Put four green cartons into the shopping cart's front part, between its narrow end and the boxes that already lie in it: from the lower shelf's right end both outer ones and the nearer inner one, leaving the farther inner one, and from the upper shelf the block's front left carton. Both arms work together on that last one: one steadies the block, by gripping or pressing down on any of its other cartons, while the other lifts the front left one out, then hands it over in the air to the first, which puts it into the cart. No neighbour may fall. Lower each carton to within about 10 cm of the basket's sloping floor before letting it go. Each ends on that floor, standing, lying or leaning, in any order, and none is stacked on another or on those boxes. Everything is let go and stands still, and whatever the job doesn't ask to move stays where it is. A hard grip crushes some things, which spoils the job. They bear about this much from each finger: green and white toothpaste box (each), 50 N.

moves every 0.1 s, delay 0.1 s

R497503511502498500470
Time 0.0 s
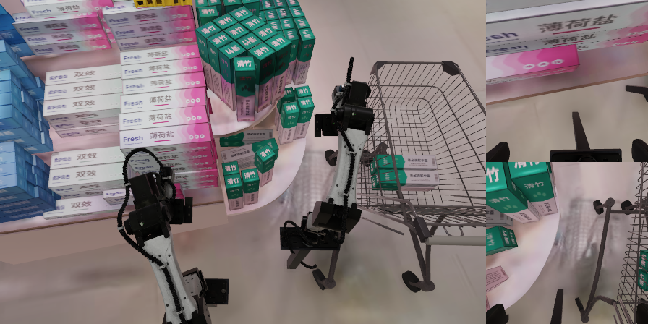C562 R569717393501588547600500498094 L446718329501589545600500497094

R495506523504496501470
R493509536506495501484
R490510546509493501500
R488508547510492502500
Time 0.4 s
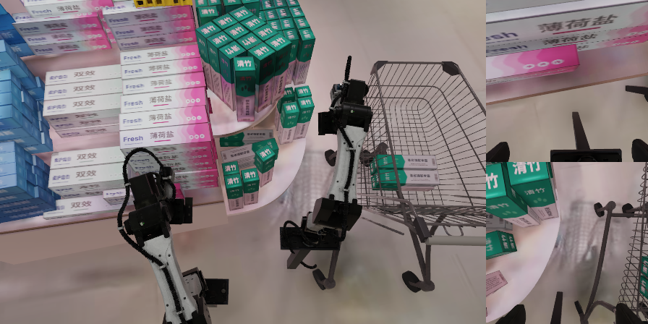C562 R568721400500588548600499501065 L446718329501589545600500497094

R488506549511492502500
R487504551512492502500
R487504549512492502500
R485507546511492502500
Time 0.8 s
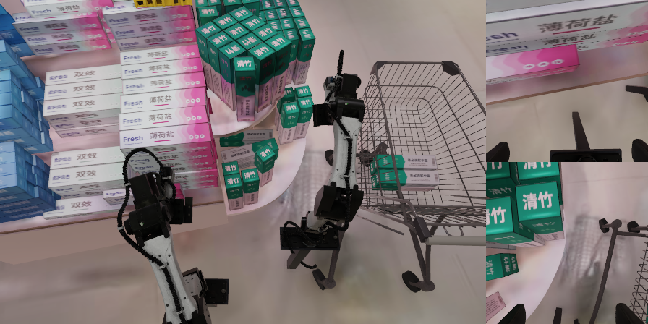C562 R566724412496584554600500507065 L446718329501589545600500497094

R485506541510493502500
R485506537509493502500
R487505533509494502500
R490503525507495502500
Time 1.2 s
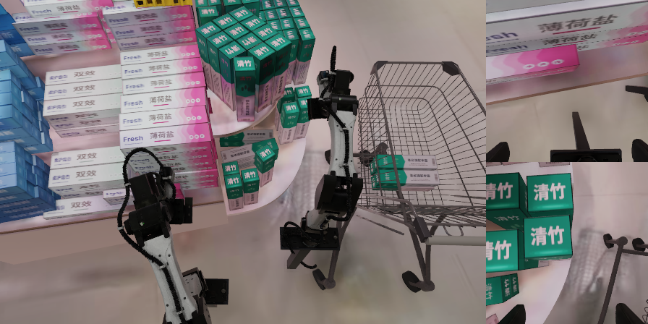C562 R563728422493581558599501512065 L446718329501589545600500497094

R490502520506496502500
R489502517505496501500
R488504515504497501500
R489506514503497501500
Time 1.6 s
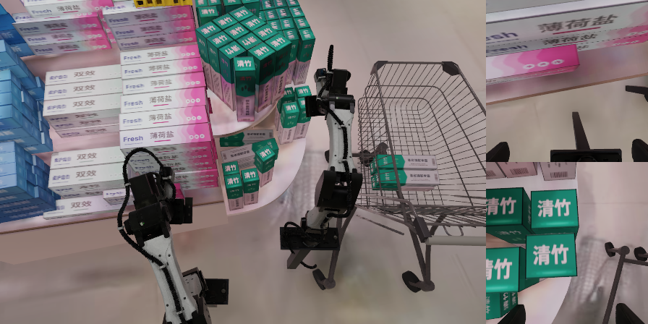C562 R561729425491579560599500514065 L446718329501589545600500497094

R491506514503498501500
R492506513503499501500
R492505513503499501500
R493503511
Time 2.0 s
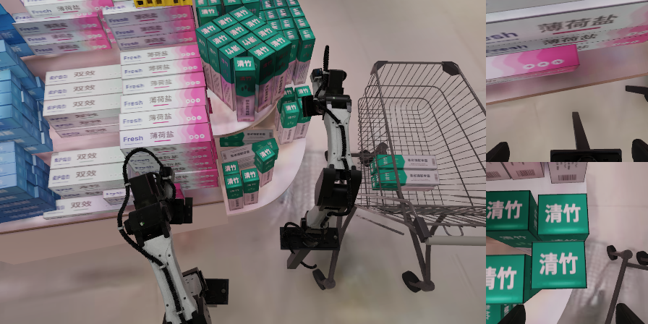C562 R559731427490579561599500516065 L446718329501589545600500497094

R496502510
R497501508
R498501507
R498501506
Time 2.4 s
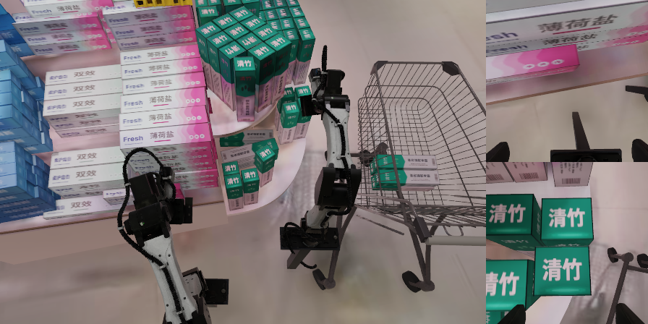C562 R558732428490578561599500517065 L446718329501589545600500497094

R498501506
R498501506
R498501506
R497501506
R498501505
R498501503
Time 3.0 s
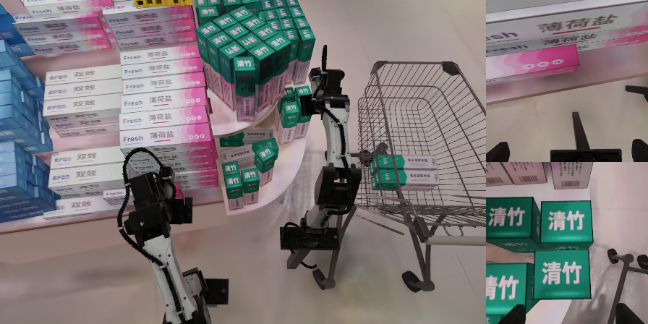C562 R558732429489578562599501516065 L446718329501589545600500497094

R499500502
R499500502
R499500502
R499500502
R499500502
hold
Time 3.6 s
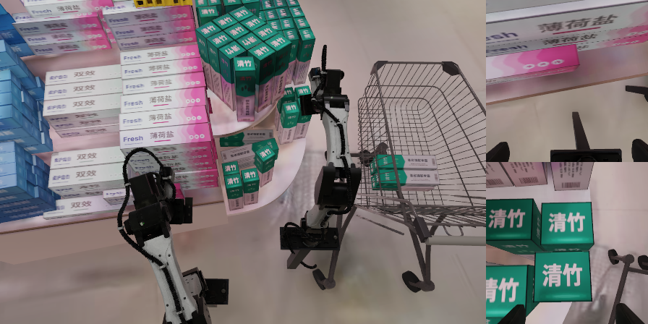C562 R558732429489578562599501516065 L446718329501589545600500497094

hold
hold
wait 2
R498510505
R497517510500498500500
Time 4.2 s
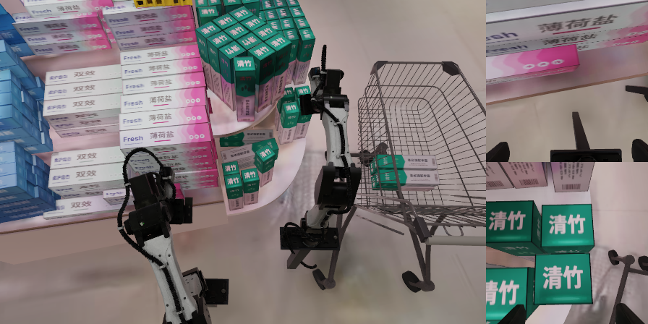C562 R558732430489577563599501516065 L446718329501589545600500497094

R496521512
R498519511
R498514508
R499509507
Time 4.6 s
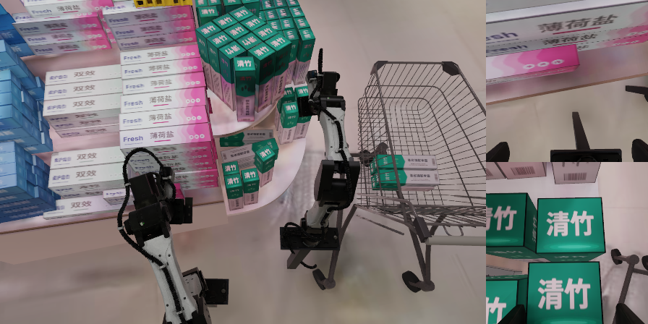C562 R557740433489578561599501517065 L446718329501589545600500497094

R499508506
R499507505
R499508504
R499508504
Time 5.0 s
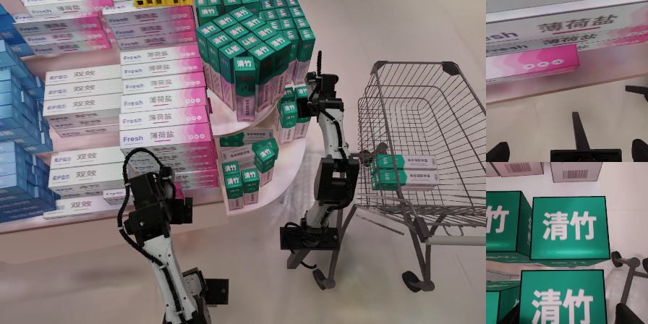C562 R557742434489578562599501517065 L446718329501589545600500497094

R499509504
R499506503
R499504502
hold
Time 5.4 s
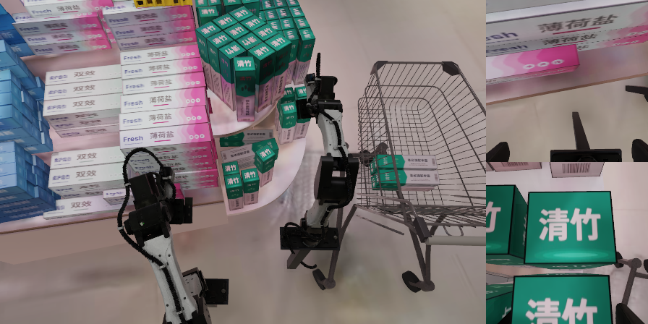C562 R557745435488578562599501517065 L446718329501589545600500497094

hold
hold
hold
hold
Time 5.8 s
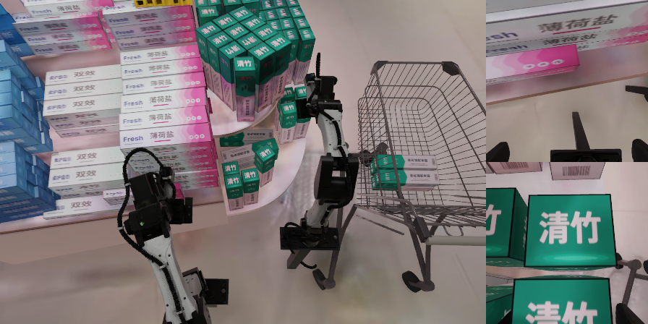C562 R557745435488577562598501517065 L446718329501589545600500497094

R500501499499500500494
R500501499499500500494
R500501499499500500489
R500500499500500500489
R500500499500500500489
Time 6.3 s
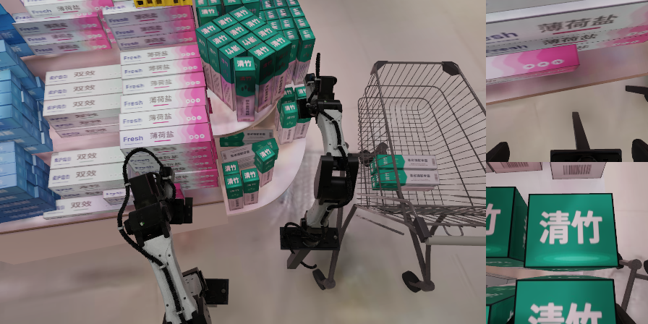C562 R557745435488577562598501517051 L446718329501589545600500497094

R501500499500500500489
R501500499500500500489
R501500499500500500489
R501500499500500500489
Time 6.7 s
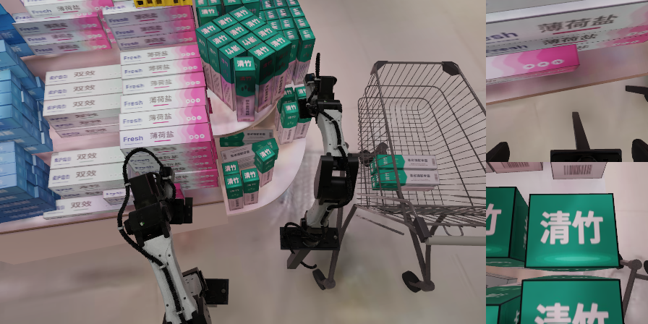C562 R557745435488577562598501517043 L446718329501589545600500497094

R501500499500500500494
R501500499500500500494
R508490493500500500494
R516481487500501500504
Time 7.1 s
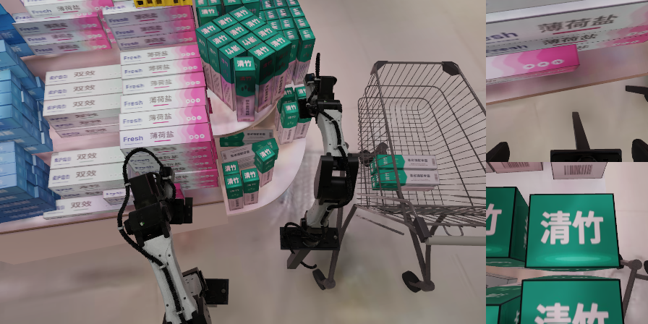C562 R556745435488577562598501517043 L446718329501589545600500497094

R525466480502505500500
R535452473503509500500
R540433471508514499500
R527435480511511498500
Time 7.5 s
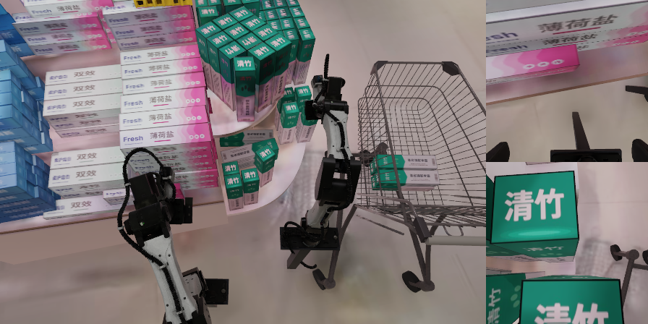C562 R565742430492579560600503509043 L446718329501589545600500497094

R525425483515513498500
R522419484519514498500
R518432487516512498500
R518422486521512497500
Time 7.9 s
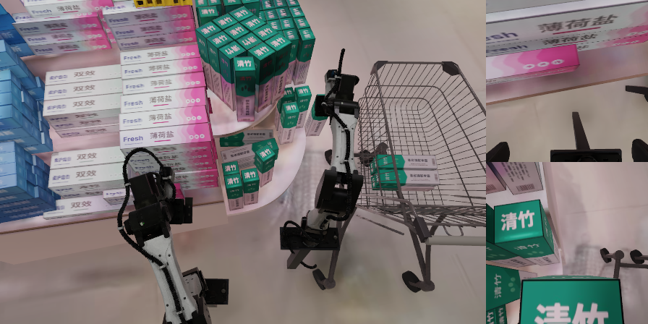C562 R571727427499572569600502500043 L446718329501589545600500497094

R515415487525510496500
R513426489522508496500
R513415490526508495500
R510428494522507496500
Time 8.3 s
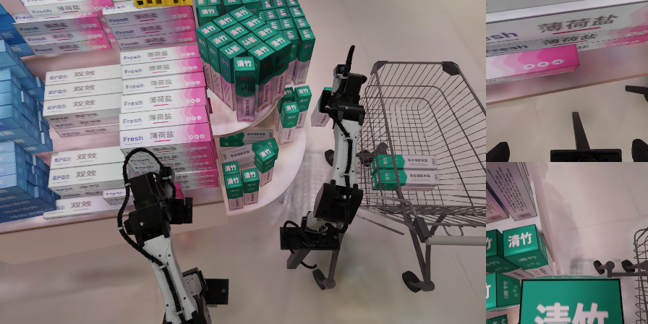C562 R573716424503564577600502494043 L446718329501589545600500497094

R512416494527508495500
R511426495525507495500
R513410492530508494500
R511419493527507494500
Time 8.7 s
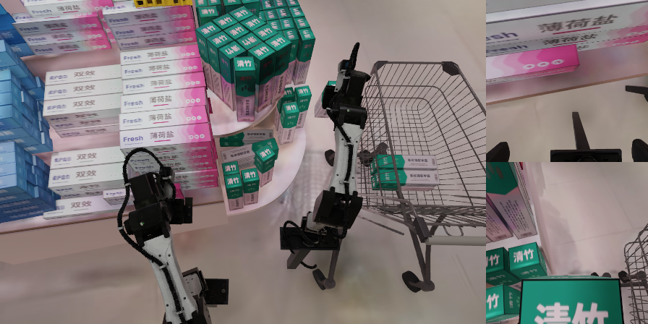C562 R574707424507556583600502491043 L446718329501589545600500497094

R510428493523506495500
R511417490527507494500
R510426490524506495500
R512408487531508494500
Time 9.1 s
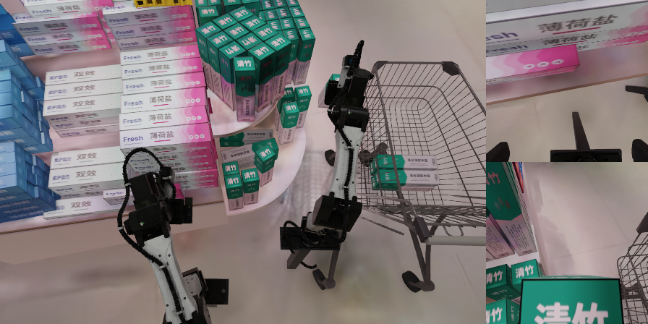C562 R575699424510548587599501489043 L446718329501589545600500497094

R511415487528507494500
R509424487525506495500
R516415483528509494500
R515424483525509495500
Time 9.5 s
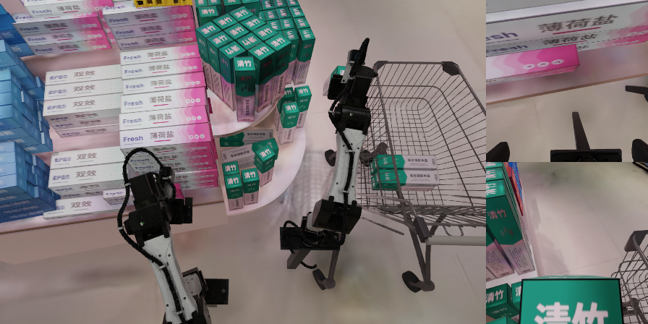C562 R577691424513539591599501486043 L446718329501589545600500497094

R513429483523508495500
R517416479527510494500
R514422479525509494500
R512426480524508494500
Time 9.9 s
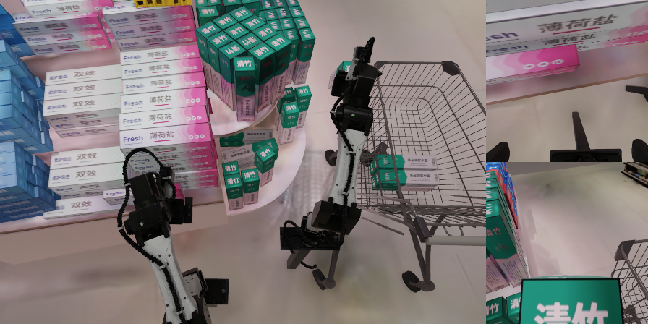C562 R581684423519531593598501480043 L446718329501589545600500497094

R524424474525513494500
R521431475523512495500
R518434475522510495500
R524425471524513494500
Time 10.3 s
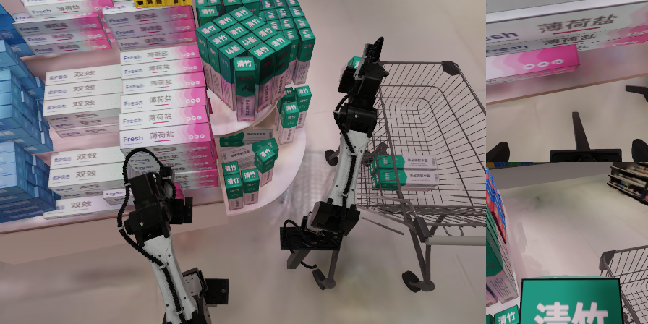C562 R586680422526526593596501473044 L446718329501589545600500497094

R520428472523511495500
R516431473522510494500
R520437472520512495500
R529441469519515495500
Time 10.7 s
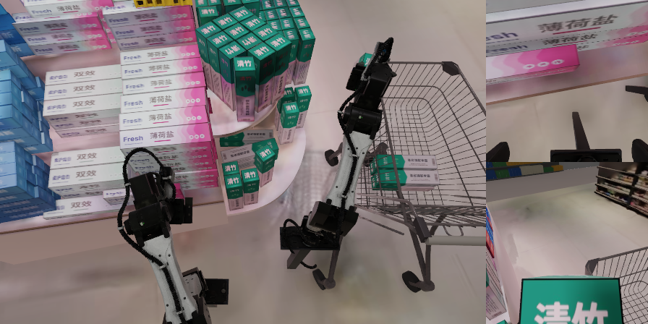C562 R591675420532521592594502467044 L446718329501589545600500497094

R541439464519519495500
R531441468518516495500
R530444470518516495500
R532450472516516495500
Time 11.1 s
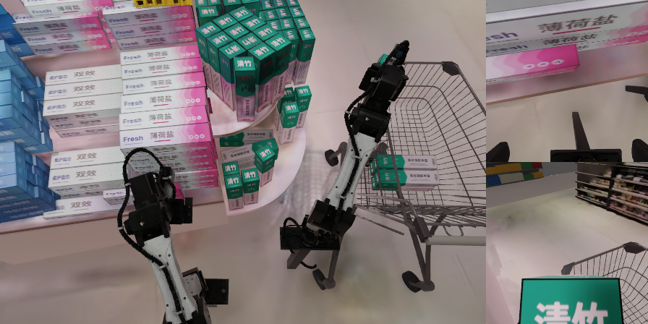C562 R602671415545518587588504453044 L446718329501589545600500497094

R540453470515519496500
R533454474514516495500
R532455475513516495500
R533457475513516495500
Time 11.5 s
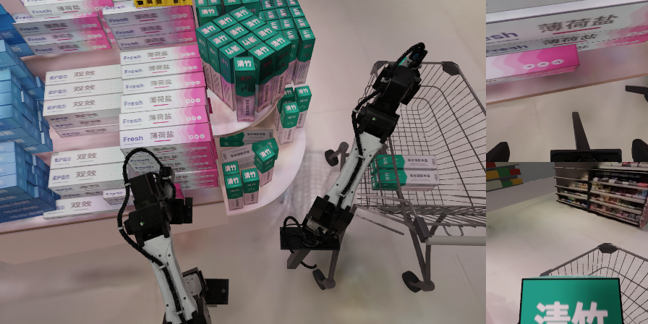C562 R613670410557517581581506442044 L446718329501589545600500497094

R542458471513519495500
R531460474512516495500
R531460474511516495500
R532458474511517495500
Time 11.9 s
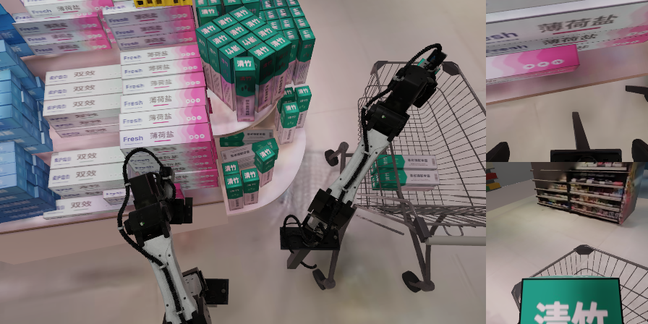C562 R624669406567517572572508431044 L446718329501589545600500497094

R539458470511519495500
R530465472510516495500
R529473474508515497500
R531477475507515498500
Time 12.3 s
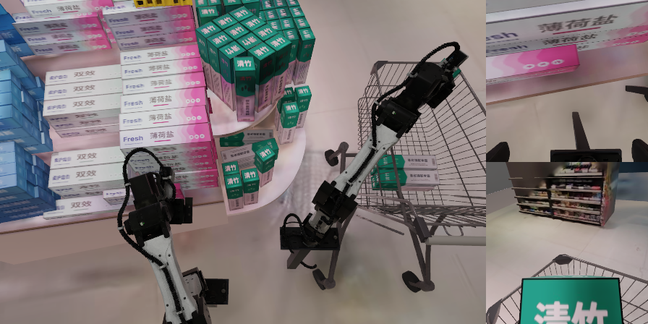C562 R635667402576515563562510422044 L446718329501589545600500497094

R539478474506517499500
R530478476506515499500
R525487480504512501500
R522495483502509503500
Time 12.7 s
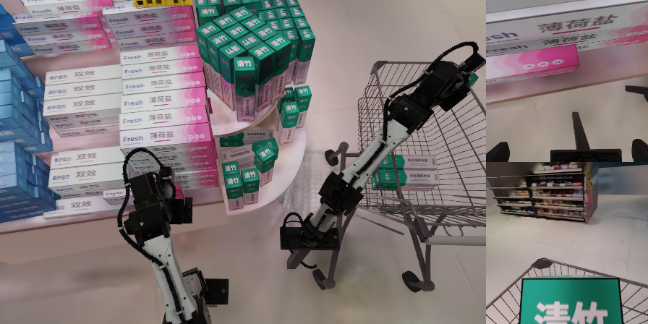C562 R647670399582520553552511415044 L446718329501589545600500497094

R527500484501509505500
R522497486502508503500
R517503491501505504500
R513507495501502505500
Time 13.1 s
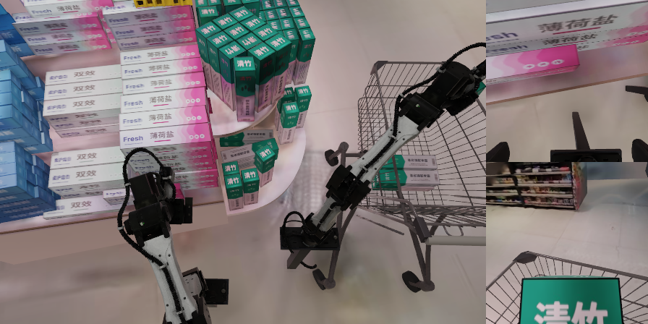C562 R655678398583530547546512412044 L446718329501589545600500497094

R516510497500501506500
R513502497501501504500
R512505500501500504500
R510507502501499505500
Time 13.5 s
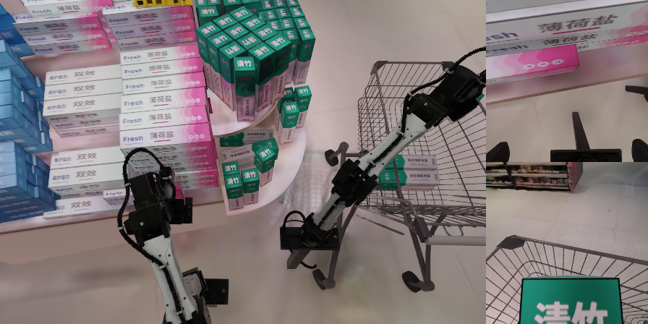C562 R660689399580542544543511411044 L446718329501589545600500497094

R513510503501499505500
R512503501502500503500
R512507503502500503500
R512508505502500503500
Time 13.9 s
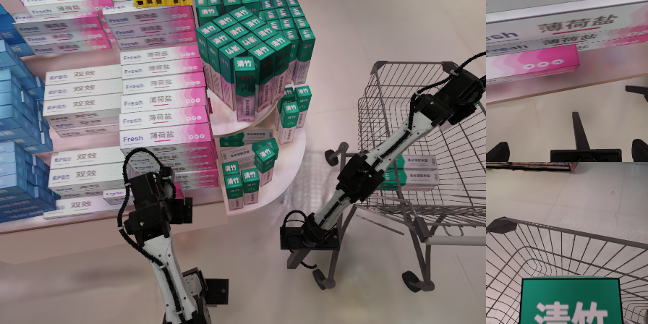C562 R664700401574551543543512411044 L446718329501589545600500497094

R514511507502500503500
R513505505502500502500
R513508505502500502500
R514508506502500502500
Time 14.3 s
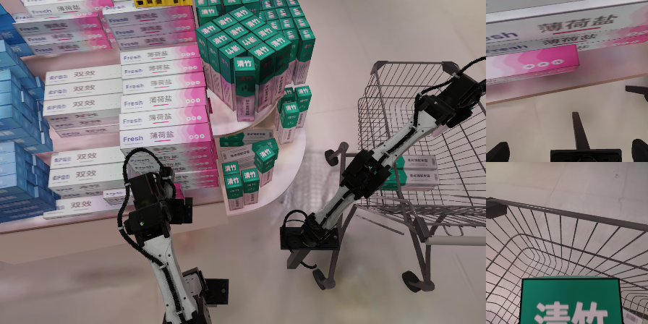C562 R667711404569559542544512411044 L446718329501589545600500497094

R515511508502500502500
R514505506
R514508506503501501500
R514506506503501500500
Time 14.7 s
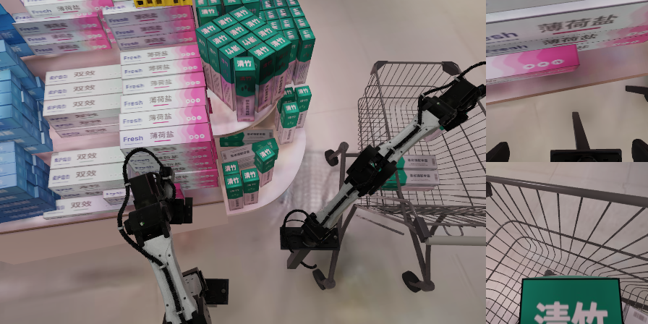C562 R669721407565565541544512411044 L446718329501589545600500497094

R515508507503501500500
R516509507503501500500
R514500506504501498500
R513494505505501497500
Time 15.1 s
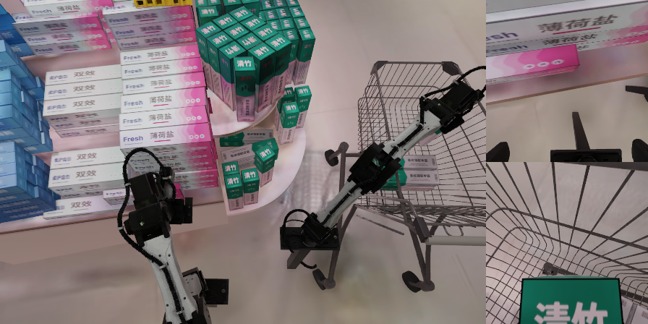C562 R671730409560570539544512411044 L446718329501589545600500497094

R513490504505501496500
R514491504505501496500
R514493504505501496500
R514492504505501496500
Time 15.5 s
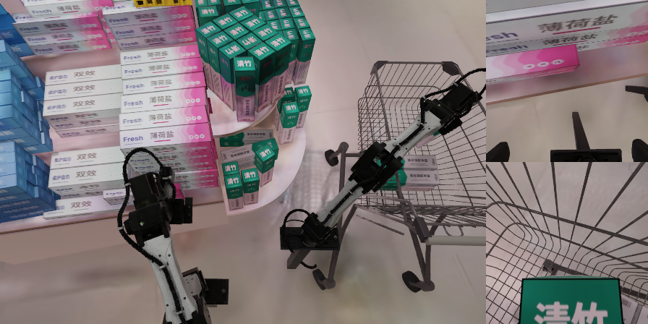C562 R672733410559571539544512411044 L446718329501589545600500497094

R513490504505501496500
R513490504505502496500
R513492504504502496500
R513489503505502495500
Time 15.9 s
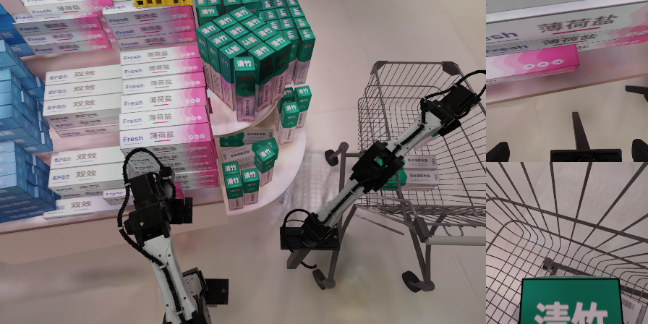C562 R672736410558572538544513411044 L446718329501589545600500497094

R512484503505501495500
R511481502505501494500
R511482502505501494500
R511481502505501494500
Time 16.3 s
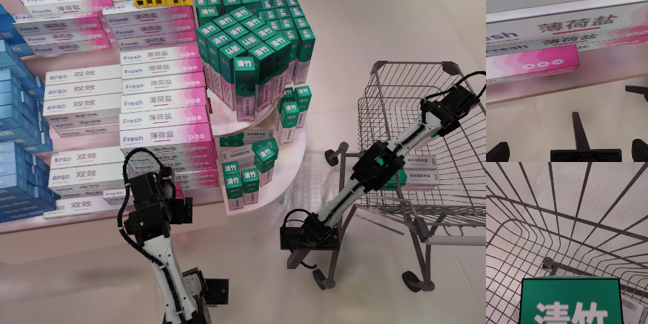C562 R673737411557572538544513411044 L446718329501589545600500497094

R511482501505502494500
R510482501505502495500
R510482501505502495500
R510483501505501495500
R510482501505501495500
R510483501504501495500
R510483501504501495500
R510483500504502495500
R510483501504502495500
R510482501504501495500
R510482501504501495500
R510482500504502495500
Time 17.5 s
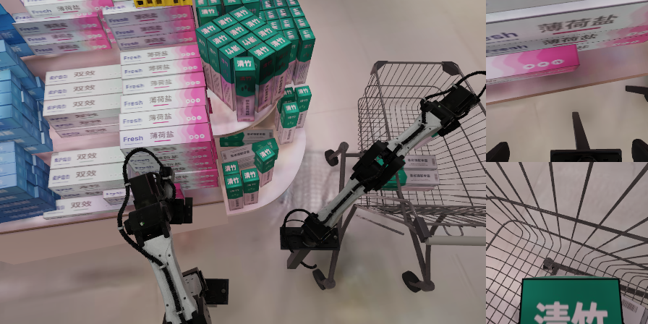C562 R673737411557572539544513411044 L446718329501589545600500497094

R510481500505502494500
R510481500505501494500
R510481500505501494500
R509481500504501495500
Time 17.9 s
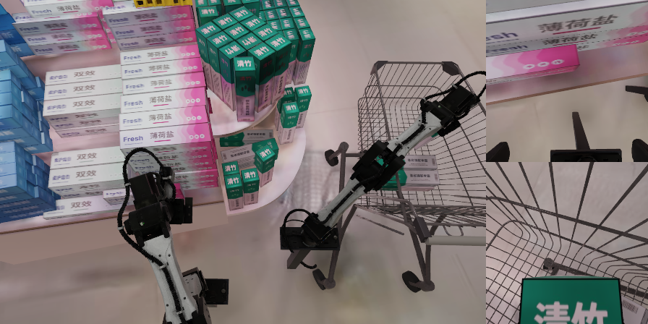C562 R673737411558572539544513411044 L446718329501589545600500497094

R509481500504501495500
R509481500504502495500
R509481500504502495500
R509481500504501495500
R509481500504501495500
R510482497504502495500
R511484495505502494500
R513485493505502494500
R513485491505502494500
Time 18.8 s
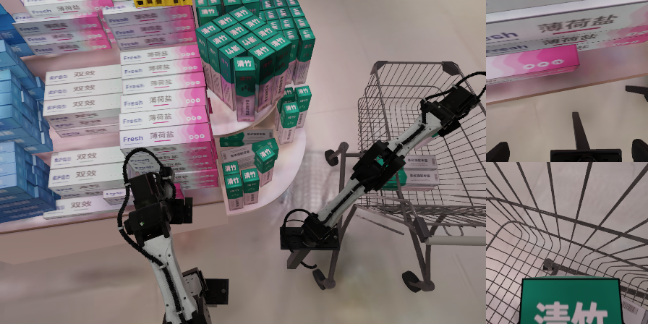C562 R674740410557573538543513411044 L446718329501589545600500497094

R513477491506501493500
R513473492507501491500
R512472492507500491500
R511469492507500490500
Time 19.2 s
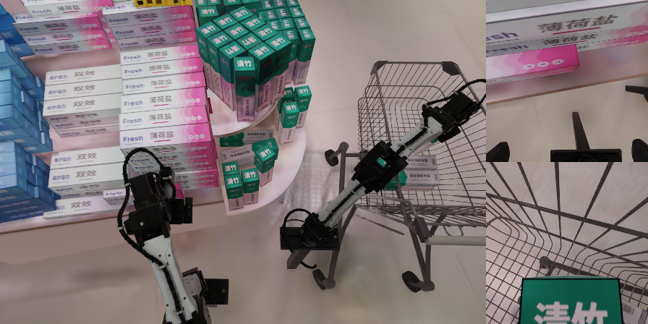C562 R675745407556574537541514410044 L446718329501589545600500497094

R510463492507500489500
R510460492507500488500
R509461491506500489500
R509462490506500489500
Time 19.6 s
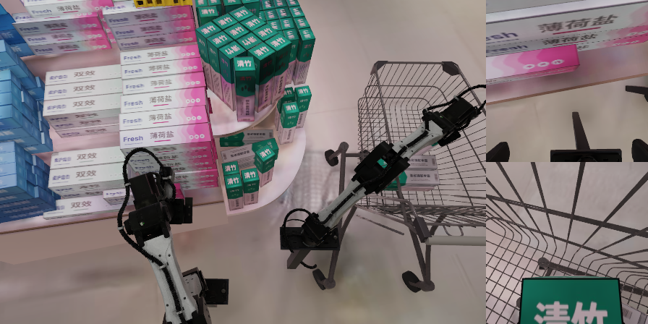C562 R677746406558572538541515410044 L446718329501589545600500497094

R508465492505499490500
R506467495505499490500
R506470497505499490500
R505472498504499491500
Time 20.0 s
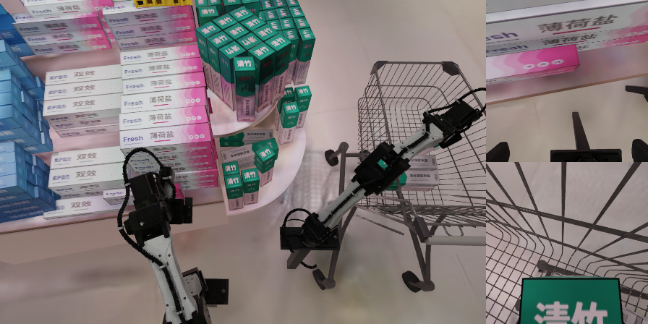C562 R678746405559571539541515410044 L446718329501589545600500497094

R505473499504499491500
R500500500500500500500
hold
hold
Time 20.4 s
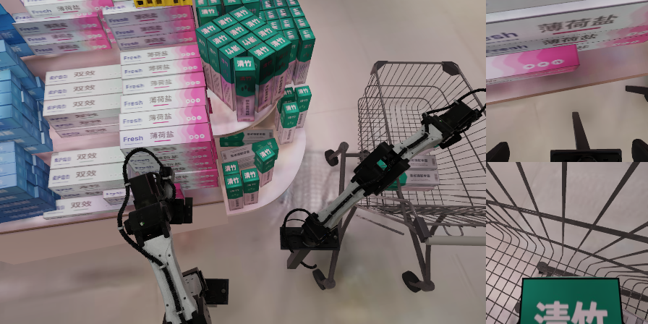C562 R678746405560570539541515410044 L446718329501589545600500497094

R501499498
R501500498500500500521
R501502499500500500521
R500502499500500500514
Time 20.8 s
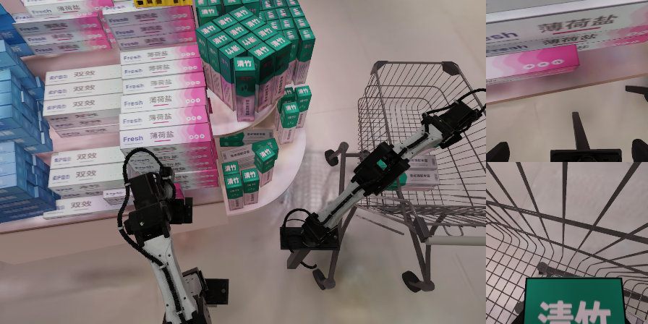C562 R678746405560570539541515410064 L446718329501589545600500497094

hold
R500485497
R499469495
R491448491500495496500
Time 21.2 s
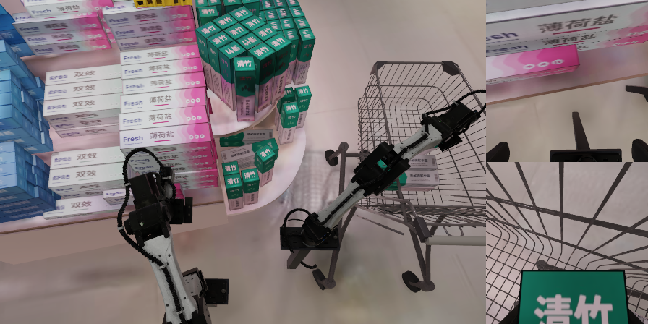C562 R677747404559571538541515410064 L446718329501589545600500497094

R484431487500491493500
R475423481499486491500
R477431482500488491500
R475422481500485488500
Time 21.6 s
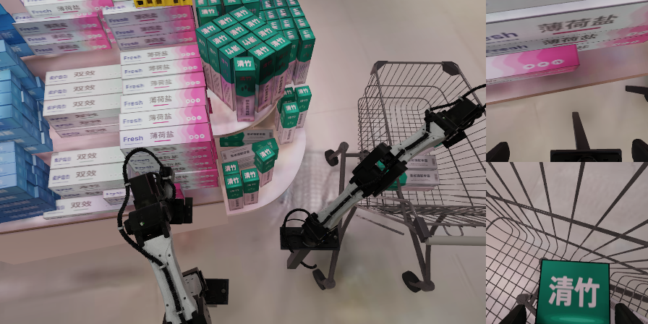C562 R674734402558569543549513414064 L446718329501589545600500497094

R469421483500482487500
R462418482499479487500
R468433484499484489500
R458436489499483490500
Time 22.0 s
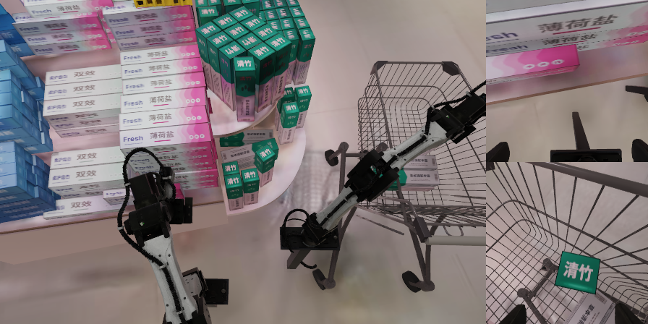C562 R668717399557564552562508422064 L446718329501589545600500497094

R446444492498481491500
R439455498498480493500
R437460500499482494500
R436469506499483495500
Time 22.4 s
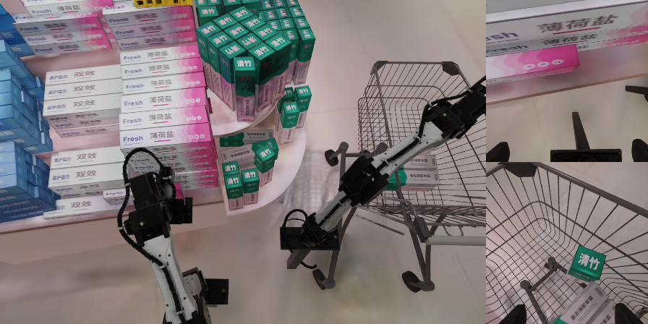C562 R656705398553561559573503432064 L446718329501589545600500497094

R452483504498487498500
R456493504497489500500
R455497505497490500500
R446497507497489500500
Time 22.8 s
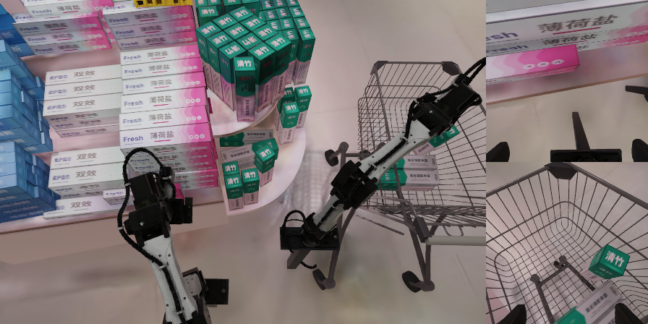C562 R644704401546562564580502440064 L446718329501589545600500497094

R455489503499492499500
R458485500500493497500
R458488500499493498500
R452493502498492499500
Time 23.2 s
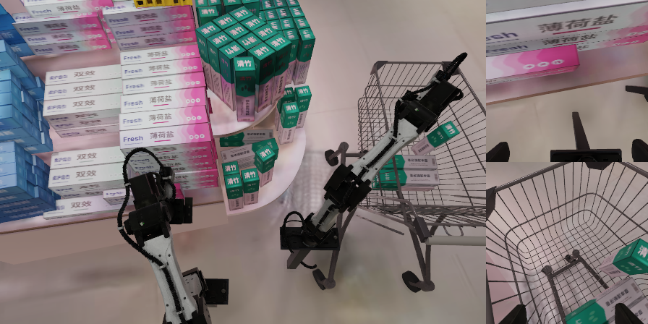C562 R631704405539563567586503448064 L446718329501589545600500497094

R462492501499494498500
R463492498499495498500
R461492498499495498500
R454492501498494499500
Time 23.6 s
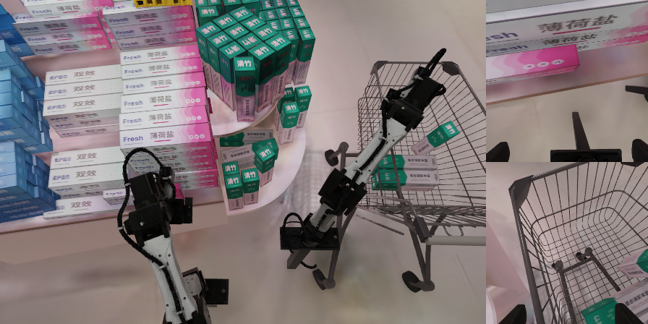C562 R619705410532564570590502457064 L446718329501589545600500497094

R464491498499496499500
R466493496499497499500
R464495495498497500500
R456496498498496500500
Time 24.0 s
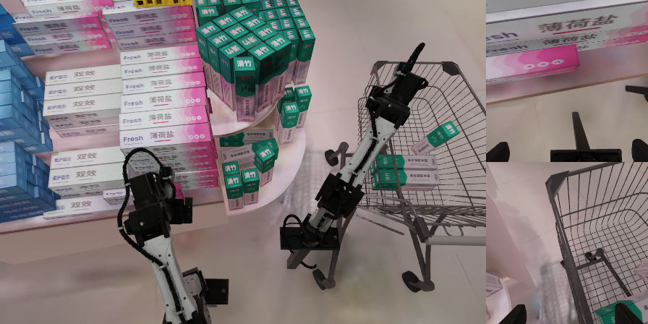C562 R608705413526565571594501465064 L446718329501589545600500497094

R465493496499497500500
R467496493499497499500
R467499492498497499500
R460502495497495499500
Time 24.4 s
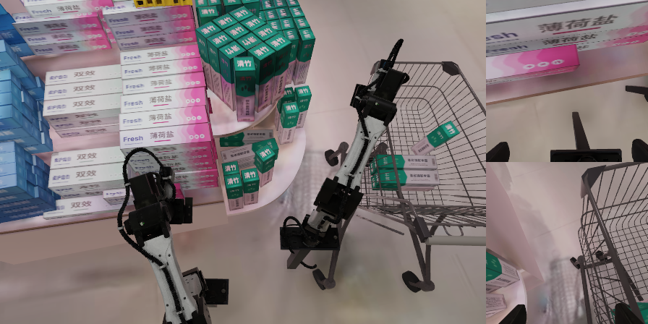C562 R596707416519567572596502473064 L446718329501589545600500497094

R468497495499496499500
R471500492498496499500
R470504490498496499500
R463507491497494499500
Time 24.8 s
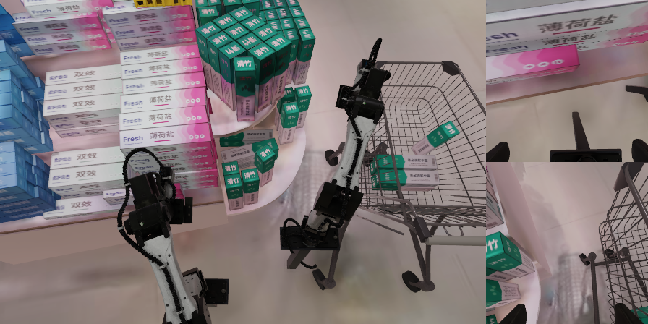C562 R584710418512569571598502482064 L446718329501589545600500497094

R470501492499495499500
R474502492499495499500
R473505491499494498500
R466510491498492498500
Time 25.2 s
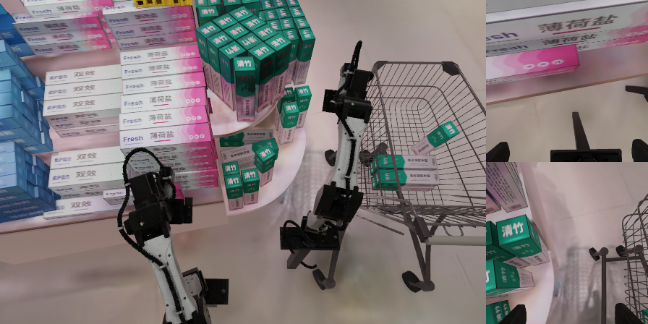C562 R573716418505573568600502491064 L446718329501589545600500497094

R473502493501494498500
R477501494502494498500
R476502496502493498500
R468506496502491498500
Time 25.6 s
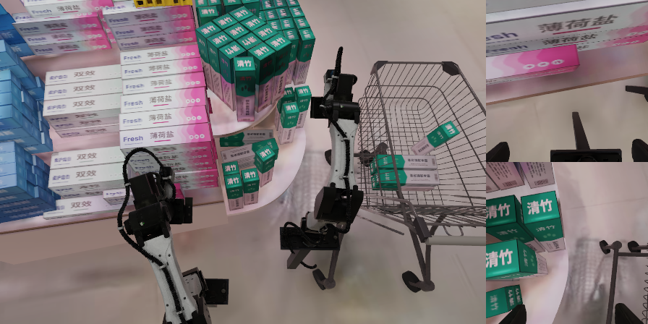C562 R563722417497576564600503502064 L446718329501589545600500497094

R476501497502493498500
R477502499503494498500
R479501501504494498500
R476505501503493498500
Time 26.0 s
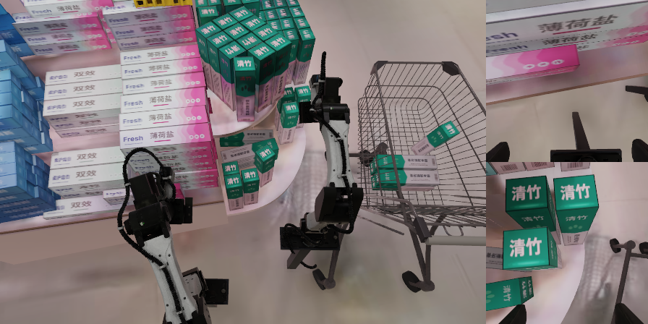C562 R553728417491579561599503512064 L446718329501589545600500497094

R479503501503494499500
R488497503504497499500
R492497505504499499500
R493499506504500499500
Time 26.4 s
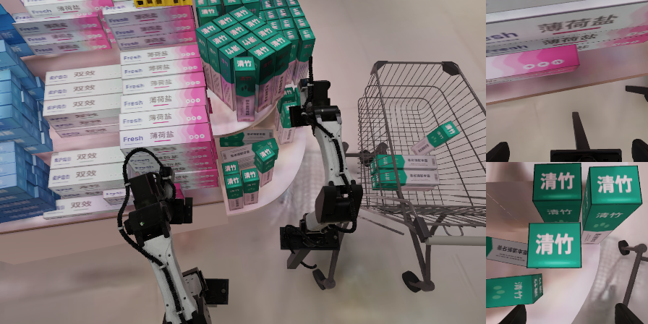C562 R547731417487579560598503518064 L446718329501589545600500497094

R493501506503500499500
R495502506503501499500
R497501507503502499500
R497503508502502498500
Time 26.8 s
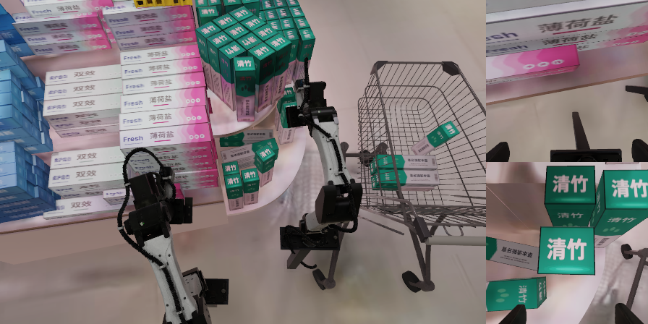C562 R544733418485578561598503520064 L446718329501589545600500497094

R497503508502502498500
R497504508
R500501506
R501499504
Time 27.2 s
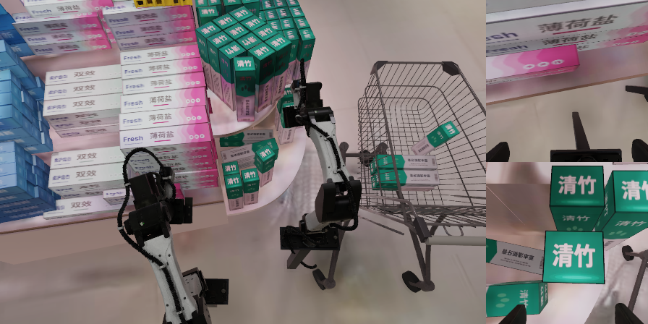C562 R543735419485578560598503520064 L446718329501589545600500497094

R503497504502502499500
R502497503
R502498502
R502498502
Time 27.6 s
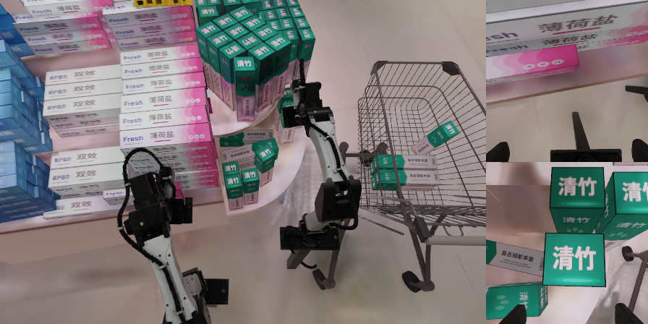C562 R543735420486578561598502520064 L446718329501589545600500497094

R502498502
R502497502
R502497502
R502497502
R502497502
R502497502
R502497502
R502497502
R502497502
R502497502
R501497501
R500498501
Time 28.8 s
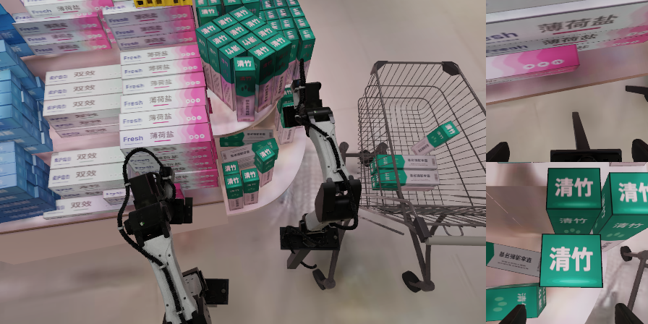C562 R543735420487578561598502519064 L446718329501589545600500497094

R500498501
R500498501
R500498500
R500498500
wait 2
R500498500
R499504506
R498511512500501500500
R497516515
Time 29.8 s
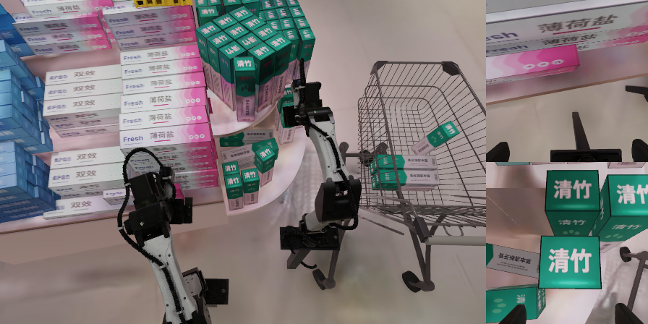C562 R543735421487577562598501518064 L446718329501589545600500497094

R497519515
R498517512
R498513511
R498511509
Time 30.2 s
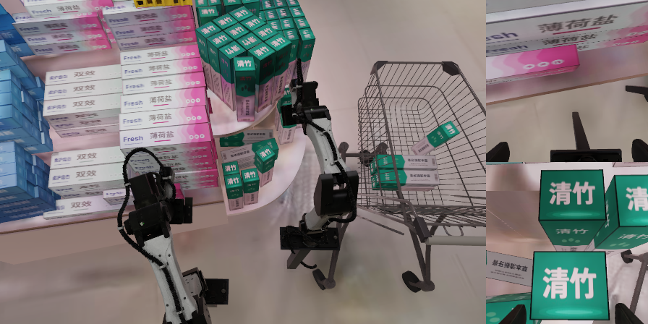C562 R543740425488578562598501518064 L446718329501589545600500497094

R498511508
R499511506
R499511506
R499511506
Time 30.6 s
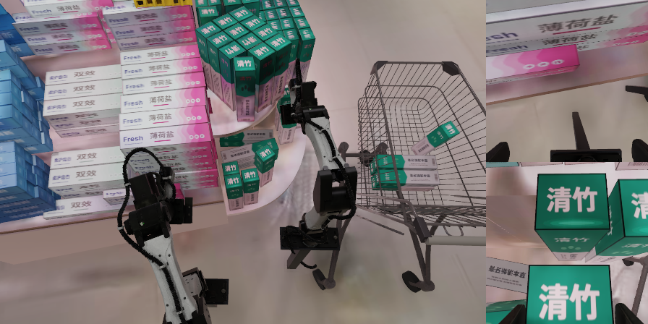C562 R542742428488577562598501518064 L446718329501589545600500497094

R499509504
R499508502
R500506500
R500506500
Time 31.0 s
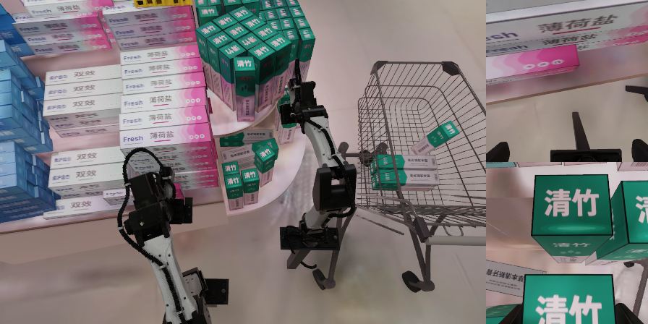C562 R542743429488577563598501518064 L446718329501589545600500497094

R500506500
R500506499
R500506499
R500506499
R500506499
R500506499
R500506499
R500505499
R500503500
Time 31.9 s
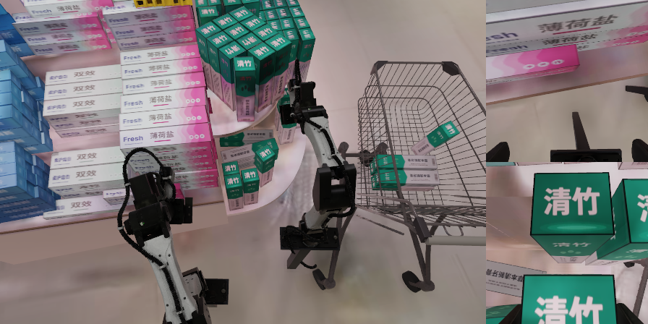C562 R542744429488577562598501518064 L446718329501589545600500497094

hold
hold
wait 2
R500500500500500500494
R500500500500500500494
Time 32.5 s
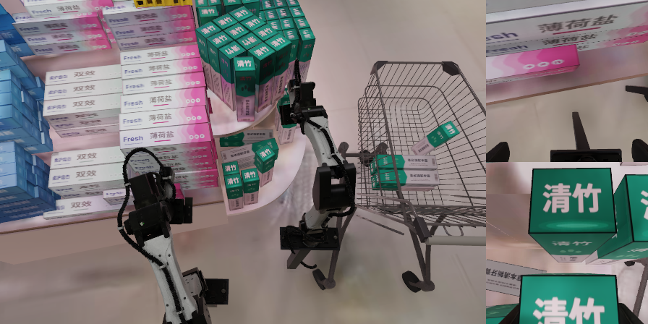C562 R542744429488578562598501518062 L446718329501589545600500497094

R500500500500500500489
R500500500500500500489
R500500500500500500489
R500500500500500500489
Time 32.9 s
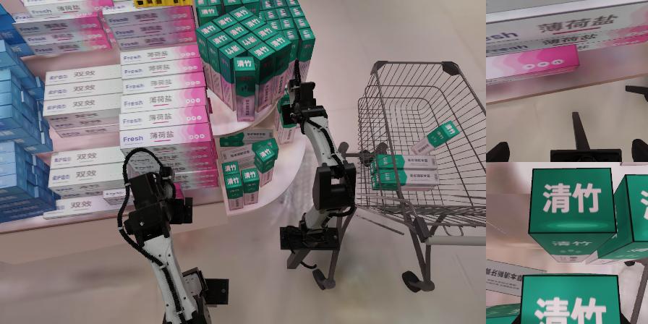C562 R542744429488578562598501518048 L446718329501589545600500497094

R500500500500500500489
R500500500500500500489
R500500500500500500489
R500500500500500500494
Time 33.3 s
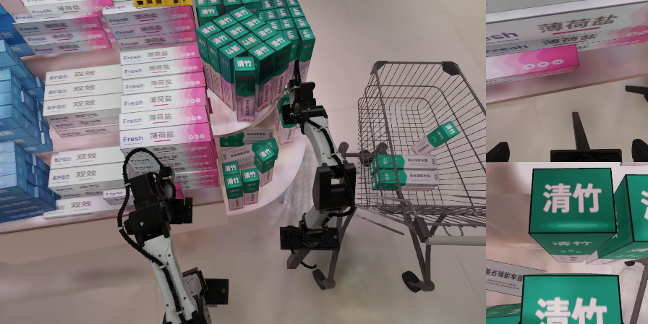C562 R542744429488578562598501518043 L446718329501589545600500497094

R500500500500500500494
R509491497500500500494
R519482493500501500504
R533471490501503500500
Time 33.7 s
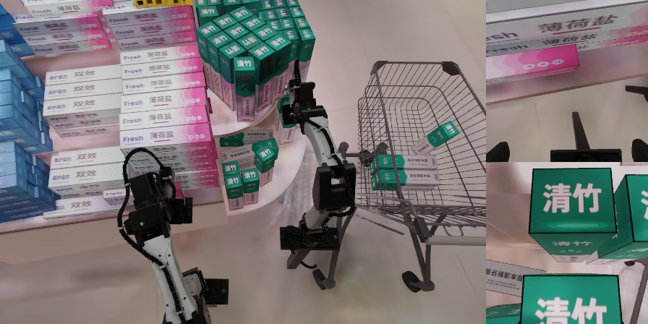C562 R542744429488578562598502517044 L446718329501589545600500497094

R546460486503506500500
R556449485506509499500
R556438484510510499500
R550424485516509499500
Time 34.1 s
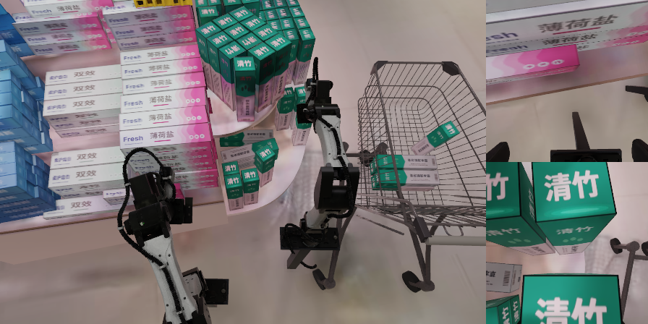C562 R561740426498579561600501503044 L446718329501589545600500497094

R529435488515504500500
R524433488516504499500
R517426488520503499500
R516413487525503498500
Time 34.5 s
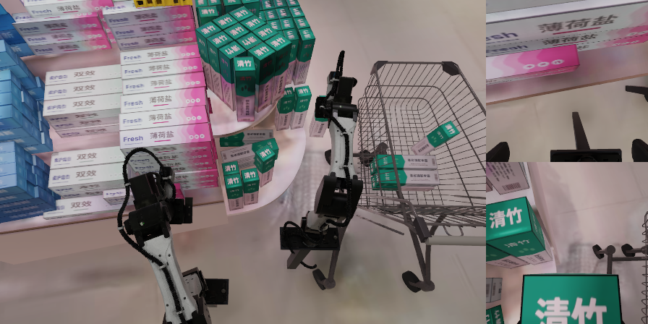C562 R572728425505573568600500493044 L446718329501589545600500497094

R511422488523502497500
R504415488526501496500
R501411490529501496500
R501423493525501497500
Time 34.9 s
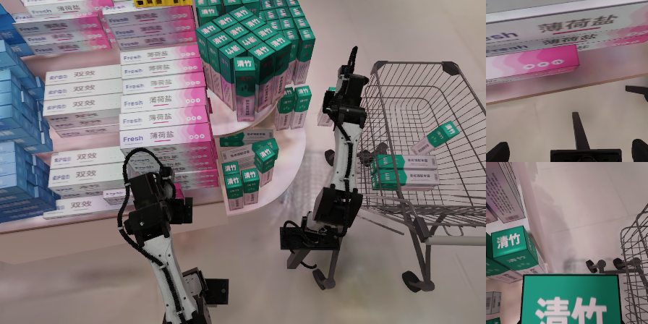C562 R575714422509563577599499489044 L446718329501589545600500497094

R504411493530503496500
R503423494526502496500
R505412492530503495500
R504423492526503496500
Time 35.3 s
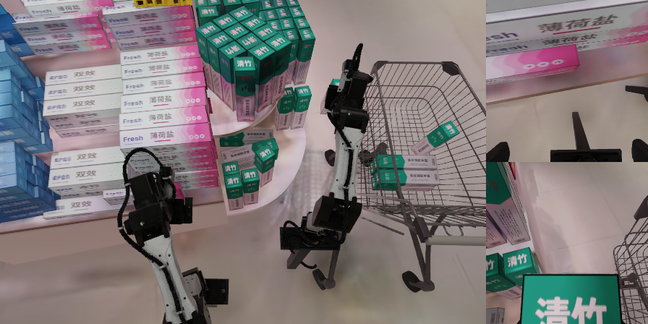C562 R576703422511553584599499487044 L446718329501589545600500497094

R507409489530505495500
R506420489527504495500
R509408486531506494500
R507419485527505495500
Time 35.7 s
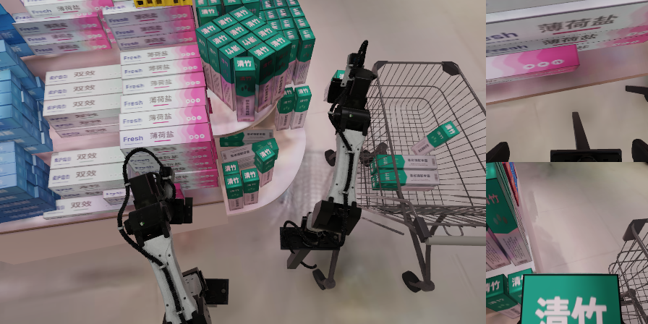C562 R577693422514542590599500484044 L446718329501589545600500497094

R506428486524504495500
R513420482527507494500
R512429483524507495500
R519414479529511494500
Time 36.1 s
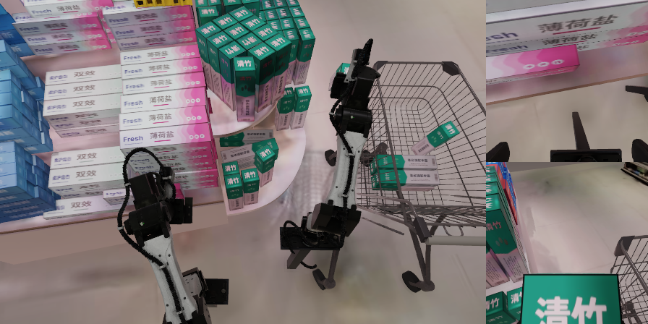C562 R580686422519534592598500480044 L446718329501589545600500497094

R514420480526508494500
R510428480524506494500
R520429478523511495500
R532428476524517495500
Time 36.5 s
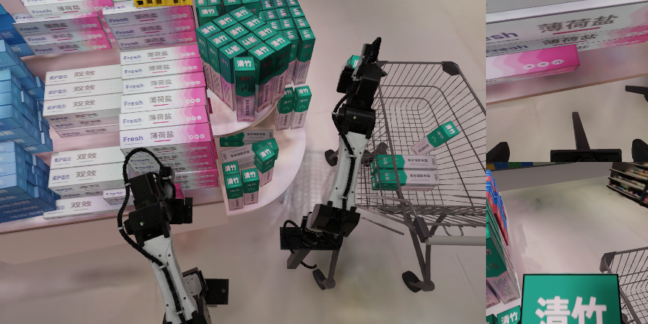C562 R584678421526525593596501473044 L446718329501589545600500497094

R528431476523515495500
R534437478521517495500
R537447480518519497500
R535452482516518497500
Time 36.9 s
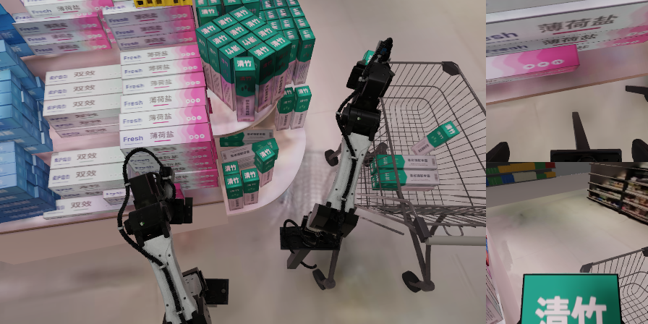C562 R594671418541517590591502458044 L446718329501589545600500497094

R540455482515519497500
R542457481515520497500
R538457481515519497500
R539457480514520497500
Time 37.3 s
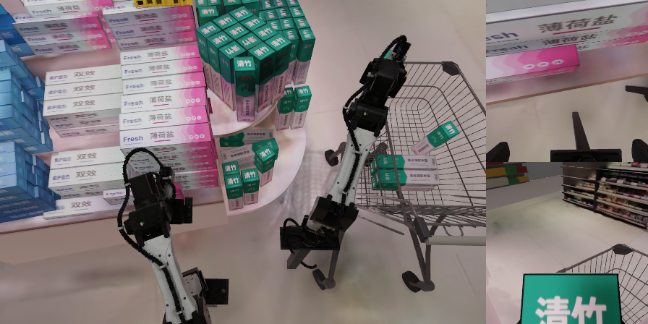C562 R607670416557517581581504442044 L446718329501589545600500497094

R540456480514521497500
R536457480514519496500
R539462478513520497500
R540465478512521498500
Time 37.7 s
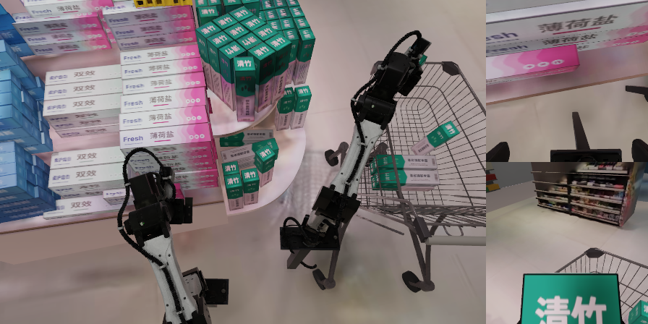C562 R618669415570516570570506429044 L446718329501589545600500497094

R536463479512519497500
R536473480509518499500
R536484481506516502500
R539489482505516503500
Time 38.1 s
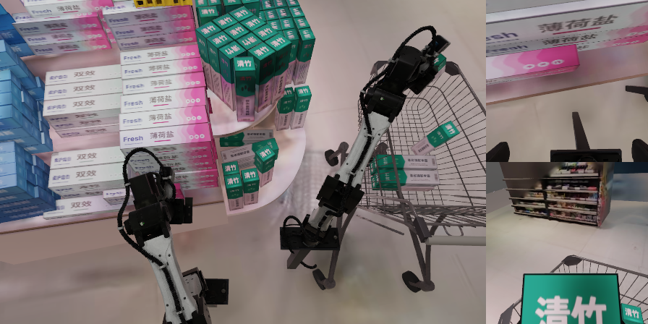C562 R631667414580515558557510418044 L446718329501589545600500497094

R535502485502512506500
R528512489500508508500
R523517492499505510500
R514506493501502507500
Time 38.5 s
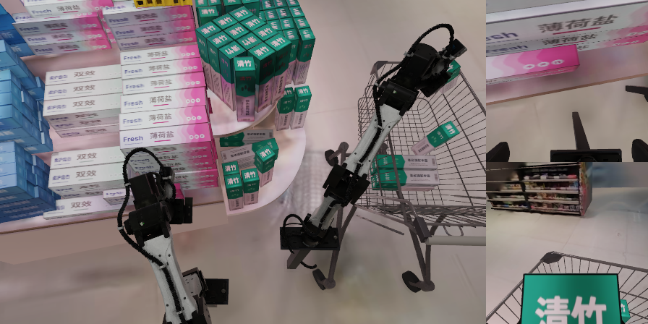C562 R642676413584526547546510412044 L446718329501589545600500497094

R512507497502500506500
R510509499502498507500
R513514502501497508500
R511510502501497506500
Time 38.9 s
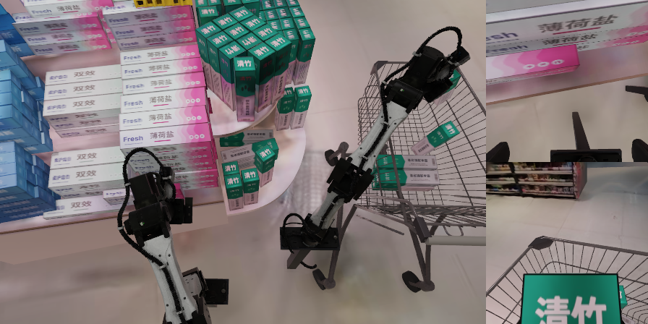C562 R647685413582537545544511411044 L446718329501589545600500497094

R511513504501497506500
R510513506502497506500
R512516508502497507500
R511511506502498505500
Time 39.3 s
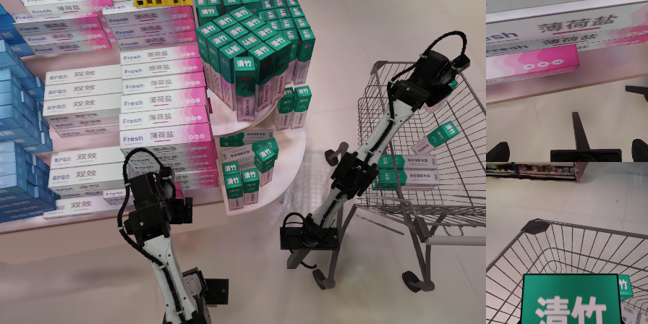C562 R651696416577546544544511411044 L446718329501589545600500497094

R511514506501498506500
R511512507502498505500
R513514509502498505500
R511507506503498503500
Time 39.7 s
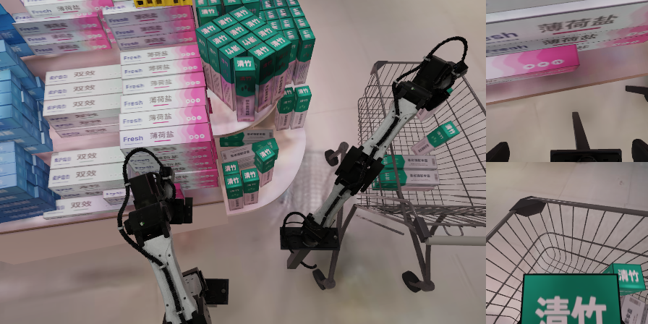C562 R654708419572555542544511411044 L446718329501589545600500497094

R512509507503498503500
R514510507503498503500
R517517509503499504500
R515512508503499503500
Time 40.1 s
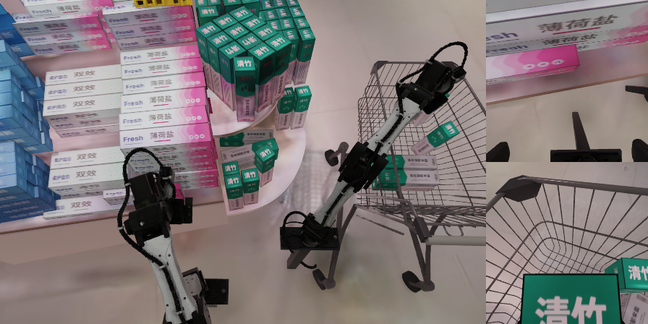C562 R658718421567561541544511411044 L446718329501589545600500497094

R516512509503499503500
R516507508504498502500
R517504508505499501500
R517503507505499501500
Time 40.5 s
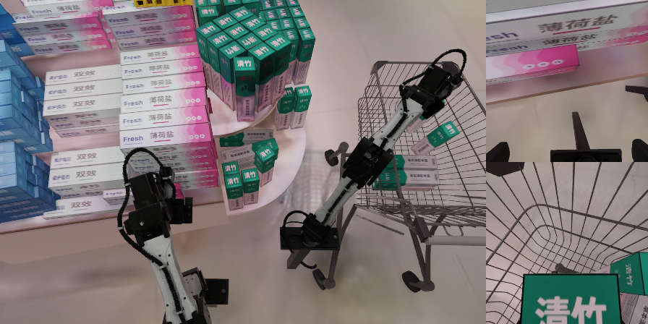C562 R661730423562568539544511411044 L446718329501589545600500497094

R514495506506499499500
R513489507506499498500
R512485506507499497500
R513486506507499497500
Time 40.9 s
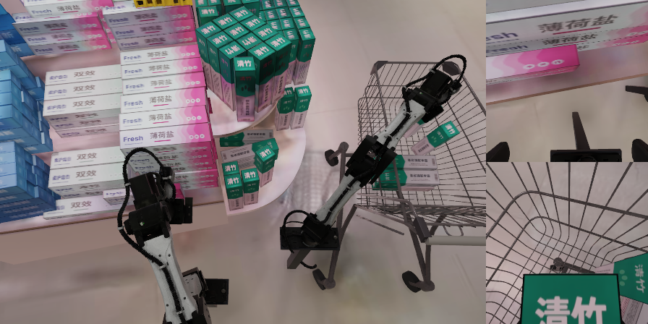C562 R663735424560570538544511411044 L446718329501589545600500497094

R513488505506499497500
R513488505506499497500
R513487506506499497500
R513485507506499496500
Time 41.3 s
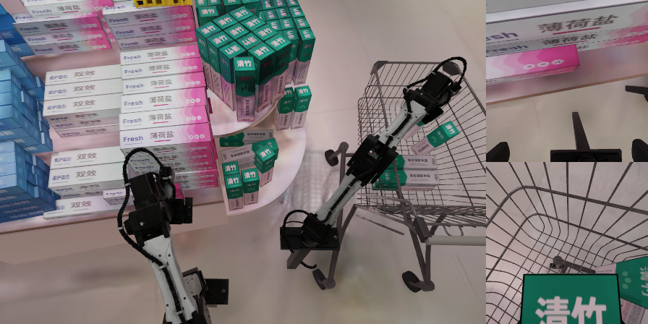C562 R664739424558572537544511411044 L446718329501589545600500497094

R513483507507499496500
R512480506507499496500
R511478505507499495500
R510476505507499495500
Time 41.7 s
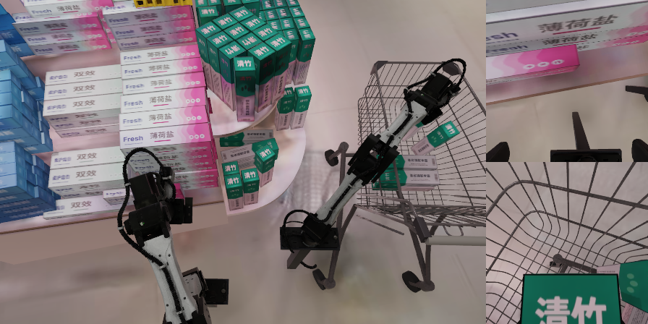C562 R665741425557573537544511411044 L446718329501589545600500497094

R510476504507499495500
R509476504507499495500
R509476504507500495500
R510475504507500495500
R509476504507500495500
R509476504507499495500
R509476504507499495500
R509476504507499495500
R509476504507500495500
R509476504507500495500
R509476504507500495500
R509476504507499495500
R509476504507499495500
R509477503506500495500
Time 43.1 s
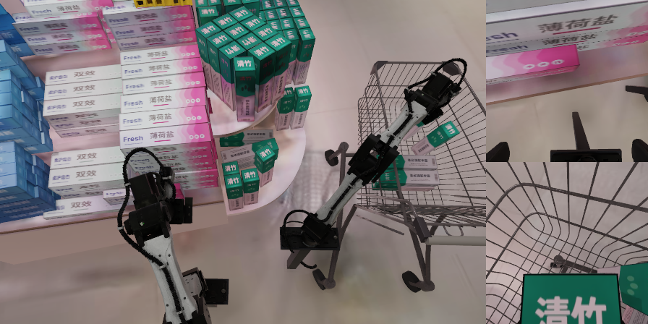C562 R665740425558572538544512411044 L446718329501589545600500497094

R507479503505500496500
R506480503505499496500
R506483503505499496500
R505486502504499497500
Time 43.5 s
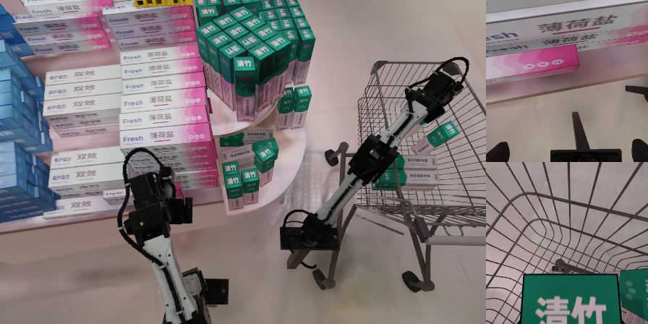C562 R666738425559571539544513411044 L446718329501589545600500497094

R505487502504499497500
R505487501504500497500
R505487501504500497500
R505487501503500497500
R505487501503499498500
R505487501503499498500
R505490500504499497500
R505493498504499497500
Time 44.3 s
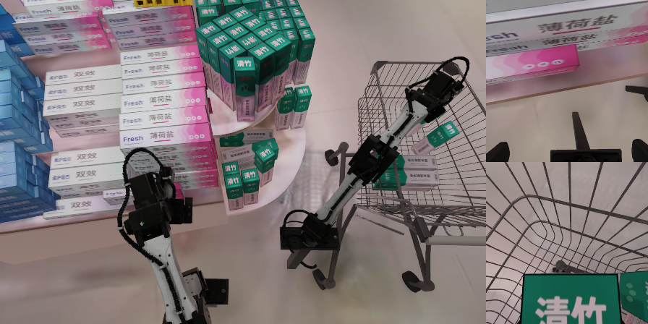C562 R666738426559570540544513411044 L446718329501589545600500497094

R506495497505499497500
R504492497504499497500
R504483498505499495500
R501482500505499496500
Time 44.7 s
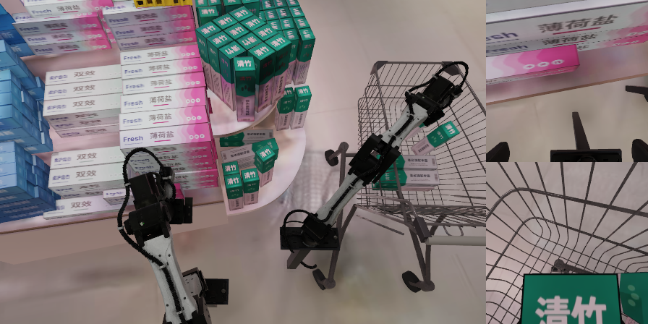C562 R668743425559571539544513411044 L446718329501589545600500497094

R500500500500500500500
hold
hold
hold
R500501500500500500521
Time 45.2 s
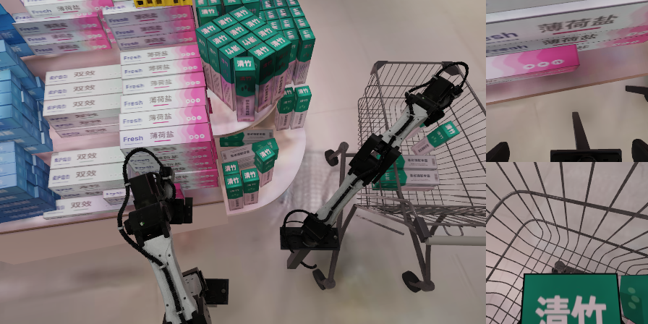C562 R668742425559570540544514411044 L446718329501589545600500497094

R500502500500500500521
R500502500500500500514
R500502500
R498489497
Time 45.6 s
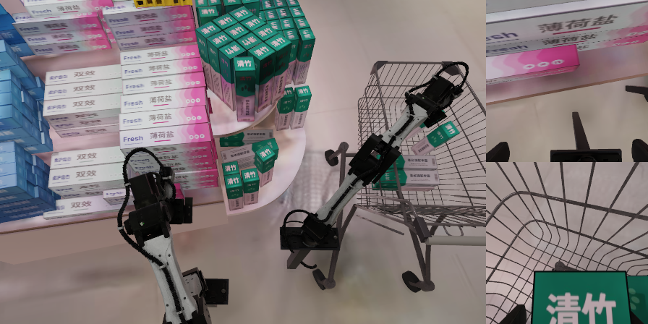C562 R668742425559570540544514411064 L446718329501589545600500497094

R497475493
R488455488500495497500
R479446484498490496500
R468445477496485495500
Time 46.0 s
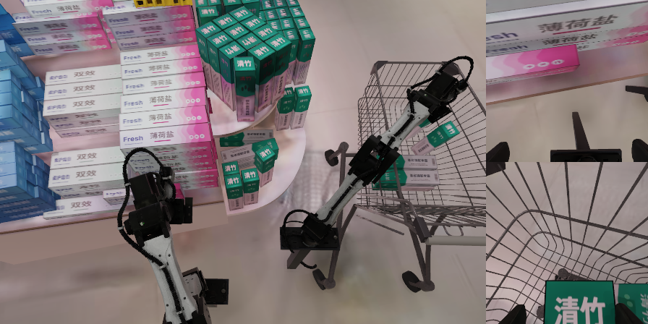C562 R668734425561567542545514412064 L446718329501589545600500497094

R461429473497480491500
R468435477499484491500
R462439476498482491500
R457451479496480492500
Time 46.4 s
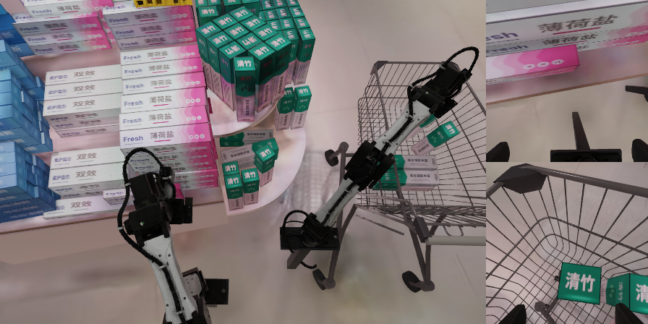C562 R661714420562559552558510419064 L446718329501589545600500497094

R450467482493478495500
R446473483494479496500
R443477486494480497500
R456485488495484498500
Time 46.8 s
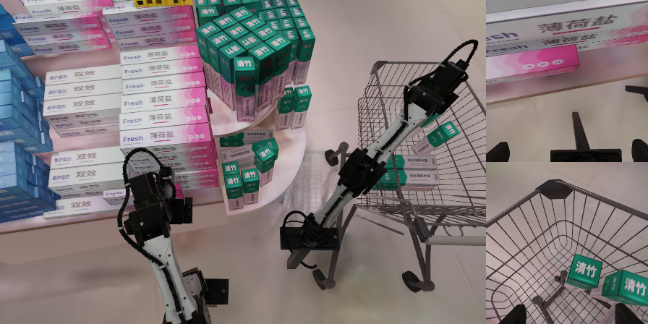C562 R650704416556558559570504429064 L446718329501589545600500497094

R452492494495485500500
R447500496495485501500
R440503496494484502500
R450499494496486501500
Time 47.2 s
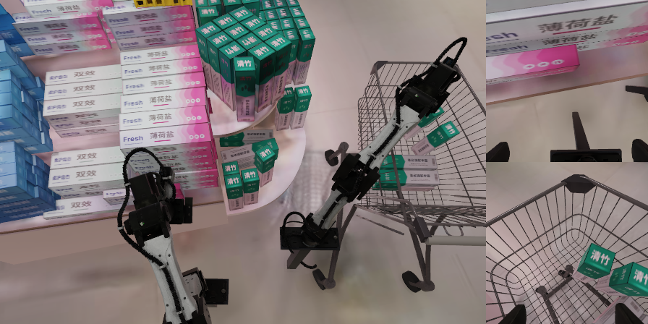C562 R638703417549560563578502438064 L446718329501589545600500497094

R452495493497487500500
R450498492497487501500
R442502494496486502500
R452501494496488502500
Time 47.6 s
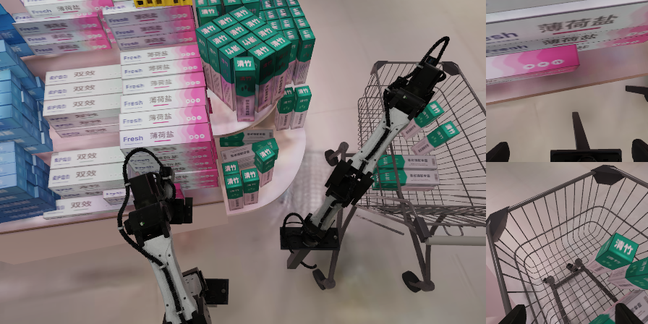C562 R626702417543560567584501446064 L446718329501589545600500497094

R452500493496488501500
R451502492496488501500
R443505491495486502500
R454503490496489501500
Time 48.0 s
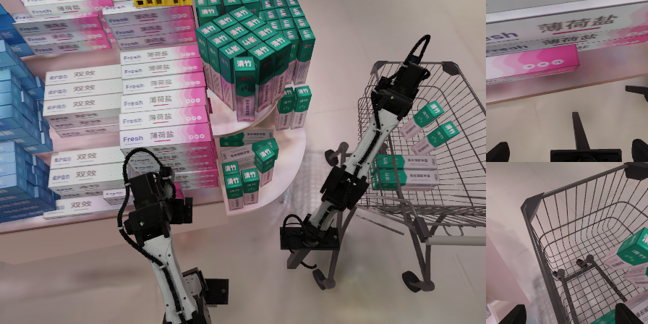C562 R614703419535562570589501455064 L446718329501589545600500497094

R456503489496489501500
R454506491496488501500
R446509493495486502500
R457507491495489501500
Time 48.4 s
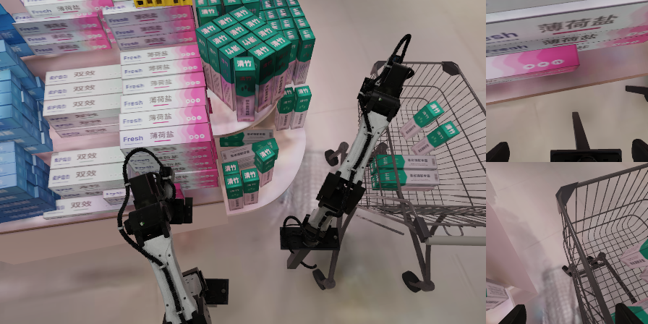C562 R601704420527563573593501464064 L446718329501589545600500497094

R460509493495489501500
R460513495495488501500
R452518498494485501500
R462513495495488500500
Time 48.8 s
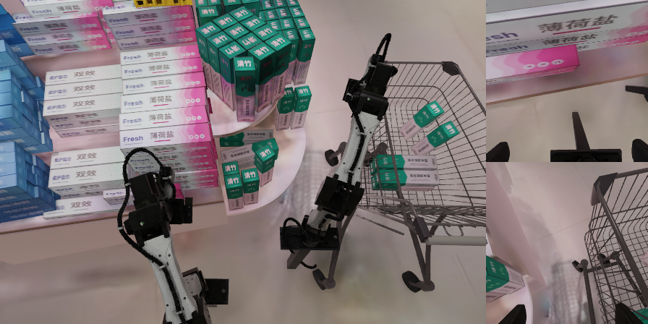C562 R590707422518566573597502474064 L446718329501589545600500497094

R465512498496488500500
R467514502497487499500
R461520507496484499500
R469515506497486499500
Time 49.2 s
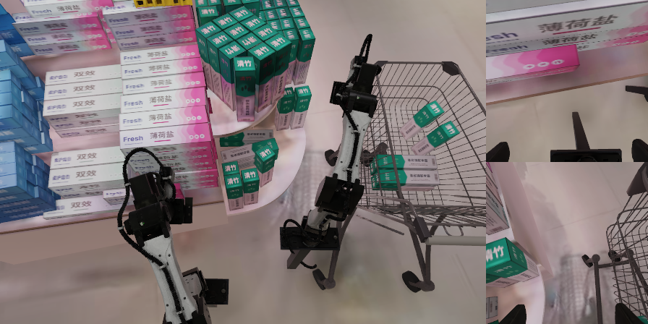C562 R580713425510570571599501485064 L446718329501589545600500497094

R472515511498486500500
R472521517498485500500
R467531523496482500500
R472528517496484500500
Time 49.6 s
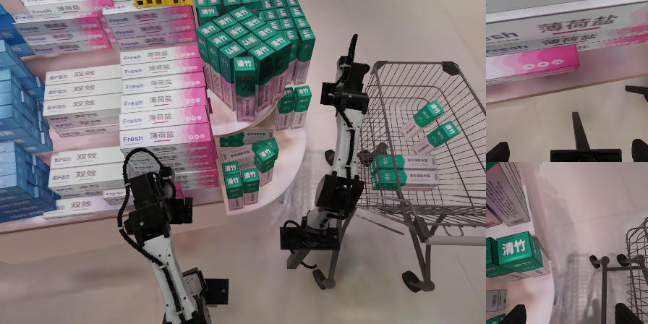C562 R572717429502571570600501496064 L446718329501589545600500497094

R474527517497485500500
R474524516498486500500
R472524518498486500500
R473525517498487500500
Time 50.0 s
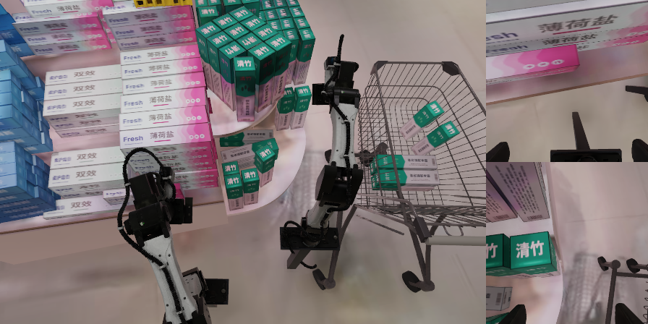C562 R566723435495573568600501507064 L446718329501589545600500497094

R480520510498490500500
R484516507499492500500
R485514506499493501500
R485515506499494501500
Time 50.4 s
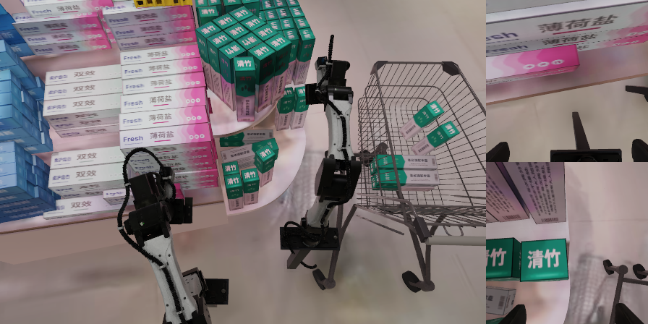C562 R562727438492573568599501511064 L446718329501589545600500497094

R486517506498494501500
R487516504498495501500
R488515504498495501500
R488515503499496501500
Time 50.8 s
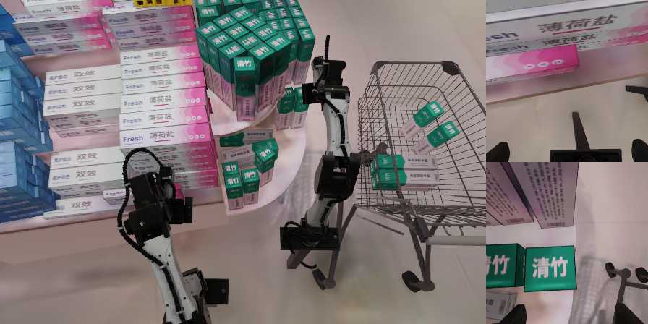C562 R560729441490573567599501513064 L446718329501589545600500497094

R488515503498496501500
R489514501498496501500
R492511500498497500500
R493509499498497500500
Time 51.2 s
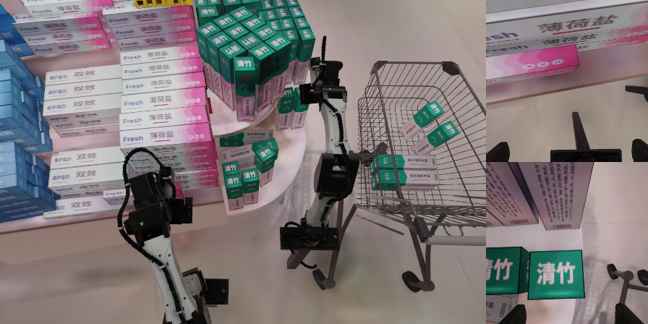C562 R559731442489573567599501515064 L446718329501589545600500497094

R494509498498497500500
R494509498498497500500
R495509498498497500500
R495509498498497500500
R495509497498497501500
R495509497498498501500
R495509497498498501500
R495509497498497500500
R495509497498497500500
R495509497498497501500
R495509497498498501500
R495509497498498501500
R495509497497497500500
R495509497497497500500
R495509497498497501500
R495508496498498501500
R495508496498498501500
R495508496498497500500
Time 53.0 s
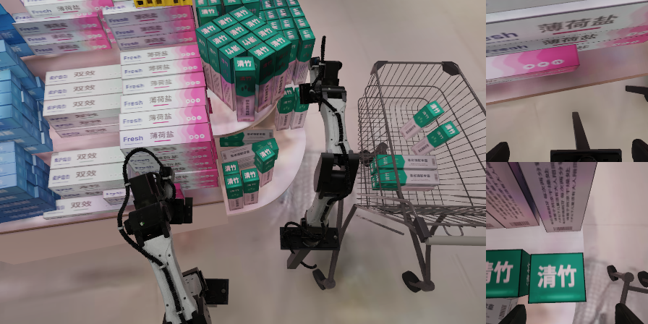C562 R558732442489573568599501515064 L446718329501589545600500497094

R495508496498497500500
R495508496498497501500
R495508496498498501500
R495508496498498501500
R495508496498497500500
R495507496498497500500
R495507496498497500500
R491514502498497501500
R488520507498497501500
R487523509498497500500
R489526507497497500500
R493524504498498500500
R497520503
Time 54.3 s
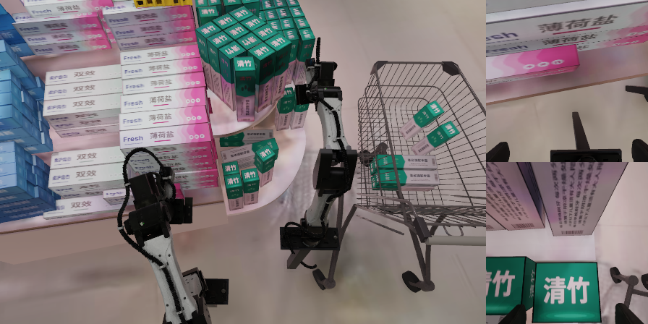C562 R556737445488573567598501517064 L446718329501589545600500497094

R497519502
R497517502
R497518501
R497518501
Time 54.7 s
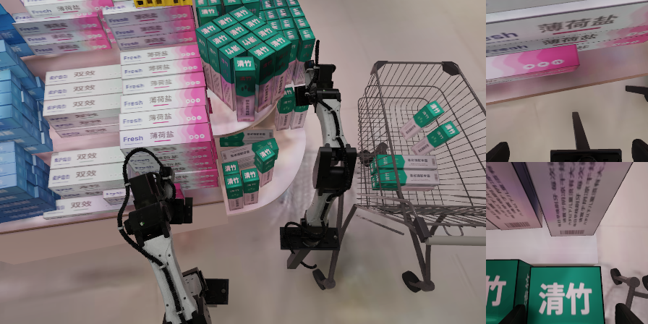C562 R556739446488573567598501517064 L446718329501589545600500497094

R497519501
R497516500
R497513498
R497511497
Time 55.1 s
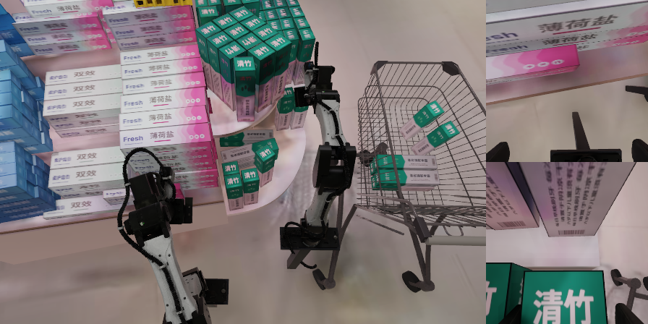C562 R556742447488573567598500517064 L446718329501589545600500497094

R497510497
R497510497
R497510496497499501500
R497510496497499500500
R497510496497499500500
R497510496497499500500
R497510496497499501500
R497510496497499501500
R497510496497499500500
R497510496497499500500
R497510496
R497510496497499501500
R497510496497499500500
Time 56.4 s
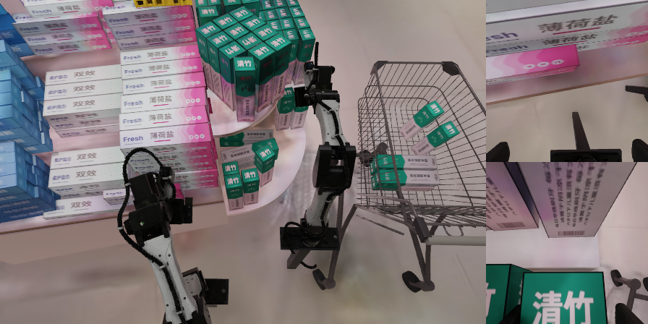C562 R556742447488573567598501517064 L446718329501589545600500497094

R497508497
R497506498
R497506498
R497506498
R497505498
R497505498
R497505498
R498505498
R498505498
R498505498498500500494
R498505498498500500494
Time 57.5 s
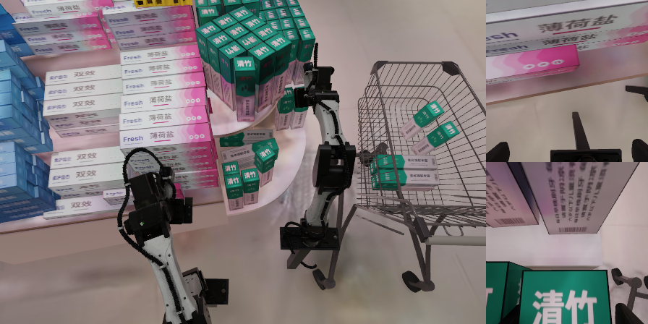C562 R555743447488573567598501518062 L446718329501589545600500497094

R498505497498500500489
R498504497499500501489
R498504497499500501489
R499504498499500500489
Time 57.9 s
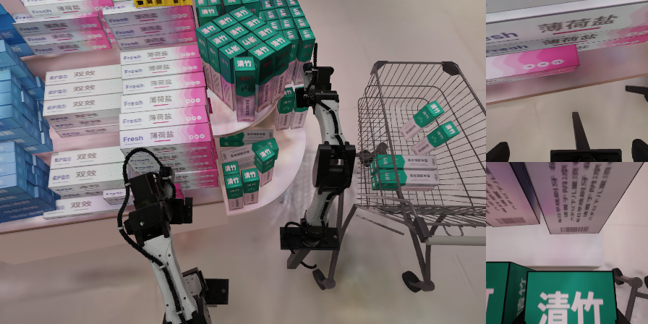C562 R555743447487573567598501518048 L446718329501589545600500497094

R499504497498500500489
R499504497498500500489
R499504497499500500489
R499504497499500500494
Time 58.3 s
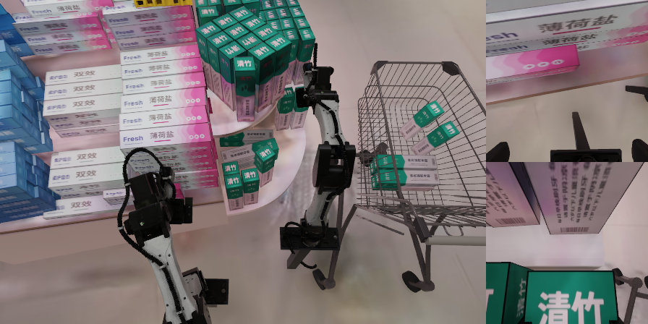C562 R555743447487573567598501518043 L446718329501589545600500497094

R499504497498500500494
R504495489499500500494
R509486481499500500504
R519475468499503500500
R526464455499506501500
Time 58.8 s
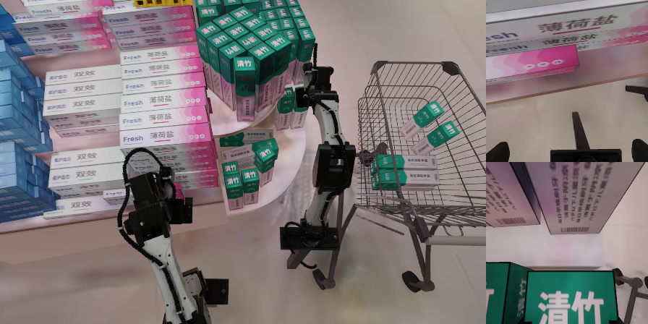C562 R556743446488574566599501517043 L446718329501589545600500497094

R536452444501511500500
R538442443505514500500
R534436447510514500500
R532435451512515500500
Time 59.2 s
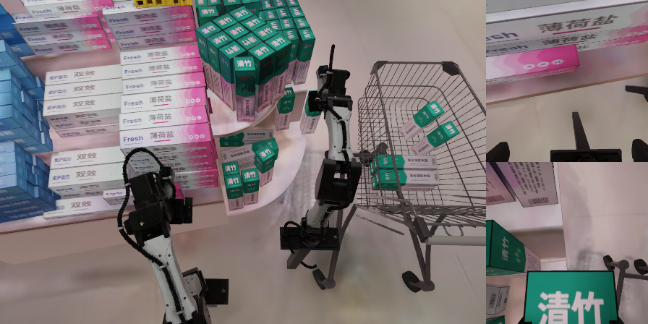C562 R567730432496572569600501505043 L446718329501589545600500497094

R525432461516513499500
R519427469520511498500
R512421477524509497500
R510413482527509496500
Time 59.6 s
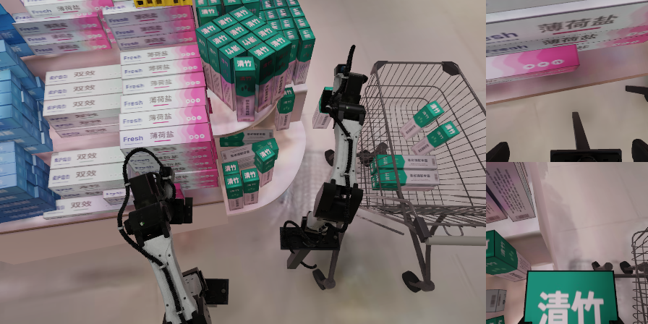C562 R574715423504563577600501494043 L446718329501589545600500497094

R508425488524507496500
R510415490528507495500
R511408489531507495500
R510418490528506495500
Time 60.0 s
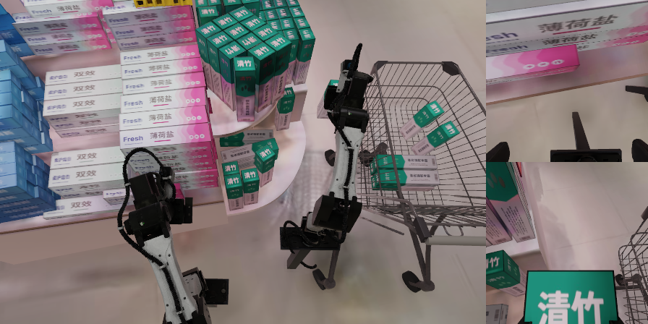C562 R575703422509553584599501489043 L446718329501589545600500497094

R507428490524505495500
R508422488527506495500
R512409486531508494500
R511414486529507494500
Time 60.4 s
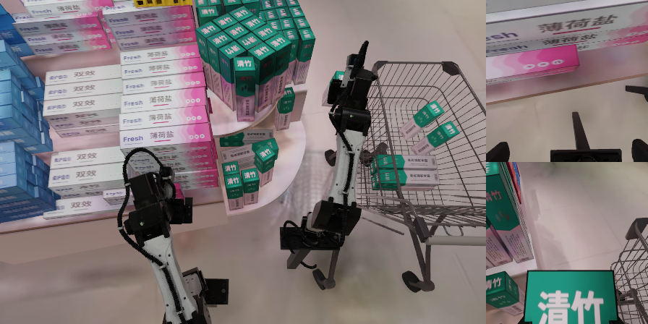C562 R577694422513543590599501486043 L446718329501589545600500497094

R509423485526506495500
R517420482527509495500
R515431482523508495500
R525418481527511494500
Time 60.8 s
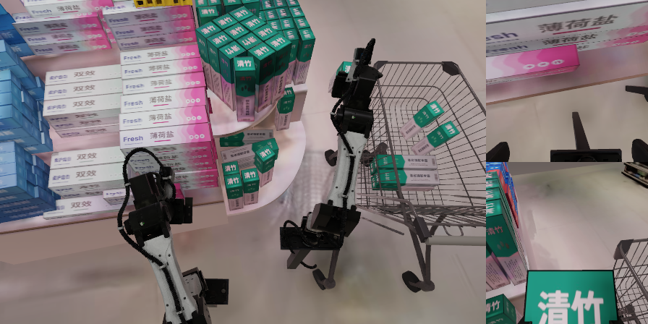C562 R581684422519532593598501480043 L446718329501589545600500497094

R518427482525509494500
R526429482524511495500
R532434483522514495500
R540434482522516496500
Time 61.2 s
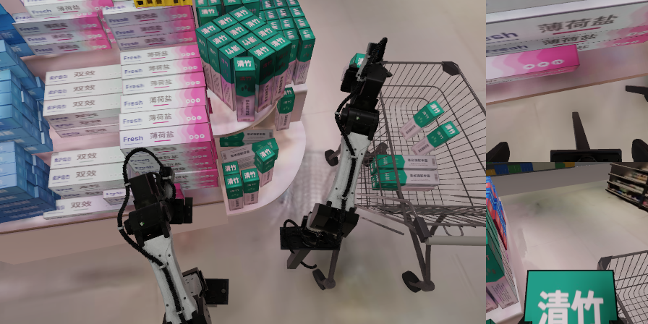C562 R588675420528522594596502471043 L446718329501589545600500497094

R546440485520518496500
R548449487517518497500
R548456487515518497500
R534459487514513496500
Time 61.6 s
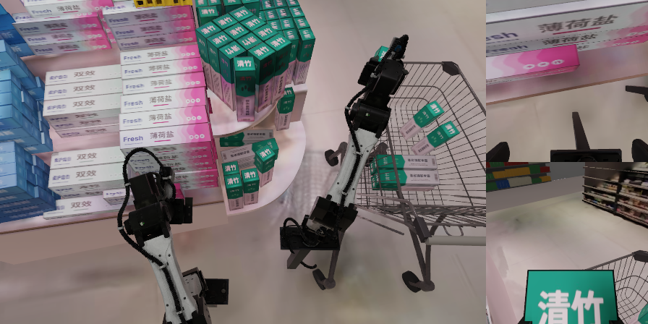C562 R603669419543516589589505455044 L446718329501589545600500497094

R533458486514513496500
R535455485514514496500
R543454485514517495500
R534459485513514495500
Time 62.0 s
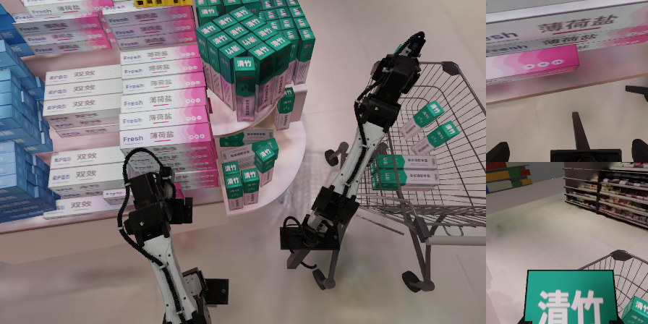C562 R615668419554515583583507445044 L446718329501589545600500497094

R533467487510513497500
R535471489509513498500
R541473490508514499500
R531477488507511499500
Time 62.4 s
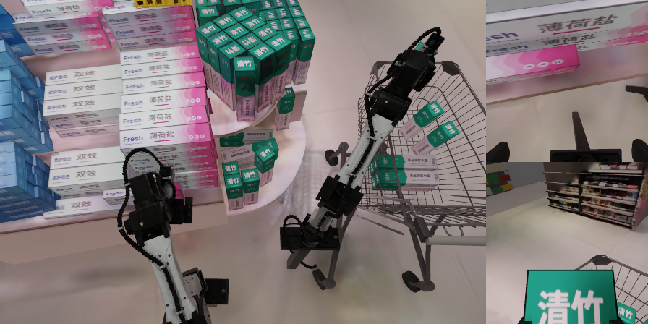C562 R627667419563515576576509435044 L446718329501589545600500497094

R524491492503508501500
R520500495500506504500
R522505499498505505500
R518500497499504503500
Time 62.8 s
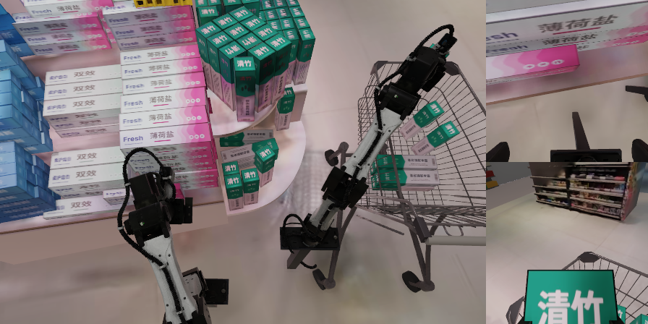C562 R635673421566522571571510431044 L446718329501589545600500497094

R515507498498503504500
R512509499497501505500
R513511503497500506500
R510504501499500504500
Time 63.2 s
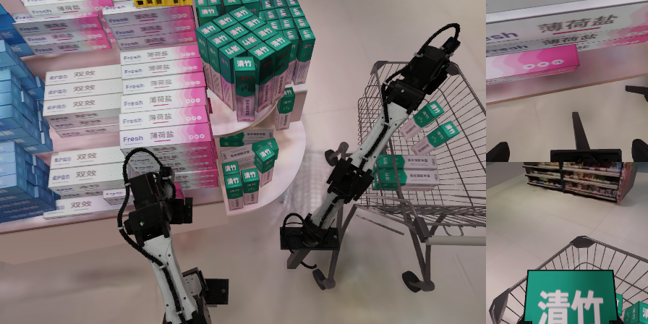C562 R641682423566534567569510428044 L446718329501589545600500497094

R508509504499499504500
R507511506499498504500
R510514509499498504500
R508507507501499503500
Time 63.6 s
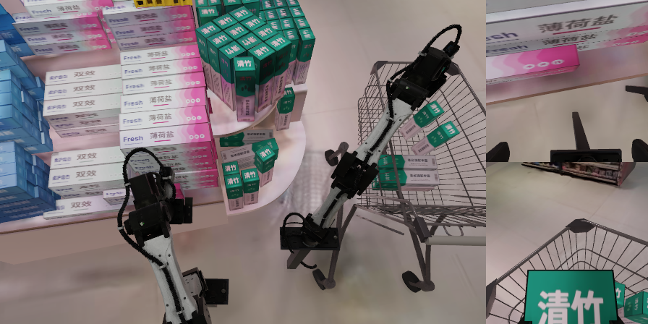C562 R644693426563544565568509428044 L446718329501589545600500497094

R509509507501499503500
R508509508501499502500
R510513511501498502500
R509509509
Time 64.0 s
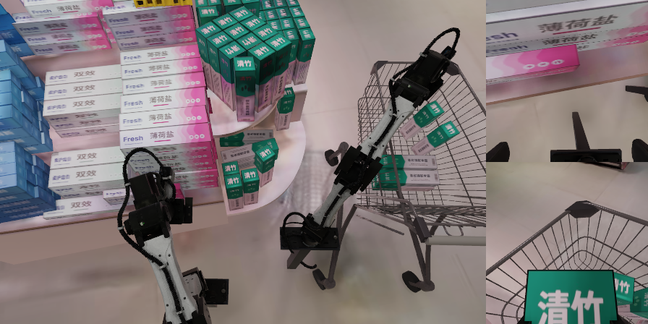C562 R646703430560550563568509428044 L446718329501589545600500497094

R510513511502499502500
R511516512502499502500
R512523514501499502500
R511517512
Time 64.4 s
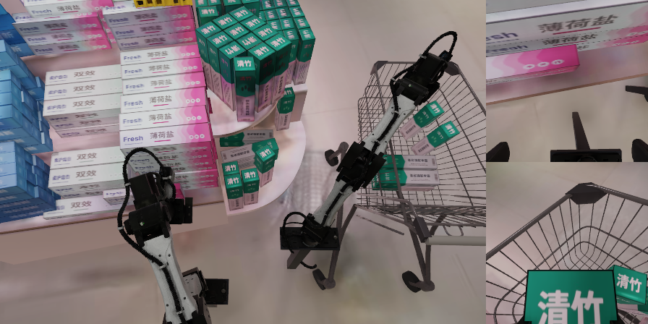C562 R648712433556556560568509428044 L446718329501589545600500497094

R512518513502499501500
R512513515504499500500
R512511516505499499500
R511511515505499499500
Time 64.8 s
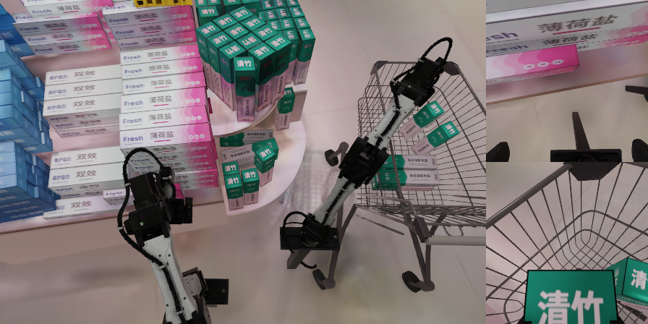C562 R650723436553561558568509428044 L446718329501589545600500497094

R509504511505500499500
R508499511506500498500
R507496510506499498500
R507496510506499497500
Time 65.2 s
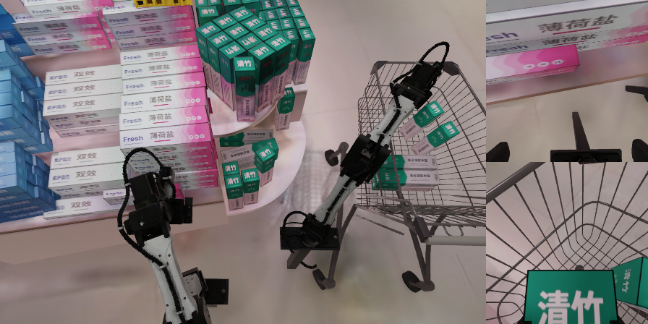C562 R651729438552563557568509427044 L446718329501589545600500497094

R507497510505499498500
R506498509505499498500
R506497509505499498500
R506495509505499498500
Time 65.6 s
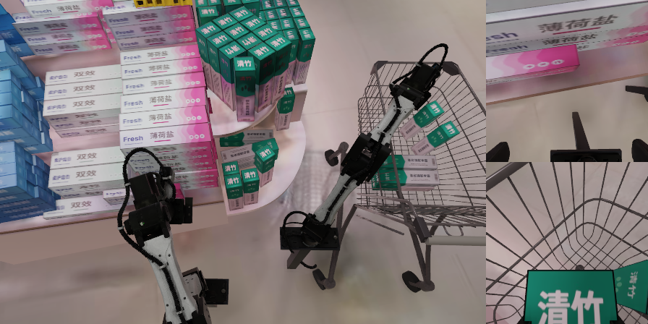C562 R652733439552564557568509427044 L446718329501589545600500497094

R506494509506499498500
R505493508506499498500
R505489507506499497500
R504488507506499497500
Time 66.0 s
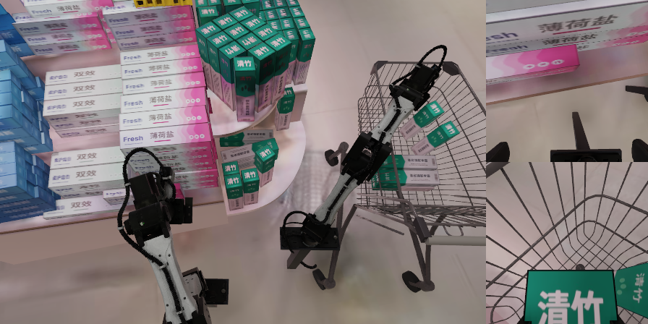C562 R652734439551565557568510427044 L446718329501589545600500497094

R504487506506499497500
R504488506505499498500
R504488505505500498500
R504488505505499498500
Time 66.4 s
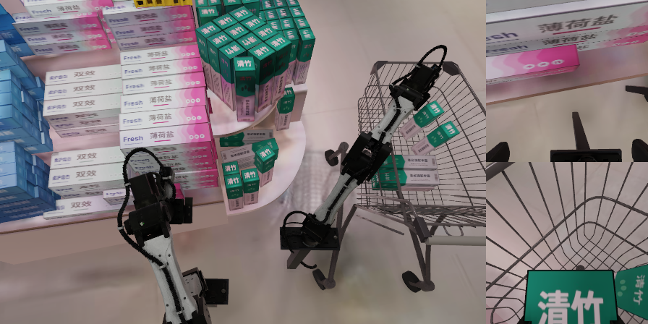C562 R653735440552564557568510427044 L446718329501589545600500497094

R504486505505499497500
R503485504506499497500
R503485505506499497500
R503485505505499497500
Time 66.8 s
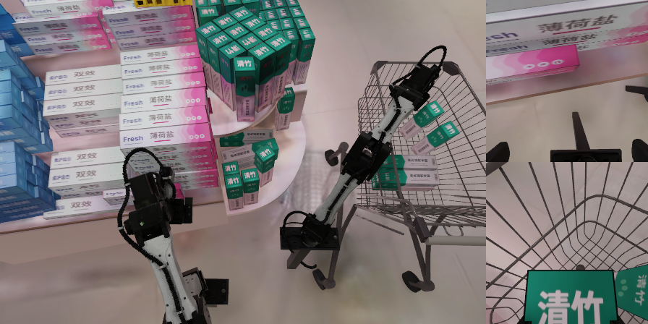C562 R653735440551565557568510427044 L446718329501589545600500497094

R503484505506499497500
R503484505506499497500
R504484504506500497500
R504484504506500497500
R504484504506500497500
R504484504506499497500
R504484504506499497500
R502485504505499497500
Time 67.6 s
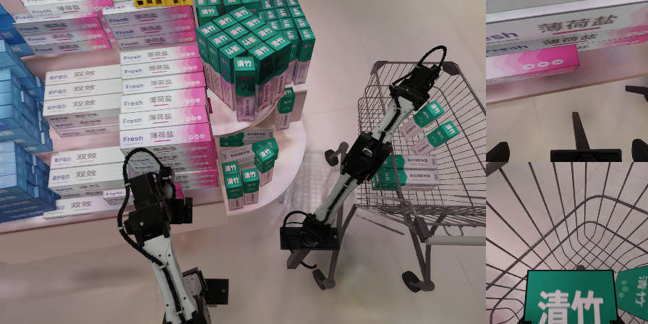C562 R653735440552564557568510427044 L446718329501589545600500497094

R502486503504499498500
R502487503504500498500
R502487503504499498500
R502487503504499498500
R502487503504500498500
R502487503504500498500
R502487503504499498500
R502490503505499497500
R500492504506498497500
R499492504506498497500
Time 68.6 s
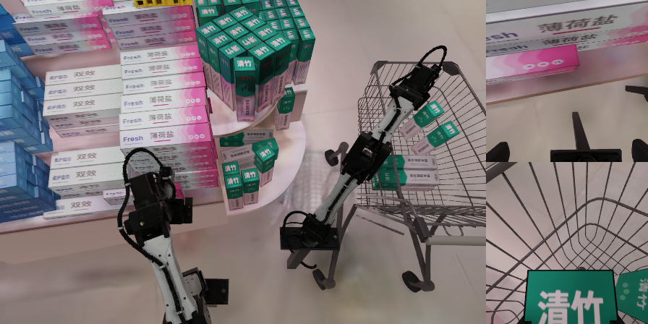C562 R653737441552564558568510428044 L446718329501589545600500497094

R499487503506498497500
R500500500500500500500
R500500500
hold
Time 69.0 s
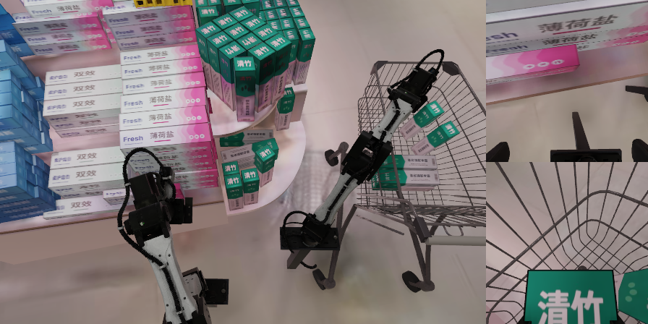C562 R653739441551564558568511428044 L446718329501589545600500497094

hold
R501501499500500500521 L500500500500500500470
R501502499500500500521 L500500500500500500470
R500502499500500500514 L500500500500500500484
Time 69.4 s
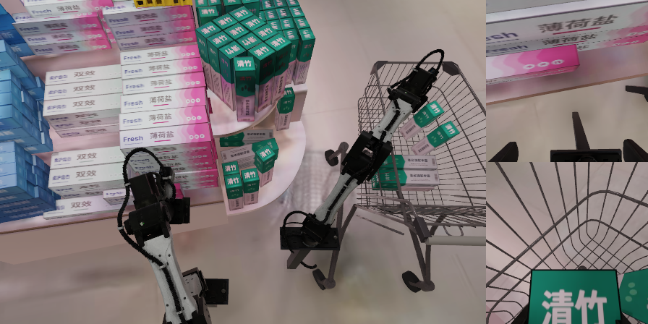C562 R653739441551563558568511428064 L446718329501589545600500497065

R500502500
R498489496
R497475492
R492462487500497499500
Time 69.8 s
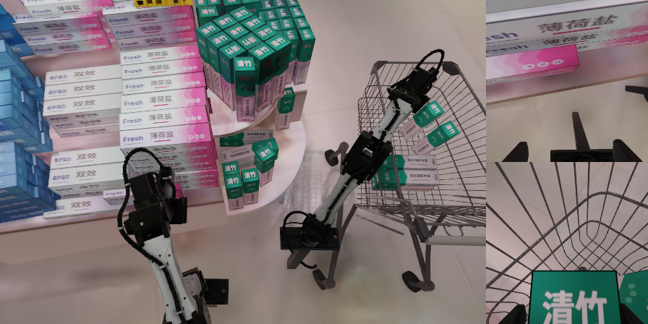C562 R653737441551563558568511428064 L446718329501589545600500497065

R487454483500493498500
R481455478498491498500
R477447473498488496500
R475435471500486493500
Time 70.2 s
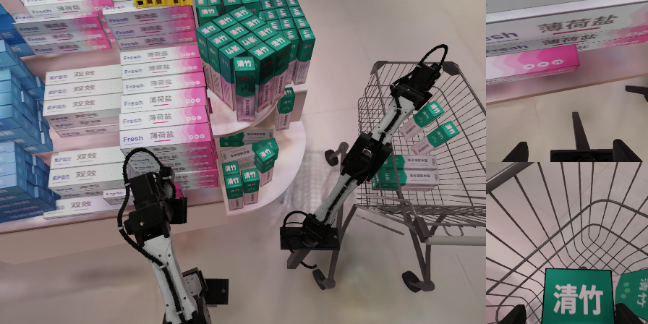C562 R651731439549563560572510431064 L446718329501589545600500497065

R473430470502485492500
R477444475501487493500
R475450476501487494500
R471456476500486495500
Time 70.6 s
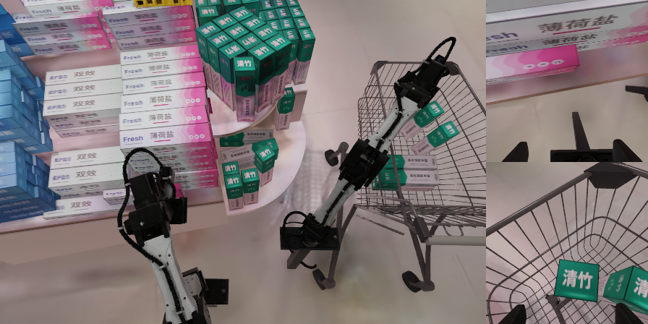C562 R647716434546558567579507439064 L446718329501589545600500497065

R467454473501485495500
R472456476502487495500
R469453475504487494500 L502494499503501500500
R465455475504487494500 L504488498506502499500
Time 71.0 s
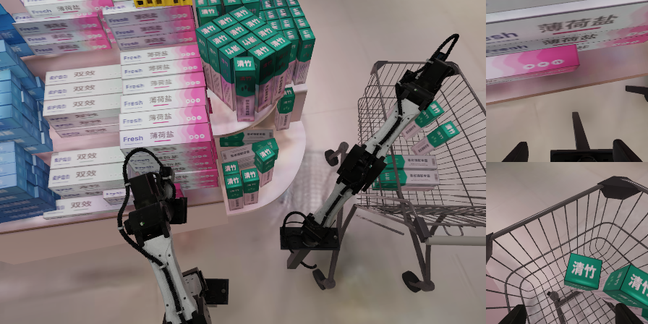C562 R641707430541556572585506448064 L446718329501589545600500497065

R460456473505485495500 L507481497509503499500
R465466476503488496500 L507481497509503499500
R457468473505486497500 L512469494515505499500
R448468471507484497500 L516460491519507498500
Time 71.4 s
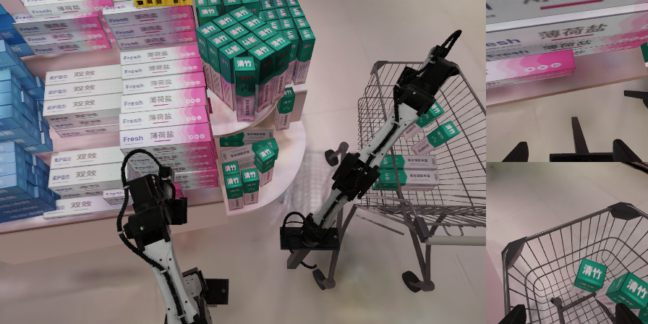C562 R633695425536548580590504457064 L448714328502586551600500496065

R437464467510482496500 L522451491524509497500
R432452465515480494500 L528447491526511496500
R431445466518480492500 L538449495525512496500
R432444469519479492500 L545449501525511495500
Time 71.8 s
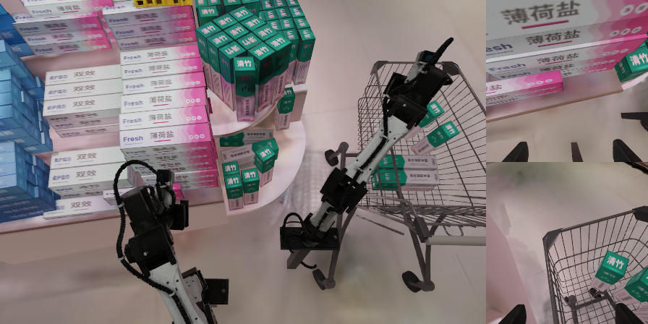C562 R616686416523540589596507472064 L453699326506571570600500491065

R433449473518480493500 L552448509526509494500
R433454475516480494500 L547444516527502493500
R438461479513482495500 L532444520527492492500
R442466483511483497500 L517447529525482490500
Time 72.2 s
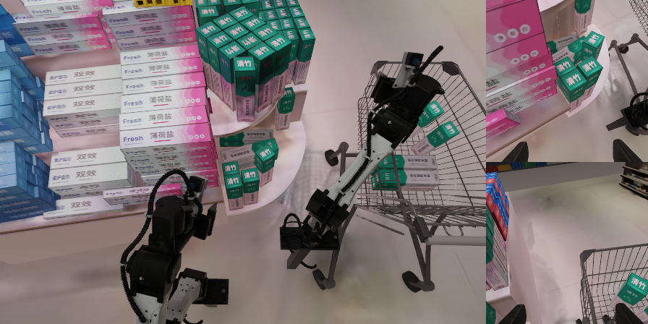C562 R599672408511523597599504488064 L477688323533556576591502459065

R445471486509484498500 L509451532523478489500
R459480489507488499500 L503460528518480490500
R460479489506490500500 L506459527518483490500
R456476488507490500500 L511456525519487490500
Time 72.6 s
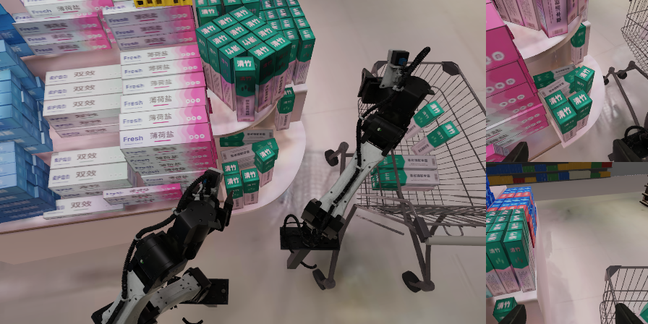C562 R587666407500517599600503500064 L482681329527544586595503469065

R449472487507488500500 L520452524521491490500
R460474485507491499500 L516460520517493491500
R461471483507493498500 L513460524517492492500
R458472484506493499500 L512459528518492493500
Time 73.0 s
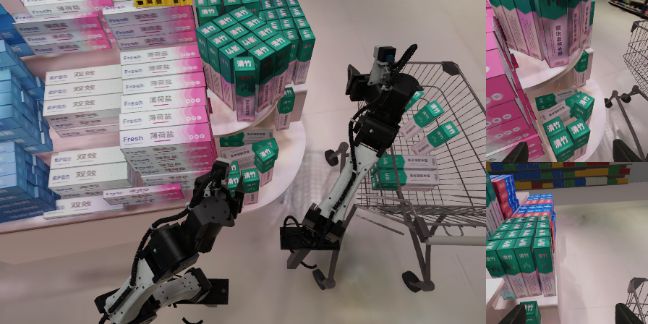C562 R576661407489513599599504510064 L490673335526531591596502472065

R451469485506491499500 L517457533519492493500
R465477485504495500500 L513465527516493495500
R470482485502497501500 L510467531515493496500
R469486488501497502500 L507467534515492496500
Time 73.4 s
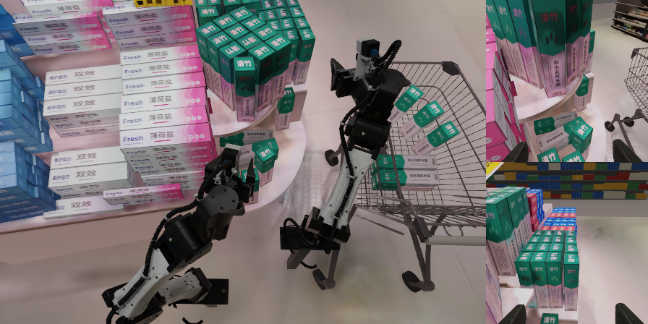C562 R562653406478506597598501522064 L496666343524520595597502476065

R461482488501495502500 L507464539517491496500
R474487490500497502500 L507469529514494496500
R477490494499498502500 L508468530515495496500
R475494498498497502500 L507465532515494495500
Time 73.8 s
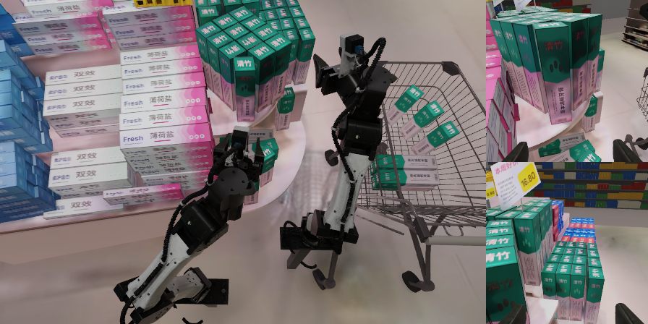C562 R551645403470501595595499530064 L499662354517510598598503483065

R465492499498494502500 L508461538517493495500
R476494497498497501500 L508466528514495496500
R478495500498496501500 L505469529514495496500
R478497503497494501500 L501469527514495495500
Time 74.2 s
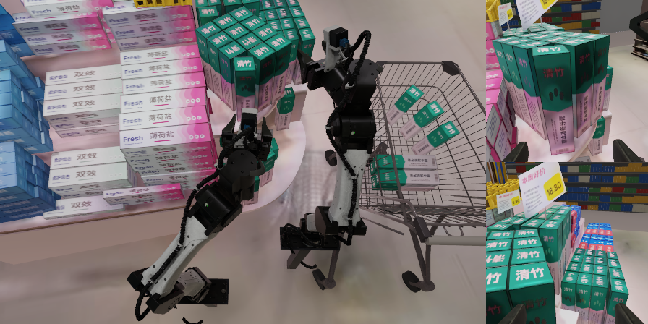C562 R539642404461500592592500539064 L503658365511502599599505489065

R474497505497492500500 L499469530515494494500
R477499505497493500500 L502473528513495495500
R486502500497496500500 L502477518511497496500
R490503498497496500500 L499480513509497497500
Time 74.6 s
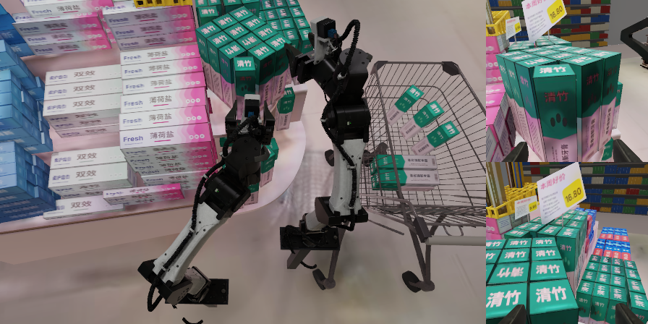C562 R530640408452500588588500548064 L504656374505495600600503495065

R492502497497497500500 L496483509508498497500
R491501498498496500500 L495486510507497497500
R490503499497496500500 L497490511506497498500
R492504498497496500500 L499493512505498498500
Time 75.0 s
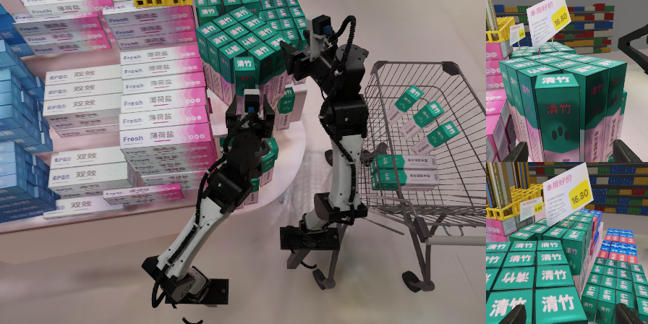C562 R529639410450500587587500550064 L503654377502491600600502498065

R491503497497495500500 L499495512504498499500
R490503496497495500500 L498496512504498499500
R489502495497494500500 L499497511504498499500
R491503494497495500500 L500496509504498499500
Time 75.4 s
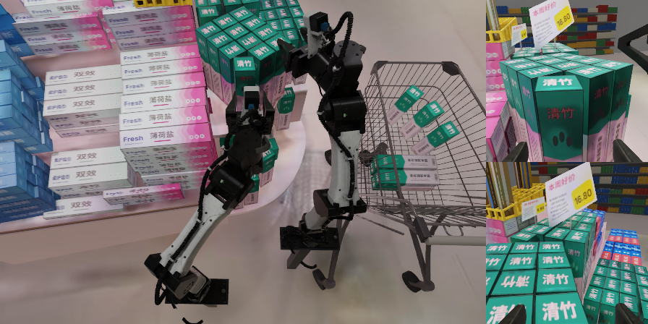C562 R527639411448499585585500552064 L502655379500490600600501500065

R494504493497496500500 L501496507503499499500
R496505492497497500500 L501497506
R496505492497497500500 L500497505
R496505492497497500500 L499496504
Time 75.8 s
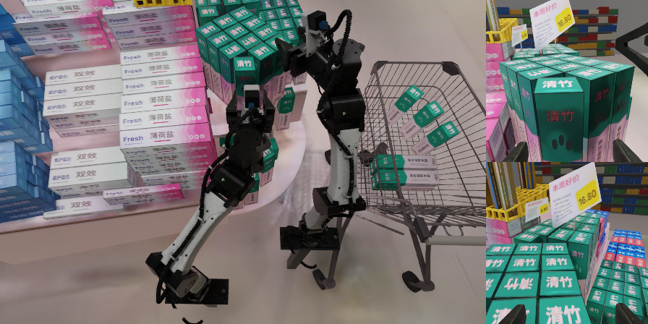C562 R526639411447499585585500553064 L503655380500490599600501500065

R497505493497498499500 L499496504503499500500
R497505493497498499500 L499496504503499500500
R497505493497498499500 L499496504
R497504493497498500500 L499496504
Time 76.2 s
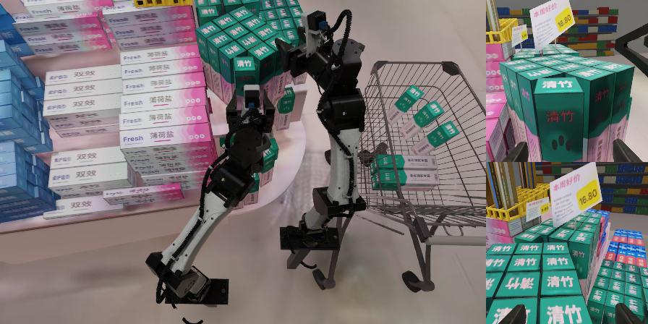C562 R526639411447500584584500553064 L503655380500490599600501500065

R497504493497498500500 L499497504
R497504493498498500500 L500498504
R497504493498498499500 L501499504
R497504493498498499500 L501500504
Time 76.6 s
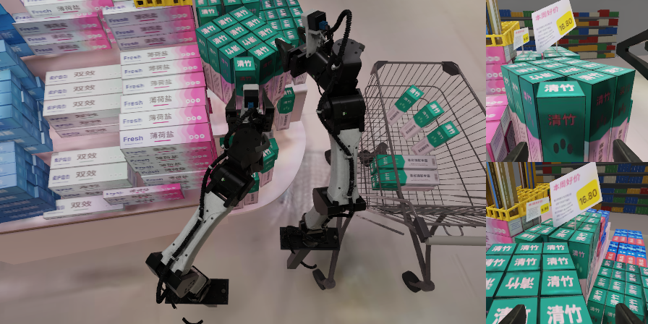C562 R526639411447500584584500553064 L502654380500488599600501500065

R497504493497498499500 L501500504
R497504493498498500500 L501500504
R497504493498498500500 L501500504
R497505493497498499500 L501500504
R497503492 L501500504
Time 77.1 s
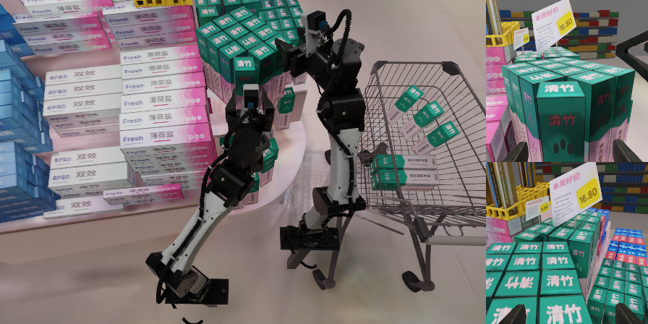C562 R526639411447500584584501553064 L502654380500488599600501500065

R497503492 L501501503
R497504493
R497505493498498500500
R497505493498498500500
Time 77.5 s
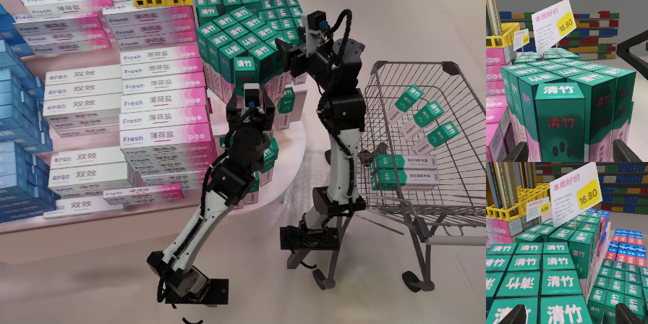C562 R526639411447500584584500553064 L502654381499487599600501501065

R497505494498498500500
R497501491
R497499490
R497499490
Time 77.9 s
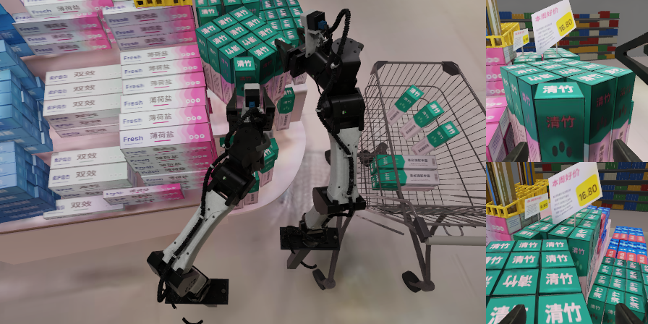C562 R526640412447501584584501553064 L502654381499487599600501501065

R497499490
R491507501498498499494 L496504508500498500500
R485515513496498497494 L493510517500496500500
R485519519495499497489 L493512520500496500500
R492526518492500496489 L496518525500496500500
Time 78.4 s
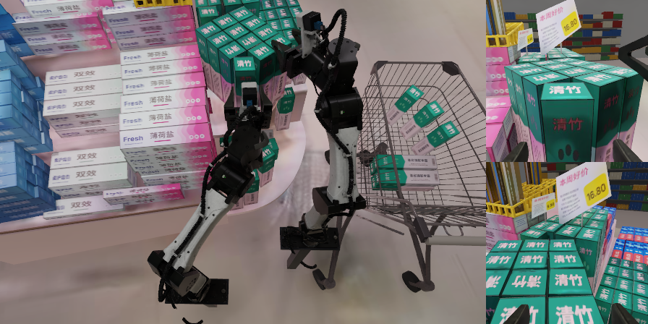C562 R521642413443503582582502557056 L500656385495487599600501505065

R500526511492502496489 L499519525500497500500
R503524502492503496489 L500516524501497499500
R503523499492503496489 L501513520501498499500
R503524497491502497489 L502507513
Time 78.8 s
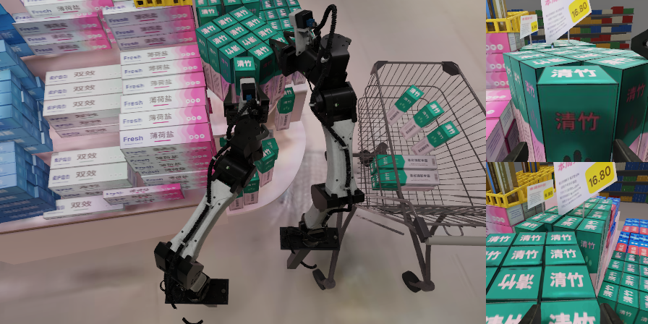C562 R521645416444506583583503556038 L499663393491489599600502509065

R501529497489501496489 L501502507
R501532497488501496490 L501498503
R501535499487501496494 L502498501
R502538500486501496500 L503499501
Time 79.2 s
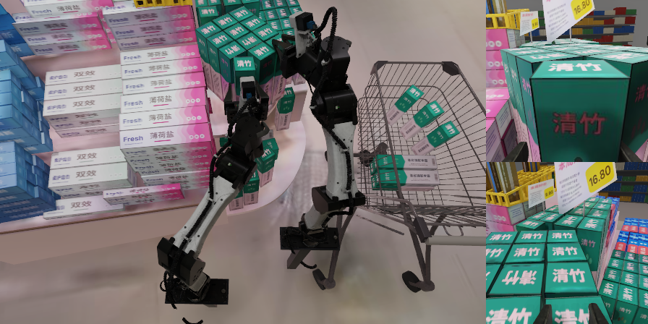C562 R521646414444506582583503556025 L499663394490488599599501510065

R502540502484501495500 L503500501
R502543503483501495500 L503500501
R502546504482501495500 L503500501
R502545504482501495500 L503500501
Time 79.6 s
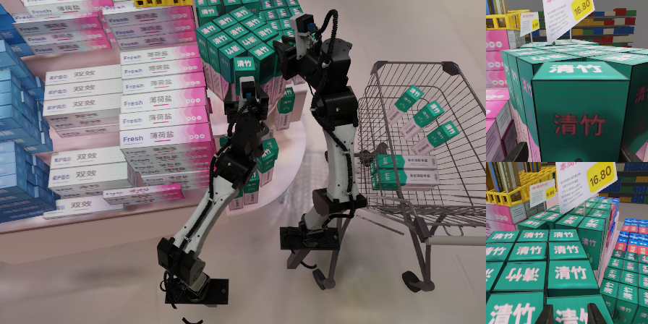C562 R521646414444506582583503556025 L498663394490488599599501510065

R502545504482501495500 L503500501
R501544504482501495500 L503501501
R502544504482501495500 L502500501
R502544504482501495500
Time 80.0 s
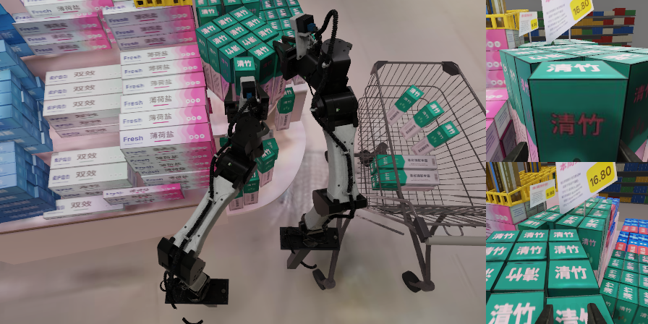C562 R521646414444506582583503556025 L499663394491488599600501510065

R502544504482501495500
R501544504482501495500
R501544504482501495500
R502544504482501495500
R502544504482501495500 L500500503
R502544504482501495500 L500500505
R501544504482501495500 L499499506
R501545504482501495500 L498497504
R502544504482501495500 L498494501
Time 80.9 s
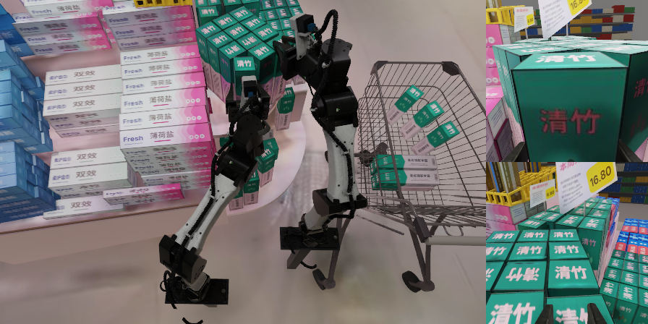C562 R521646414444506582583503556025 L500666397491489599600503509065

R502544504482501495500 L497491498
R501544504482501495500 L497490498502499498500
R501544504482501495500 L497490498502499498500
R502544504482501495500 L497490498502499498500
R502544504482501495500 L497491497
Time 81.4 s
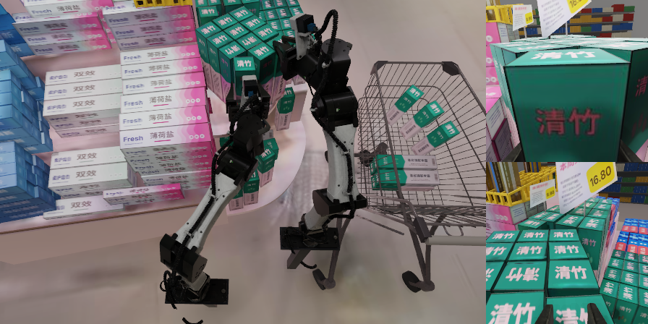C562 R521646414444506582583503556025 L500666397491489599600503509065

R501544504482501495500 L497491497
R501544504482501495500 L497492497
R502544504482501495500 L497494498
R502544504482501495500 L497494498
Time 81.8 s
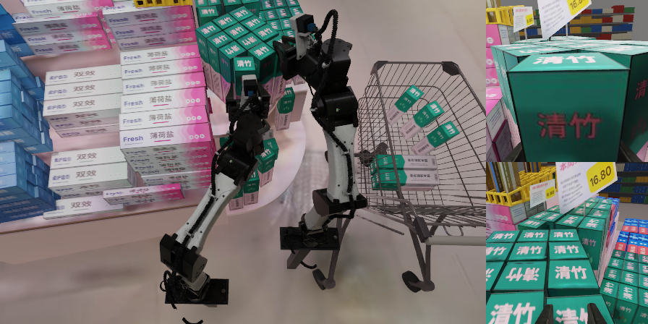C562 R521646414444506582583503556025 L500665397491489599600502509065

R501545504482501495500 L497494498
R502544504482501495500 L497494498
R502544504482501495500 L497494498
R501544504482501495500 L498495498
R501545504482501495500 L498497499
R501544504482501495500 L498499499
R502544504482501495500
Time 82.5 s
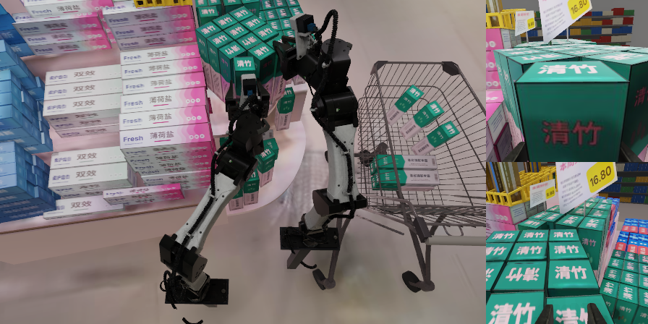C562 R521646414444506582583503556025 L499664396491488599600502509065

R502544504482501495500
R501544504482501495500
R501544504482501495500 L499500499500499499494
R502544504482501495500 L499500500500500499494
R502544504482501495500 L499500499500500499489
R501544504482501495500 L499500499500500500489
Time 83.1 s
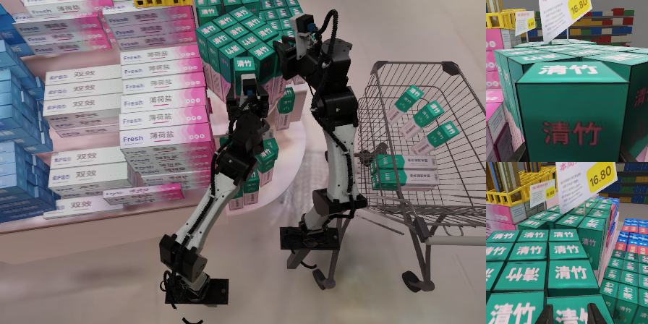C562 R521646414444506582583503556025 L499664396491488599600501509056

R501544504482501495500 L499500499500500500489
R502544504482501495500 L499500499500499500489
R501545504482501495500 L499500499500499500489
R501544504482501495500 L499500499500500500489
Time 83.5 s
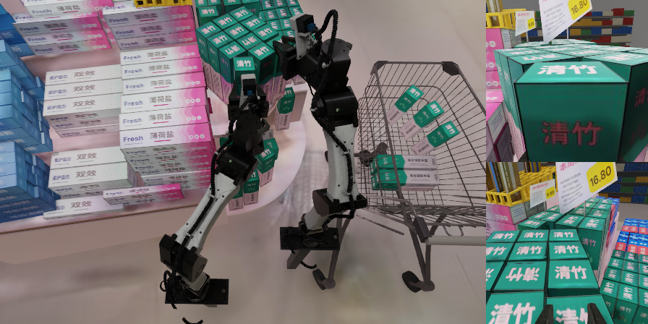C562 R521646414444506582583503556025 L499664396491488599600501509046

R502544504482501495500 L499500499500500500489
R502544504482501495500 L499500499500500500494
R501545504482501495500 L499500500500499500494
R501545504482501495500 L499491495502500499494
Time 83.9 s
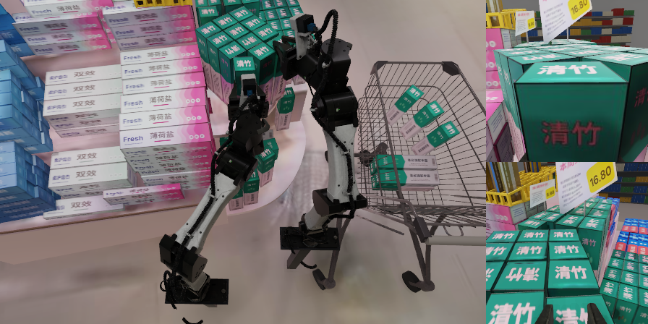C562 R521646414444506582583503556025 L499664396491488599600501509045

R501545504482501495500 L499482490503500499504
R502544504482501495500 L501476478504505498500
R502544504482501495500 L502472467504510498500
R501545504482501495500 L501474457503515499500
R501544504482501495500 L502473446503520498500
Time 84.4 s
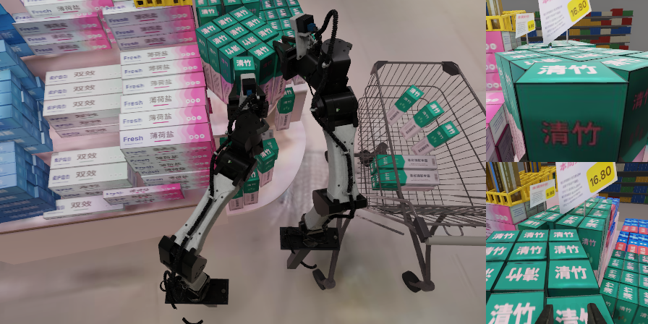C562 R521646414444506582583503556025 L499661394495488599600501505045

R502544504482501495500 L504475441503524498500
R502544504482501495500 L508481443502525499500
R502544504482501495500 L521496450499525500500
R501545504482501495500 L532510456496525502500
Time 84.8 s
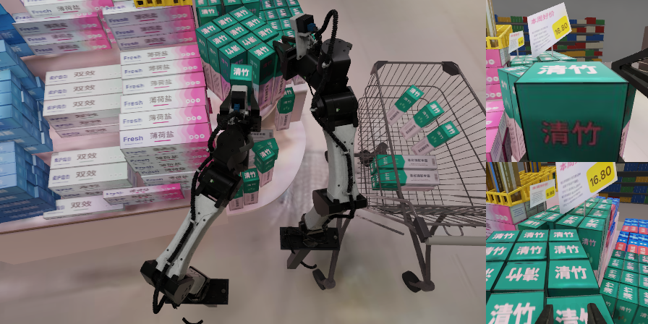C562 R521646414444506582583503556025 L498653378513484598599499487045

R501544504482501495500 L533516467496521503500
R502541504484501495500 L535522475495516503500
R501537505485501496500 L534523480495512502500
R501533505487501496500 L536523480495510501500
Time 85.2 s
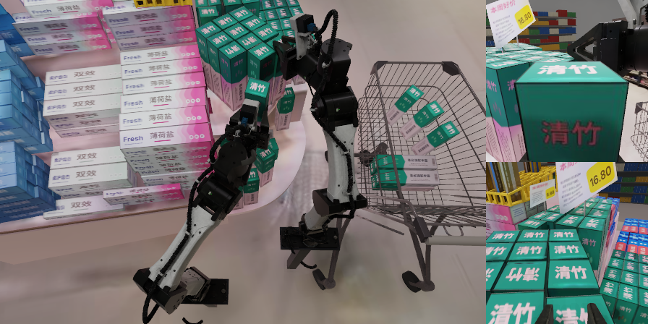C562 R521646414444506582583503556025 L510661371530491595595501469045

R501534505487501496500 L523514484497506500500
R501524507491501497500 L521516489498505500500
R501514508495501497500 L523520495498505501500
R501503509500501498500 L530526497498507502500
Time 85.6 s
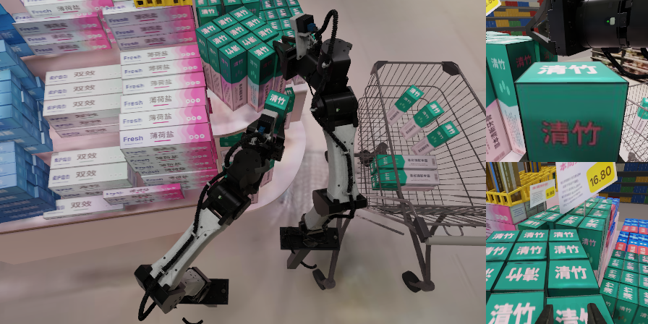C562 R521646414444506582583503556025 L519667368539497592592502461045

R501502509 L525518497499506500500
R508499502501503499500 L527516501501509499500
R515496494501505499500 L529513503503512498500
R520493487502506500500 L535515504504516498500
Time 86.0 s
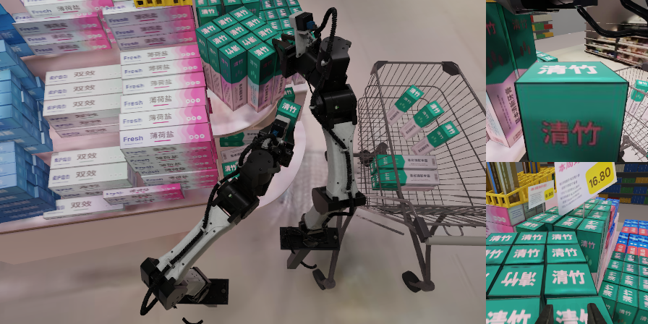C562 R521645415444505582583502556025 L527676369544503590590504456045

R519493487502506500500 L529509501504513498500
R527496483502510500500 L529509503505515498500
R534500482502514500500 L529507505507516498500
R541502483503518500500 L531508507508518497500
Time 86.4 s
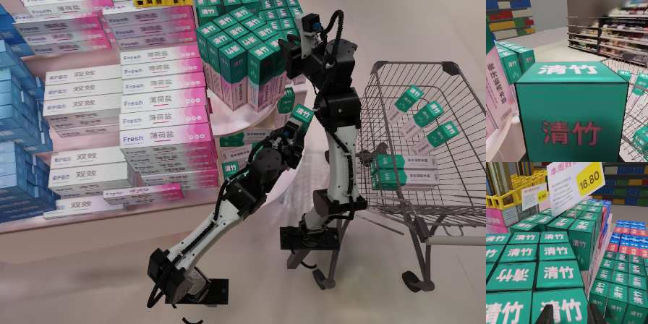C562 R527646413449506586586502551025 L536684372555505583583504444045

R546500482504519500500 L534513508508519499500
R548499481504519500500 L534513506508520500500
R550501481504519500500 L534510505509520500500
R537500484503514500500 L525501500509516499500
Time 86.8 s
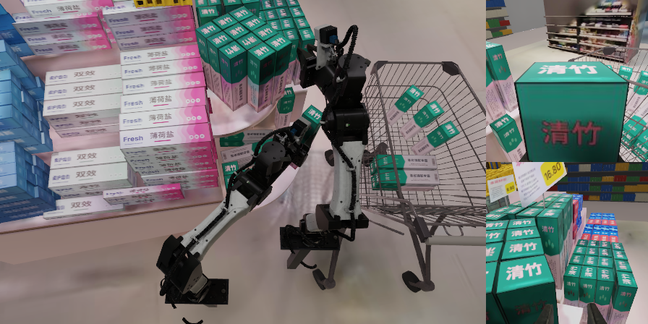C562 R541649409465506594594502535025 L546694377568507573573505432045

R535502484502513500500 L525500501510516498500
R536503483502513500500 L526498502511517498500
R542509481501515500500 L529500506511519498500
R531505482501511499500 L524496504511515498500
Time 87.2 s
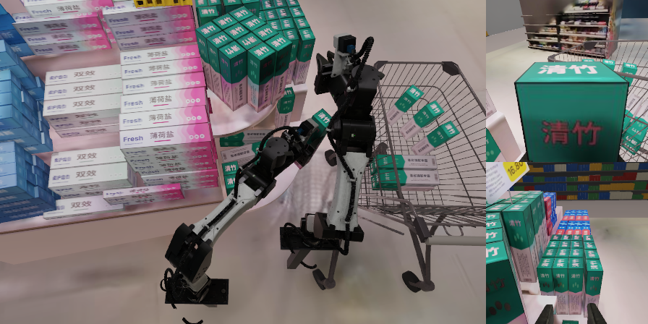C562 R554652405481507598598503519025 L553703380577509563563506422045

R528503480501509499500 L524490504512516498500
R529506480500508499500 L525484504515517497500
R535513478499510499500 L528483508516518496500
R524511482499507498500 L522485505515515496500
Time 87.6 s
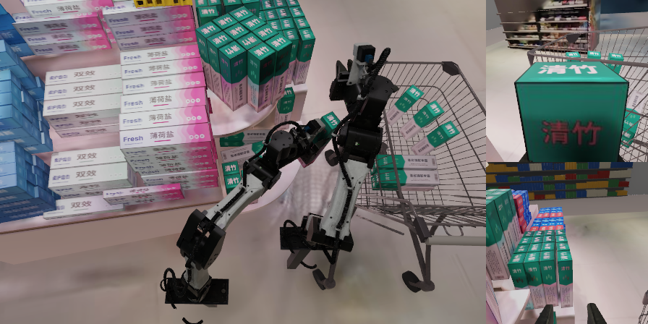C562 R567655401495508600600504505025 L561708384585508552552509415045

R519514482497504498500 L522491505514515497500
R520517481494504498500 L524491506515516498500
R528524479491506498500 L527490510517518497500
R517523482491503498500 L520489506515515497500
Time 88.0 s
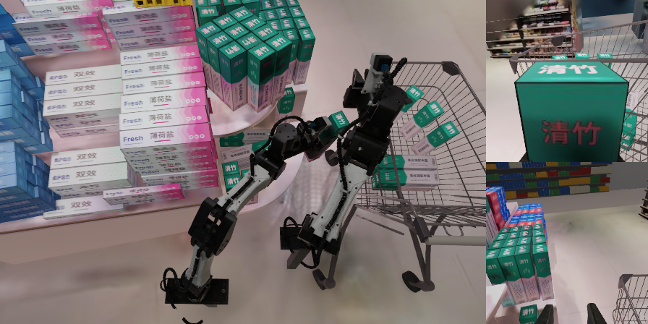C562 R577658396506511599600503494025 L568713389591507541540513409045

R512530483488500499500 L520493506515515498500
R512536482486499500500 L521494507515515499500
R518542480483500501500 L525494511517517499500
R511537485485499502500 L518497507513514499500
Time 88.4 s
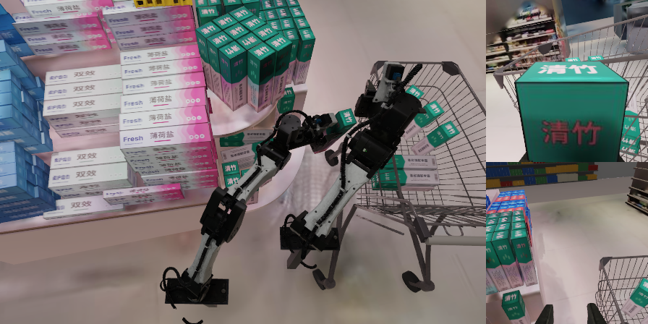C562 R585664391512520597599502487025 L575714395596502530528521407045

R506542488484495504500 L515503504511512501500
R504544487484494504500 L513506503509511502500
R508549484482494505500 L516505505509512502500
R501540487486494505500 L512505503507510502500
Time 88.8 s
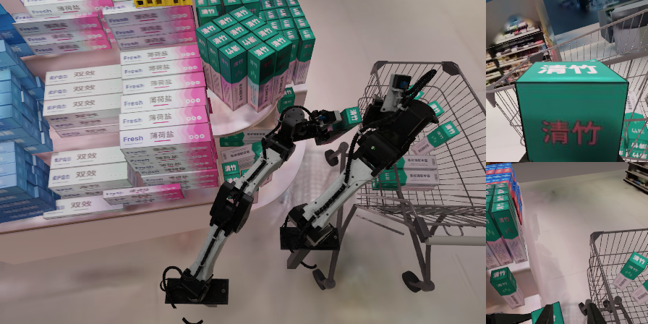C562 R591675387512533593599503486025 L580716399598500520519529406045

R494542490487490507500 L505505500504507502500
R488540491489488508500 L501505496502504502500
R488542491490488509500 L500499495503503501500
R488539493491489510500 L500497496503502501500
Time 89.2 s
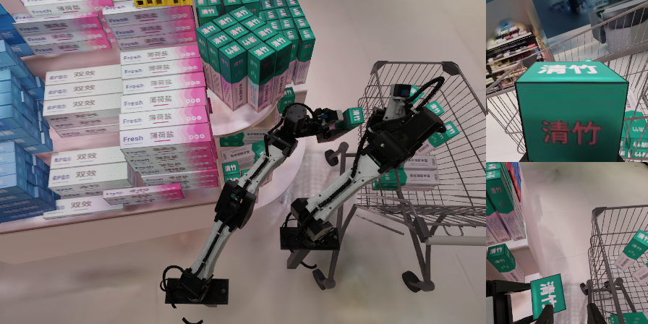C562 R593685385505544590599506492025 L582718399599501516515530406045

R488530494493490509500 L500497496503502501500
R487523494495491508500 L500497496503502501500
R487521494496492507500 L500496496503502500500
R486520495496492508500 L500496496503502500500
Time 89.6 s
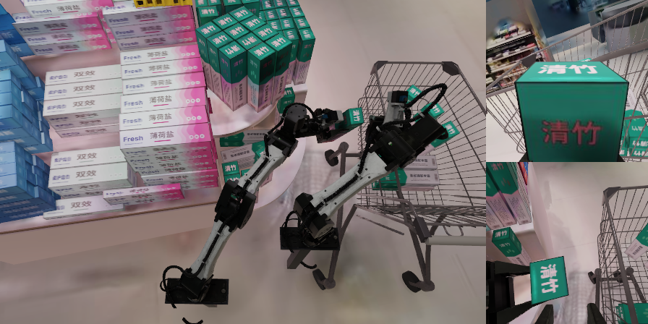C562 R592692385498548587600509497025 L582718399599501516515530406045

R486518495496493508500 L500496496503502500500
R487517495497493508500 L500496497503502500500
R488517495497494508500 L500496497503502500500
R488517495497494508500 L500496497503502500500
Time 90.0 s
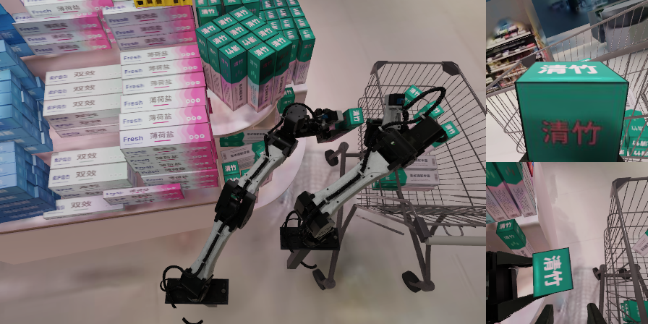C562 R591695384494551586599511501025 L582718399599501516515530406045

R488514496498494508500 L500496497504502500500
R489511496498495507500 L500496497503502500500
R489508496499496507500 L500496497503502500500
R489507496499497507500 L500496498503501500500
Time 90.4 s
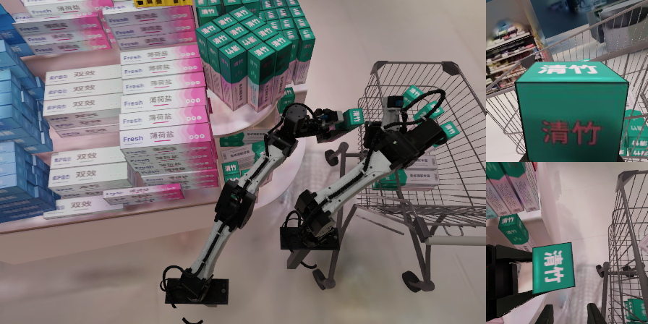C562 R591697384491552585599512503025 L582718399599501515514531406045

R489506496499497507500 L500497498
R489506496499497507500 L500497498
R489506496499497507500 L500497498
R490506496499497507500 L500497498
R490506496499497507500 L500497498
R491505496499498506500 L500497498
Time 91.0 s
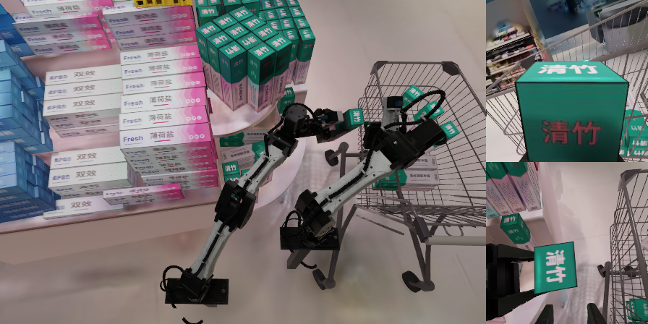C562 R590697384490552585599514504025 L582718399599501515514532406045

R492505497499498505500 L500497499
R492505497499498505500 L500497499
R492504497499498505500 L500497499
R492505497499498505500 L500497499
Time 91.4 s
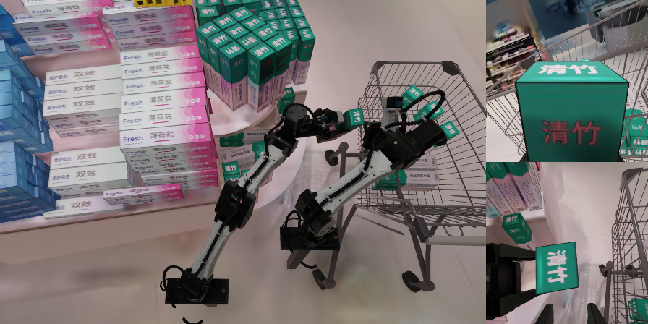C562 R590697384489552585599514504025 L582718399599501515513533406045

R493504497499498505500 L500497499
R493504497499499505500 L499497499
R493504497499499505500 L500497499
R493504497499499505500 L500497499
R493504497499499505500 L499497499
R493504497499499505500 L499497499
R493504497499499505500 L500498499
R494503497499499504500 L500498499
R495502498 L500497499
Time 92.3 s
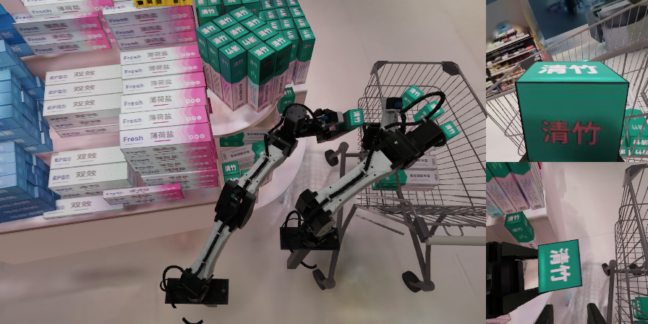C562 R589698383487552584598517504025 L582718399599501514513533406045

R497501499 L500497499
R498500499 L499497499
R498500500 L500497499
R498500500501499500535 L499497500
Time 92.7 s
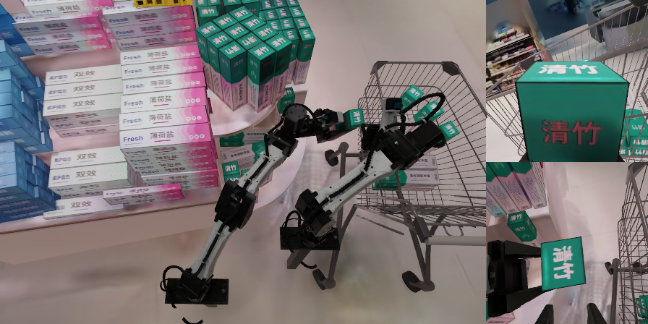C562 R588699383487552584598518504025 L582718399599501514513533406045

R498500500501499500535 L500497499
R499500500501499500519 L499497499
R499498500 L499497499
R499498499 L500497499
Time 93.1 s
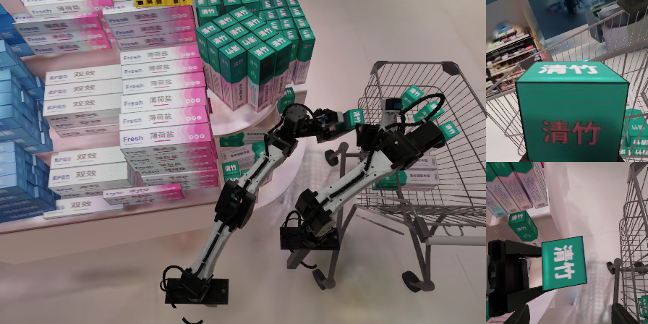C562 R588699383486552584598519505059 L582718399599501514513533406045

L499497499
R496510508501497499500 L499497500
R494519516501495499500 L500497499
R494523520502495497500 L500497499
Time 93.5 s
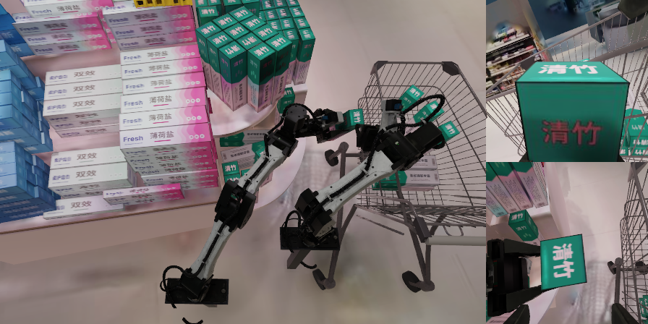C562 R587704384482553583597523507059 L582718399599501514513533406045

R496514520504496494500 L499497499
R501503514505499492500 L499497499
R503498514505501491500 L500497499
R504498514504502492500 L500497499
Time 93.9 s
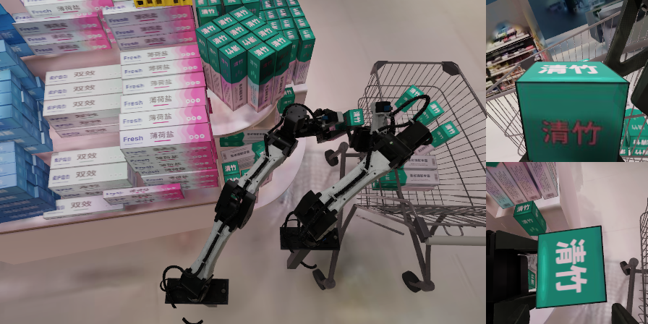C562 R585710389477552582596524512059 L582718399599501514513533406045

R503499514503502493500 L499497499
R504498512503503493500 L499497499
R505497511503503493500 L499497499
R504497510503503494500 L500497500
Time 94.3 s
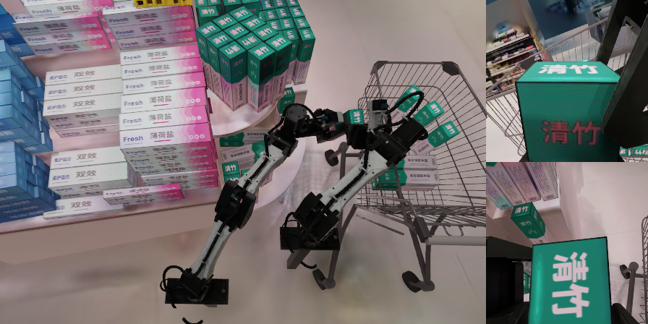C562 R584712392476551582596523513059 L582718399599501514513533406045

R504496510503503494500 L500497499
R504496509502503494500 L500498500
R504495508502503494500 L499498500
R504493506503503493500 L500497499
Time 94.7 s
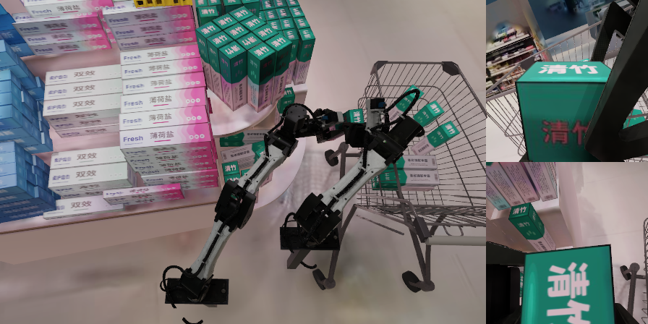C562 R584713395476552582596523513059 L582718399599501514513533406045

R505494504503503494500 L500497499
R505493503502503494500 L499497500
R504492502503503494500 L499497500
R504492502503503494500 L500497499
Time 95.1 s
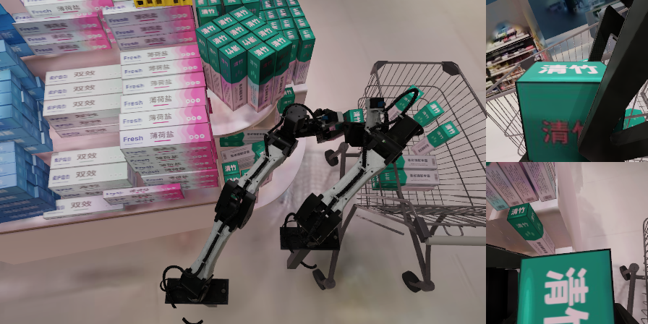C562 R584714395477552582597523513059 L582718399599501514513533406045

R504492502503503494500 L500498499
R504492502502502494500 L500497500
R504492502502502494500 L499497500
R504492502502502494500 L499498500
R504492502502502494500 L500498500
R504492502502502494500 L500497500
R504492502502502494500 L499498500
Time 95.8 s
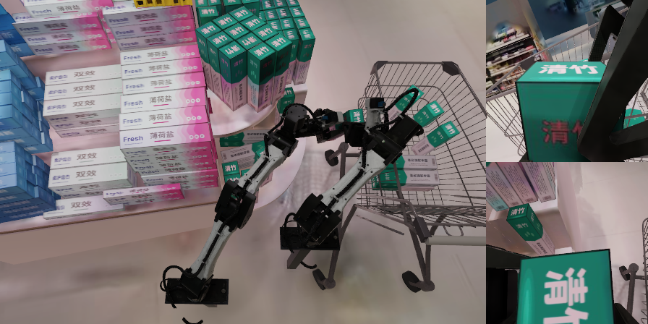C562 R584714395477552583597522512059 L582718399599501514513533406045

R503492502503502494500 L500498499
R502491502503502495500 L500498499
R502493501502501497500 L500498500
R502496501 L499498500
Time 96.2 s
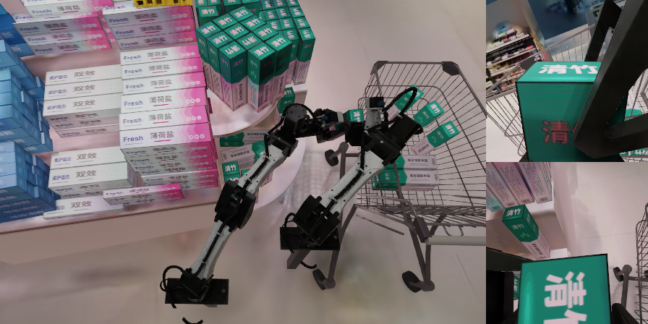C562 R584712395480551584598518512059 L582718399599501514513533406045

R502497501 L499498500
R502497501 L500498500
R502497501 L500498500
R502497501 L499498500
R502497501 L500498499
R502497501 L500498499
R502497501 L499498500
R502497501 L499497500
R501499501 L500498500
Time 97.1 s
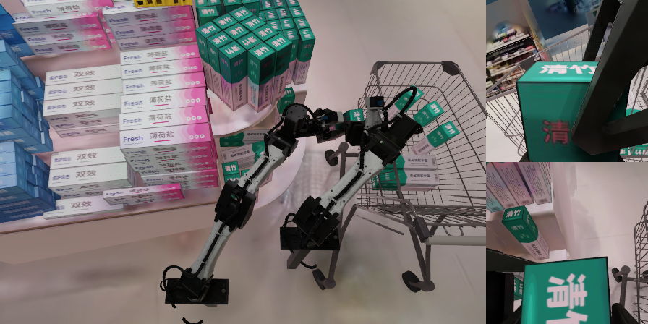C562 R585711395481551584598517512059 L582718399599501514513533406045

R501500501500500500494 L500498500
R501501501500500500494 L499498500
R501501501500500500489 L499498500
R501501501500500500489 L499498500
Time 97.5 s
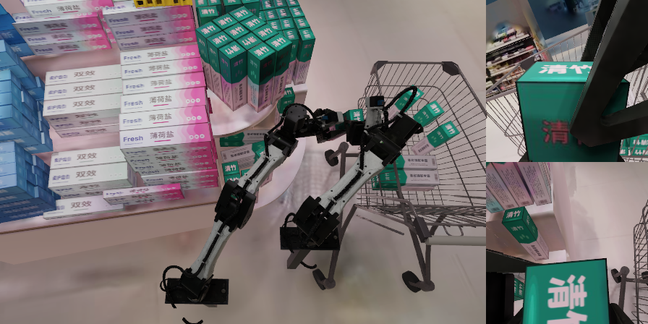C562 R585711395481551584598517512051 L582718399599501514513533406046

R501501501500500500489 L500498500
R502501501500501500489 L500498500
R502501501500501500489 L499497499
R502501501500501500489 L500497499
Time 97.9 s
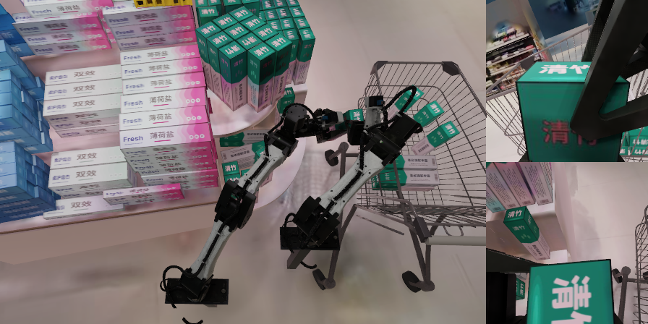C562 R584711395480551584598517512042 L582718399599501514513533406046

R502501501500501500494 L500497499
R503501501500501500494 L500497499
R502501501500501500494 L500497499
R502501501500501500504 L500497499
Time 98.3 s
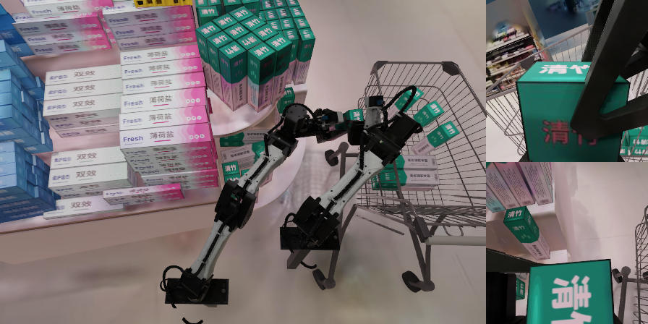C562 R584711396480551584598518512041 L582718399599501514513533406046

R502501501 L500497499
R503501501 L500497499
R503501501 L500497499
R502501501 L500497500
L500498500
R502501501 L500498499
R502501501 L500497499
R502501501 L500497500
R502501501 L499497500
R502501501 L500497499
R502501501 L500497499
R502501501 L500497500
R502501501 L500498500
L500497499
L500497499
L500497499
L500497499
L500498499
L500498500
L500498500
L500497499
L500497499
L500498499
L500498499500500500519
L500498499500501500519
L500498499500501500513
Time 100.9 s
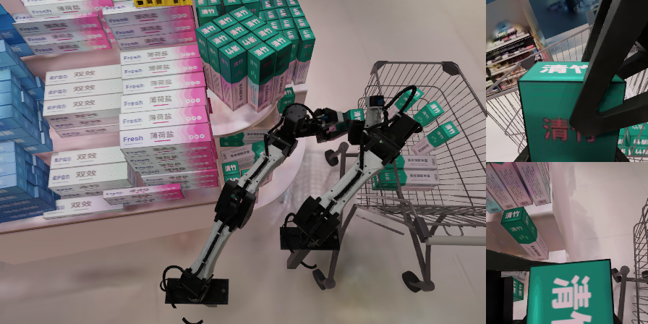C562 R586712396484552584598516509041 L582718399599501514513533407063

R494499498501497501500
R492498497501496502500 L500504500
R492498497501496502500 L500506500
R492498497501496502500 L488506499
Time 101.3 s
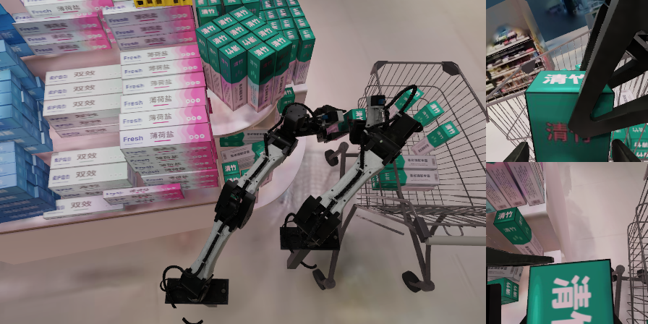C562 R586712396484552584598516508041 L582716398599500514513534407064

R492498497501496502500 L477506497
R492498497501496502500 L465503489496496500500
R491498498501496502500 L458490482495493498500
R492499498501497502500 L466480481497494497500
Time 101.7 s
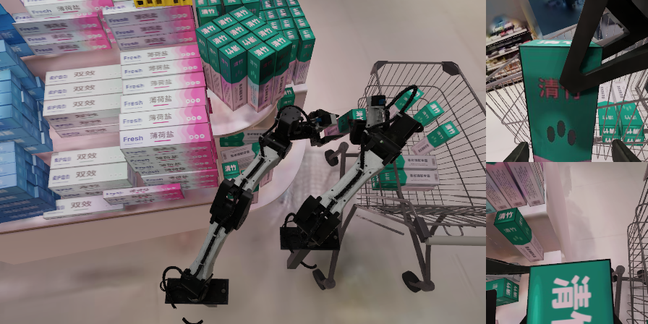C562 R586712396483551584598516509041 L573723396599505515513528405064

R496485501 L475470475496490494500
R499471504 L480475471491487495500
R500457508502500500500 L484489474487486497500
R498450510505501498500 L489491482488487497500
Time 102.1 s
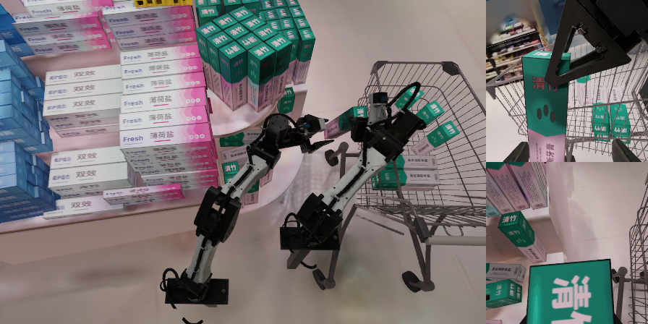C562 R588705398483550585598516510041 L565714387597502523522524405064

R494452509505503499500 L493494487490488497500
R494467506502503501500 L494503494491490498500
R494469509505507501500 L496506499492492499500
R495469512508511500500 L497505502494494499500
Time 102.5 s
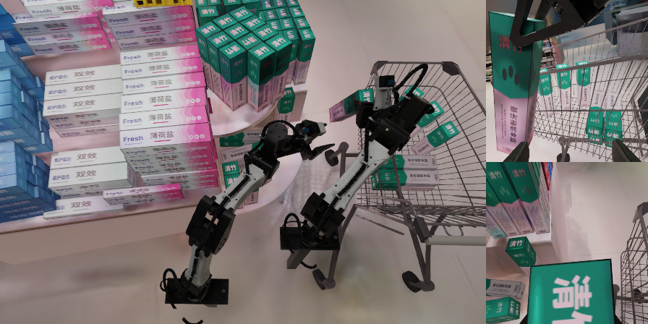C562 R587693401485545588599513510041 L564711383596501529528519406064

R495468513509512498500 L498505501495495500500
R497455515515515493500 L498505500496496500500
R498447514519517491500 L498505499496496500500
R500450511518516491500 L498505499496497500500
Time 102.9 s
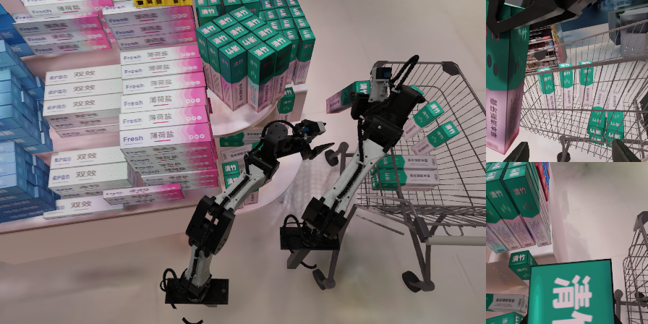C562 R583687407491540591599512504041 L564711384595501530529519406064

R504447511520518491500 L498505499496497500500
R508444513522521491500 L499505499496497500500
R508451510519518493500 L499505499496497500500
R515447503521521493500 L498505499496497500500
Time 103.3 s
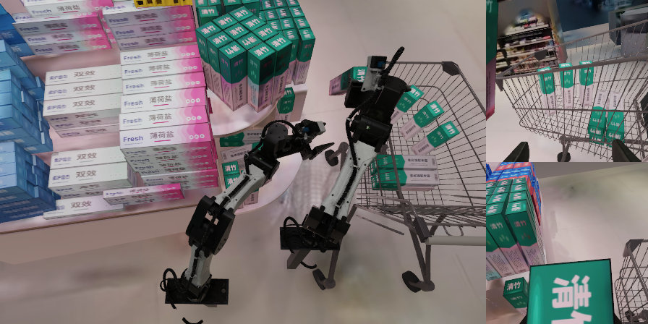C562 R580678413501529596600507497041 L564711384595501530530519406064

R523443496522525492500 L499505499496497500500
R533443486522528492500 L499505498496497500500
R539444477522528493500 L499505498496497500500
R538449473520525494500 L498505499496497500500
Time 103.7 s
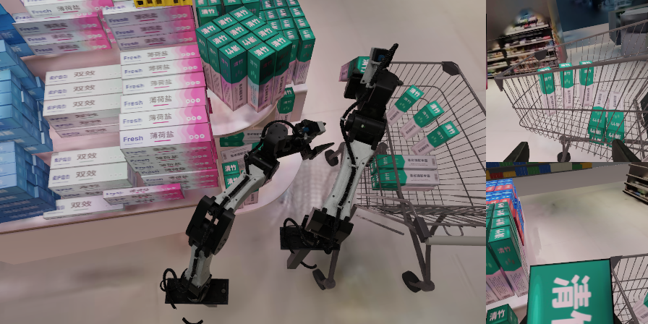C562 R586672414518520596598504481041 L564711384595501530530519406064

R540456468518523495500 L498505499496497500500
R541464465515522496500 L499505499496497500500
R543469462513522497500 L499505499496497500500
R531471469512517497500 L498505499496497500500
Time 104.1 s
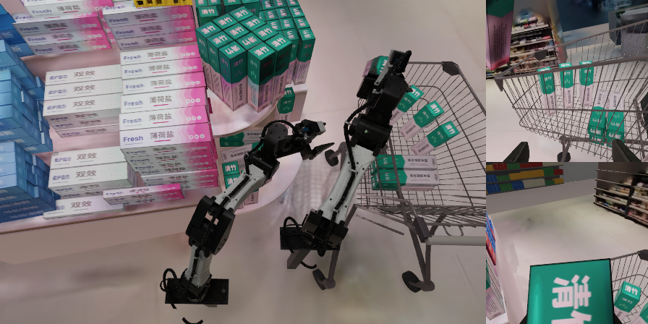C562 R598668407536514592593504463041 L564711384595501530530519406064

R529472469511515497500 L499505498496497500500
R530473467511515497500 L499505498496497500500
R536473462511517496500 L498505499496497500500
R523473470510512496500 L498505499496497500500
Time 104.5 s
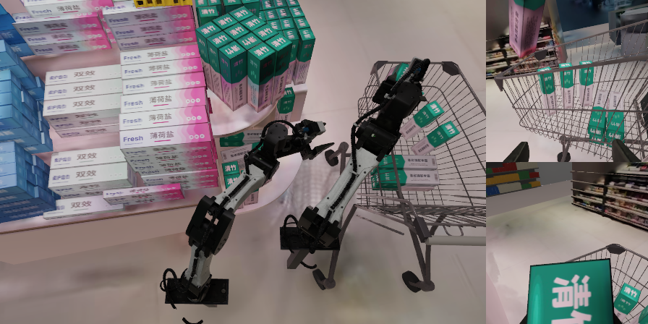C562 R611668398550514585586506449041 L564711384595501530530519406064

R520474472510511496500 L498505499496497500500
R522475472509510496500 L499505499496497500500
R529477468509513496500 L499505498496497500500
R522477475508511495500 L499504498497497500500
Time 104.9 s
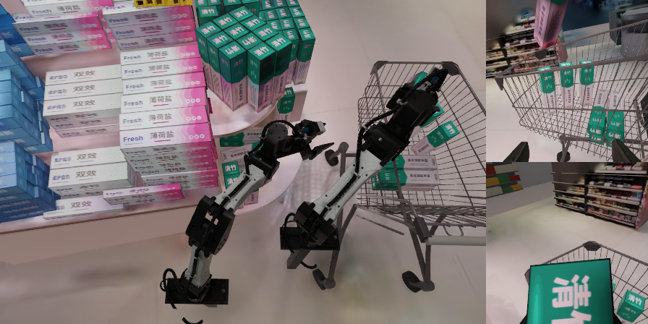C562 R620668390559514579579509439041 L564711384595501531530518406064

R522485484505508498500 L499503498497498500500
R527493489502507500500 L499502498497498500500
R536500488500509502500 L499502498498498500500
R527495490500508501500 L499502498498498500500
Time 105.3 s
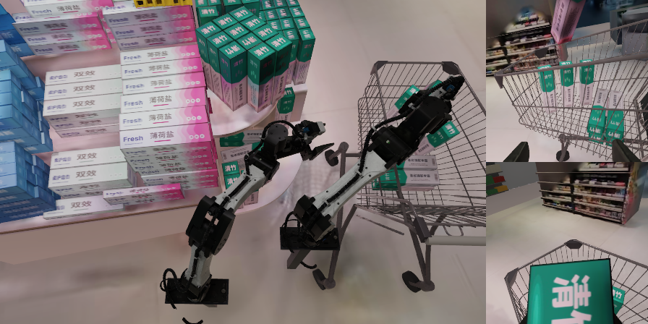C562 R629672386564518574574511434041 L564712384595502531530517406064

R519500497498505502500 L498502498498498500500
R514503503495502504500 L498502498
R516507504494502504500 L498502498498498500500
R518517507492502506500 L499501498
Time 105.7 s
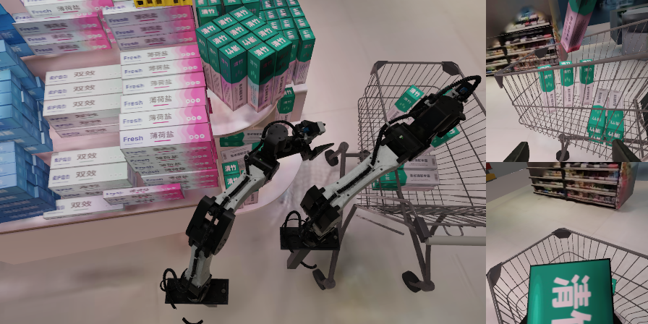C562 R636678388564528572572513432041 L564712384595502531530517406064

R518524509490502507500 L499502498
R517525511489501507500
R516524512490501505500
R514525511491501504500
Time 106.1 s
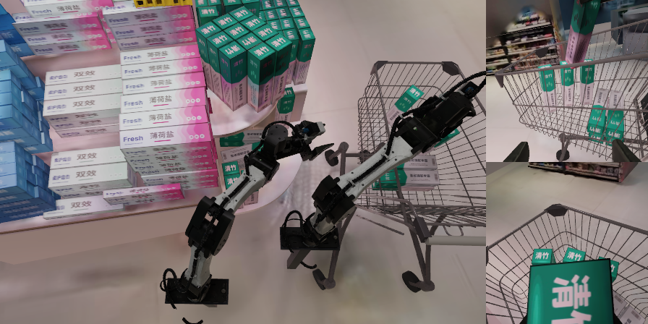C562 R642691392558544568570515430041 L563712384595502532531517406064

R513526512491501503500
R510514509493501500500
R511516510494502499500
R511519511494502498500
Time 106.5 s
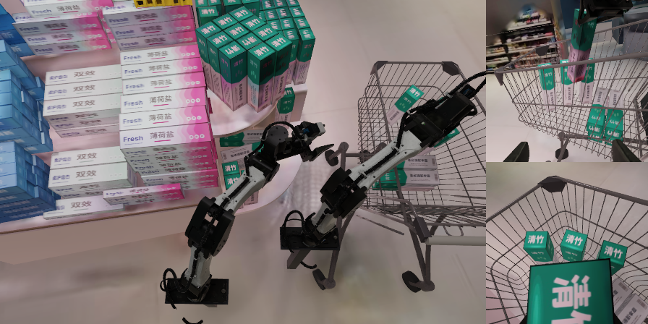C562 R645701395552554566570516431041 L563712383594502533532516407064

R513525514493502499500
R513522512494502498500
R516527512494502498500
R516528512495502497500
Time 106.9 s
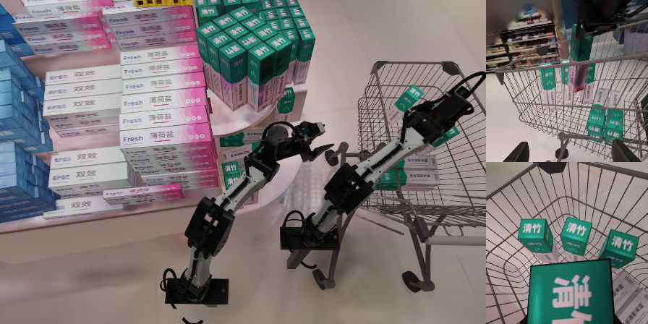C562 R645711399548561563570517431041 L563712383594502533532516407064

R518530515496502497500
R516521514497502495500
R517523514497502495500
R516521513498502494500
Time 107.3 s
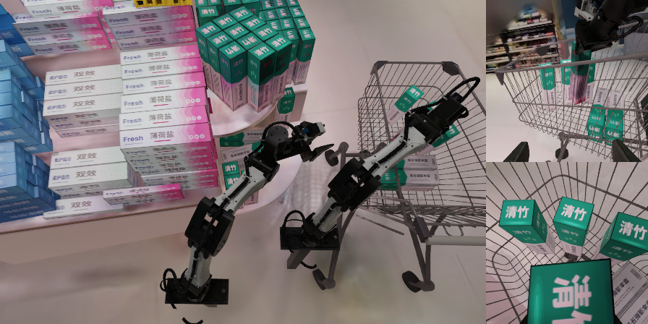C562 R647723402545566561570517431041 L563712383594502533532516407064

R517522513498502494500
R516521512498503494500
R515512510498503493500
R514507509499503493500
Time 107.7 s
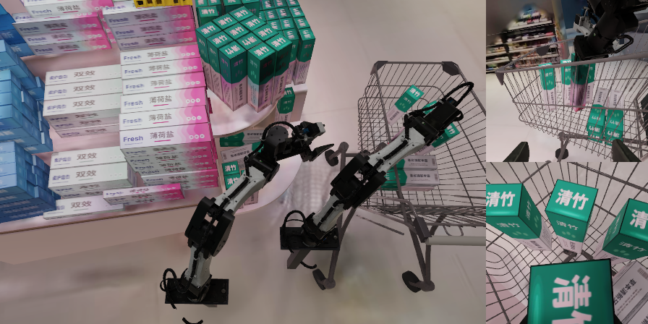C562 R649732404543568559570516430041 L563712383594502533532516407064

R513504508499502493500
R512505508499502493500
R511508507499502494500
R510508507499502494500
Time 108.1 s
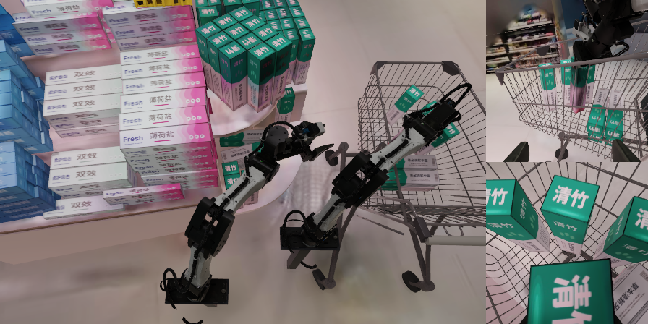C562 R650735405543568559570516430041 L563712383594502533532516407064

R511506507499502494500
R511504507499502494500
R511504507499502494500
R509502506499502494500
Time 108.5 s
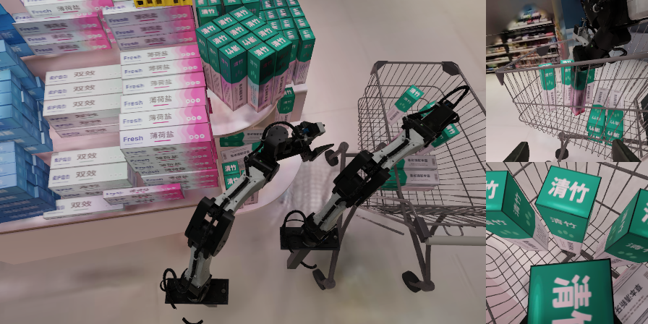C562 R651737406543568559570516430041 L563712383594502533532516407064

R508501505499502494500
R508498505499502494500
R508497504499503494500
R508497504499503494500
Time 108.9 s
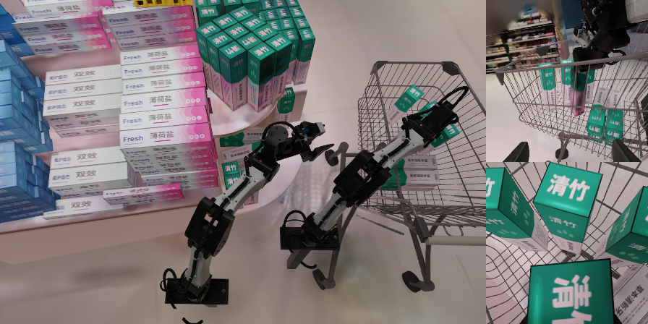C562 R651738407543568559570516431041 L563712383594502533532516407064

R508497504499503494500
R508497504499503494500
R508497504499503494500
R508497504499502494500
R508497503499502494500
R508497503499502494500
R508498503499503494500
R508498503499503494500
R508497503499503494500
R508496503499503494500
R508496503499503494500
R508496503499503494500
R508496503499502494500
R508496503499502494500
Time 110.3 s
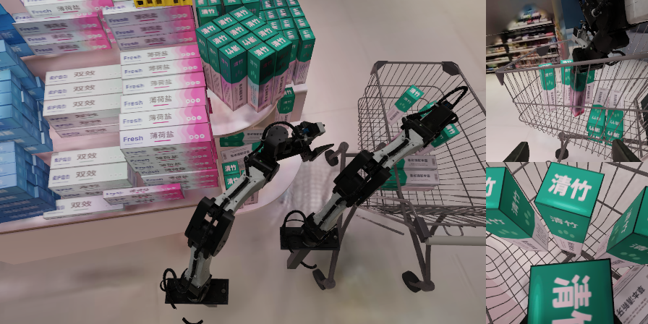C562 R651738407544568559570515430041 L563712383594502533532516407064

R507497503499502495500
R506498503499502496500
R506498502499502496500
R506498502499502496500
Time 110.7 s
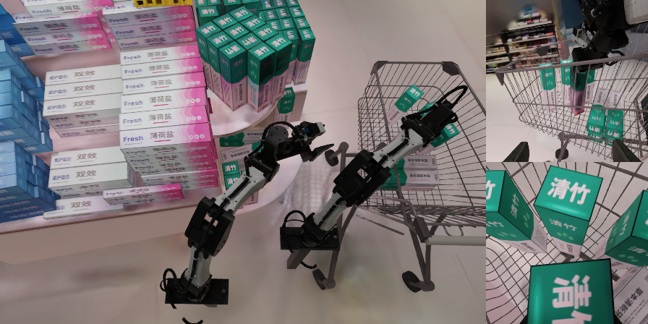C562 R652738407544568559570514430041 L563712383594502533532516407064

R506497502499502496500
R506497502499502496500
R506497502499502496500
R506500502499502495500
R506503501498502495500
R506505500497502494500
R505506501498502495500
R506505502498502495500
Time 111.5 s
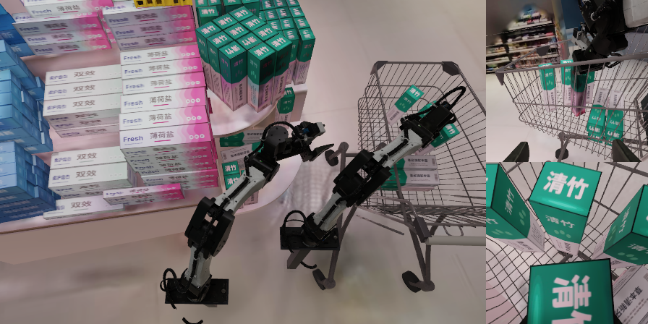C562 R652741406545568557570513429041 L563712383594502533532516407064

R506504503499501495500
R506502503499501494500
R506503503499501495500
R506503503499502495500
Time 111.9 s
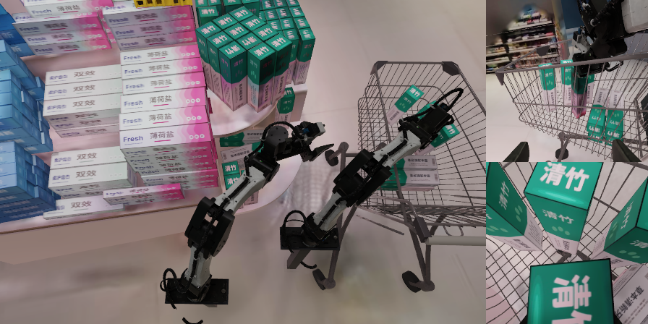C562 R652743407545569557570513429041 L563712383594502533532516407064

R506502503500502495500
R506504503500502495500
R506504503499502496500
R506503503499502496500
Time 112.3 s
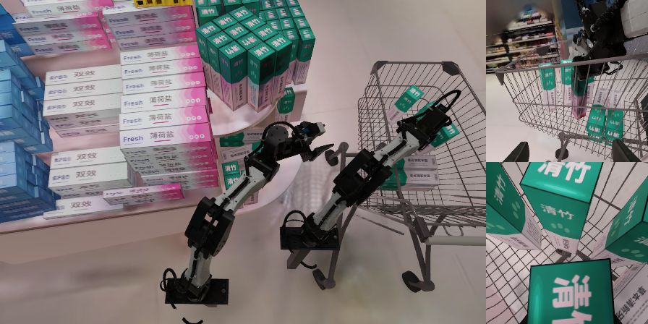C562 R652745407546568557570512429041 L563712383594502533532516407064

R506502504500501496500
R506503504500501496500
R505505503499502496500
R506506503499502496500
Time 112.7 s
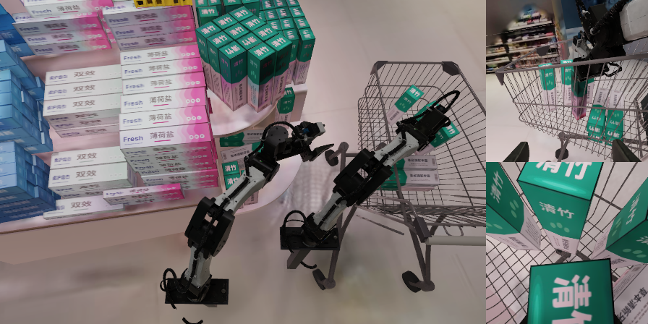C562 R652745407546568557570512429041 L563712383594502533532516407064

R505508503499502497500
R504510502499502497500
R503512502498502498500
R500500500500500500500
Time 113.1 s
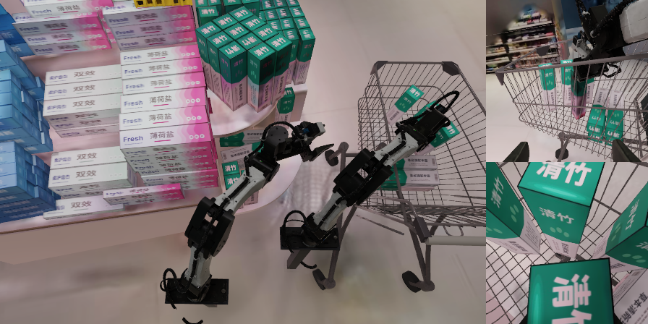C562 R653745408548565559570511430042 L563712383594502533532516407064

R500500500500500500500
hold
hold
R500502500500500500523
R500504500499500500523
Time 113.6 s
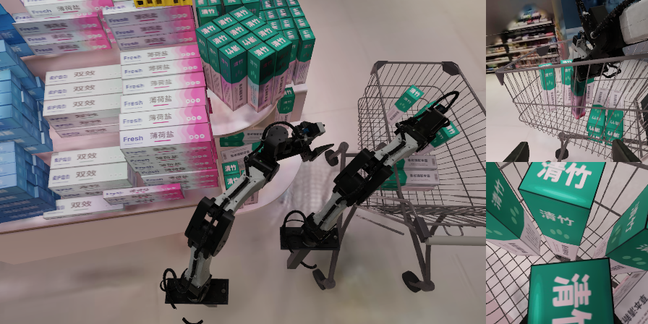C562 R653745408548565559570511430049 L563712383594502533532516407064

R500504500499500500516
R500505499
R498490496
R497476492
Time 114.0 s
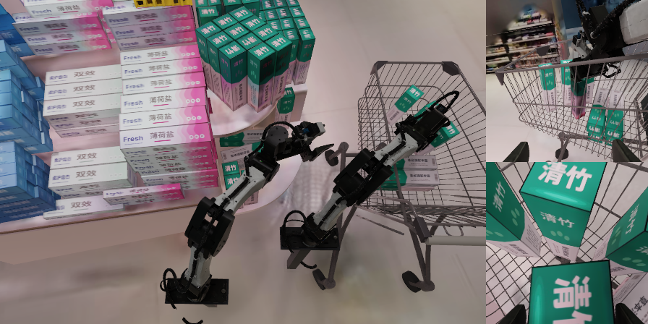C562 R653745408548565559570511430064 L563712383594502533532516407064

R490455486499496499500
R484436480500492496500
R476424473500487494500
R470418467500484493500
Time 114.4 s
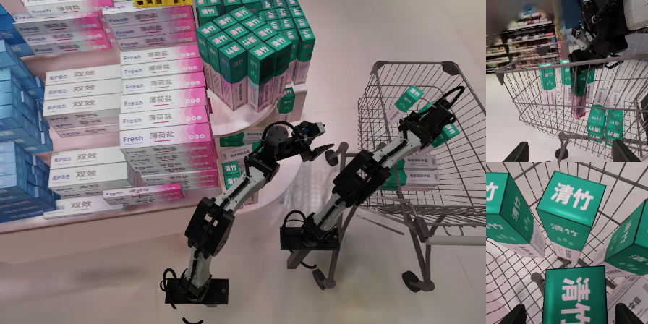C562 R652733406546563562574510434064 L563712383594502533532516407064

R465419468499481493500
R461426469498480494500
R461441472497481497500
R462452474496482498500
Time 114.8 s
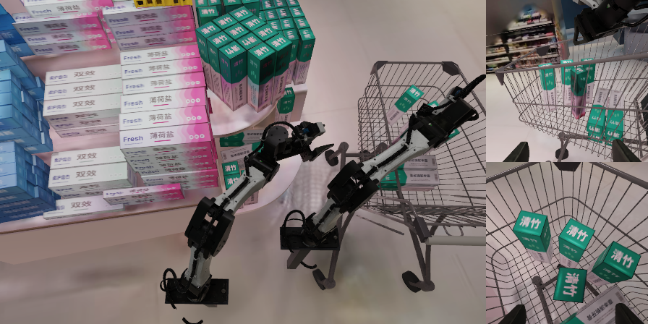C562 R647707398543556571585503447064 L563712383594502533532516407064

R467473480496487501500
R474490487496491503500
R480505492496495505500
R485504493497497504500
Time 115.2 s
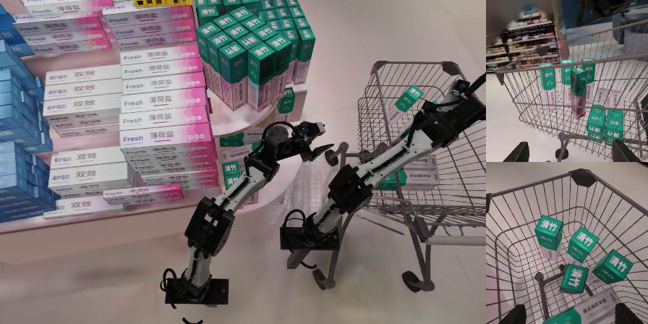C562 R642700395537556574589500455064 L563712383594502533532516407064

R488500494498498503500
R489500494498499503500
R489499494498499503500
R490499494498499502500
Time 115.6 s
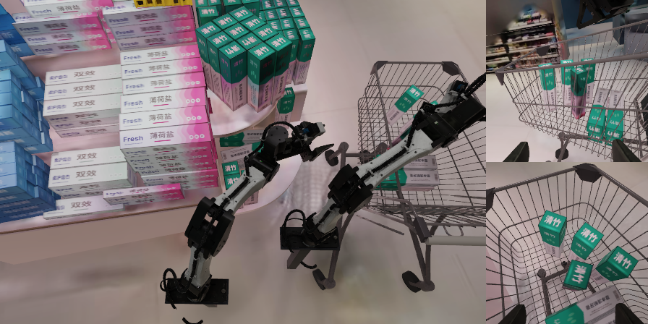C562 R642700395536557574590501456064 L563712383594502533532516407064

R490498494
R491498494
R491498494
R491497494
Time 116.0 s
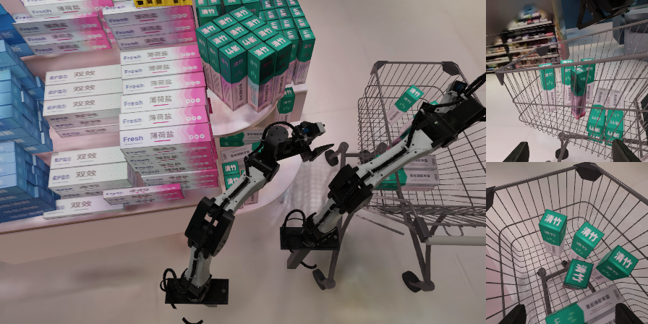C562 R642701395536557574590500456064 L563712383594502533532516407064

R491498494
R491498494
R491498494
R491498494
R491498494
R492496495
R493495496
R495493497
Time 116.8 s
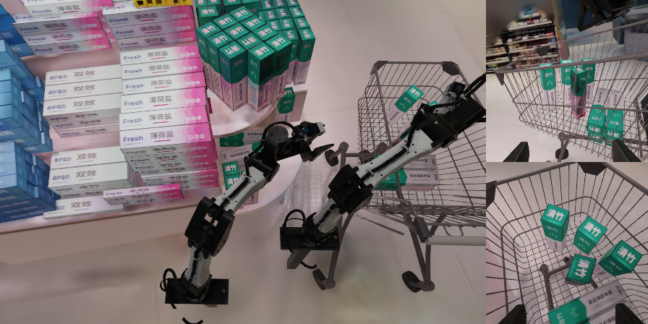C562 R640701394534559573590502457064 L563712383594502533532516407064

R496494497
R497493497
R497493498
R497493498
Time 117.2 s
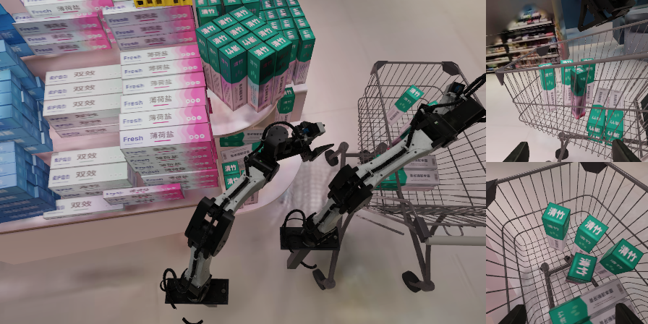C562 R640702394534560573590502457064 L563712383594502533532516407064

R497493498
R497493498
R497493498
R497493498
R498493498
R498494498
R499495499
R499498500
hold
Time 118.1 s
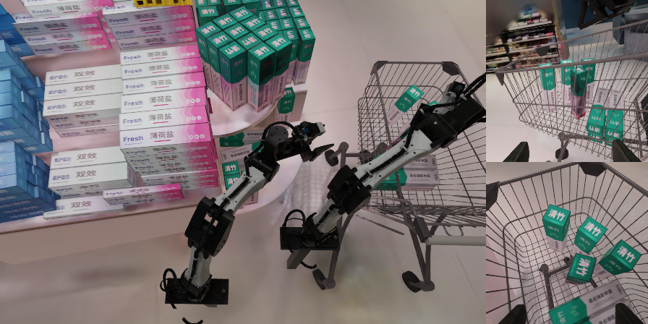C562 R639700393534559573590501457064 L563712383594502533532516407064

hold
hold
hold
hold
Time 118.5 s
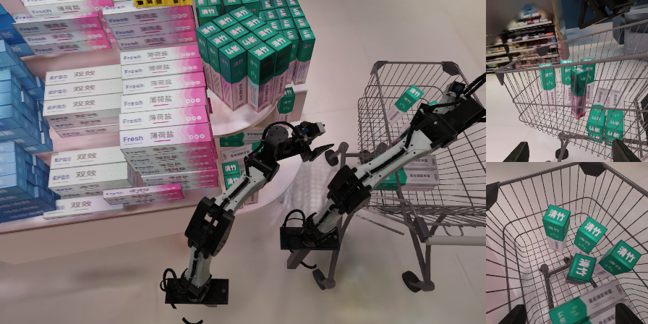C562 R639700393534559573590501457064 L563712383594502533532516407064

done
